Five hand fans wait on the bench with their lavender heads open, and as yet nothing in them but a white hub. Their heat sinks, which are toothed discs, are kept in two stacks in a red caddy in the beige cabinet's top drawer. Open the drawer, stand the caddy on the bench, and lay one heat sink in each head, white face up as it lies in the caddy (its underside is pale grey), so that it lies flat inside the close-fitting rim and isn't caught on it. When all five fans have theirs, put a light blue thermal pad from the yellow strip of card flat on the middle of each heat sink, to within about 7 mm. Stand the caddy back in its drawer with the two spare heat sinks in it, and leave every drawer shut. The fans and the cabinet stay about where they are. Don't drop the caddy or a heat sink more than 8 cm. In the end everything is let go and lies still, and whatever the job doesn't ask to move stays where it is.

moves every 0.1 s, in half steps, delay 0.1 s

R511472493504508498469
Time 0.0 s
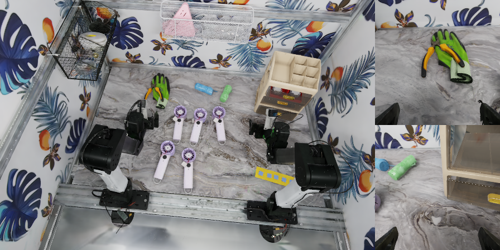C561 R594733387491542590599510505095 L459731399509539592599501490095

R525444486506514495469
R544404472511526491484
R561382462515536489500
R566396456511540489500
R570422453505542489500
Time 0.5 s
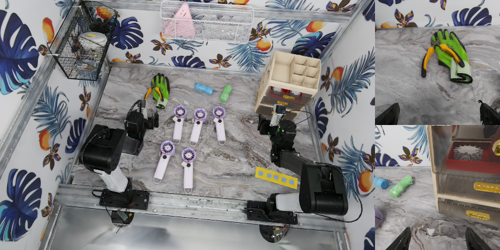C561 R599715384502531595600505496065 L459731399509539592599501490095

R563452462497536492500
R553462471497532494500
R542466480498524496500
R535468485502520496500
R527470489502516498500
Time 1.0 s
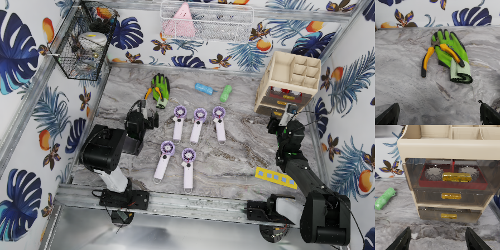C561 R607705378520529594598500479065 L459731399509539592599501490095

R523472492504514498500
R518474496504510498500
R514476497504508500500
R512478499504506500500
R510478499506506499500
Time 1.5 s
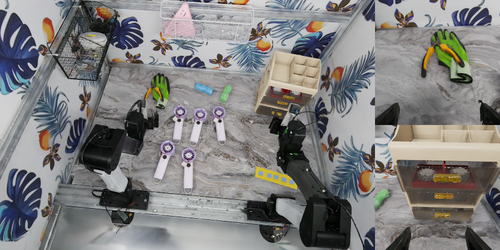C561 R609704377524529592597499475065 L459731399509539592599501490095

R510476501506504499500
R510476501506504499500
R508478501506504499500
R504486500
hold
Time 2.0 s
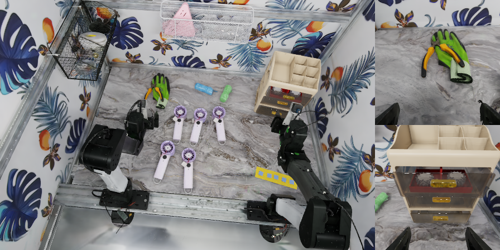C561 R610701377526527593596499473065 L459731399509539592599501490095

hold
hold
hold
R511500531
R524500560
R532498579
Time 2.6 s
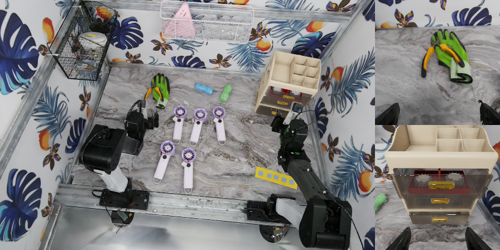C561 R612701379527528592596499472065 L459731399509539592599501490095

R527492578502494500500
R516486563506492499500
R509486553506492499500
R502494546504492498500
R504498544502494498500
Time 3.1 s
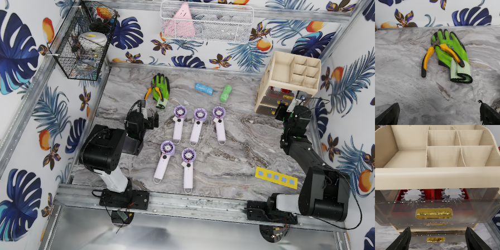C561 R618701392528529592595501470065 L459731399509539592599501490095

R501500530502494498500
R500500518502494498500
R497500508502494498500
R497502508
R497502508
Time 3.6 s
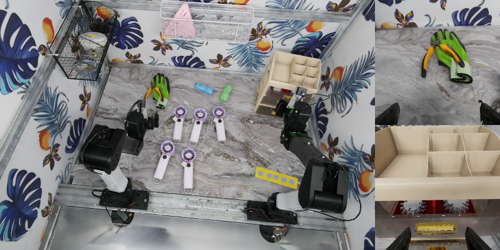C561 R618700395527528592596501471065 L459731399509539592599501490095

R497502508
R499502506
hold
hold
hold
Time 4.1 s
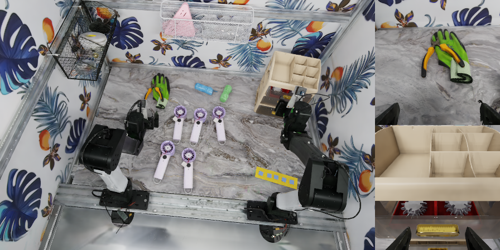C561 R618700396526528593596500473065 L459731399509539592599501490095

hold
hold
hold
R500502500500502500480
R500502500500502500480
R500502500500502500489
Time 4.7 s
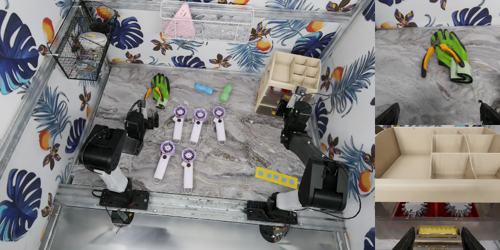C561 R618700396525527593596500474051 L459731399509539592599501490095

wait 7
R496498474
R490496453
R483496429
R480496418
R480496416
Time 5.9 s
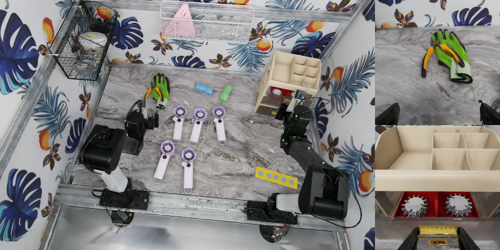C561 R616700390526527593596500473047 L459731399509539592599501490095

R480496418
R481500425
R484502435
R492500459
R496500478
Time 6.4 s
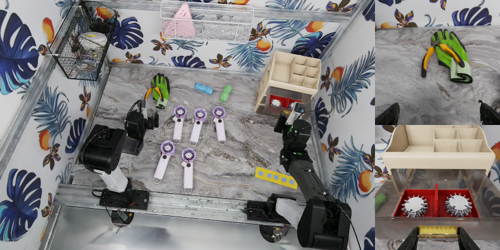C561 R612700376526527593596500473047 L459731399509539592599501490095

R499500490
R499500492
R499500492
R499500492
R501500492
R501500494
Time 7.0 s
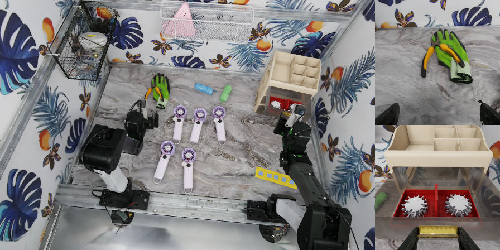C561 R612700375526527593596500473047 L459731399509539592599501490095

hold
hold
hold
hold
R500500500500500500513
R500500500500500500513
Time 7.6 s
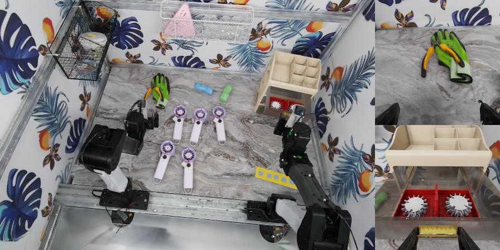C561 R612700374526527593596500473049 L459731399509539592599501490095

R498500500500498500508
R494504503
R494504503
R492504503
R492504503
R494506503
R493490485
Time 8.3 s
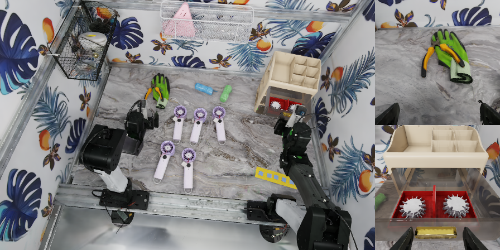C561 R612700374527526593596500472059 L459731399509539592599501490095

R489472467
R491450467478500506500
R494438478459500510500
R501444508433500518500
R503472516414500522500
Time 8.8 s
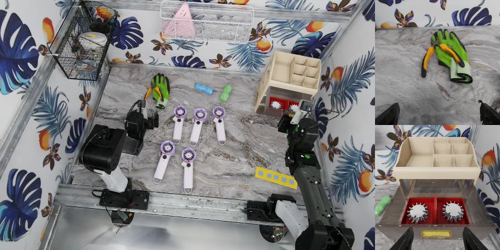C561 R612686372526531592596500473059 L459731399509539592599501490095

R507530527402500525500
R511578529398500528500
R507594513410500525500
R504572500428502521500
R501544490447502515500
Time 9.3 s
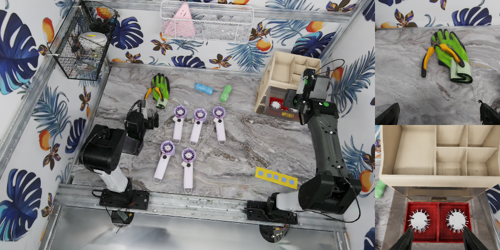C561 R614686386519572566597499474059 L459731399509539592599501490095

R501526488459502512500
R501520486469502509500
R501516486475502508500
R500514484480502506500
R500508484486502503500
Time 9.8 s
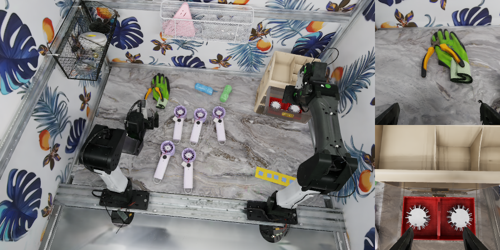C561 R615690388514585552597499475059 L459731399509539592599501490095

R500506484490502503500
R501504488492502503500
R503502490494502503500
R503502490494502503500
R503502492
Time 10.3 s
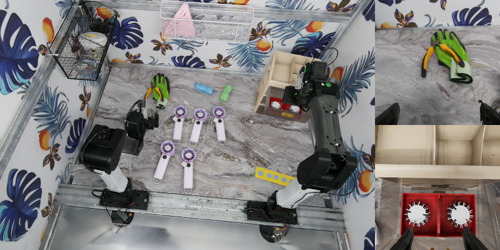C561 R615691387513586549597499474059 L459731399509539592599501490095

R500502496
hold
hold
hold
hold
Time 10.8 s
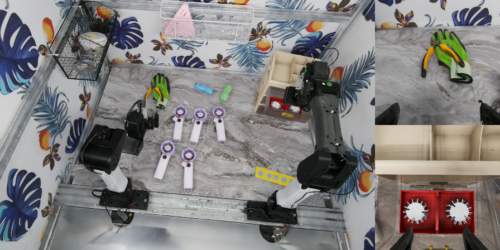C561 R615691386513587547596500474059 L459731399509539592599501490095

hold
R501512514492500501467
R505526528484500503467
R503542528486500503483
R501554514488498503500
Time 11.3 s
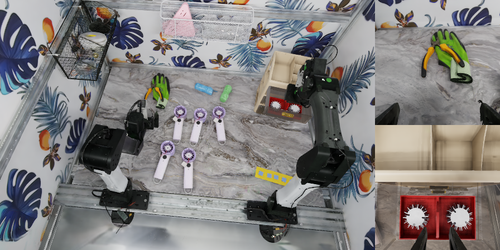C561 R615692389513589544596500473027 L459731399509539592599501490095

R498548498494498501500
R498540500
R500532502
R500520504
R500508504
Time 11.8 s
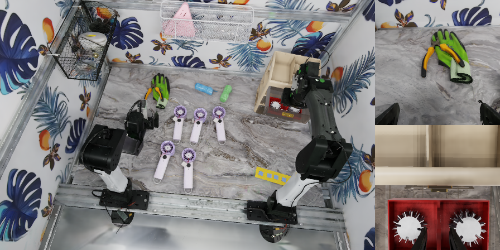C561 R615701390511591539596499474027 L459731399509539592599501490095

hold
hold
hold
R500500496
R500498496
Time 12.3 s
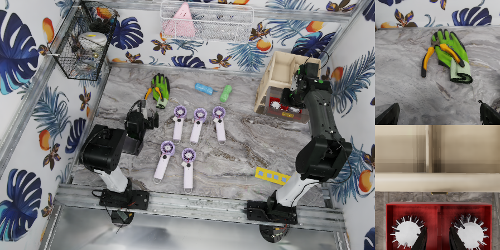C561 R615703391511591540596500474027 L459731399509539592599501490095

R500492498
R500490498
R500492498
R500496498
hold
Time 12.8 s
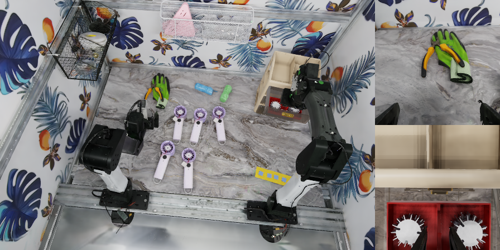C561 R615702390512590541596500474027 L459731399509539592599501490095

hold
hold
R500502500498500500473
R500502500498500500473
R500502500498500500490
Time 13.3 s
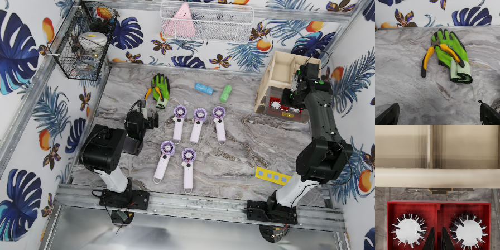C561 R615702390512590541597499474007 L459731399509539592599501490095

hold
hold
hold
hold
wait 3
R500488504
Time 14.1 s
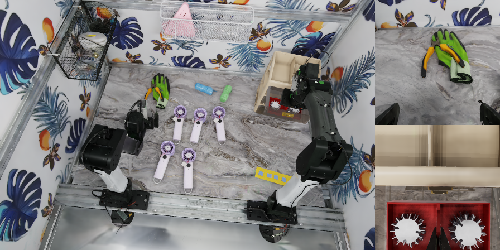C561 R615701390511591541597500474004 L459731399509539592599501490095

R501472506
R501444506
R500422504
R498404500
R497400494
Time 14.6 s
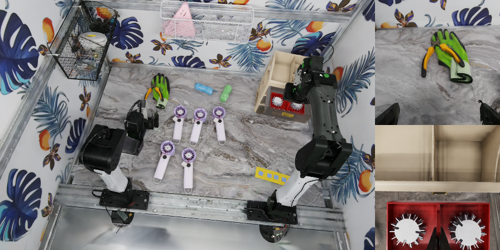C561 R616692392511590542597500474004 L459731399509539592599501490095

R469426465
R440456437494502501497
R409490410490504503497
R398488401496506500497
R404480403504510500497
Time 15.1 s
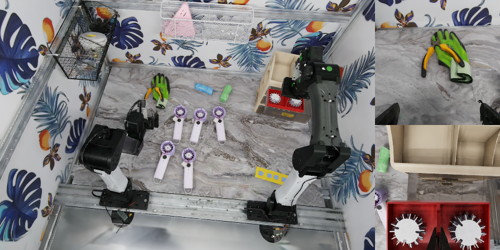C561 R605682385509592539597500477004 L459731399509539592599501490095

R411480410510512497497
R416492416510516497497
R418504419508516497497
R420522423508518497497
R427536427508520499497
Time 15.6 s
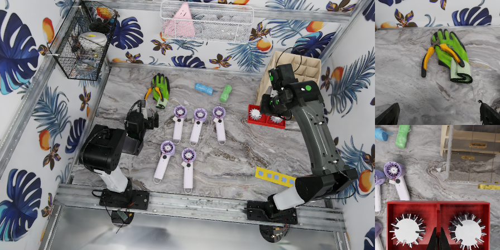C561 R582682366509592538598499480004 L459731399509539592599501490095

R433554432510522499497
R438564444512522499497
R444574455516522500497
R446580463516522502497
R447582467518520502497
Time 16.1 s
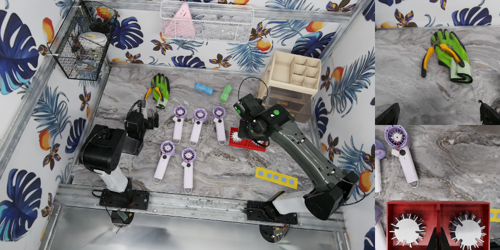C561 R565697349512593534598495479004 L459731399509539592599501490095

R445582471520520504497
R450586477521518506497
R458592484521518506497
R474596498519518506497
R481600508516516504497
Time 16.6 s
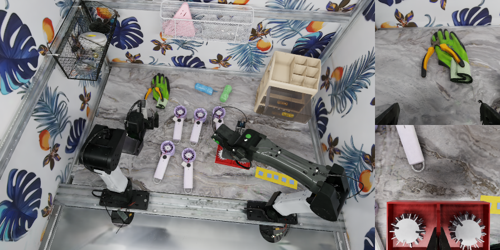C561 R555718338513593535597495476004 L459731399509539592599501490095

R490584517516512504497
R492564519516510504497
R494532521516508504497
R498510520516506502497
R502500516514504501497
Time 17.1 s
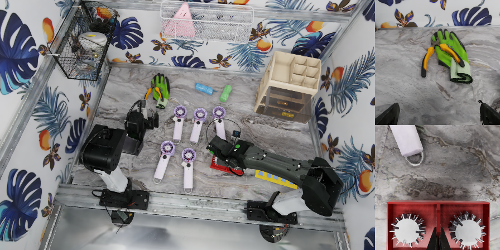C561 R552732338513592536596498472004 L459731399509539592599501490095

R509500509512504497497
R513502507510504495497
R515502505508504495497
R513500505508504495497
R506496503506502497497
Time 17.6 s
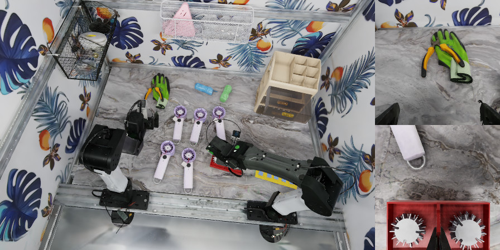C561 R553733339513591539596499471004 L459731399509539592599501490095

R502496504
R500496502
hold
hold
hold
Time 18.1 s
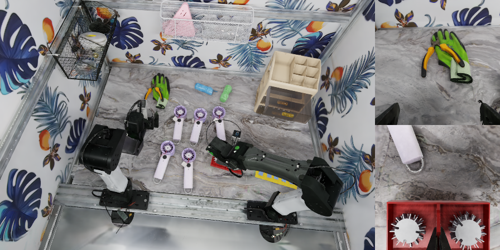C561 R553733340514590541595498470004 L459731399509539592599501490095

hold
hold
hold
R500522498
R500542498
R500548500
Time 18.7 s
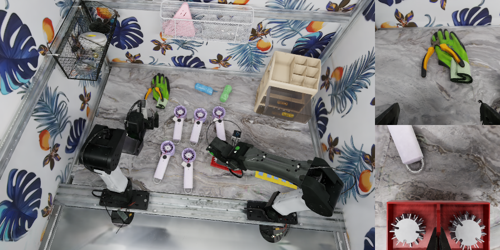C561 R553734340514590541595499470004 L459731399509539592599501490095

R494544503
R491536507
R491532507
R494532505
R496532502
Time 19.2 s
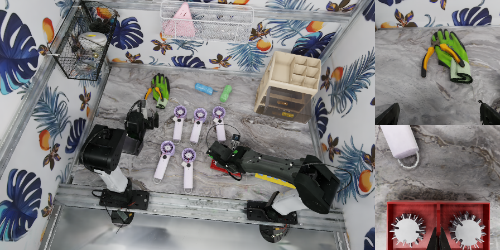C561 R554741339514590541595499470004 L459731399509539592599501490095

R496524502
R496516502
R496512502
R498510500
R500510500
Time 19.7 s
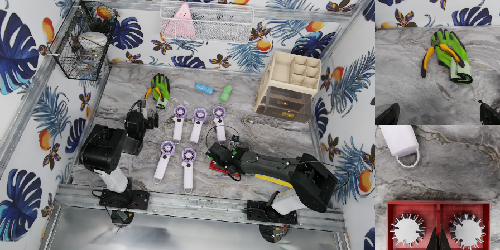C561 R553743340513590542595500470004 L459731399509539592599501490095

R502508498
R502508500
R502508498
R502508498498500498540
R500508498498500498540
R502506498498500498540
R502500498498500500515
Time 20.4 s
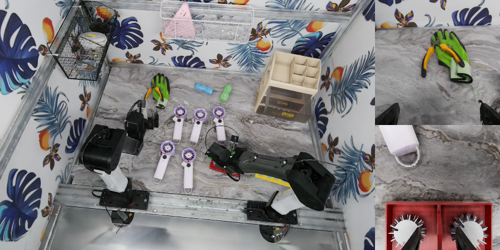C561 R553744340514590542595499470045 L459731399509539592599501490095

R502498498500500500507
hold
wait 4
R499478494498498500500
R497456490498496500500
R495446488492472499500
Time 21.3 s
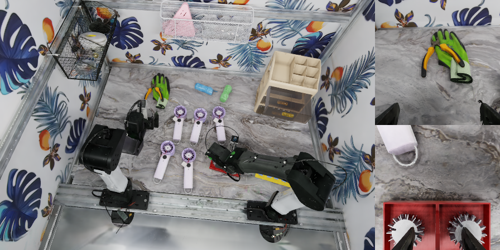C561 R554744339515590541595498470056 L459731399509539592599501490095

R489444489487450495500
R495456486479428492500
R500466484475416488500
R508472483473408487500
R508472481471402489500
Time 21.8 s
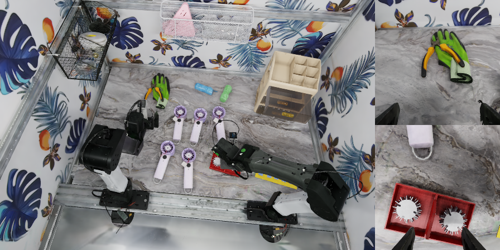C561 R555735337507593537600492501056 L459731399509539592599501490095

R510476483471400491500
R514480483471398491500
R516484480471396493500
R516484478471394495500
R510488481474396496500
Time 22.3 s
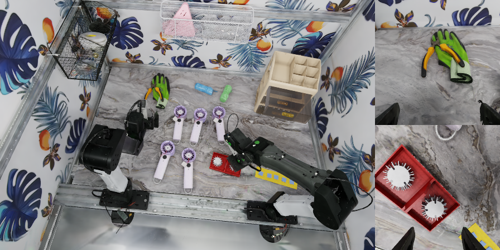C561 R562733335500598521584488554056 L459731399509539592599501490095

R504492484474398496500
R497500486478412498500
R491508491478426500500
R489508491482444502500
R485504495486456505500
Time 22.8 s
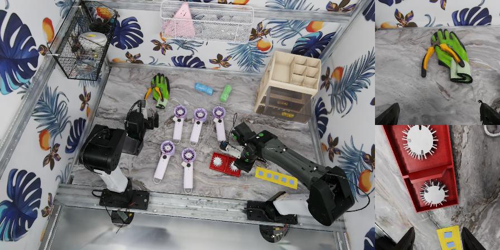C561 R566733333500600507546494588056 L459731399509539592599501490095

R484500498491468507500
R484500500493476507500
R484498502493486507500
R486496501495492507500
R486494501495494509500
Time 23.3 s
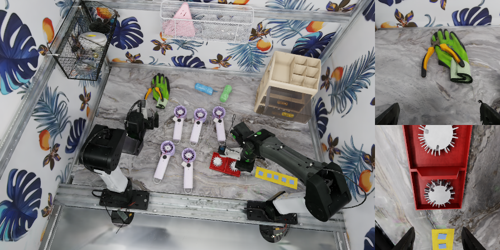C561 R567735333501600503531497595056 L459731399509539592599501490095

R486494501495496509500
R486494501495498509500
R486496499497498506500
R492498497
R496500496
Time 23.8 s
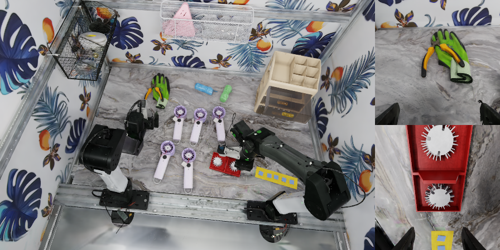C561 R565734333498600502530499595056 L459731399509539592599501490095

hold
hold
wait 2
R498510504
R497522506
R495538509
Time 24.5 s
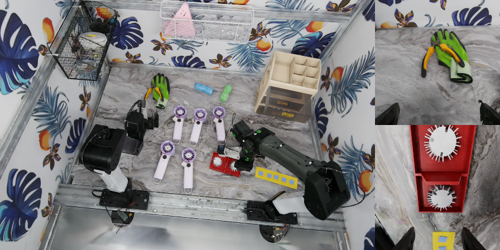C561 R565734333497600501530500596056 L459731399509539592599501490095

R493550511
R495552507
R492546505
R493536507
R492532505
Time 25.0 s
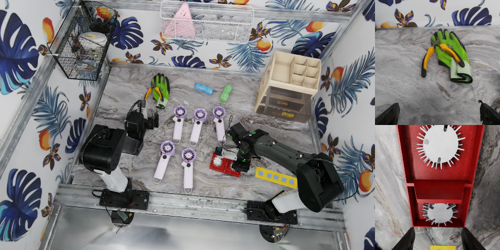C561 R564742334498600500529501596056 L459731399509539592599501490095

R494530503
R496530498
R498522498
R500516496
R500512496
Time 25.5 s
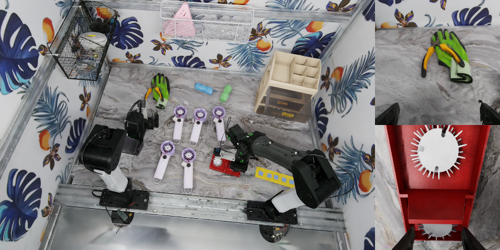C561 R563745335497600501529500596056 L459731399509539592599501490095

R501512494
R503512492
R503512492
R503508494
R500504498
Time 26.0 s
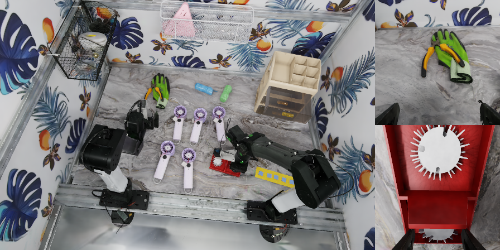C561 R563746335497600501529500596056 L459731399509539592599501490095

hold
hold
hold
hold
R502500500500500500486
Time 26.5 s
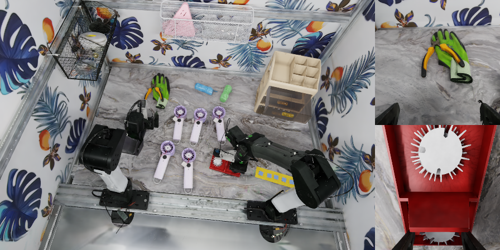C561 R562747335497600501530500595056 L459731399509539592599501490095

R502500500500500500486
R502500500500500500492
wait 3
R502500500500500500507
hold
R502496500
R500490500
R500472500500504500500
R500452500500508500500
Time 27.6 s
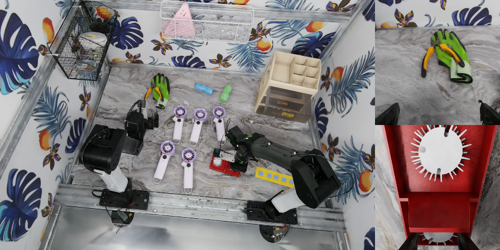C561 R562747334497600501530500595046 L459731399509539592599501490095

R498416516504524502500
R489388537509538505500
R481396580511554505500
R480418610506564503500
R479458639502568502500
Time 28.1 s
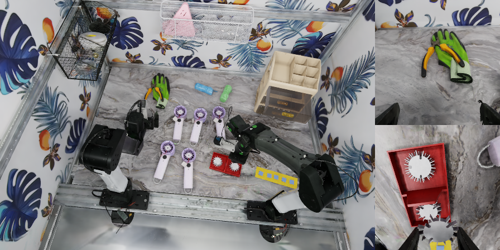C561 R559732343494600507546497589046 L459731399509539592599501490095

R476486651502566502500
R473494657504564504500
R469492662509564505500
R469488662511562505500
R473488657508562503500
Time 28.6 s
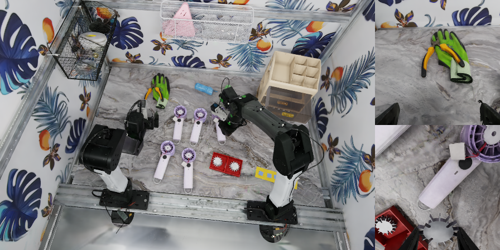C561 R552730375495599511577497564046 L459731399509539592599501490095

R480492626506554503500
R487494600502546502500
R498500558500536500500
R500502544500530498500
R506510522498522498500
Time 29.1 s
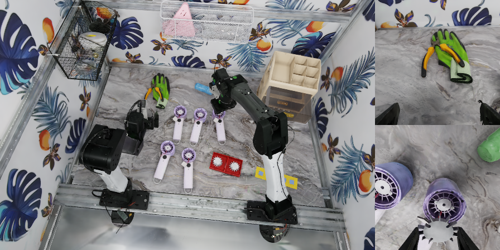C561 R547730398496598517591497540046 L459731399509539592599501490095

R507514515500518498500
R509510509500512498500
R507506509502510498500
R507506509502506498500
R507506509
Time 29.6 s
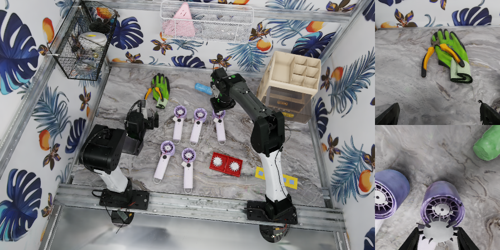C561 R547731400498599516594497533046 L459731399509539592599501490095

R507506509
R507506509
R505504508
R503500508
R501496506
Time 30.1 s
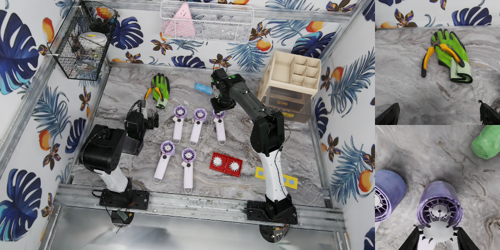C561 R548732400499599515595496532046 L459731399509539592599501490095

R499494506
R498492504
R498494504
R498496502
hold
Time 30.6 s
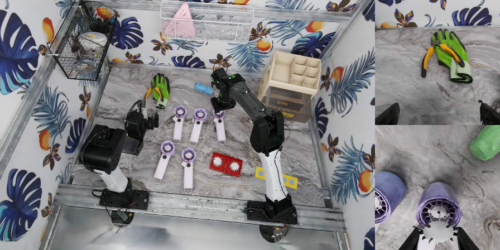C561 R548732401499599516595496532046 L459731399509539592599501490095

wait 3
R502512500
R502522502
R502528500
R504530498
R502526500
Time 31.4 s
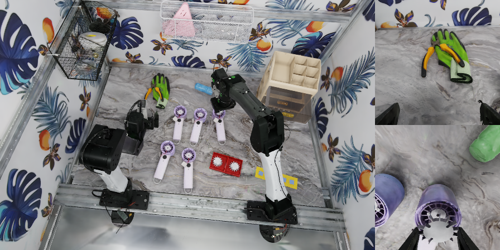C561 R548733401499599517595496531046 L459731399509539592599501490095

R500520500
R500516500
R502516496
R502514496
R501514494
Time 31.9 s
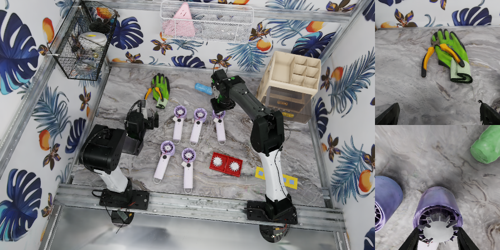C561 R548735402499598517595496531046 L459731399509539592599501490095

R502510496
R502508496
hold
hold
hold
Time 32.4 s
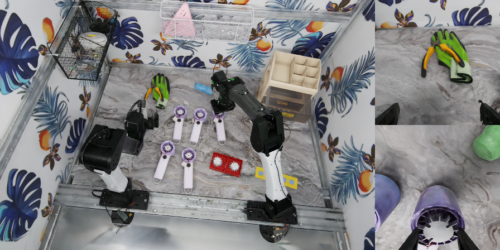C561 R548737401499599516595496531046 L459731399509539592599501490095

hold
R500498500500500502514
R500498500500500502511
R498498500500500502506
hold
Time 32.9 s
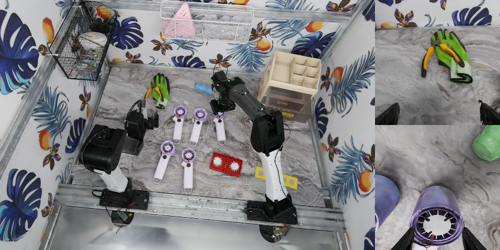C561 R548737401499599516595496531057 L459731399509539592599501490095

R498496498
R498496500
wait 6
R500466496500494500500
R501436490500488500500
R513434447500470500500
R525446401500454500500
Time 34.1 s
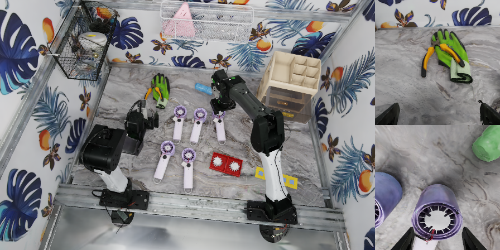C561 R548734400498599516594496535057 L459731399509539592599501490095

R537466358498442500500
R531472362504436504500
R522484373509432507500
R520494376509430507500
R520500372507430507500
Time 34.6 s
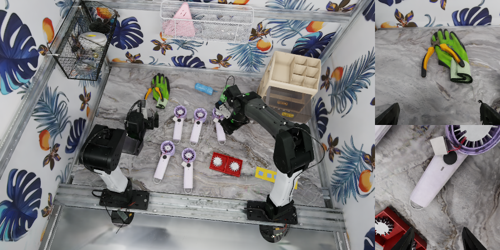C561 R558730370495600508577499564057 L459731399509539592599501490095

R520500370507430507500
R515502380505434506500
R512506390505440506500
R508510415502450504500
R507514429500460504500
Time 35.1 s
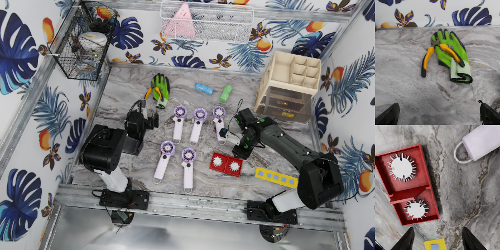C561 R564732344490599506548499588057 L459731399509539592599501490095

R503510451500470504500
R500508460500476502500
R497506470500482502500
R496506476500486502500
R497504484500490502500
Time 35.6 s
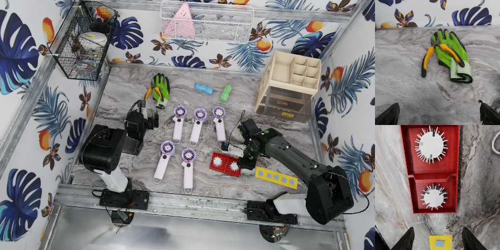C561 R566734335489599504533500594057 L459731399509539592599501490095

R495502490500494502500
R493498493
R493498493
R495498492
R495500494
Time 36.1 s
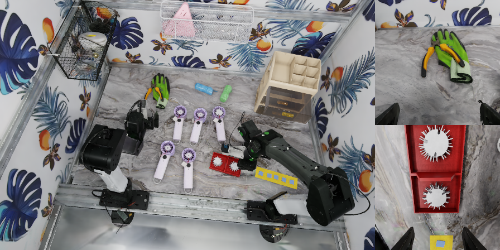C561 R566734334488599504531500595057 L459731399509539592599501490095

R495500494
R497500494
hold
hold
hold
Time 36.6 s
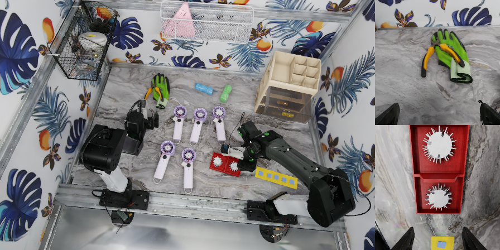C561 R566734333487599504530500595057 L459731399509539592599501490095

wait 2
R498516500
R494532503
R490546505
R487554509
R485548513
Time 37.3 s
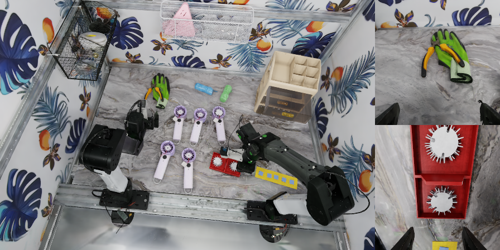C561 R565739332488599503529501596057 L459731399509539592599501490095

R485540515
R488530519504504504500
R489526515504504502500
R491524513
R493524511
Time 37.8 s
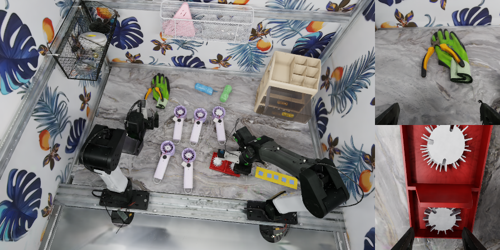C561 R564745333487599503528500596057 L459731399509539592599501490095

R495518509
R497512506
R497506506
R498506504
R500506504
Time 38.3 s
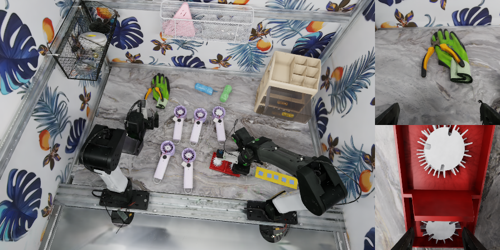C561 R563747334487599504529500596057 L459731399509539592599501490095

R500504504
R502502502
hold
hold
hold
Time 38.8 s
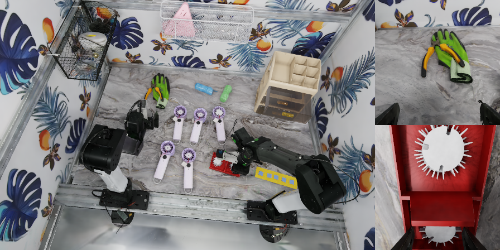C561 R563748334487599504530500595057 L459731399509539592599501490095

R502500502500500500485
R500500502502500500485
R500500502500500500492
hold
hold
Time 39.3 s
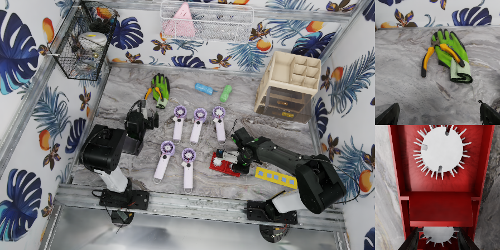C561 R563748334487599504530500595046 L459731399509539592599501490095

hold
R500500500500500500506
hold
R500496500
R500490500
R500474500500504500500
R500458502502508500500
R492426517506528501500
R487400527508544503500
R464408562508562503500
R450428587506574503500
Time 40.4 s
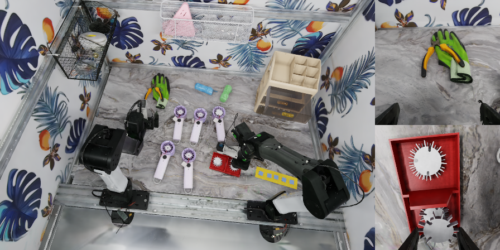C561 R561738338487599509542498591046 L459731399509539592599501490095

R436464613504580502500
R433488623502582502500
R430494631506582501500
R427490638510580503500
R425486642512580503500
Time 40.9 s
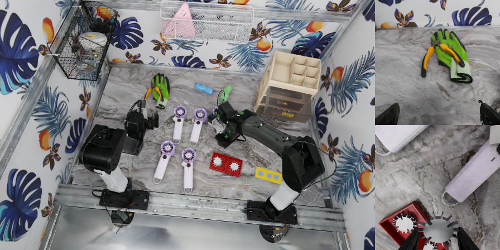C561 R546732362491598516577497563046 L459731399509539592599501490095

R425488640510580503500
R435492625508574501500
R446494608506570501500
R465496576504556498500
R477496554502546496500
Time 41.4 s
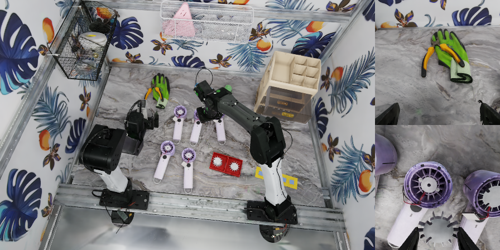C561 R529731390496597525597497524046 L459731399509539592599501490095

R489498533500534496500
R494500523499528494500
R497502512499520494500
R499502510499516494500
R500502504499510494500
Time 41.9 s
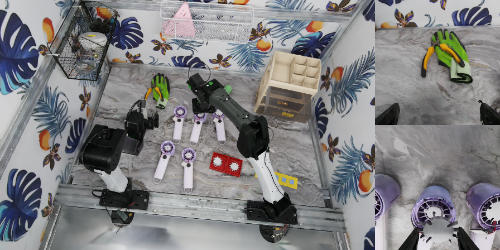C561 R525731398501597526600498505046 L459731399509539592599501490095

R502500502501506494500
R504500500502504496500
hold
hold
hold
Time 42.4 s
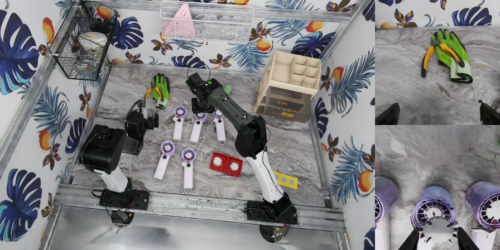C561 R525731398502597525600497503046 L459731399509539592599501490095

hold
hold
hold
hold
hold
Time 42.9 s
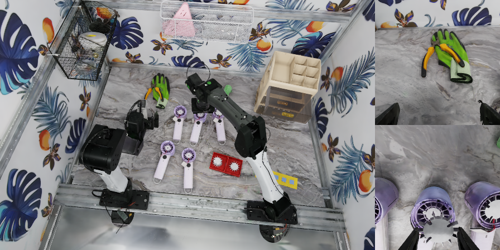C561 R526731398504596526600496502046 L459731399509539592599501490095

hold
R496516498
R492530497
R490530497
R486518501
R487506509506500503500
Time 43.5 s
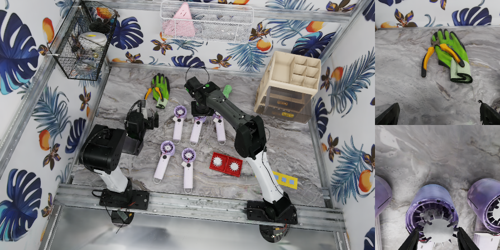C561 R525736397505597524600494502046 L459731399509539592599501490095

R491506509
R495504507
R496502504
R496500504
hold
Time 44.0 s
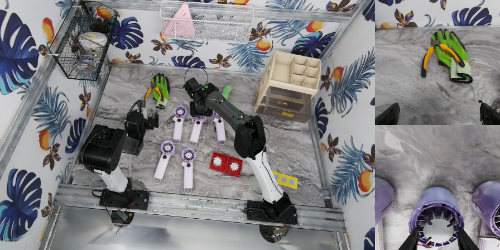C561 R524737398505596526600495502046 L459731399509539592599501490095

hold
hold
hold
R498498502
hold
hold
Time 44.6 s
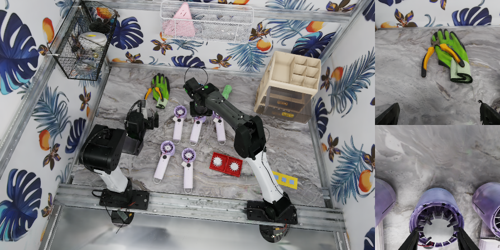C561 R524737398505596527600495502046 L459731399509539592599501490095

hold
hold
R498500500
R496502500
R496502502
hold
R496500500
R496502502
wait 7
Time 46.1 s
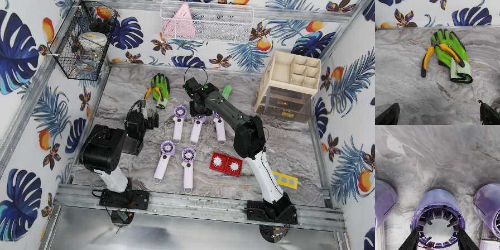C561 R524737398504596527600495502046 L459731399509539592599501490095

R500500498498500500514
R500500498498500500511
R502500496498500500506
R502500496
R502500496
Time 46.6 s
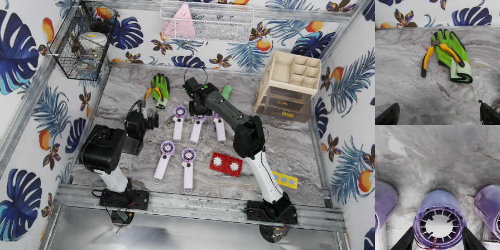C561 R523737399504596527600496502058 L459731399509539592599501490095

R502500496
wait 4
R505470493498492498500
R507438489496484496500
R533436447491460495500
R560450410489440493500
R588478369485424491500
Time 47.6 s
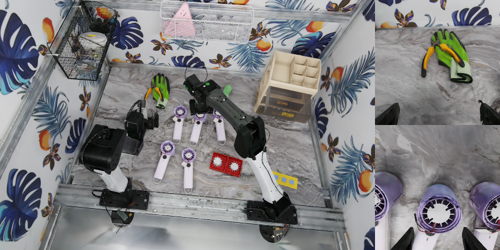C561 R526732393504597522599493512058 L459731399509539592599501490095

R579468380494418501500
R571464399501414508500
R569472401501412508500
R570486395496410504500
R574494387494410503500
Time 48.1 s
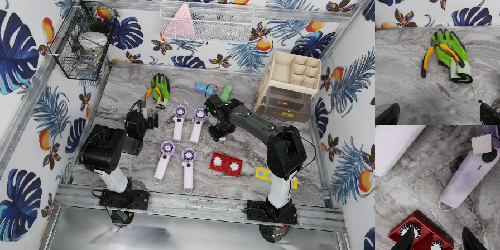C561 R546731362502600509582493557058 L459731399509539592599501490095

R572498393494414503500
R569500397494418503500
R553502421496432502500
R540504438496444502500
R528504457496458502500
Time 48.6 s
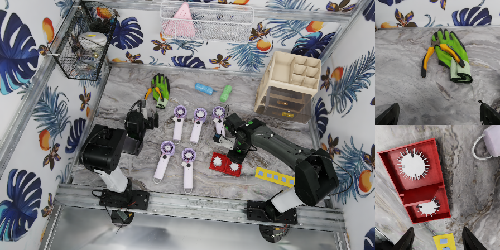C561 R561733340501600502547498588058 L459731399509539592599501490095

R523504468496468502500
R516502476498476502500
R512502481498482502500
R507498487500488502500
R503496494500492504500
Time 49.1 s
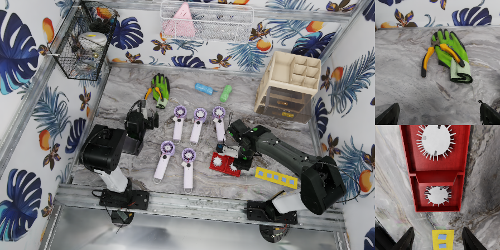C561 R565735334502600499532500595058 L459731399509539592599501490095

R502494498502494504500
R502494498
R502494498
R502494500
R500496500
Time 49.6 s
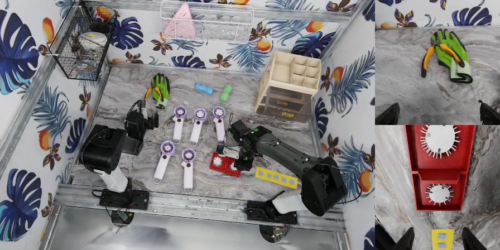C561 R565734333502600500530500595058 L459731399509539592599501490095

hold
hold
hold
hold
hold
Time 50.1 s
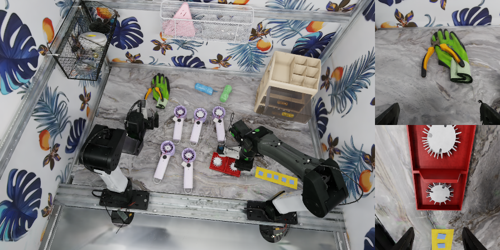C561 R566734333501600500529500596058 L459731399509539592599501490095

R496520502
R492540505
R488554505
R485558507
R483550512
R481542512
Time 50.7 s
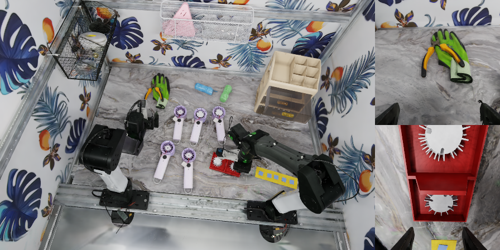C561 R565742333501600499529500596058 L459731399509539592599501490095

R483532510
R487530507
R488528505
R488528503
R490520501
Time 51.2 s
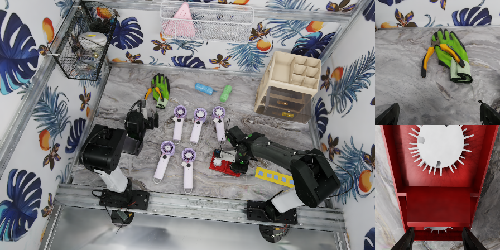C561 R564747334500600501529499596057 L459731399509539592599501490095

R494514499
R496508498
R496508496
R498508496
R498508496
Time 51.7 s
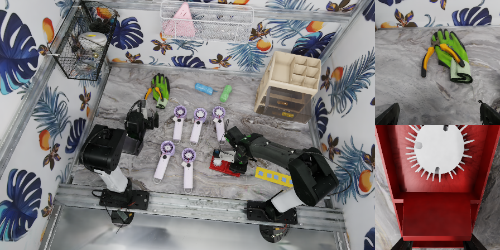C561 R563748335500600501529499596057 L459731399509539592599501490095

R498506496
R498504498
hold
hold
hold
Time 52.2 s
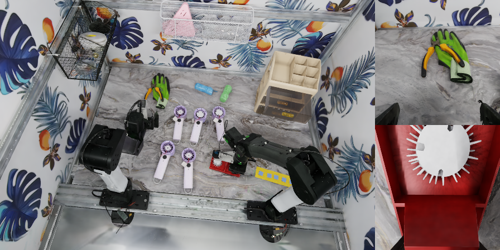C561 R563749334501600500530500596057 L459731399509539592599501490095

hold
R500500502500500500485
R500500502500500500485
R500500502500500500492
hold
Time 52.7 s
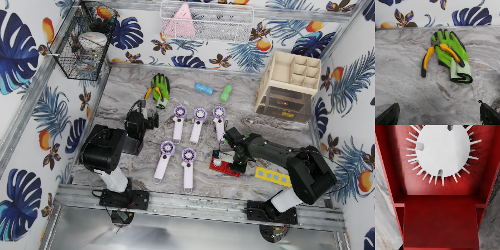C561 R563749334501600500530500595046 L459731399509539592599501490095

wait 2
R500498502500500500507
hold
R500494502
R498490502
R498478500
R500466498500502500500
R498436498502518502500
R492410499504534504500
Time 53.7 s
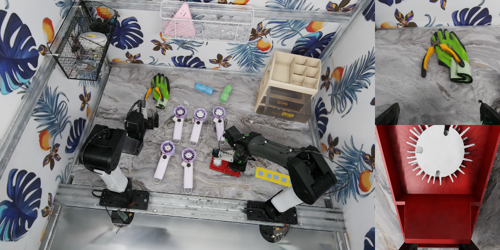C561 R562747335501600500530500595046 L459731399509539592599501490095

R466394503509552505500
R446398501506564503500
R412430504504574502500
R392458510502584500500
R375488516502586500500
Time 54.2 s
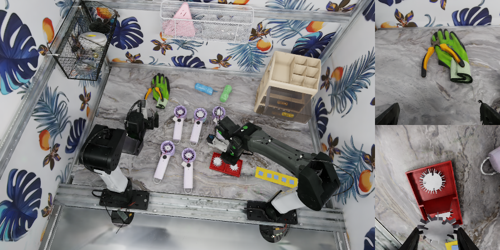C561 R549729338495600507557497582046 L459731399509539592599501490095

R370498522506588499500
R376496528510586501500
R382492531512582501500
R412492528510570501500
R434494524510558499500
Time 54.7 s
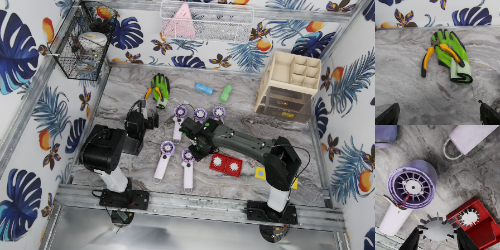C561 R519729342497600509587498550046 L459731399509539592599501490095

R463498516508544497500
R477500512508536495500
R491506509508526495500
R499510508508520495500
R503508508506514495500
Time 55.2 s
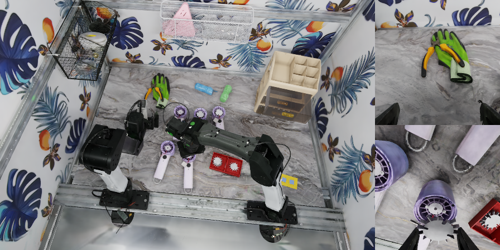C561 R510730344499599511596498528046 L459731399509539592599501490095

R505504508506508495500
R503502508506504497500
R503500508508504497500
R503498508508502497500
R503498508508502497500
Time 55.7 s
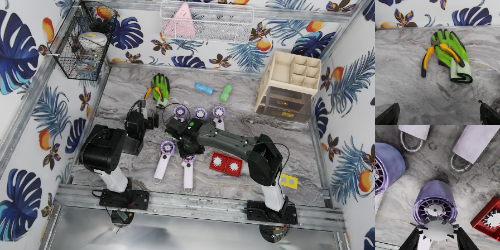C561 R511731344500599511597497524046 L459731399509539592599501490095

R503498506506500497500
R500498504
hold
hold
hold
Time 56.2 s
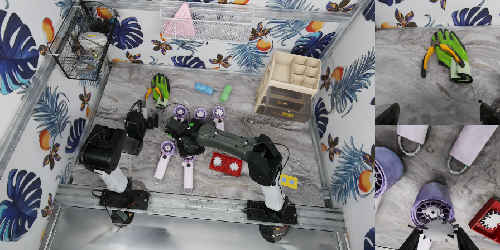C561 R511731345501599514597495524046 L459731399509539592599501490095

hold
R496506496
R493510493
R491520491
R495528490
R499532492
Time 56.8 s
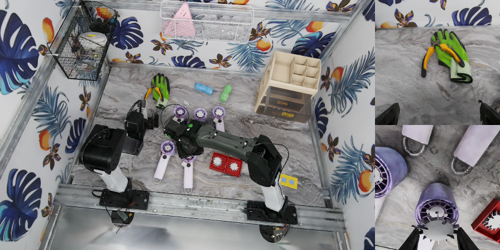C561 R509731344500599515597496524046 L459731399509539592599501490095

R502532496
R502526498
R502522498
R504518498
R504516498
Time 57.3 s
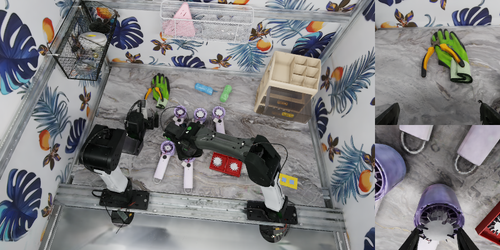C561 R509735344500599515597496524046 L459731399509539592599501490095

R504512498
R504512498
R506512495
R506510495
R504506498
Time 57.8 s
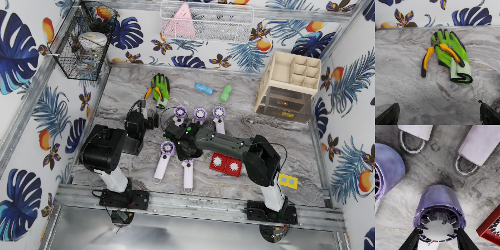C561 R509736343501599514597496524045 L459731399509539592599501490095

hold
hold
hold
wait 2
R500500500500500500514
R500500500500500500511
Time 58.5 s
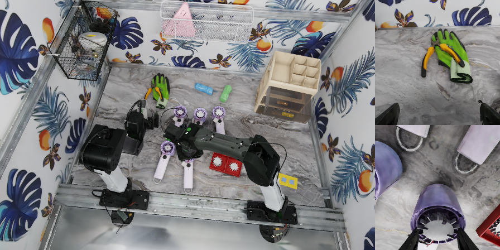C561 R509736343501599514597495524048 L459731399509539592599501490095

R500500500500500500506
hold
hold
hold
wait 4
R504470500500510502476 L500500500500500500462
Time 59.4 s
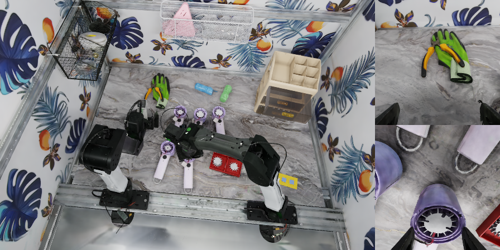C561 R509736343501599514597495524057 L459731399509539592599501490095

R510440497500518502476 L500500500500500500462
R559440486498544504487 L513482491493512509480
R606448476499564506500 L527462483488526519500
R653468461497580508500 L568464455479546532500
R668480466499590510500 L604478432472560543500
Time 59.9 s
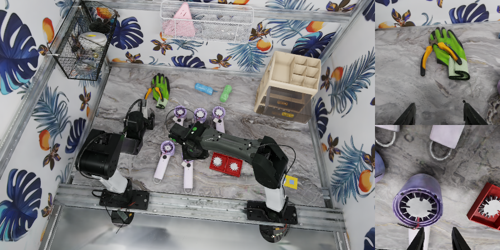C561 R520732340505599512600494504033 L460728398512541590599505485057

R660494469501594514500 L631520403461570552500
R650502468502594516500 L634546387453570559500
R646506468502594516500 L624546386454568563500
R646506468502594516500 L616534389456566562500
R645510466501592514500 L608524389460566562500
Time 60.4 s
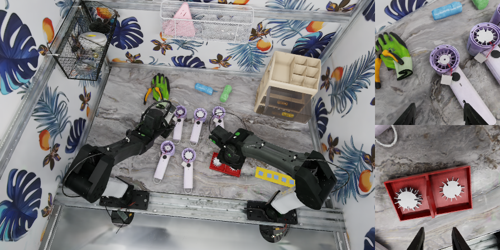C561 R556733332508599507585497447033 L489725382536562570577523440057

R647514462501590514500 L602530390460564564500
R649520460499586512500 L596540386458564568500
R649524460499584512500 L592540385458564570500
R649526458499580510500 L588532385460564568500
R647526456499574510500 L586526385462564568500
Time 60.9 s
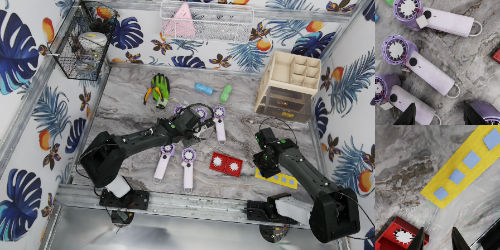C561 R590737326506600502533500405033 L518725364536585538533526409057

R629520464499562510500 L578524386464564566500
R616514473503550510500 L568524389464562566500
R585510484503532508500 L535534406465554558500
R566506494507520505500 L507540425469546553500
R549498505508512501500 L475546446474534545500
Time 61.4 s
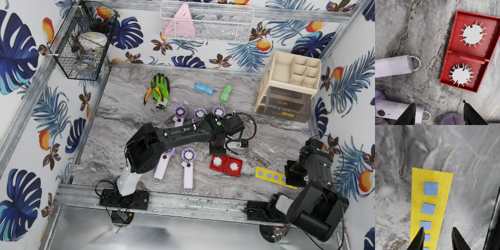C561 R616742317500600496483496402033 L543727348517598513488515402057

R541494512510508499500 L468542461478528538500
R531492511508506499500 L467536471483522530500
R523492510508504499500 L475528474486518521500
R515492511508500499500 L480518478488512517500
R509490511508498499500 L482512480489508513500
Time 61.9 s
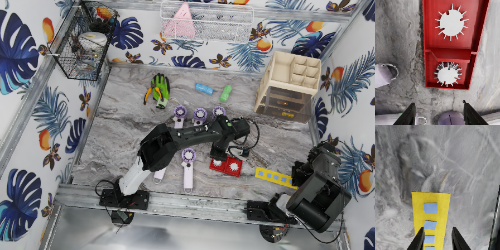C561 R622743316499600496475496403033 L541733344504600504473505404057

R507490511506498499500 L484508481491506511500
R505490512506498499500 L484508481491504511500
R505490512506498499500 L484508483491504511500
R505490510506498499500 L484508483491504511500
R505492508 L487508485493502509500
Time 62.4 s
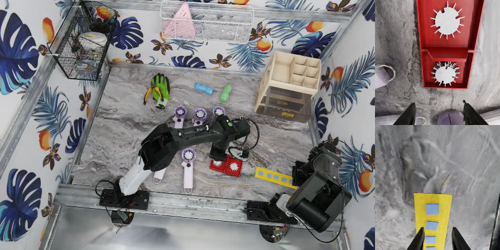C561 R623743317500600497476497403033 L541734344502600502471502404057

R503494506 L489506489495502507500
R500496502 L493502493
L498502496
hold
hold
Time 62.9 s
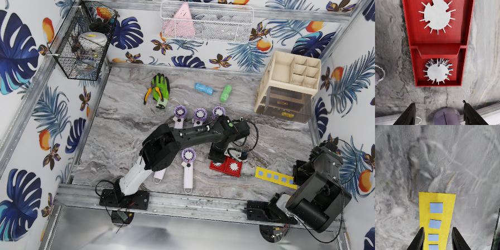C561 R623742317500600499476499403033 L539735342498600499470498405057

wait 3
L504510502
L508520501
L512536499
L514550499
L512552497
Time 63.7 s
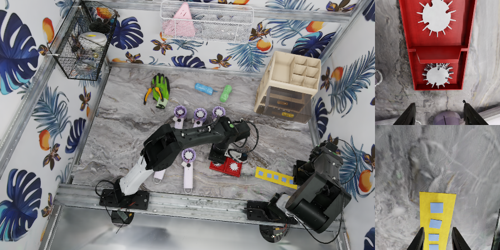C561 R623742318500600500476500403033 L540737342498600499470498405057

L506550497
L504540500
L504534500
L504530500
L502530498
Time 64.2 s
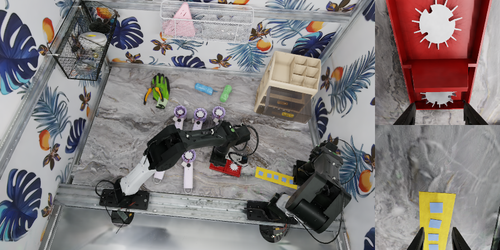C561 R623742317500600499476499403033 L542744342498600499469498405057

L500526498
L496520498
L494516499
L494512499
L492512497
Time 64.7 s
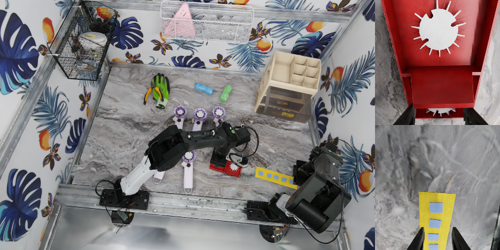C561 R623742317500600499476499403033 L543746342499600499469499405057

L494512497
L494510499
L498504500
hold
hold
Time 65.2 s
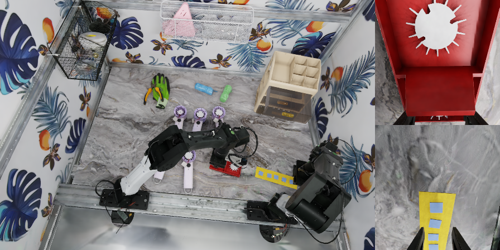C561 R623742317500600499476499403033 L542747341498600499469498405057

hold
hold
L500498500502500500486
L500498500502500500486
L500498500502500500492
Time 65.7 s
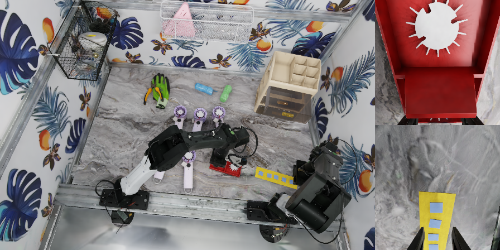C561 R623742317500600499476499403033 L542748341498600499470498405048

hold
hold
hold
hold
hold
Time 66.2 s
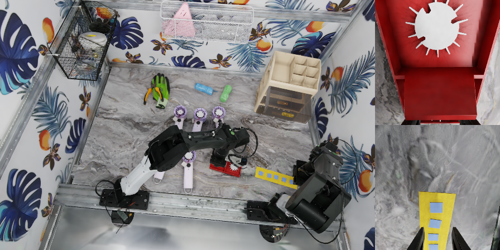C561 R623742317500600499476499403033 L542748341498600499470499405045

L500494500
L500488500
L498472502500496498500
L500456504500490498500
L481442534502466496500
L462430564505446493500
L441432600507426489500
L422438626509414489500
L412454631509410491500
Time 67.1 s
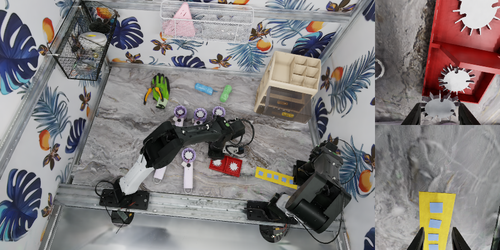C561 R623742317500600499476499403033 L536742350500600500496500400045

L416464627509410491500
L419466622509412491500
L424460626511412489500
L424454630513412489500
L426448636515410489500
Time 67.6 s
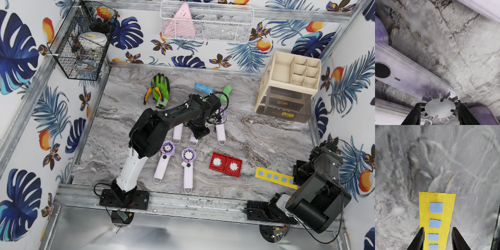C561 R623742317500600499476499403033 L517739373500600502551502414045

L434450627515418489500
L436464611511424493500
L445484580504440498500
L454498561500452500500
L466500543498464502500
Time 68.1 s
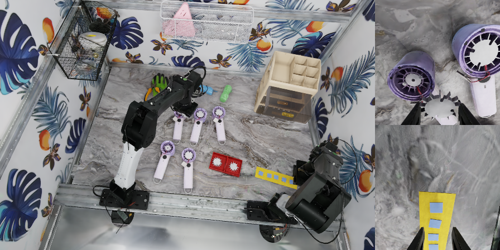C561 R623742317500600499476499403033 L505731395504599512586503449045

L473498537500472502500
L479496530502480502500
L478496526502484502500
L482498522500488502500
L486498519502492502500
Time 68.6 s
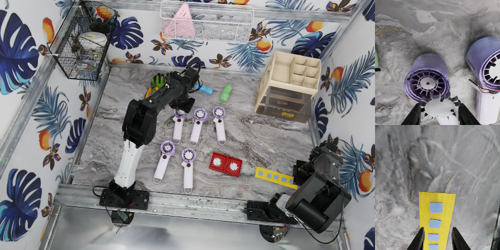C561 R623742317500600499476499403033 L502731399503599512592502461045

L490500517502494502500
L489502513
L489502513
L489502513
L491500513
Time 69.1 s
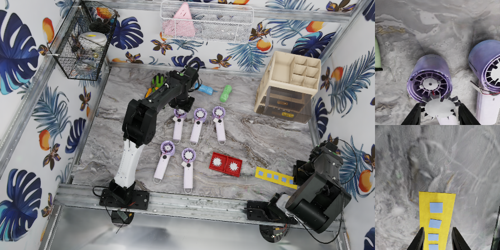C561 R623742317500600499476499403033 L502730400502599512593502462045

L495500511
L499498506
hold
hold
hold
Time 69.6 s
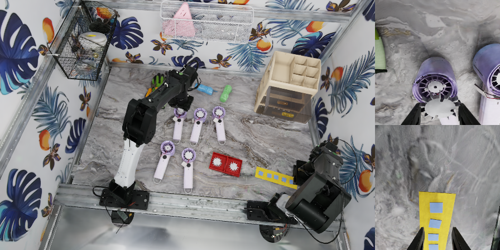C561 R623742317500600499476499403033 L501731402501599513593503464045

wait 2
L496514502
L492528505
L490532505
L488534503
L492528505
L498524504
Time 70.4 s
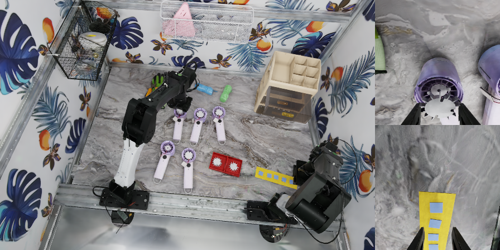C561 R623742317500600499476499403033 L499733402501599512594503465045

L500518502
L500516500
L498516498
L498516498
L498514496
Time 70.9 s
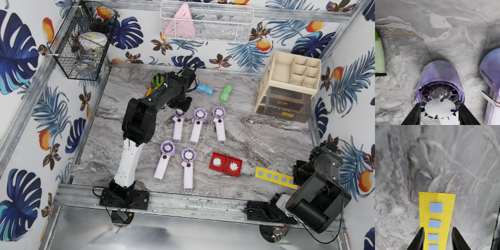C561 R623742317500600499476499403033 L499734403501599513594503465045

L498512496
L500506500
hold
hold
hold
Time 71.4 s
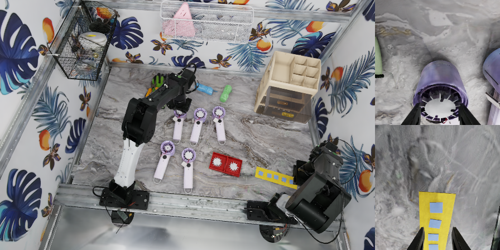C561 R623742317500600499476499403033 L499736402501599513593504464045

hold
hold
L500498498498500500512
L500498498498500500512
L500498498498500500507
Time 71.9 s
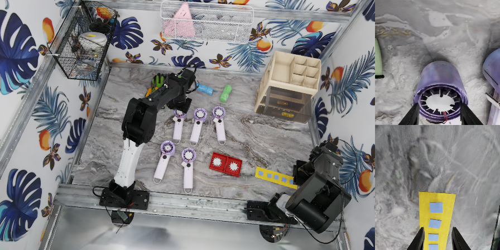C561 R623742317500600499476499403033 L499736402501599513593504464053

hold
hold
hold
L502496502
L502496502
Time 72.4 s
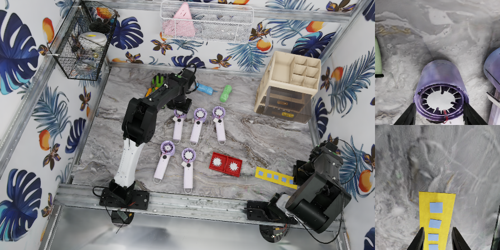C561 R623742317500600499476499403033 L499736402501599512593504464056

hold
hold
hold
L502478498500508500500
L504458496500514500500
L525456464498538502500
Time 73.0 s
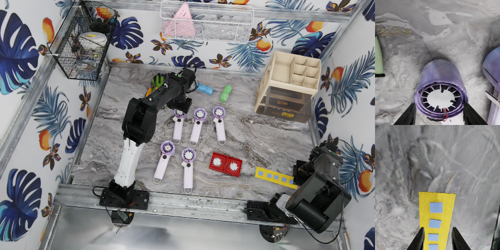C561 R623742317500600499476499403033 L499735402501599512593504462056

L546466429496558504500
L564482391493576507500
L584482367494588505500
L588478367496590502500
L584478373498590500500
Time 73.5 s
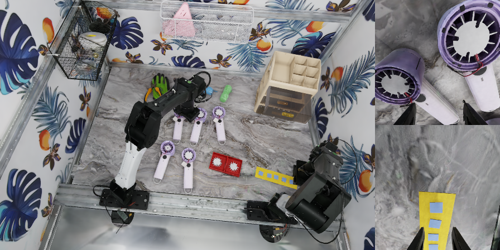C561 R623742317500600499476499403033 L509734388500600506571505430056

L579482378500588500500
L577488378498588500500
L579486378498588500500
L581484380498588498500
L570486389496580498500
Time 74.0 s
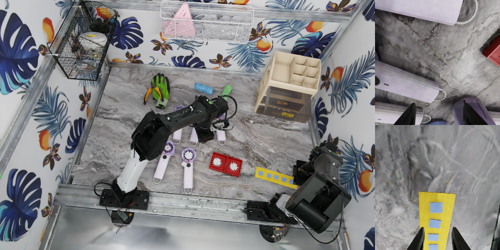C561 R623742317500600499476499403033 L526735363499600503522503402056

L561488400496572500500
L547488423496556500500
L537494440496546500500
L522502454494534503500
L515506462494526505500
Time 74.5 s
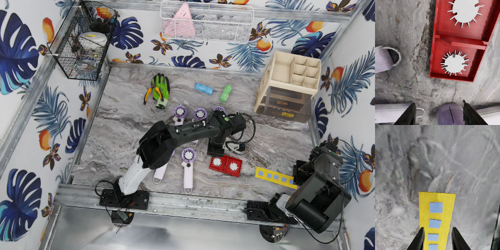C561 R623742317500600499476499403033 L538733347500600502481502402056

L511502469496520502500
L511500473496516502500
L508498477496510500500
L504498484496506500500
L501500486
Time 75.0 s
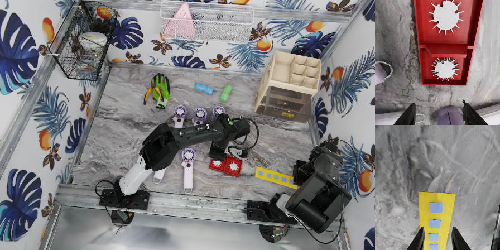C561 R623742317500600499476499403033 L540734344499600501472501404056

L501500486
L503500486
L501500486
L501500488
L501500490
L499500494
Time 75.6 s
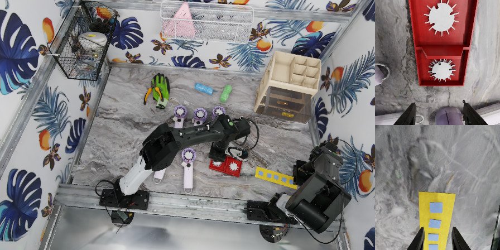C561 R623742317500600499476499403033 L540734343499600500471499404056

hold
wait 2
L502520500
L504540498
L508556495
L510566495
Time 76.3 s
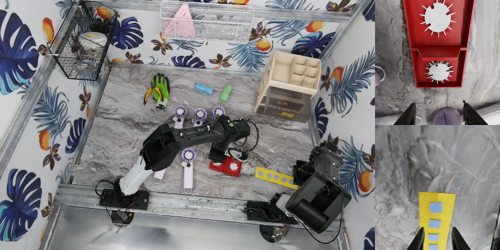C561 R623742317500600499476499403033 L539736342498600499470498405056

L514558499
L514548501
L514538503
L512534503
L510532501
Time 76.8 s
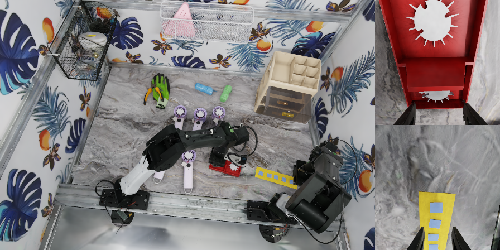C561 R623742317500600499476499403033 L540744341497600498469498405056

L506532501
L504524502
L502518500
L502514502
L500512500
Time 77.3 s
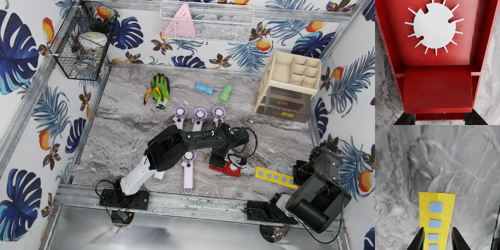C561 R623742317500600499476499403033 L541747341498600499469498405056

L500512500
L500512500
L500510500
L500508500
L500504500
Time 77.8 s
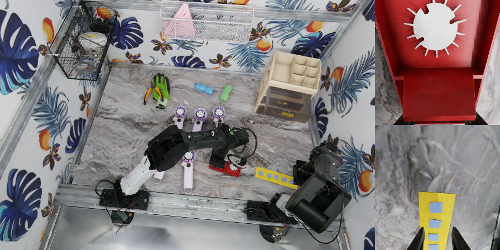C561 R623742317500600499476499403033 L541748341498600499469498405056

hold
hold
hold
hold
L498500500500500500486
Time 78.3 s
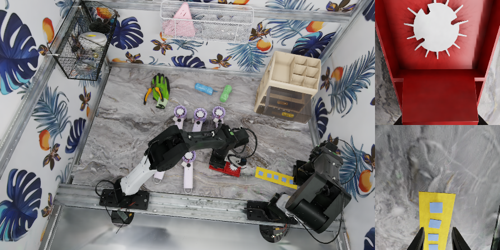C561 R623742317500600499476499403033 L542748341498600499470498405056

L500500500500500500486
L498500500500500500493
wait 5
L500496500
L500492500
L500474500
L500458502502496500500
L494418503504474498500
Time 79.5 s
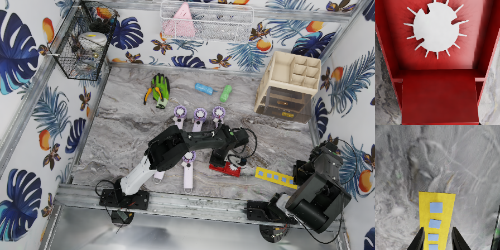C561 R623742317500600499476499403033 L541749341498600499470498405046

L489380507505452493500
L459366516509430489500
L432360525511416485500
L389394533513406487500
L357436542511400489500
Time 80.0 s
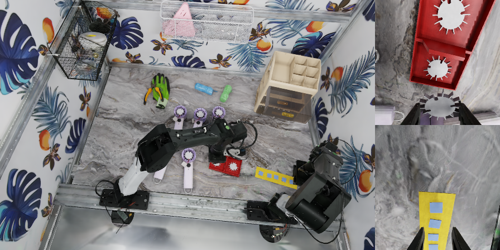C561 R623742317500600499476499403033 L535733341501600500501500400046

L346470547511400491500
L354480552513400489500
L375480554519406484500
L384480553520412482500
L410482547519430484500
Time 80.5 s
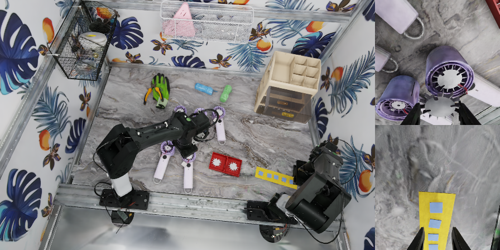C561 R623742317500600499476499403033 L501731346500600502560502420046

L430484543517442488500
L455486536515458491500
L467488531513468493500
L476486526513478493500
L482484524514484495500
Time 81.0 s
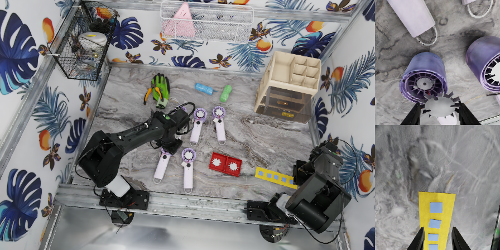C561 R623742317500600499476499403033 L488732350502600506582502443046

L488482521514488495500
L496480518512492497500
L498480518512494497500
L498480518512496497500
L498480518512496497500
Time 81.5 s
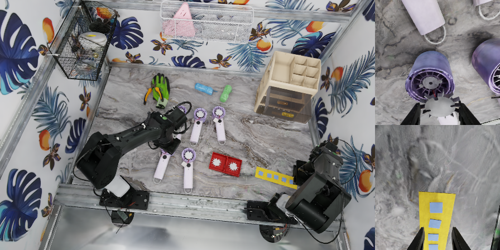C561 R623742317500600499476499403033 L486732350502600507585502447046

L498480518512498497500
L498482516510498497500
L499488512506498499500
L501494508
L503496506
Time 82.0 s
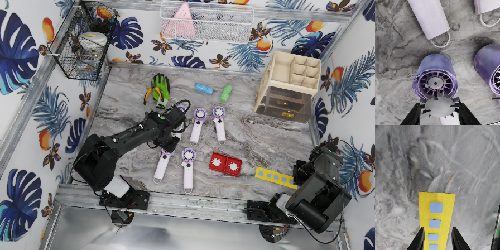C561 R623742317500600499476499403033 L486730352503599512585503448046

L504496504
L504496504
L504496504
L502496502
L502500500
hold
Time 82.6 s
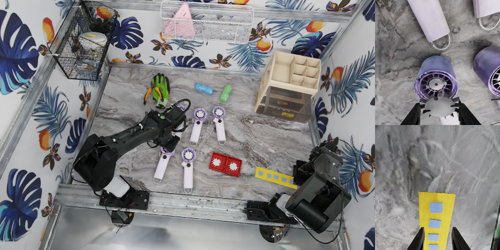C561 R623742317500600499476499403033 L486729353503599513586504448046

hold
L496510500
L492518505
L492526505
L492536503
L492540497
L491540495496504502500
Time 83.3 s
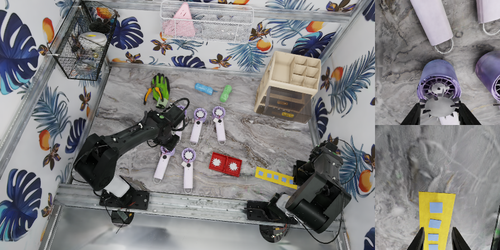C561 R623742317500600499476499403033 L486731354504599514587503450046

L496532496
L495528494
L495524494496506502500
L493522491496506502500
L493520491496506502500
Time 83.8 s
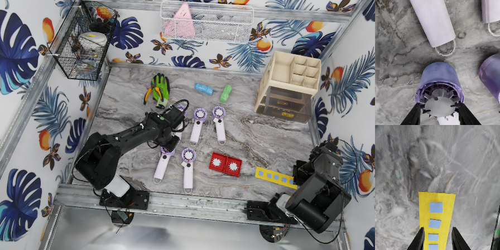C561 R623742317500600499476499403033 L486733355504599514587503450046

L493520491496504502500
L493518491496504502500
L493518491496504502500
L495516490496504502500
L497510494
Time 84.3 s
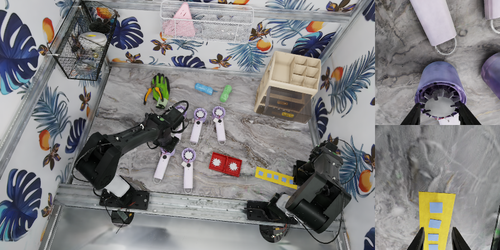C561 R623742317500600499476499403033 L485735354504599514586504449046

L500504498
hold
hold
hold
L500500498498500500511
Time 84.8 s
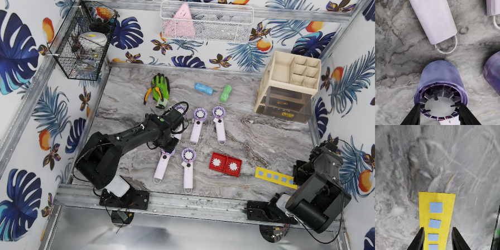C561 R623742317500600499476499403033 L485736354503599513586504448046

L500502498498500500511
L500500498498500500507
hold
hold
hold
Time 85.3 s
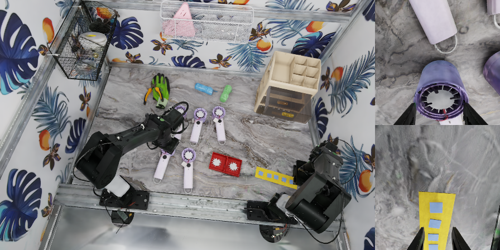C561 R623742317500600499476499403033 L485736354503599513586504448056

hold
hold
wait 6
R500518502 L498470504502496500500
R502534504500498500500 L496442504502492498500
R502542504 L449428509504478496500
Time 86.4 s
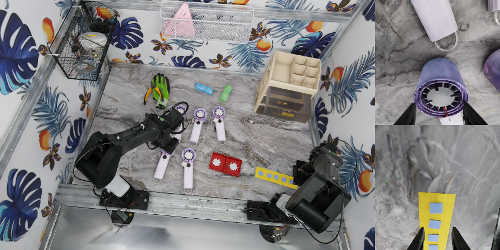C561 R623743317500600499476499403033 L484735353502599511586504448056

R507540507 L398424510506466495500
R509530511 L350438504506458495500
R511524513 L337454497504458498500
R509518511 L336470491500464498500
R507514509 L342478491498468498500
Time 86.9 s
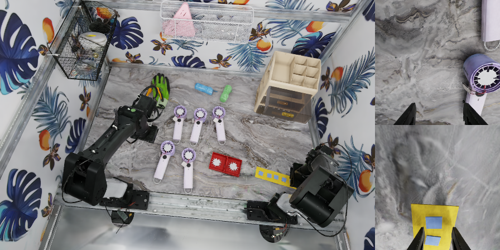C561 R623749317499600498476498403033 L461721359503598519597502476056

R505512506 L359478493500472498500
R502514504 L375474498502478496500
R502512502 L416470502504488496500
R502508502 L445470509506496497500
R502504504 L478484506504504498500
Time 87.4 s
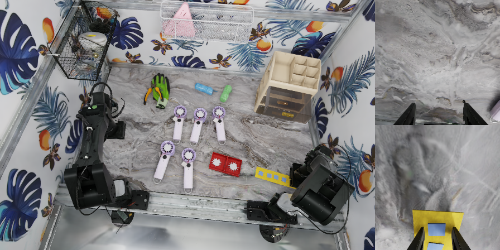C561 R623751318500600499476499403033 L432716358499598518600501502056

R502504504 L496494502502506498500
R502504504 L504496502502506498500
R502504504 L504496504
R502504504 L505496506
R502504504 L503496506
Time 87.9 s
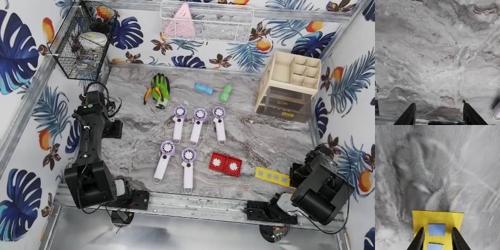C561 R623751318500600499476499403033 L430716358500598518600500500056

R502504504 L503496506
R502504504 L503496506
R502504504 L500496504
R502504504 L500498504
R502504504
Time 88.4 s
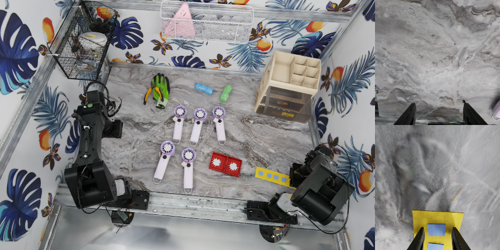C561 R623751318500600499476499403033 L430715358501598519600500499056

R502504504
R502504504500498500482
R502504504500498500482
R500506502500498500490
R500504500
R500504500
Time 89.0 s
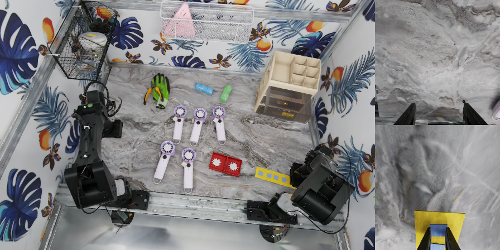C561 R624751318500600499477499403018 L430715359501598519600500499056

R500504500
R500504500
R498504500
R498500500
R498494500
R496474498500494500500
R492452497502488500500
R462428502502472498500
R435414510504458498500
R387436517502448500500
R359462517498448500500
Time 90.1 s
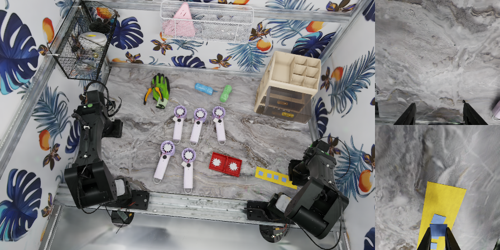C561 R618741320503600504493504400018 L430715359500598519600500499056

R345482517496452500500
R347490517496460498500
R355488520498468496500
R360484529501472494500
R359476543508472495500
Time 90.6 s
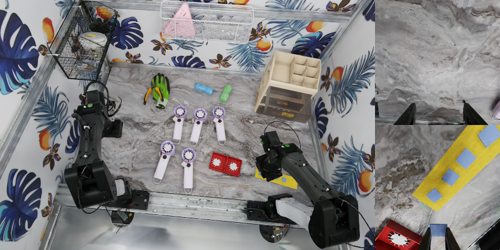C561 R585739324502600503540502408018 L430715359500598519600500499056

R356476552512470497500
R354476554512466497500
R350476554512464497500
R348478553512460497500
R348478549512456497500
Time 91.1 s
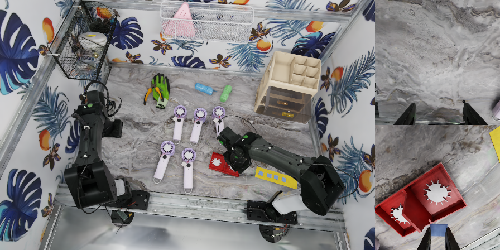C561 R554736332503600506566502425018 L430715359500598519600500499056

R352478546510454497500
R353478544508450495500
R377482536505454493500
R396484526505456491500
R431488515503466492500
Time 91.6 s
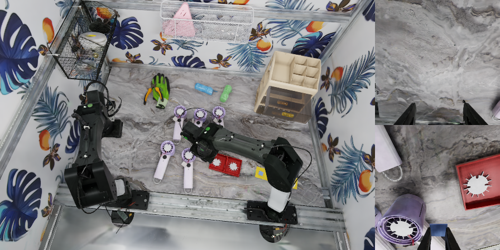C561 R522733342499599512585507448018 L430715359500598519600500499056

R449490511501472492500
R468492505501478492500
R474494504501482492500
R482494500501486492500
R486494499501490494500
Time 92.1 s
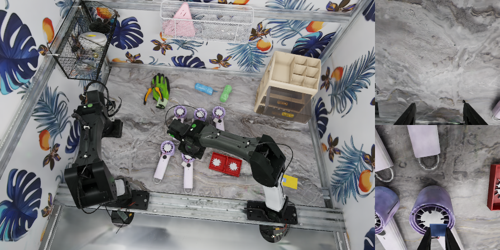C561 R511732345499599513592506462018 L430715359500598519600500499056

R492496499499492494500
R496496498500496496500
hold
hold
hold
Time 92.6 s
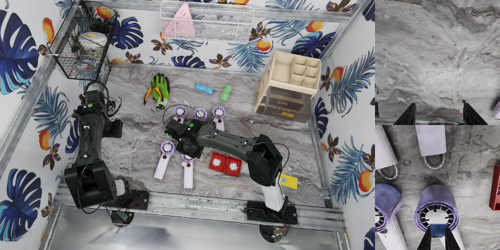C561 R510732345500599513593505464018 L430715359500598519600500499056

hold
hold
hold
hold
hold
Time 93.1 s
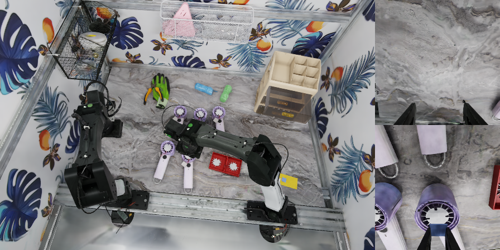C561 R510731344501599513593504465018 L430715359500598519600500499056

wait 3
R498508498
R494516497
R493526495
R493534495
R496536496
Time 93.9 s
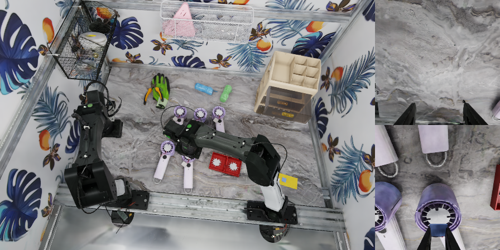C561 R509733344501599513594504466018 L430715359500598519600500499056

R498536498
R500526500
R500518500
R500512498
R502510498
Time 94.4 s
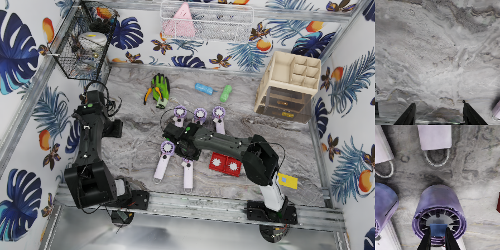C561 R508736344501599513594504466018 L430715359500598519600500499056

R504510498
R504510498
R504508498
hold
hold
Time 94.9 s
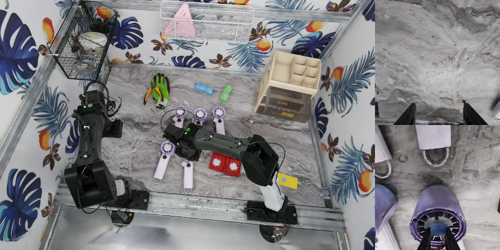C561 R509738344501599513594503466018 L430715359500598519600500499056

hold
hold
hold
hold
R500498500500500500515
R500498500500500500515
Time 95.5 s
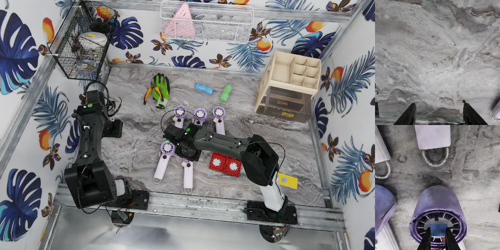C561 R509738344501599513594504465020 L430715359500598519600500499056

R500498500500498500510
hold
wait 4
R500472500500504500500
R502444500500506500500
R537422490500526500500
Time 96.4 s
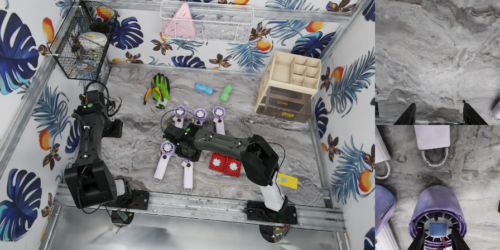C561 R509737344502599513594503465032 L430715359500598519600500499056

R575410483500546500500
R628428470498562498500
R661450463498570498500
R679478463498574496500
R673490463500574498500
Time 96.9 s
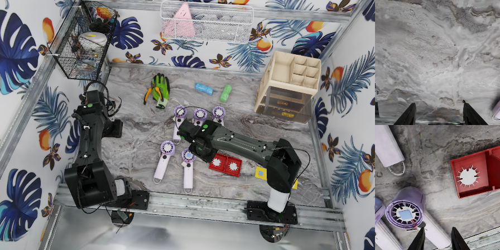C561 R527726338505599511580502441032 L430715359500598519600500499056

R666492466500572500500
R662492467502572500500
R661494465502570500500
R661496461500570500500
R665500456498568498500
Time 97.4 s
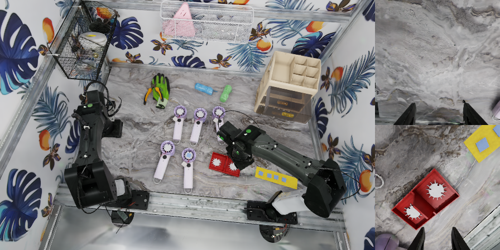C561 R562725332510599508545502411032 L430715359500598519600500499056

R664504454496566498500
R662508450494562499500
R660512449492556499500
R646526452492554499500
R634540455492552501500
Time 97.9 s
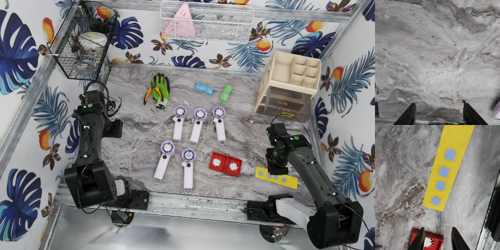C561 R598726324513599501493502400032 L430715359500598519600500499056

R592558471496542500500
R559566490500534500500
R527562508504520500500
R517550514506518497500
R512534517510514497500
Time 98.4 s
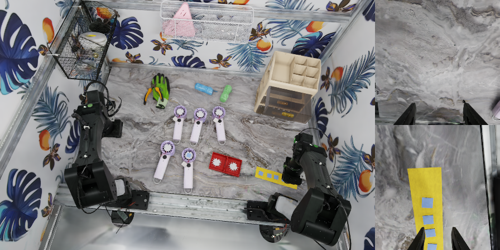C561 R613738317511599491465495406032 L430715359500598519600500499056

R507526515508514497500
R507516511506512497500
R505508508504510500500
R505502506504506500500
hold
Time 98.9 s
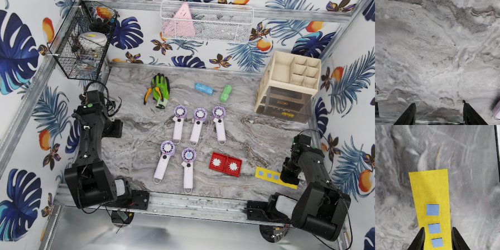C561 R614742319512599493461498408032 L430715359500598519600500499056

hold
hold
hold
hold
hold
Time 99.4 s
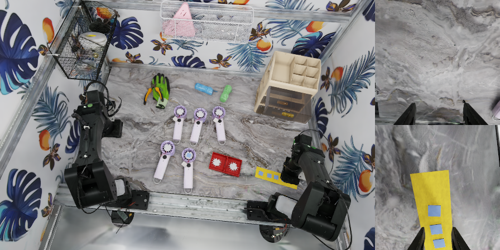C561 R615742319512599494459499409032 L430715359500598519600500499056

hold
R500516502
R504528504
R504536504
R507534509
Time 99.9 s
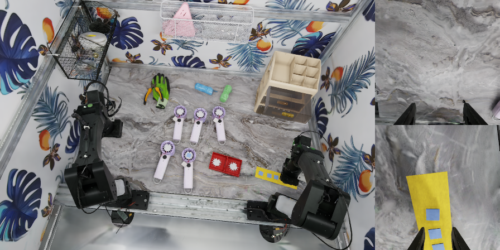C561 R615745319512599493458498409032 L430715359500598519600500499056

R505526514
R505522514
R503516512
R503514510
R503510508
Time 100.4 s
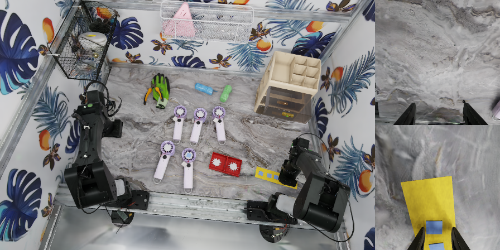C561 R616750320512599493457499410032 L430715359500598519600500499056

R503510506
R500508504
R498506504
R498504502
R498504502
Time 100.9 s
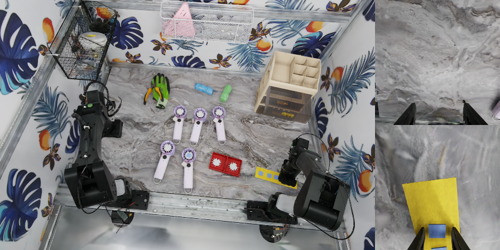C561 R616751320512599494457500410032 L430715359500598519600500499056

R498504502
R498504502
R498504502
R498504502
R498504502500498500482
R500504502500498500482
R500504502500500500490
hold
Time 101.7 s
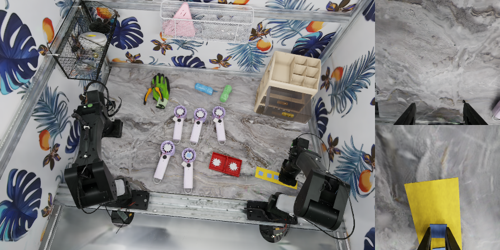C561 R616751320513599494458500409018 L430715359500598519600500499056

hold
R498504500
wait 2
R498498498
R498494498
R496472496498492500500
R495450494498484500500
R481416494498458498500
R468392497500438496500
R438400498495420494500
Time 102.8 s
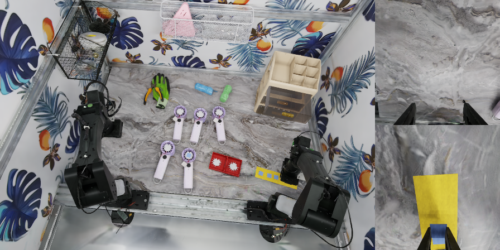C561 R615744321514599498468502405018 L430715359500598519600500499056

R415418492489414493500
R389450496485414491500
R378468508489418489500
R372480522495422488500
R369484535499428488500
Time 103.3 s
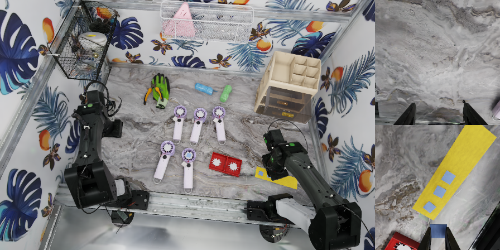C561 R592733324515599505533500405018 L430715359500598519600500499056

R366484545503430488500
R361482555509430491500
R355482560511428493500
R353482560512422495500
R351484562510418495500
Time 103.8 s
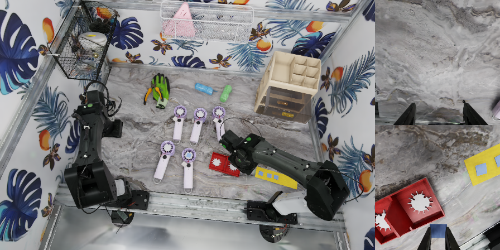C561 R562733330517598510577494436018 L430715359500598519600500499056

R351484560510414495500
R349484561508412495500
R347484557507408493500
R347484557507408493500
R346484553505406493500
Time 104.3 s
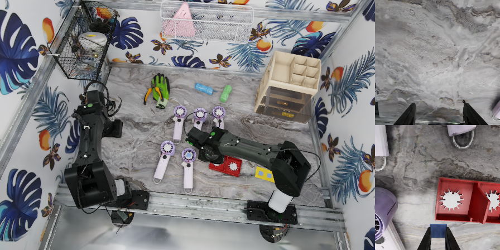C561 R530733340510598519599493486018 L430715359500598519600500499056

R348484551505404491500
R350486548505404489500
R371488536503412490500
R392490526501422488500
R425492515499438488500
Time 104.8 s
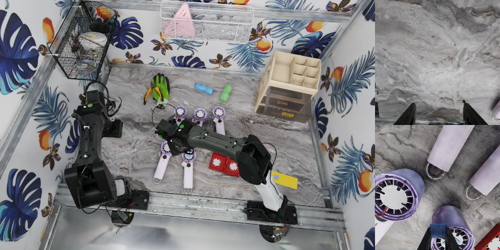C561 R499733351498597525591491540018 L430715359500598519600500499056

R442492507497450490500
R464494499497462490500
R471494495497470492500
R479496492497478494500
R481496494498484496500
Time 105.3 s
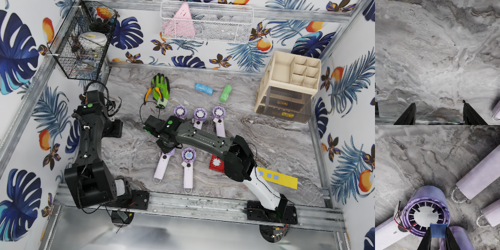C561 R488733355496597525577487562018 L430715359500598519600500499056

R487496493498488498500
R489494493498492500500
R493494493
R493494493
R493494493
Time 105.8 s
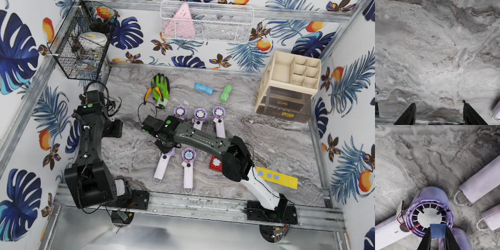C561 R487733355496597524573486566018 L430715359500598519600500499056

R493494495
R493494495
R494494497
R496496498
hold
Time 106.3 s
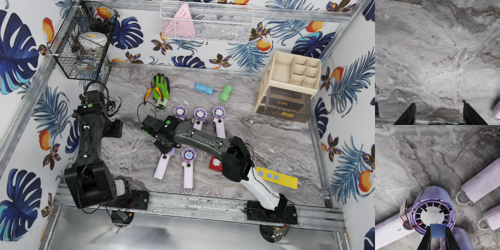C561 R487732354495597524573487567018 L430715359500598519600500499056

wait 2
R496506500
R494512499
R494522499
R494528499
R496532498
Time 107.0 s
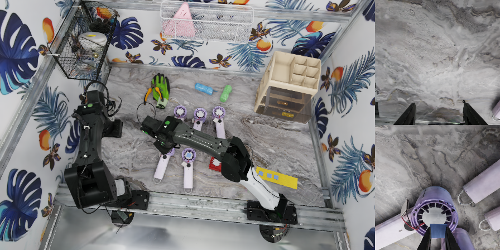C561 R486733354495597523573487568018 L430715359500598519600500499056

R498536498
R498528498
R498520500
R498514500
R500512500
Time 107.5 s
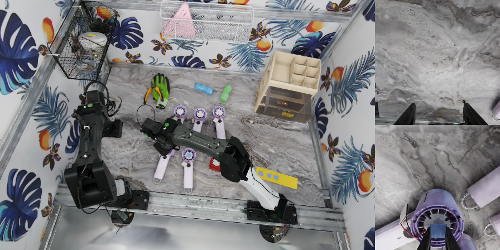C561 R485736354495597523572487568018 L430715359500598519600500499056

R502512498
R502512498
R502510498
R502506500
hold
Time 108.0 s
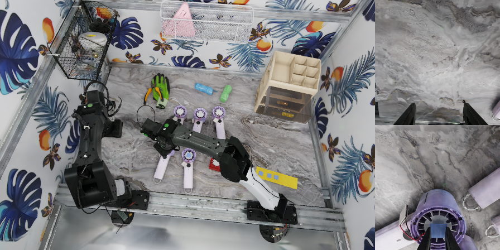C561 R486737353495597523572487568018 L430715359500598519600500499056

hold
hold
hold
hold
R500498500500502500515
R500498500500502500515
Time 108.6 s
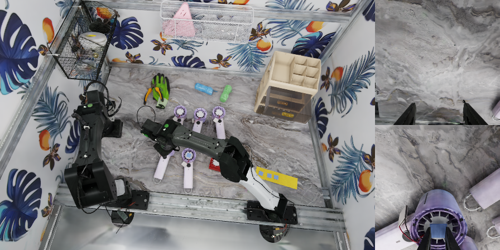C561 R486738353496597524573487568020 L430715359500598519600500499056

R500498500500500500510
hold
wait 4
R500468500
R502440500498498500500
R547430488498492500500
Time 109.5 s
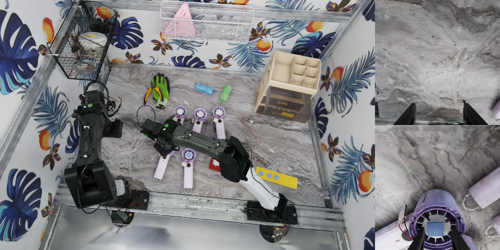C561 R485736354495597524573487567032 L430715359500598519600500499056

R598442473496486498500
R649464458494480497500
R650450470499480510500
R639450481504478518500
R631460482506476520500
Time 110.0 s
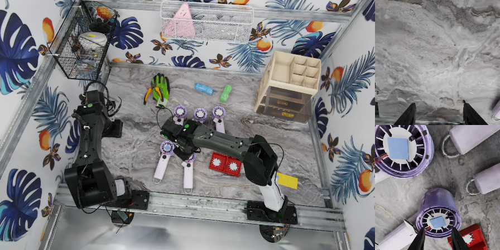C561 R511731345500599516567488573032 L430715359500598519600500499056

R630474476503474516500
R634482471501472514500
R640484471501472512500
R642486469501470512500
R643488464501470510500
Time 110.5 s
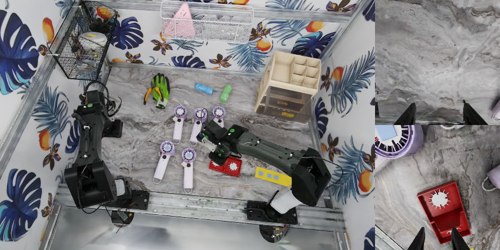C561 R543728338494599514560492580032 L430715359500598519600500499056

R645494458501468508500
R646500454499466506500
R652506447496462502500
R651510443494460503500
R649512438492456503500
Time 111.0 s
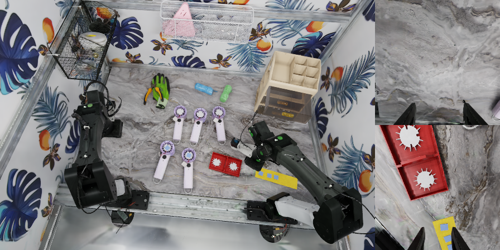C561 R576728333490599514554494584032 L430715359500598519600500499056

R637520437492452505500
R625526438492448505500
R584542450495446507500
R549556463497448506500
R512558479499454506500
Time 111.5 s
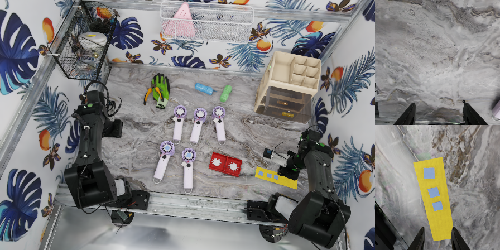C561 R606733323489599506545500590032 L430715359500598519600500499056

R503550494505468506500
R500534502506478503500
R498526504506486503500
R496514502506492503500
R494508499504496504500
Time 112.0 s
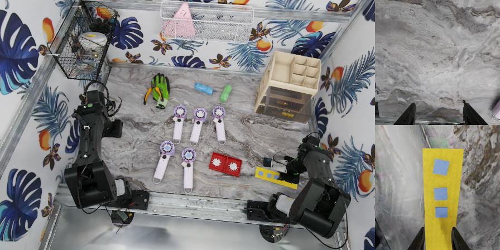C561 R608742322486599503529501596032 L430715359500598519600500499056

R492504497
R491502495
R489502493
R489502491
R491500493
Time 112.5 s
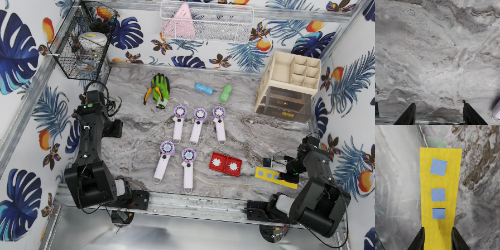C561 R608743322486599504528500596032 L430715359500598519600500499056

R495498494
R496498496
R497498494
R497500494
R498500496
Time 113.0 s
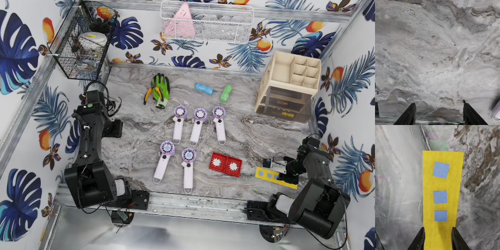C561 R608742322485599505527499596032 L430715359500598519600500499056

hold
hold
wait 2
R502514502
R506528503
R507536505
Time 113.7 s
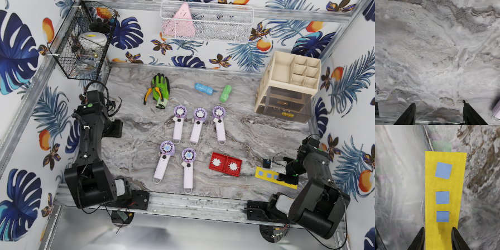C561 R607743321484599504527501596032 L430715359500598519600500499056

R511536513
R514530517506498495500
R514524519506498495500
R512520517506498495500
R511516515506500495500
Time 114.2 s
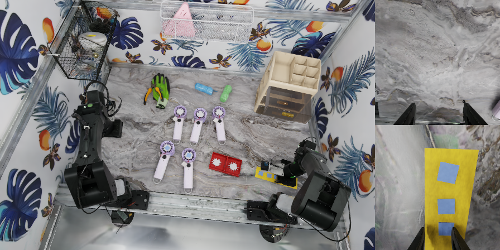C561 R607749321483599502527502596032 L430715359500598519600500499056

R509514513
R509512511
R509510509
R507506507
R507506507
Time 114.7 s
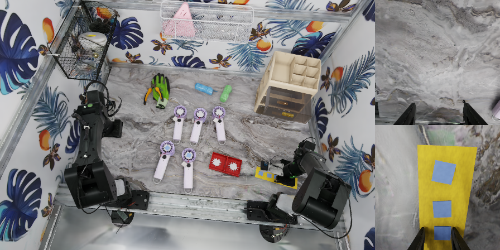C561 R608751322484599503527501596032 L430715359500598519600500499056

R507506507
R507506507
R507504507
R507504507
R507504507
R507504507502500498482
R507504507502500498482
R506506503500500498490
R504504504
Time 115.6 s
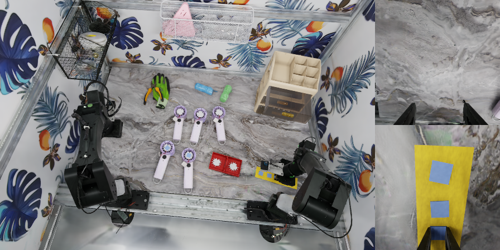C561 R608751322484599504527500596018 L430715359500598519600500499056

R506504503
R506504501
R504504502
R504504502
R504500502
R504496502
R502474500
R500454498502504498500
R472432523504510498500
R444422547504516500500
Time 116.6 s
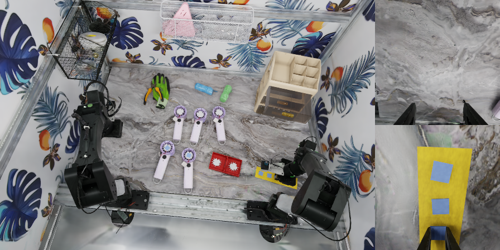C561 R608748323485599505528499596018 L430715359500598519600500499056

R407438575502522502500
R390458591500532504500
R383474603500538502500
R387478619504544500500
R390476635510546499500
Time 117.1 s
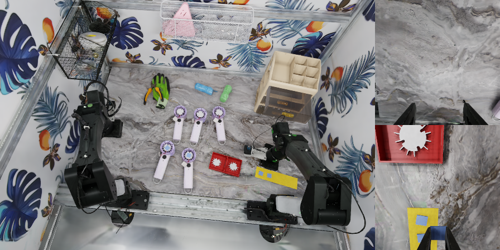C561 R587739337484599506529499596018 L430715359500598519600500499056

R391474641514546499500
R389474641514544499500
R387474639514542499500
R384474636514540499500
R384474634514538499500
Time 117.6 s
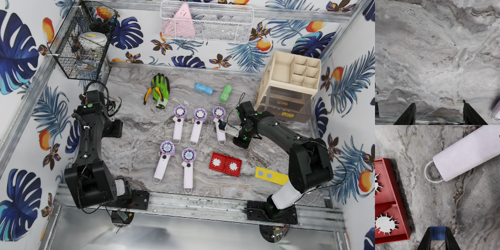C561 R562737362487598512546495589018 L430715359500598519600500499056

R386476629512536499500
R387478623510534499500
R400480608508532497500
R411482595508528495500
R434486569504524496500
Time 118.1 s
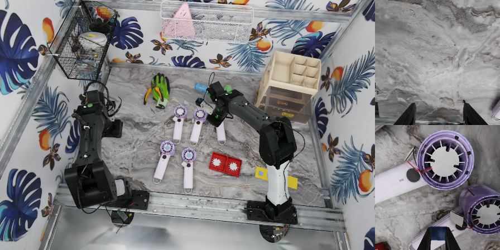C561 R536733388488597521560491580018 L430715359500598519600500499056

R453490551501520494500
R473494531499516494500
R482496524501512494500
R487498515501510494500
R487498515502508496500
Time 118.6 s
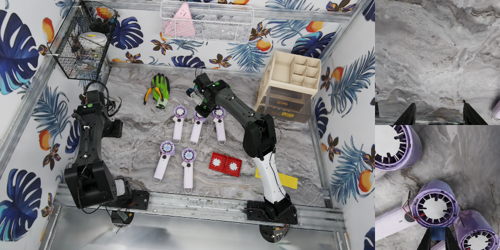C561 R527732397490597522566490574018 L430715359500598519600500499056

R491498513504506498500
R495498509504504498500
R497498506504504498500
R495498507504502498500
R495498509506502497500
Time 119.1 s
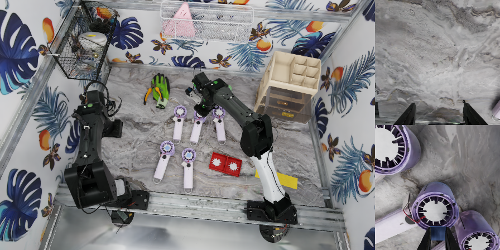C561 R527732397491597521567490573018 L430715359500598519600500499056

R495498511506502497500
R493498511506502499500
R493498509
R497498506
R499498506
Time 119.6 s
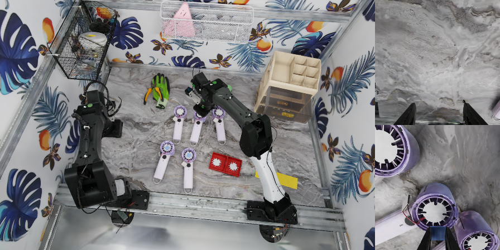C561 R526732398493597522568488573018 L430715359500598519600500499056

R498500504
hold
hold
hold
hold
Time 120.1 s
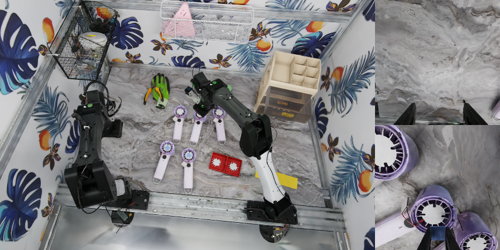C561 R526732399492597524568488572018 L430715359500598519600500499056

hold
R496506500
R490512503
R488522503
R488528503
R490526501
R494526501
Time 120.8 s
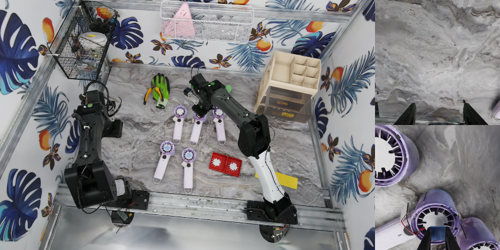C561 R524735399492597524568488572018 L430715359500598519600500499056

R500524496
R502518496
R501514494
R500508496
R501508494
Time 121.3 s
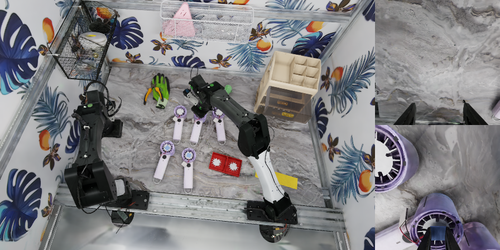C561 R524737400492597524568488572018 L430715359500598519600500499057

R501510494
R501508494
R502506496
hold
hold
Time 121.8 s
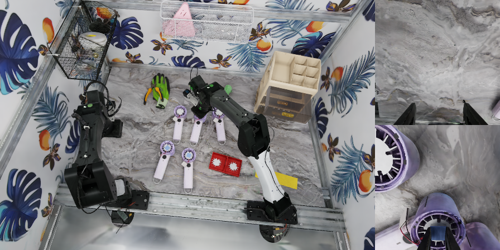C561 R524737399492597524568488572018 L430715359500598519600500499057

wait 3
R500500500500500498515
R500500500500500498515
R500500500500500500510
hold
hold
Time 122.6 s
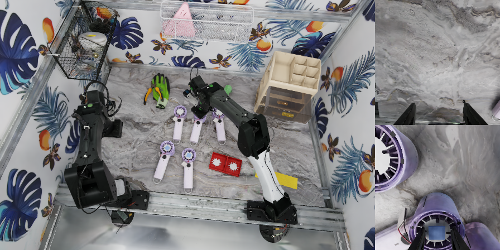C561 R524738400493597524568487572032 L430715359500598519600500499057

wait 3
R500470496
R500442498498498500500
R528420473498492502500
R555414445498484504500
R595438401494480503500
R609434399503476510500
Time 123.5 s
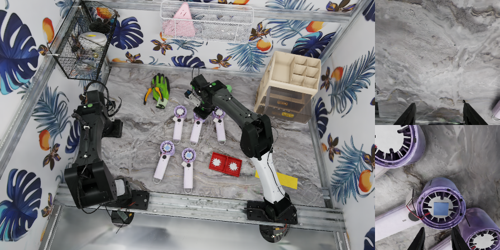C561 R529733392495598518565490575032 L430715359500598519600500499057

R612438407511476515500
R607450416516474519500
R600462414514472517500
R600470410512470517500
R600474408511470515500
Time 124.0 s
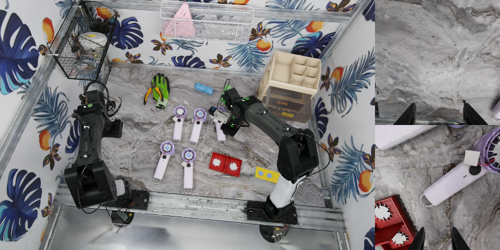C561 R555727367490599512557495582032 L430715359500598519600500499057

R603476402511468513500
R603480398509468513500
R604484392507466511500
R606492386503464512500
R603498376501462510500
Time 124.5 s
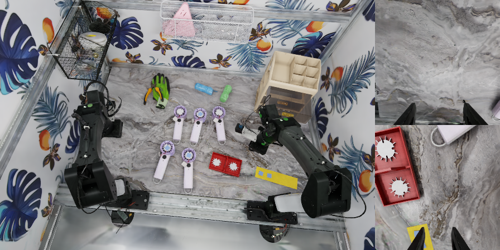C561 R580725347483597514548496588032 L430715359500598519600500499057

R595520377499458510500
R583542380499454510500
R552562409499454510500
R524572437501456510500
R501560472507462507500
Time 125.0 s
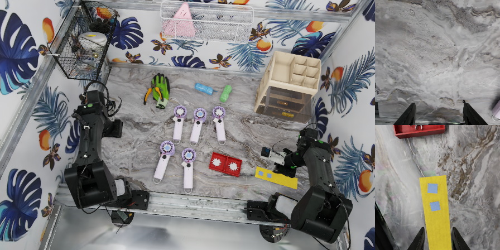C561 R601733325477597507537502593032 L430715359500598519600500499057

R499548494509472505500
R499532506512482503500
R499522508510488503500
R496512504508492503500
R496504504506496503500
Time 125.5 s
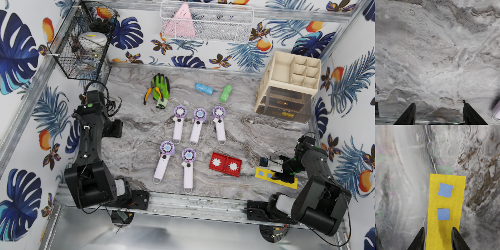C561 R601742323475597504524503597032 L430715359500598519600500499057

R496500500506498503500
R494500497504498504500
R493500495
R491500495
R494498497
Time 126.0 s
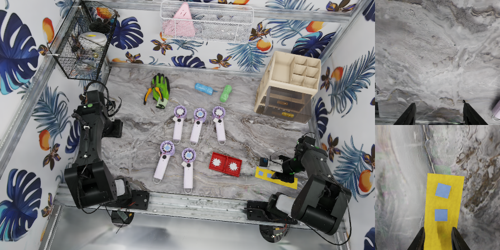C561 R601743323474597505522501597032 L430715359500598519600500499057

R496496498
hold
hold
hold
hold
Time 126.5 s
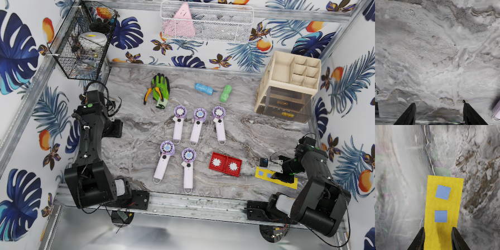C561 R601742324473596506522500598032 L430715359500598519600500499057

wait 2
R500514500
R502528504
R503536508
R505536516
R508528519
R510524521506500497500
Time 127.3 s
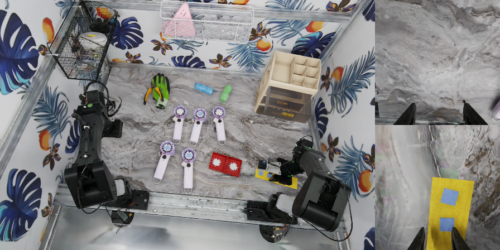C561 R600747322472596503522503598032 L430715359500598519600500499057

R508520517506500497500
R505516516
R505514514
R505512514
R503510512
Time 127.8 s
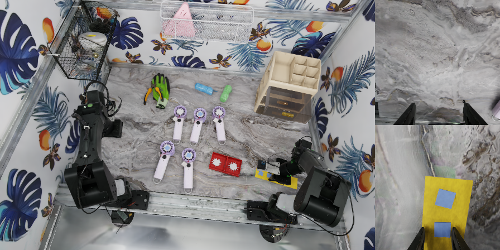C561 R601750324472596505522501598032 L430715359500598519600500499057

R503508510
R503506508
R503506508
R503506508
R503506508
R503504508
R503504508
R503504508502500498482
R503504508502500498482
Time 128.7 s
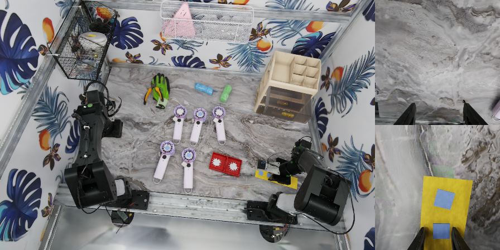C561 R601751324472596505522501598029 L430715359500598519600500499057

R504506504500500498490
R504506502
R504504502
R504504502
R504504502
R504504502
R504500502
R504494502
R504474500500502498500
R502454496502504498500
R486424503504512500500
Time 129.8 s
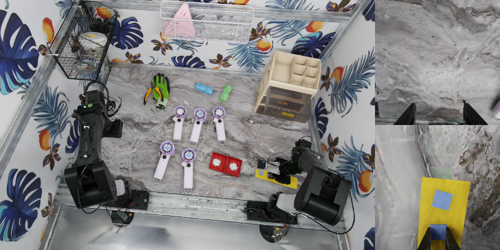C561 R601750324472596506522500598018 L430715359500598519600500499057

R471402513504518502500
R429414539503524506500
R395436560499530510500
R375464576497534512500
R379476596501544510500
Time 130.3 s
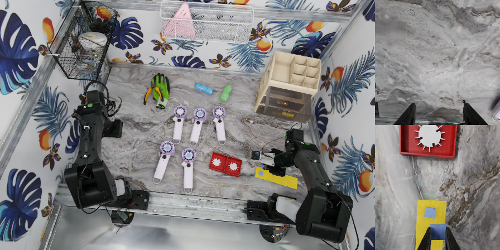C561 R589737331473595512524495597018 L430715359500598519600500499057

R382480616507550507500
R384478630513550505500
R384476638516550504500
R383474642519548506500
R381474642521548506500
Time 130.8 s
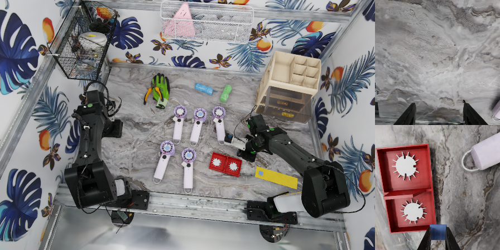C561 R563736347472595513540499592018 L430715359500598519600500499057

R379472640521544506500
R376472638521542506500
R376472636519542506500
R376472632519540506500
R378472628519538506500
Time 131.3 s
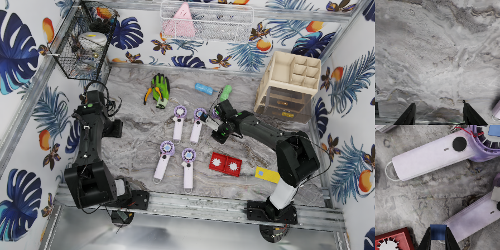C561 R537736371474593524557494582018 L430715359500598519600500499057

R379474622517538506500
R382476616515536505500
R401480600512534503500
R418484584510530503500
R446488561506526499500
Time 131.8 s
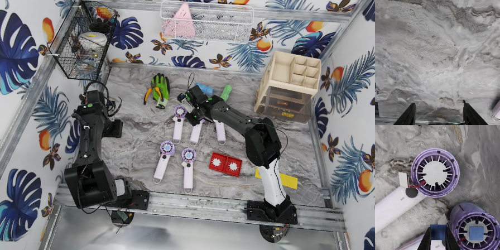C561 R511734393474590535570492571018 L430715359500598519600500499057

R461488550506522499500
R475490534504516498500
R480490526504514498500
R486490521506510497500
R488492519506510497500
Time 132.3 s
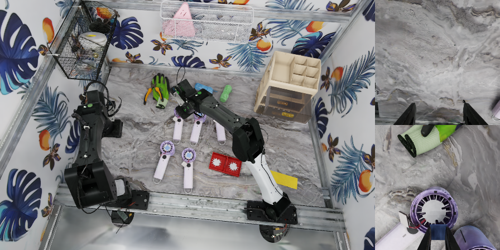C561 R502733400477590538576492565018 L430715359500598519600500499057

R491492515506508499500
R493490515506506499500
R495490511508506499500
R495488513508504499500
R493488515508504501500
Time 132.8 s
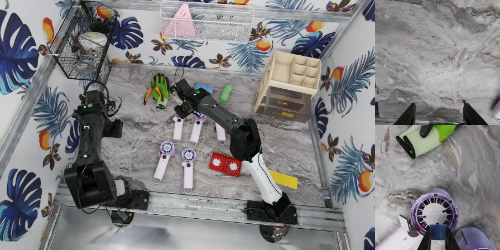C561 R502734401479590537576492564018 L430715359500598519600500499057

R493488515508504501500
R493490513508504501500
R495494511506504501500
R497496506
R497498506
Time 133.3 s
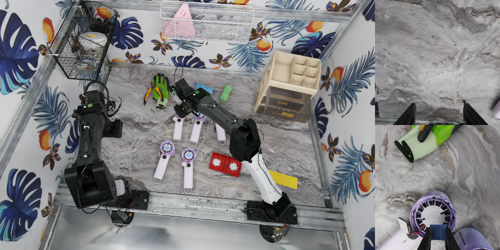C561 R501733402479589540578490562018 L430715359500598519600500499057

R498498504
hold
hold
hold
hold
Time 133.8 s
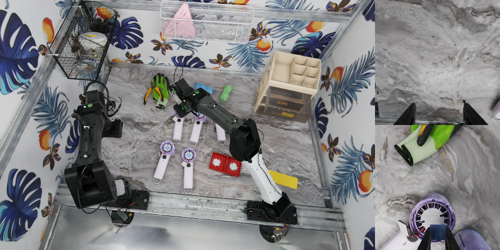C561 R501732402479589542578490562018 L430715359500598519600500499057

R496514500
R490526501
R488534499
R488534497
R492524497
R498514496
R502510496
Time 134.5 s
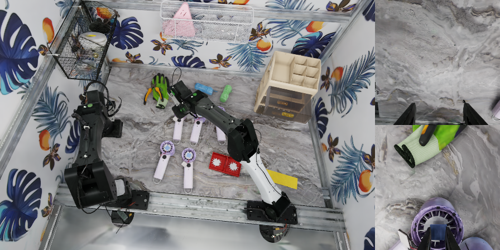C561 R499736403478588542578490562018 L430715359500598519600500499057

R504510496
R504510496
R503510494
R504508496
R504508496
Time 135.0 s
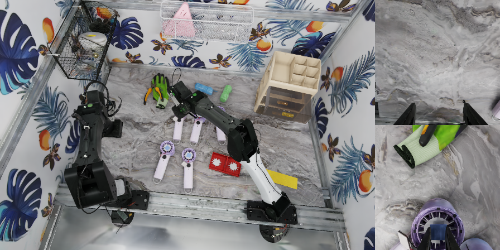C561 R499737403479588542578490562018 L430715359500598519600500499057

R502504498
hold
hold
hold
R500498500500498500515
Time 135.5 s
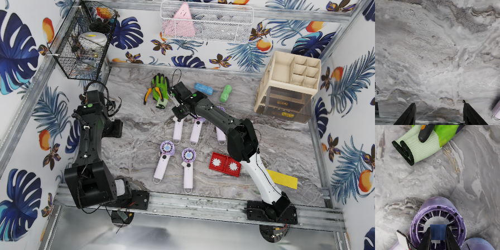C561 R499738403479589541578490562018 L430715359500598519600500499057

R500498500500498500515
R500498498500498500510
hold
hold
hold
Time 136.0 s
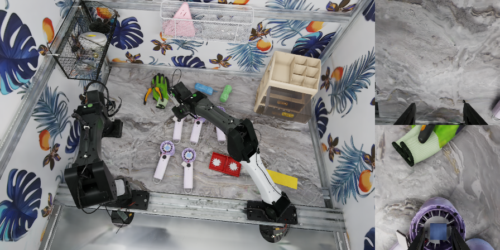C561 R499738403479588542578490562032 L430715359500598519600500499057

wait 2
R502472496
R504444496498498498500
R537432468493494495500
R565432444491490495500
R606460410485488489500
R618454406491486495500
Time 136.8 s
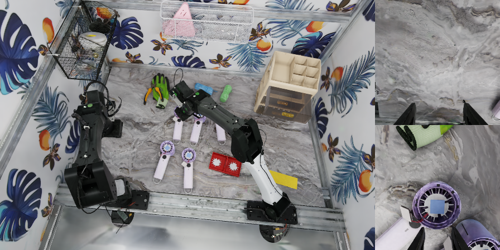C561 R506734395483592535575489565032 L430715359500598519600500499057

R617448419498486500500
R612452427500484504500
R606460428500484504500
R605470422498482502500
R607476418496482500500
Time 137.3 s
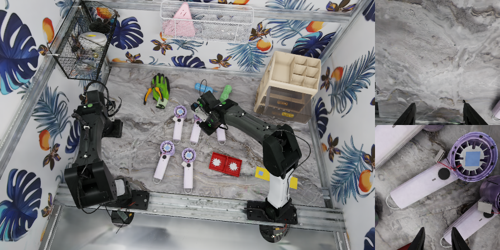C561 R533730373488596524569491572032 L430715359500598519600500499057

R609476415496482498500
R612478413494482499500
R616482407492480497500
R617486401489480495500
R617490397487478493500
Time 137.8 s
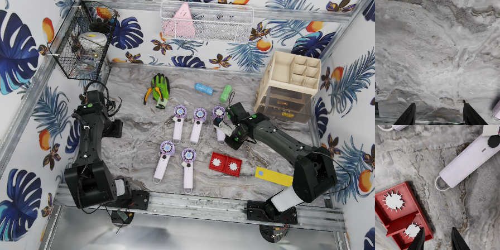C561 R558728354489598518562492578032 L430715359500598519600500499057

R618494392485478493500
R620498388483476492500
R612514391483476492500
R602530394481474492500
R571550419481474494500
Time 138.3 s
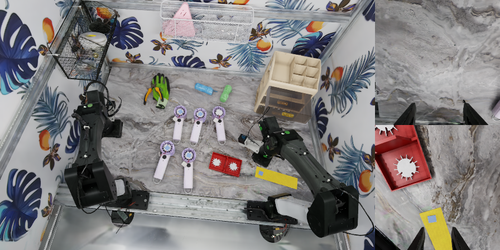C561 R584729335494599511556494582032 L430715359500598519600500499057

R543562444484474496500
R517554472490478497500
R509544493496484498500
R507528507502492498500
R505520510
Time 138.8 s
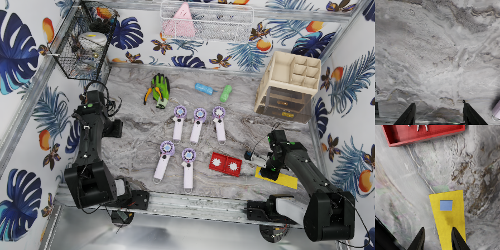C561 R591740324497600500546501589032 L430715359500598519600500499057

R503510508
R503504506
R502500504
hold
hold
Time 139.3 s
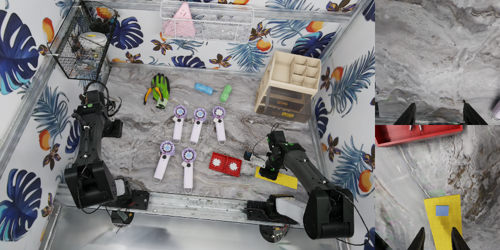C561 R592743326497600503545499589032 L430715359500598519600500499057

hold
hold
hold
hold
hold
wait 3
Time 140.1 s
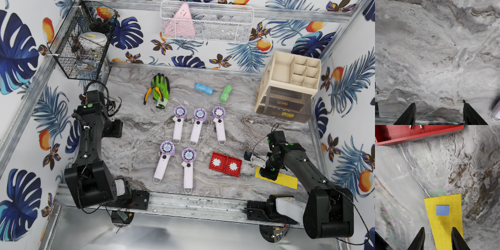C561 R592743325497600502545500589032 L430715359500598519600500499057

hold
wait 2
R501512506
R503528510
R503536512
R503540512
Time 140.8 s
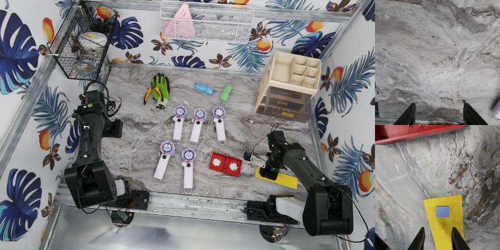C561 R592744326497600500546501589032 L430715359500598519600500499057

R501534512
R499528512
R499522510
R499518508
R498516504
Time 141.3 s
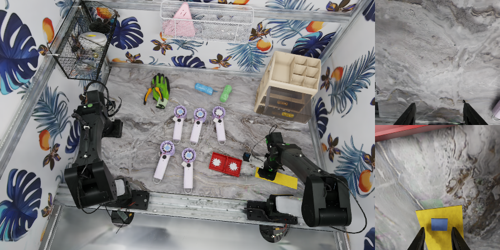C561 R593749327497600500545501589032 L430715359500598519600500499057

R498516502
R500514500
R500512500
R500508498
R500508496
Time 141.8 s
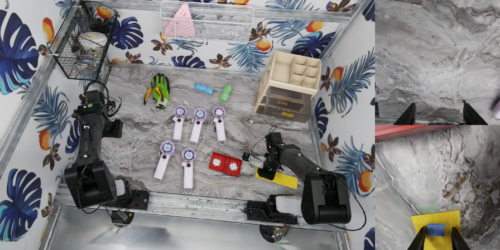C561 R592751328497600501545500589032 L430715359500598519600500499057

R500508496
R500508496
R500506496
R500506496
R500504498500500500482
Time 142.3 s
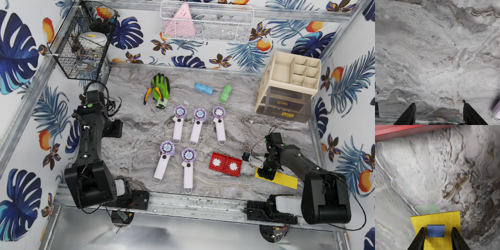C561 R592751328497600502545500589032 L430715359500598519600500499057

R500504496500500500482
R500506496498500500489
R500506496
R500506496
R500504496
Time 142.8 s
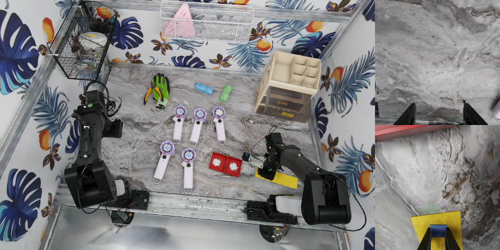C561 R592751328497600502545499589018 L430715359500598519600500499057

R500506496498500500507
R500506496
R500500496
R500496496
R499476494
R497454492500500500500
R478432524502498500500
R460416562508498501500
R436430605508498501500
R425454624
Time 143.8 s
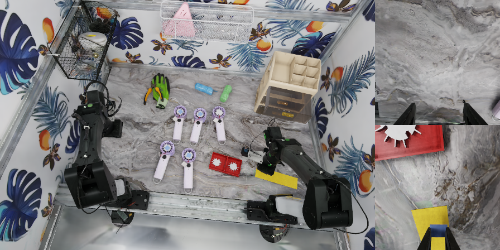C561 R589742334497600505542496591018 L430715359500598519600500499057

R420472634502504500500
R419476642506506499500
R417470644510506501500
R415468647510504501500
R417470644508504501500
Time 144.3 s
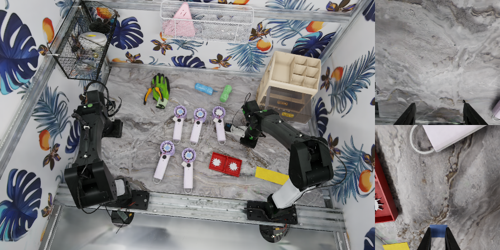C561 R572737363497600508540494591018 L430715359500598519600500499057

R417472640508504499500
R424476626506502499500
R428478613
R446482583
R457486560498502498500
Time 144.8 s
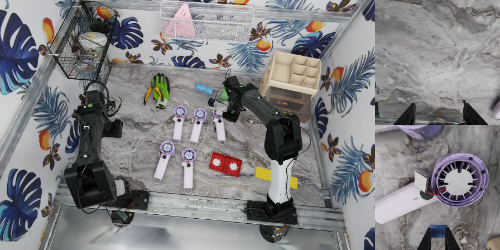C561 R556733393495599516539487591018 L430715359500598519600500499057

R473490529
R478492518
R483494512
R485496509
R488498501
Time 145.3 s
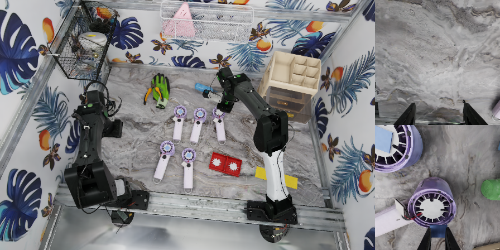C561 R551732402496599516539487591018 L430715359500598519600500499057

R490498499
R490498497
R490498499
R488496501
R488496501
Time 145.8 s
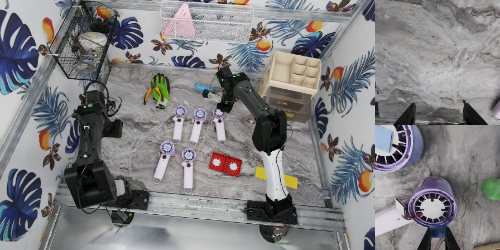C561 R551732401496599514539488591018 L430715359500598519600500499057

R490498501
R494500501
hold
hold
hold
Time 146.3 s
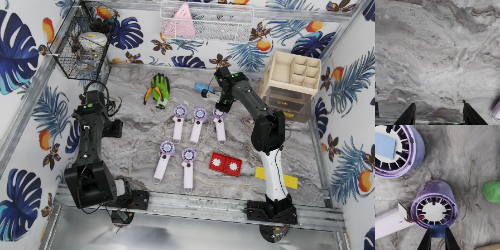C561 R550732402496599514540488591018 L430715359500598519600500499057

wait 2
R496506500
R492514501
R490524501
R488532499
R490538497
R494538499
R496528500
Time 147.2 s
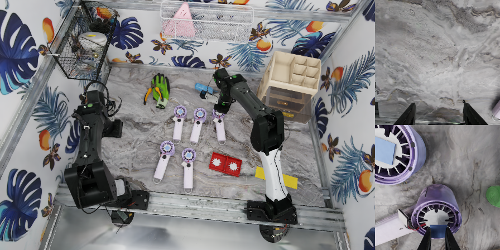C561 R548735401496599514540488591018 L430715359500598519600500499057

R498518502
R498512500
R500512498
R500512498
R500510496
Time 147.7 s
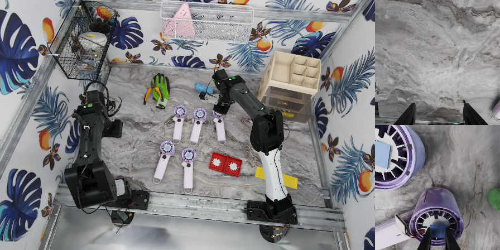C561 R548737402496599515540488591018 L430715359500598519600500499057

R500508498
R500504498
hold
hold
hold
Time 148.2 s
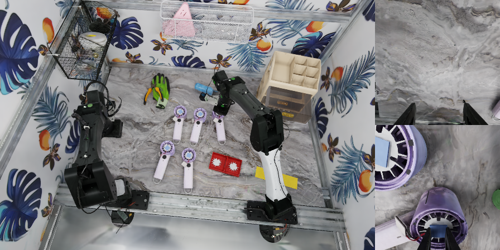C561 R548738401496599514540488591018 L430715359500598519600500499057

hold
hold
hold
R500500498502500500515
R500500500502500500515
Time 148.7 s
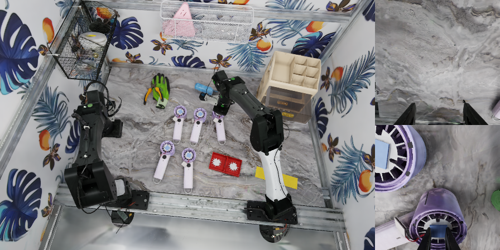C561 R548738402496599515540488591020 L430715359500598519600500499057

R500498500502500500510
R501498492
R501498492
R501498492
R499498492
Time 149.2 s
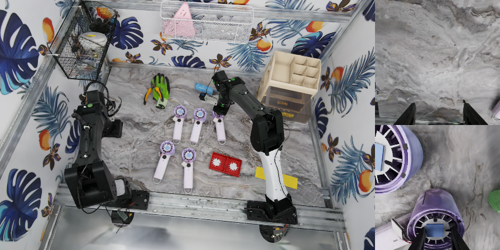C561 R548738402497599517540486591031 L430715359500598519600500499057

R499498494
R501474494498504500500
R501452494498506502500
R502424476505526506500
R499402470515546513500
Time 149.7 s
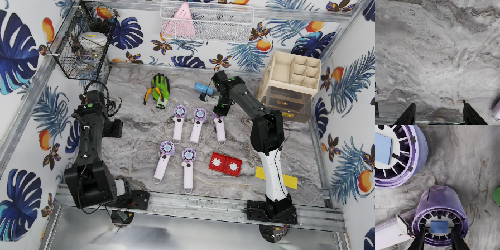C561 R549737400498599513542489590032 L430715359500598519600500499057

R499412430524564516500
R501426407532576519500
R500450398538584520500
R496464412544590524500
R493470424547594526500
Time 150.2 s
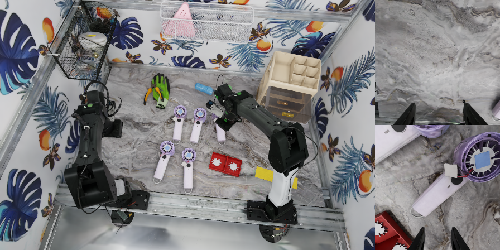C561 R551728373500599517571488569032 L430715359500598519600500499057

R495472426547596526500
R497470424547598526500
R498472420547600526500
R501478422543598526500
R505484427540594524500
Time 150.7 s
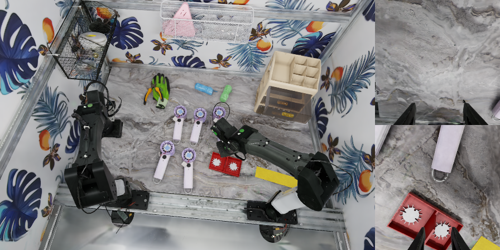C561 R551728346505594533596486524032 L430715359500598519600500499057

R509492451534584521500
R511498469530572517500
R510502495527558513500
R507504507525546512500
R502502518523534510500
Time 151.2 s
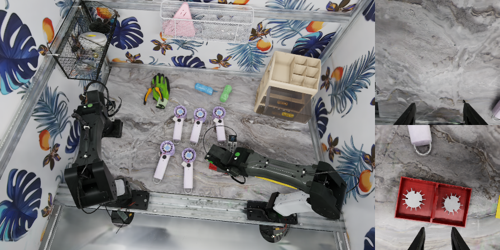C561 R552731332513590541598493484032 L430715359500598519600500499057

R498502522521526508500
R492496527517518506500
R491492527515512505500
R489488527515508505500
R489486527515506505500
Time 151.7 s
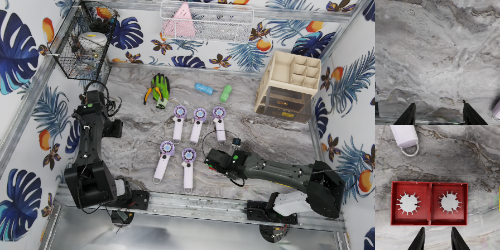C561 R553733332516589542596496472032 L430715359500598519600500499057

R491486527514504503500
R490488525514502503500
R492488523512502501500
R494490517508502501500
R495492511
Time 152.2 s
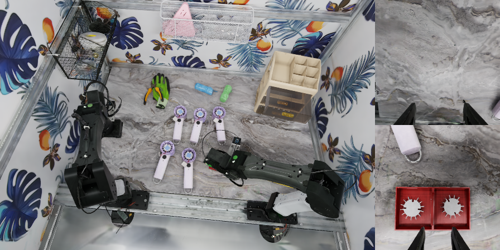C561 R552733334516587546595498470032 L430715359500598519600500499057

R493492507
R494494503
hold
hold
hold
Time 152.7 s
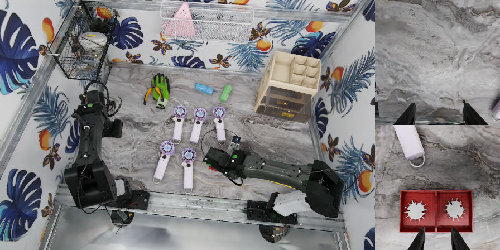C561 R552731335516587547595499470032 L430715359500598519600500499057

R503508506494500501500
R503514516490500503500
R502524522488498505500
R496530520484496505500
R491540513488492505500
R491548507490492505500
R490548503492492505500
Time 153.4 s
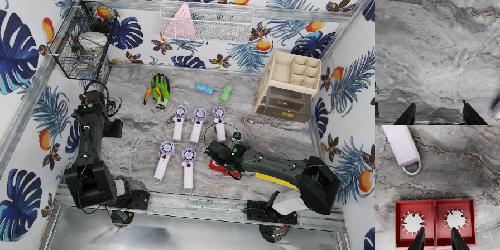C561 R553735340517588544594499467032 L430715359500598519600500499057

R496548498492494503500
R495540494494494503500
R497532492494494503500
R499524492494496503500
R499518490494496503500
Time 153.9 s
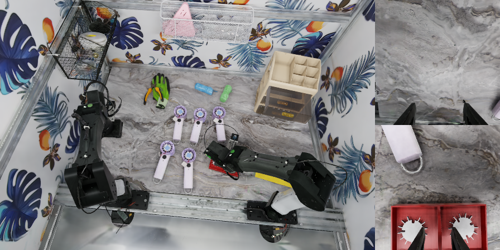C561 R552741341515589543595499469032 L430715359500598519600500499057

R501516490494496503500
R503516488492496501500
R505516487492496501500
R505514487492496501500
R505512489494496499500
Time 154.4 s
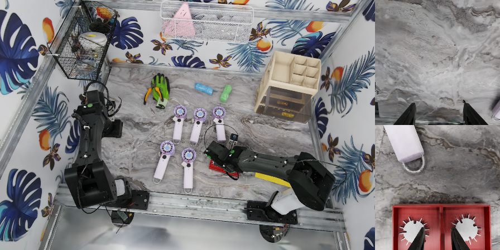C561 R552742341514589543595500469032 L430715359500598519600500499057

R501506492
R500502496
hold
hold
hold
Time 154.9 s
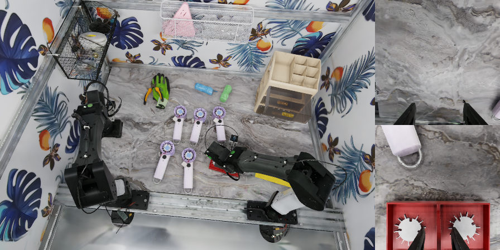C561 R552743340514590541596499471032 L430715359500598519600500499057

hold
R500500500500500500468
R500500500500502500468
R500500500500502500487
hold
hold
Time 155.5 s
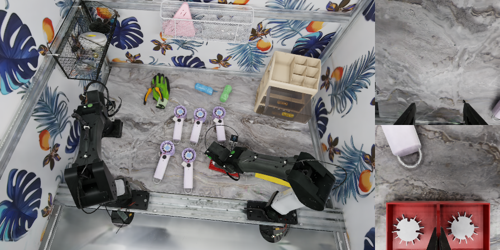C561 R552743340514590541596499471004 L430715359500598519600500499057

hold
hold
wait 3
R500482500
R500464500
R500426502
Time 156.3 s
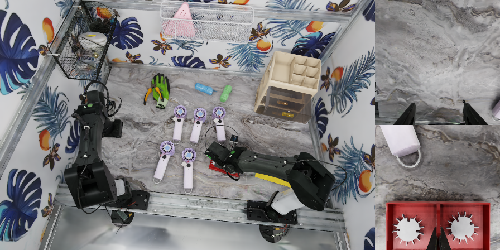C561 R552743340514590540595498470004 L430715359500598519600500499057

R498392504
R503360510505500506497
R515352511
R540360516
R560370522497496494497
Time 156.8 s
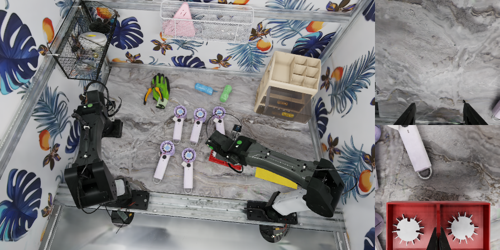C561 R551722343512590543595502469004 L430715359500598519600500499057

R573380531495494492497
R576384535495490494497
R574386539496488496497
R572386537498486498497
R572394543498484498497
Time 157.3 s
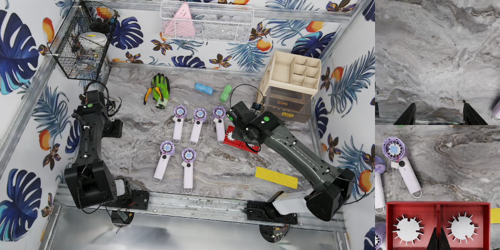C561 R566698353515590541594500465004 L430715359500598519600500499057

R575408551498484496497
R578434557496482496497
R578452559496482498497
R576470563498480500497
R575478569500480500497
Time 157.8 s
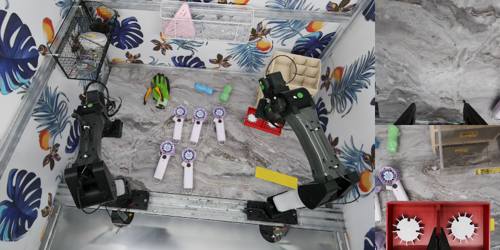C561 R584684365516591539593499464004 L430715359500598519600500499057

R573484573502480502497
R574486579506482501497
R574486583508482501497
R575484587510482501497
R564480582512484503497
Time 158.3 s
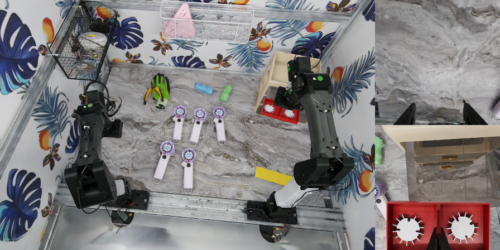C561 R603685378515593535594497467004 L430715359500598519600500499057

R555480571514484503497
R535480553512486501497
R524478542512486501497
R515478535512488501497
R513482527510490501497
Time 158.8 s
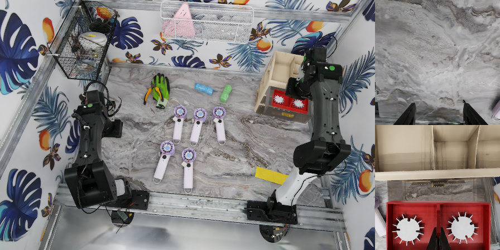C561 R614685388513592537595498470004 L430715359500598519600500499057

R506482520508492501497
R502482516508494501497
R497482512510494501497
R497482512510494501497
R497482512510496501497
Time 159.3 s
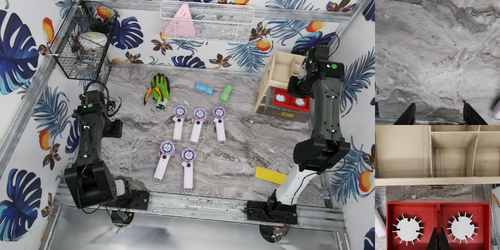C561 R615685390512592537596498471004 L430715359500598519600500499057

R497482512510496501497
R499482512510496499497
R501482510510498499497
R501484508508498499497
R500486504506500499497
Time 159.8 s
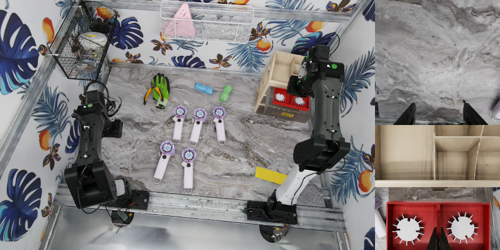C561 R615684391512592539596499473004 L430715359500598519600500499057

R500488500
R500490498
R500494498
R500494498
R500494496
R500494496
R500496498
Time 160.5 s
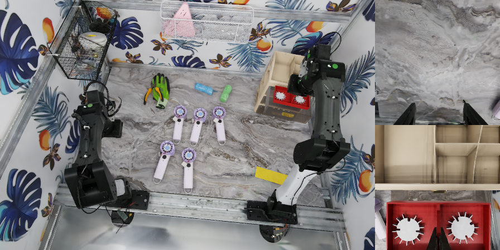C561 R615683391512591541596500473004 L430715359500598519600500499057

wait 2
R500504498
R500504498
R500504498
R500504498
R500504498
R500504498
R500526498
R502548498
R502568500
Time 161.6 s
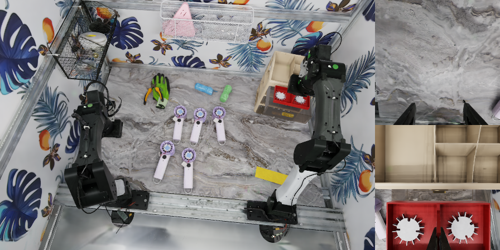C561 R615684390512591540596500473004 L430715359500598519600500499057

R505572510
R506560520508500497497
R506550520510500497497
R504534522510500499497
R504524518510500499497
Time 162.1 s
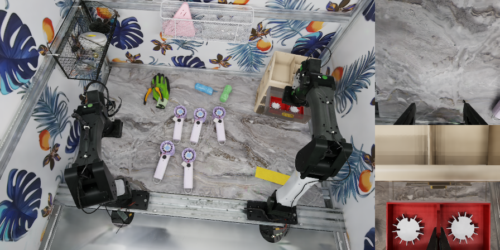C561 R615699389511592537596499473004 L430715359500598519600500499057

R503516516510500499497
R503516512508500499497
R503510510
R503504510
R501504508
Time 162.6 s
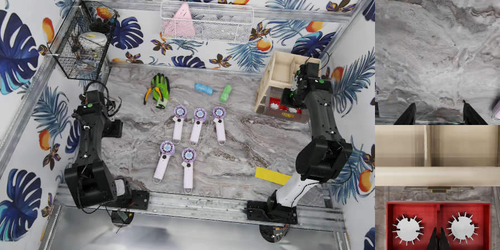C561 R615701390512591540596500473004 L430715359500598519600500499057

R500504504
R500506504
R500506502
R500504502
hold
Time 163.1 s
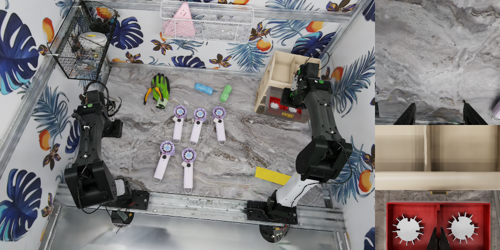C561 R616702391512591541596500473004 L430715359500598519600500499057

hold
hold
hold
hold
R500502498498500500540
R500502498498500500540
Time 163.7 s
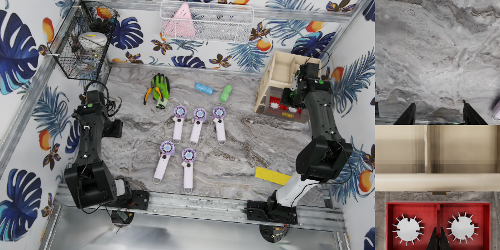C561 R616702391512590541596500473010 L430715359500598519600500499057

R500502498498500500540
R500502498498500500522
R500502498498500500515
hold
hold
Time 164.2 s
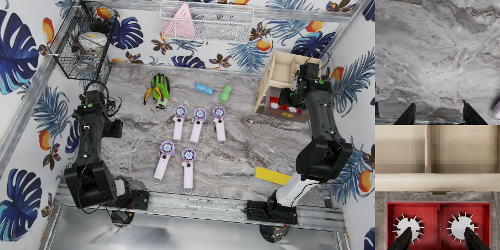C561 R616702391512590541596500473063 L430715359500598519600500499057

hold
hold
hold
hold
R500470496
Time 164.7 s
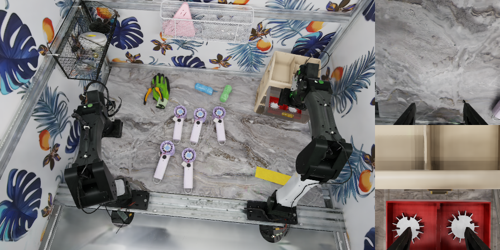C561 R616702390512591541596500473063 L430715359500598519600500499057

R497440492
R491414473520500494500
R485412451535500489500
R478444420551500485500
R478454420570500479500
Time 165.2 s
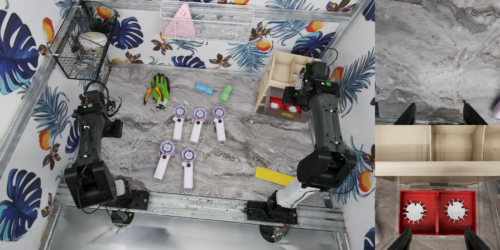C561 R614691384513586549596500473063 L430715359500598519600500499057

R480478434584500476500
R484486453592502473500
R495506486590502473500
R501516512588502476500
R509512531576504479500
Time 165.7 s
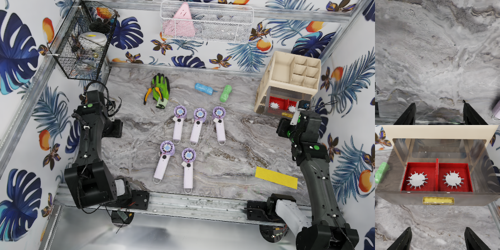C561 R609698364521557579597500474063 L430715359500598519600500499057

R508498537565504484500
R508458537553502487500
R505440532543502490500
R504444522529502493500
R503466514520502496500
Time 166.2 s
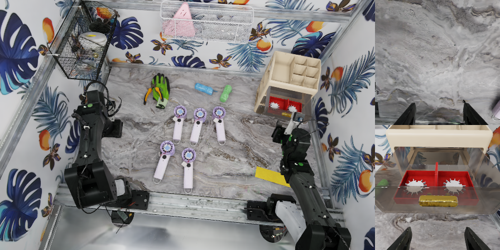C561 R610703367525534591597499474063 L430715359500598519600500499057

R501482508512502497500
R501488506508502497500
R500494504
hold
hold
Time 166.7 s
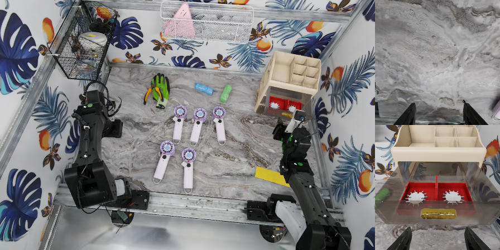C561 R610700368526527593596500473063 L430715359500598519600500499057

hold
hold
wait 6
R506502518
R514502537
R517496549
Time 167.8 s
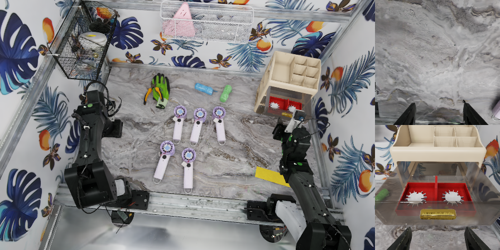C561 R610701369526528592596499473063 L430715359500598519600500499057

R517478555508498501500
R518458565514498499500
R521446578518498498500
R525450594516498498500
R528452600516498498500
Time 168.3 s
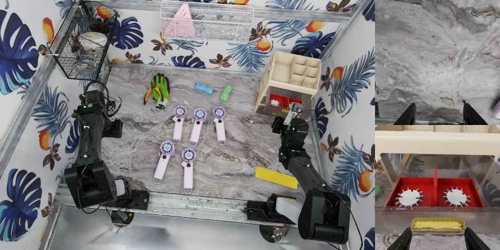C561 R614706380526534590596498473063 L430715359500598519600500499057

R528452602518498498500
R528454602518498498500
R526456584516498498500
R523456570514498499500
R517458551514498499500
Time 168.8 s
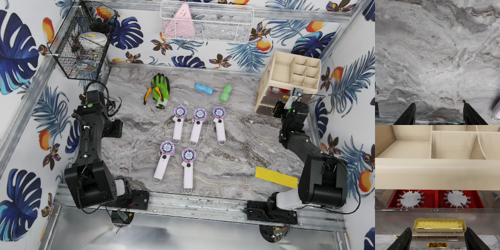C561 R618705398526532591596499473063 L430715359500598519600500499057

R514464543512498499500
R513470529510500499500
R510472519508500499500
R509472513508500499500
R507474513508500499500
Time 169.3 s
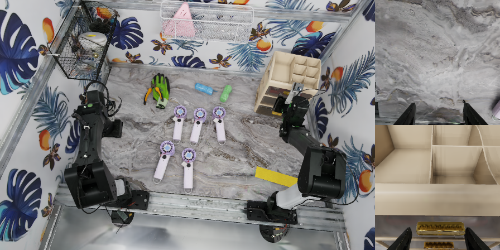C561 R619704402526531591596499473063 L430715359500598519600500499057

R501474488508500499500
R492474463508498499500
R489500447508498499500
R486528441506498501500
R491564465
R494586482
R496592496508500499500
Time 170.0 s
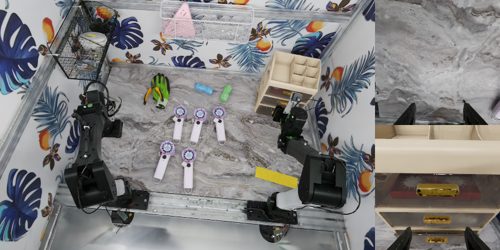C561 R618711394526530592596499473063 L430715359500598519600500499057

R498594500508500499500
R498580502512500499500
R498566504516500498500
R499542506518500498500
R498526504518500498500
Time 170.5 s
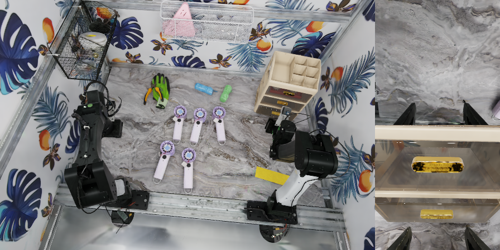C561 R617736392526535590596498473063 L430715359500598519600500499057

R504496520518500498500
R509484533514500499500
R512482539510500499500
R512484539508500499500
R509500527
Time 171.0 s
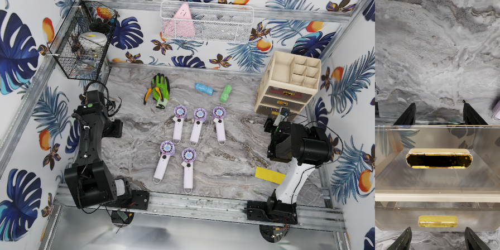C561 R618737397526527593596499473063 L430715359500598519600500499057

R508510523
R508512523
R510512525
R507512515
R507512507
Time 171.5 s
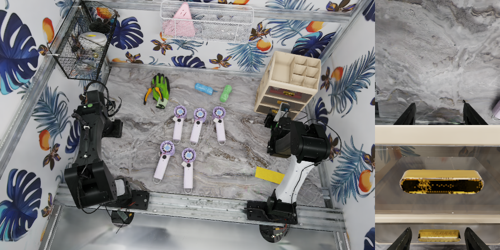C561 R619736402527525593596499473063 L430715359500598519600500499057

R504512502
R504510502
R498510480
R492508459
R496472438
R500422432
R504366431508500499500
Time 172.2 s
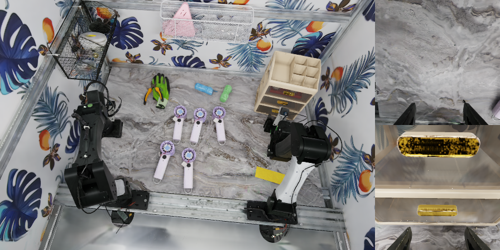C561 R619738396526530592596499473063 L430715359500598519600500499057

R501360426506498499500
R478410414490498503500
R459464407476498506500
R454514420469498509500
R458540434467498509500
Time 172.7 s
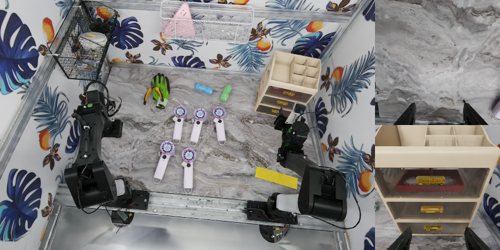C561 R616706383526518595596500473063 L430715359500598519600500499057

R478552458471502507500
R491550471476504506500
R498538482484504505500
R501526486490504505500
R499518488494504503500
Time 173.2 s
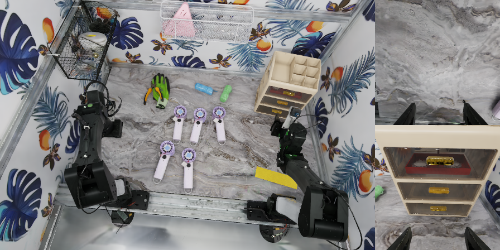C561 R612709377525530592597499474063 L430715359500598519600500499057

R499514490
R499508492
R501502494
R500496498
hold
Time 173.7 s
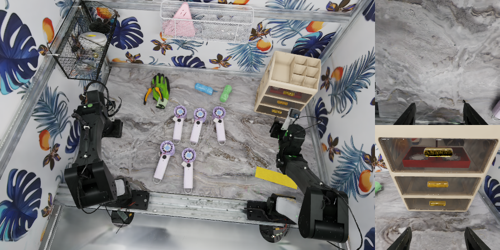C561 R612712376526532591596499473063 L430715359500598519600500499057

hold
hold
hold
hold
hold
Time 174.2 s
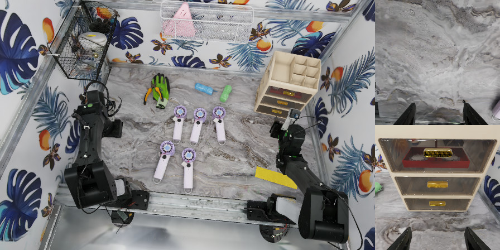C561 R612711376526532591596499473063 L430715359500598519600500499057

hold
hold
hold
hold
hold
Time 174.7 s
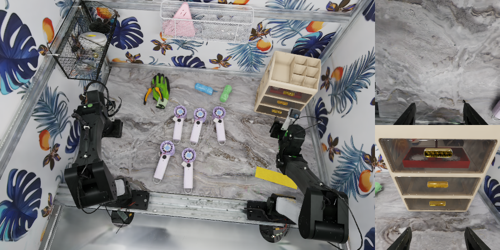C561 R612711376526532591596499473063 L430715359500598519600500499057

hold
hold
hold
hold
hold
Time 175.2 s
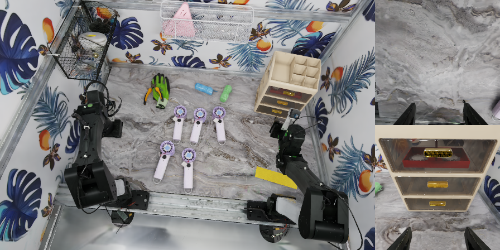C561 R612711376526532591596499473063 L430715359500598519600500499057

done
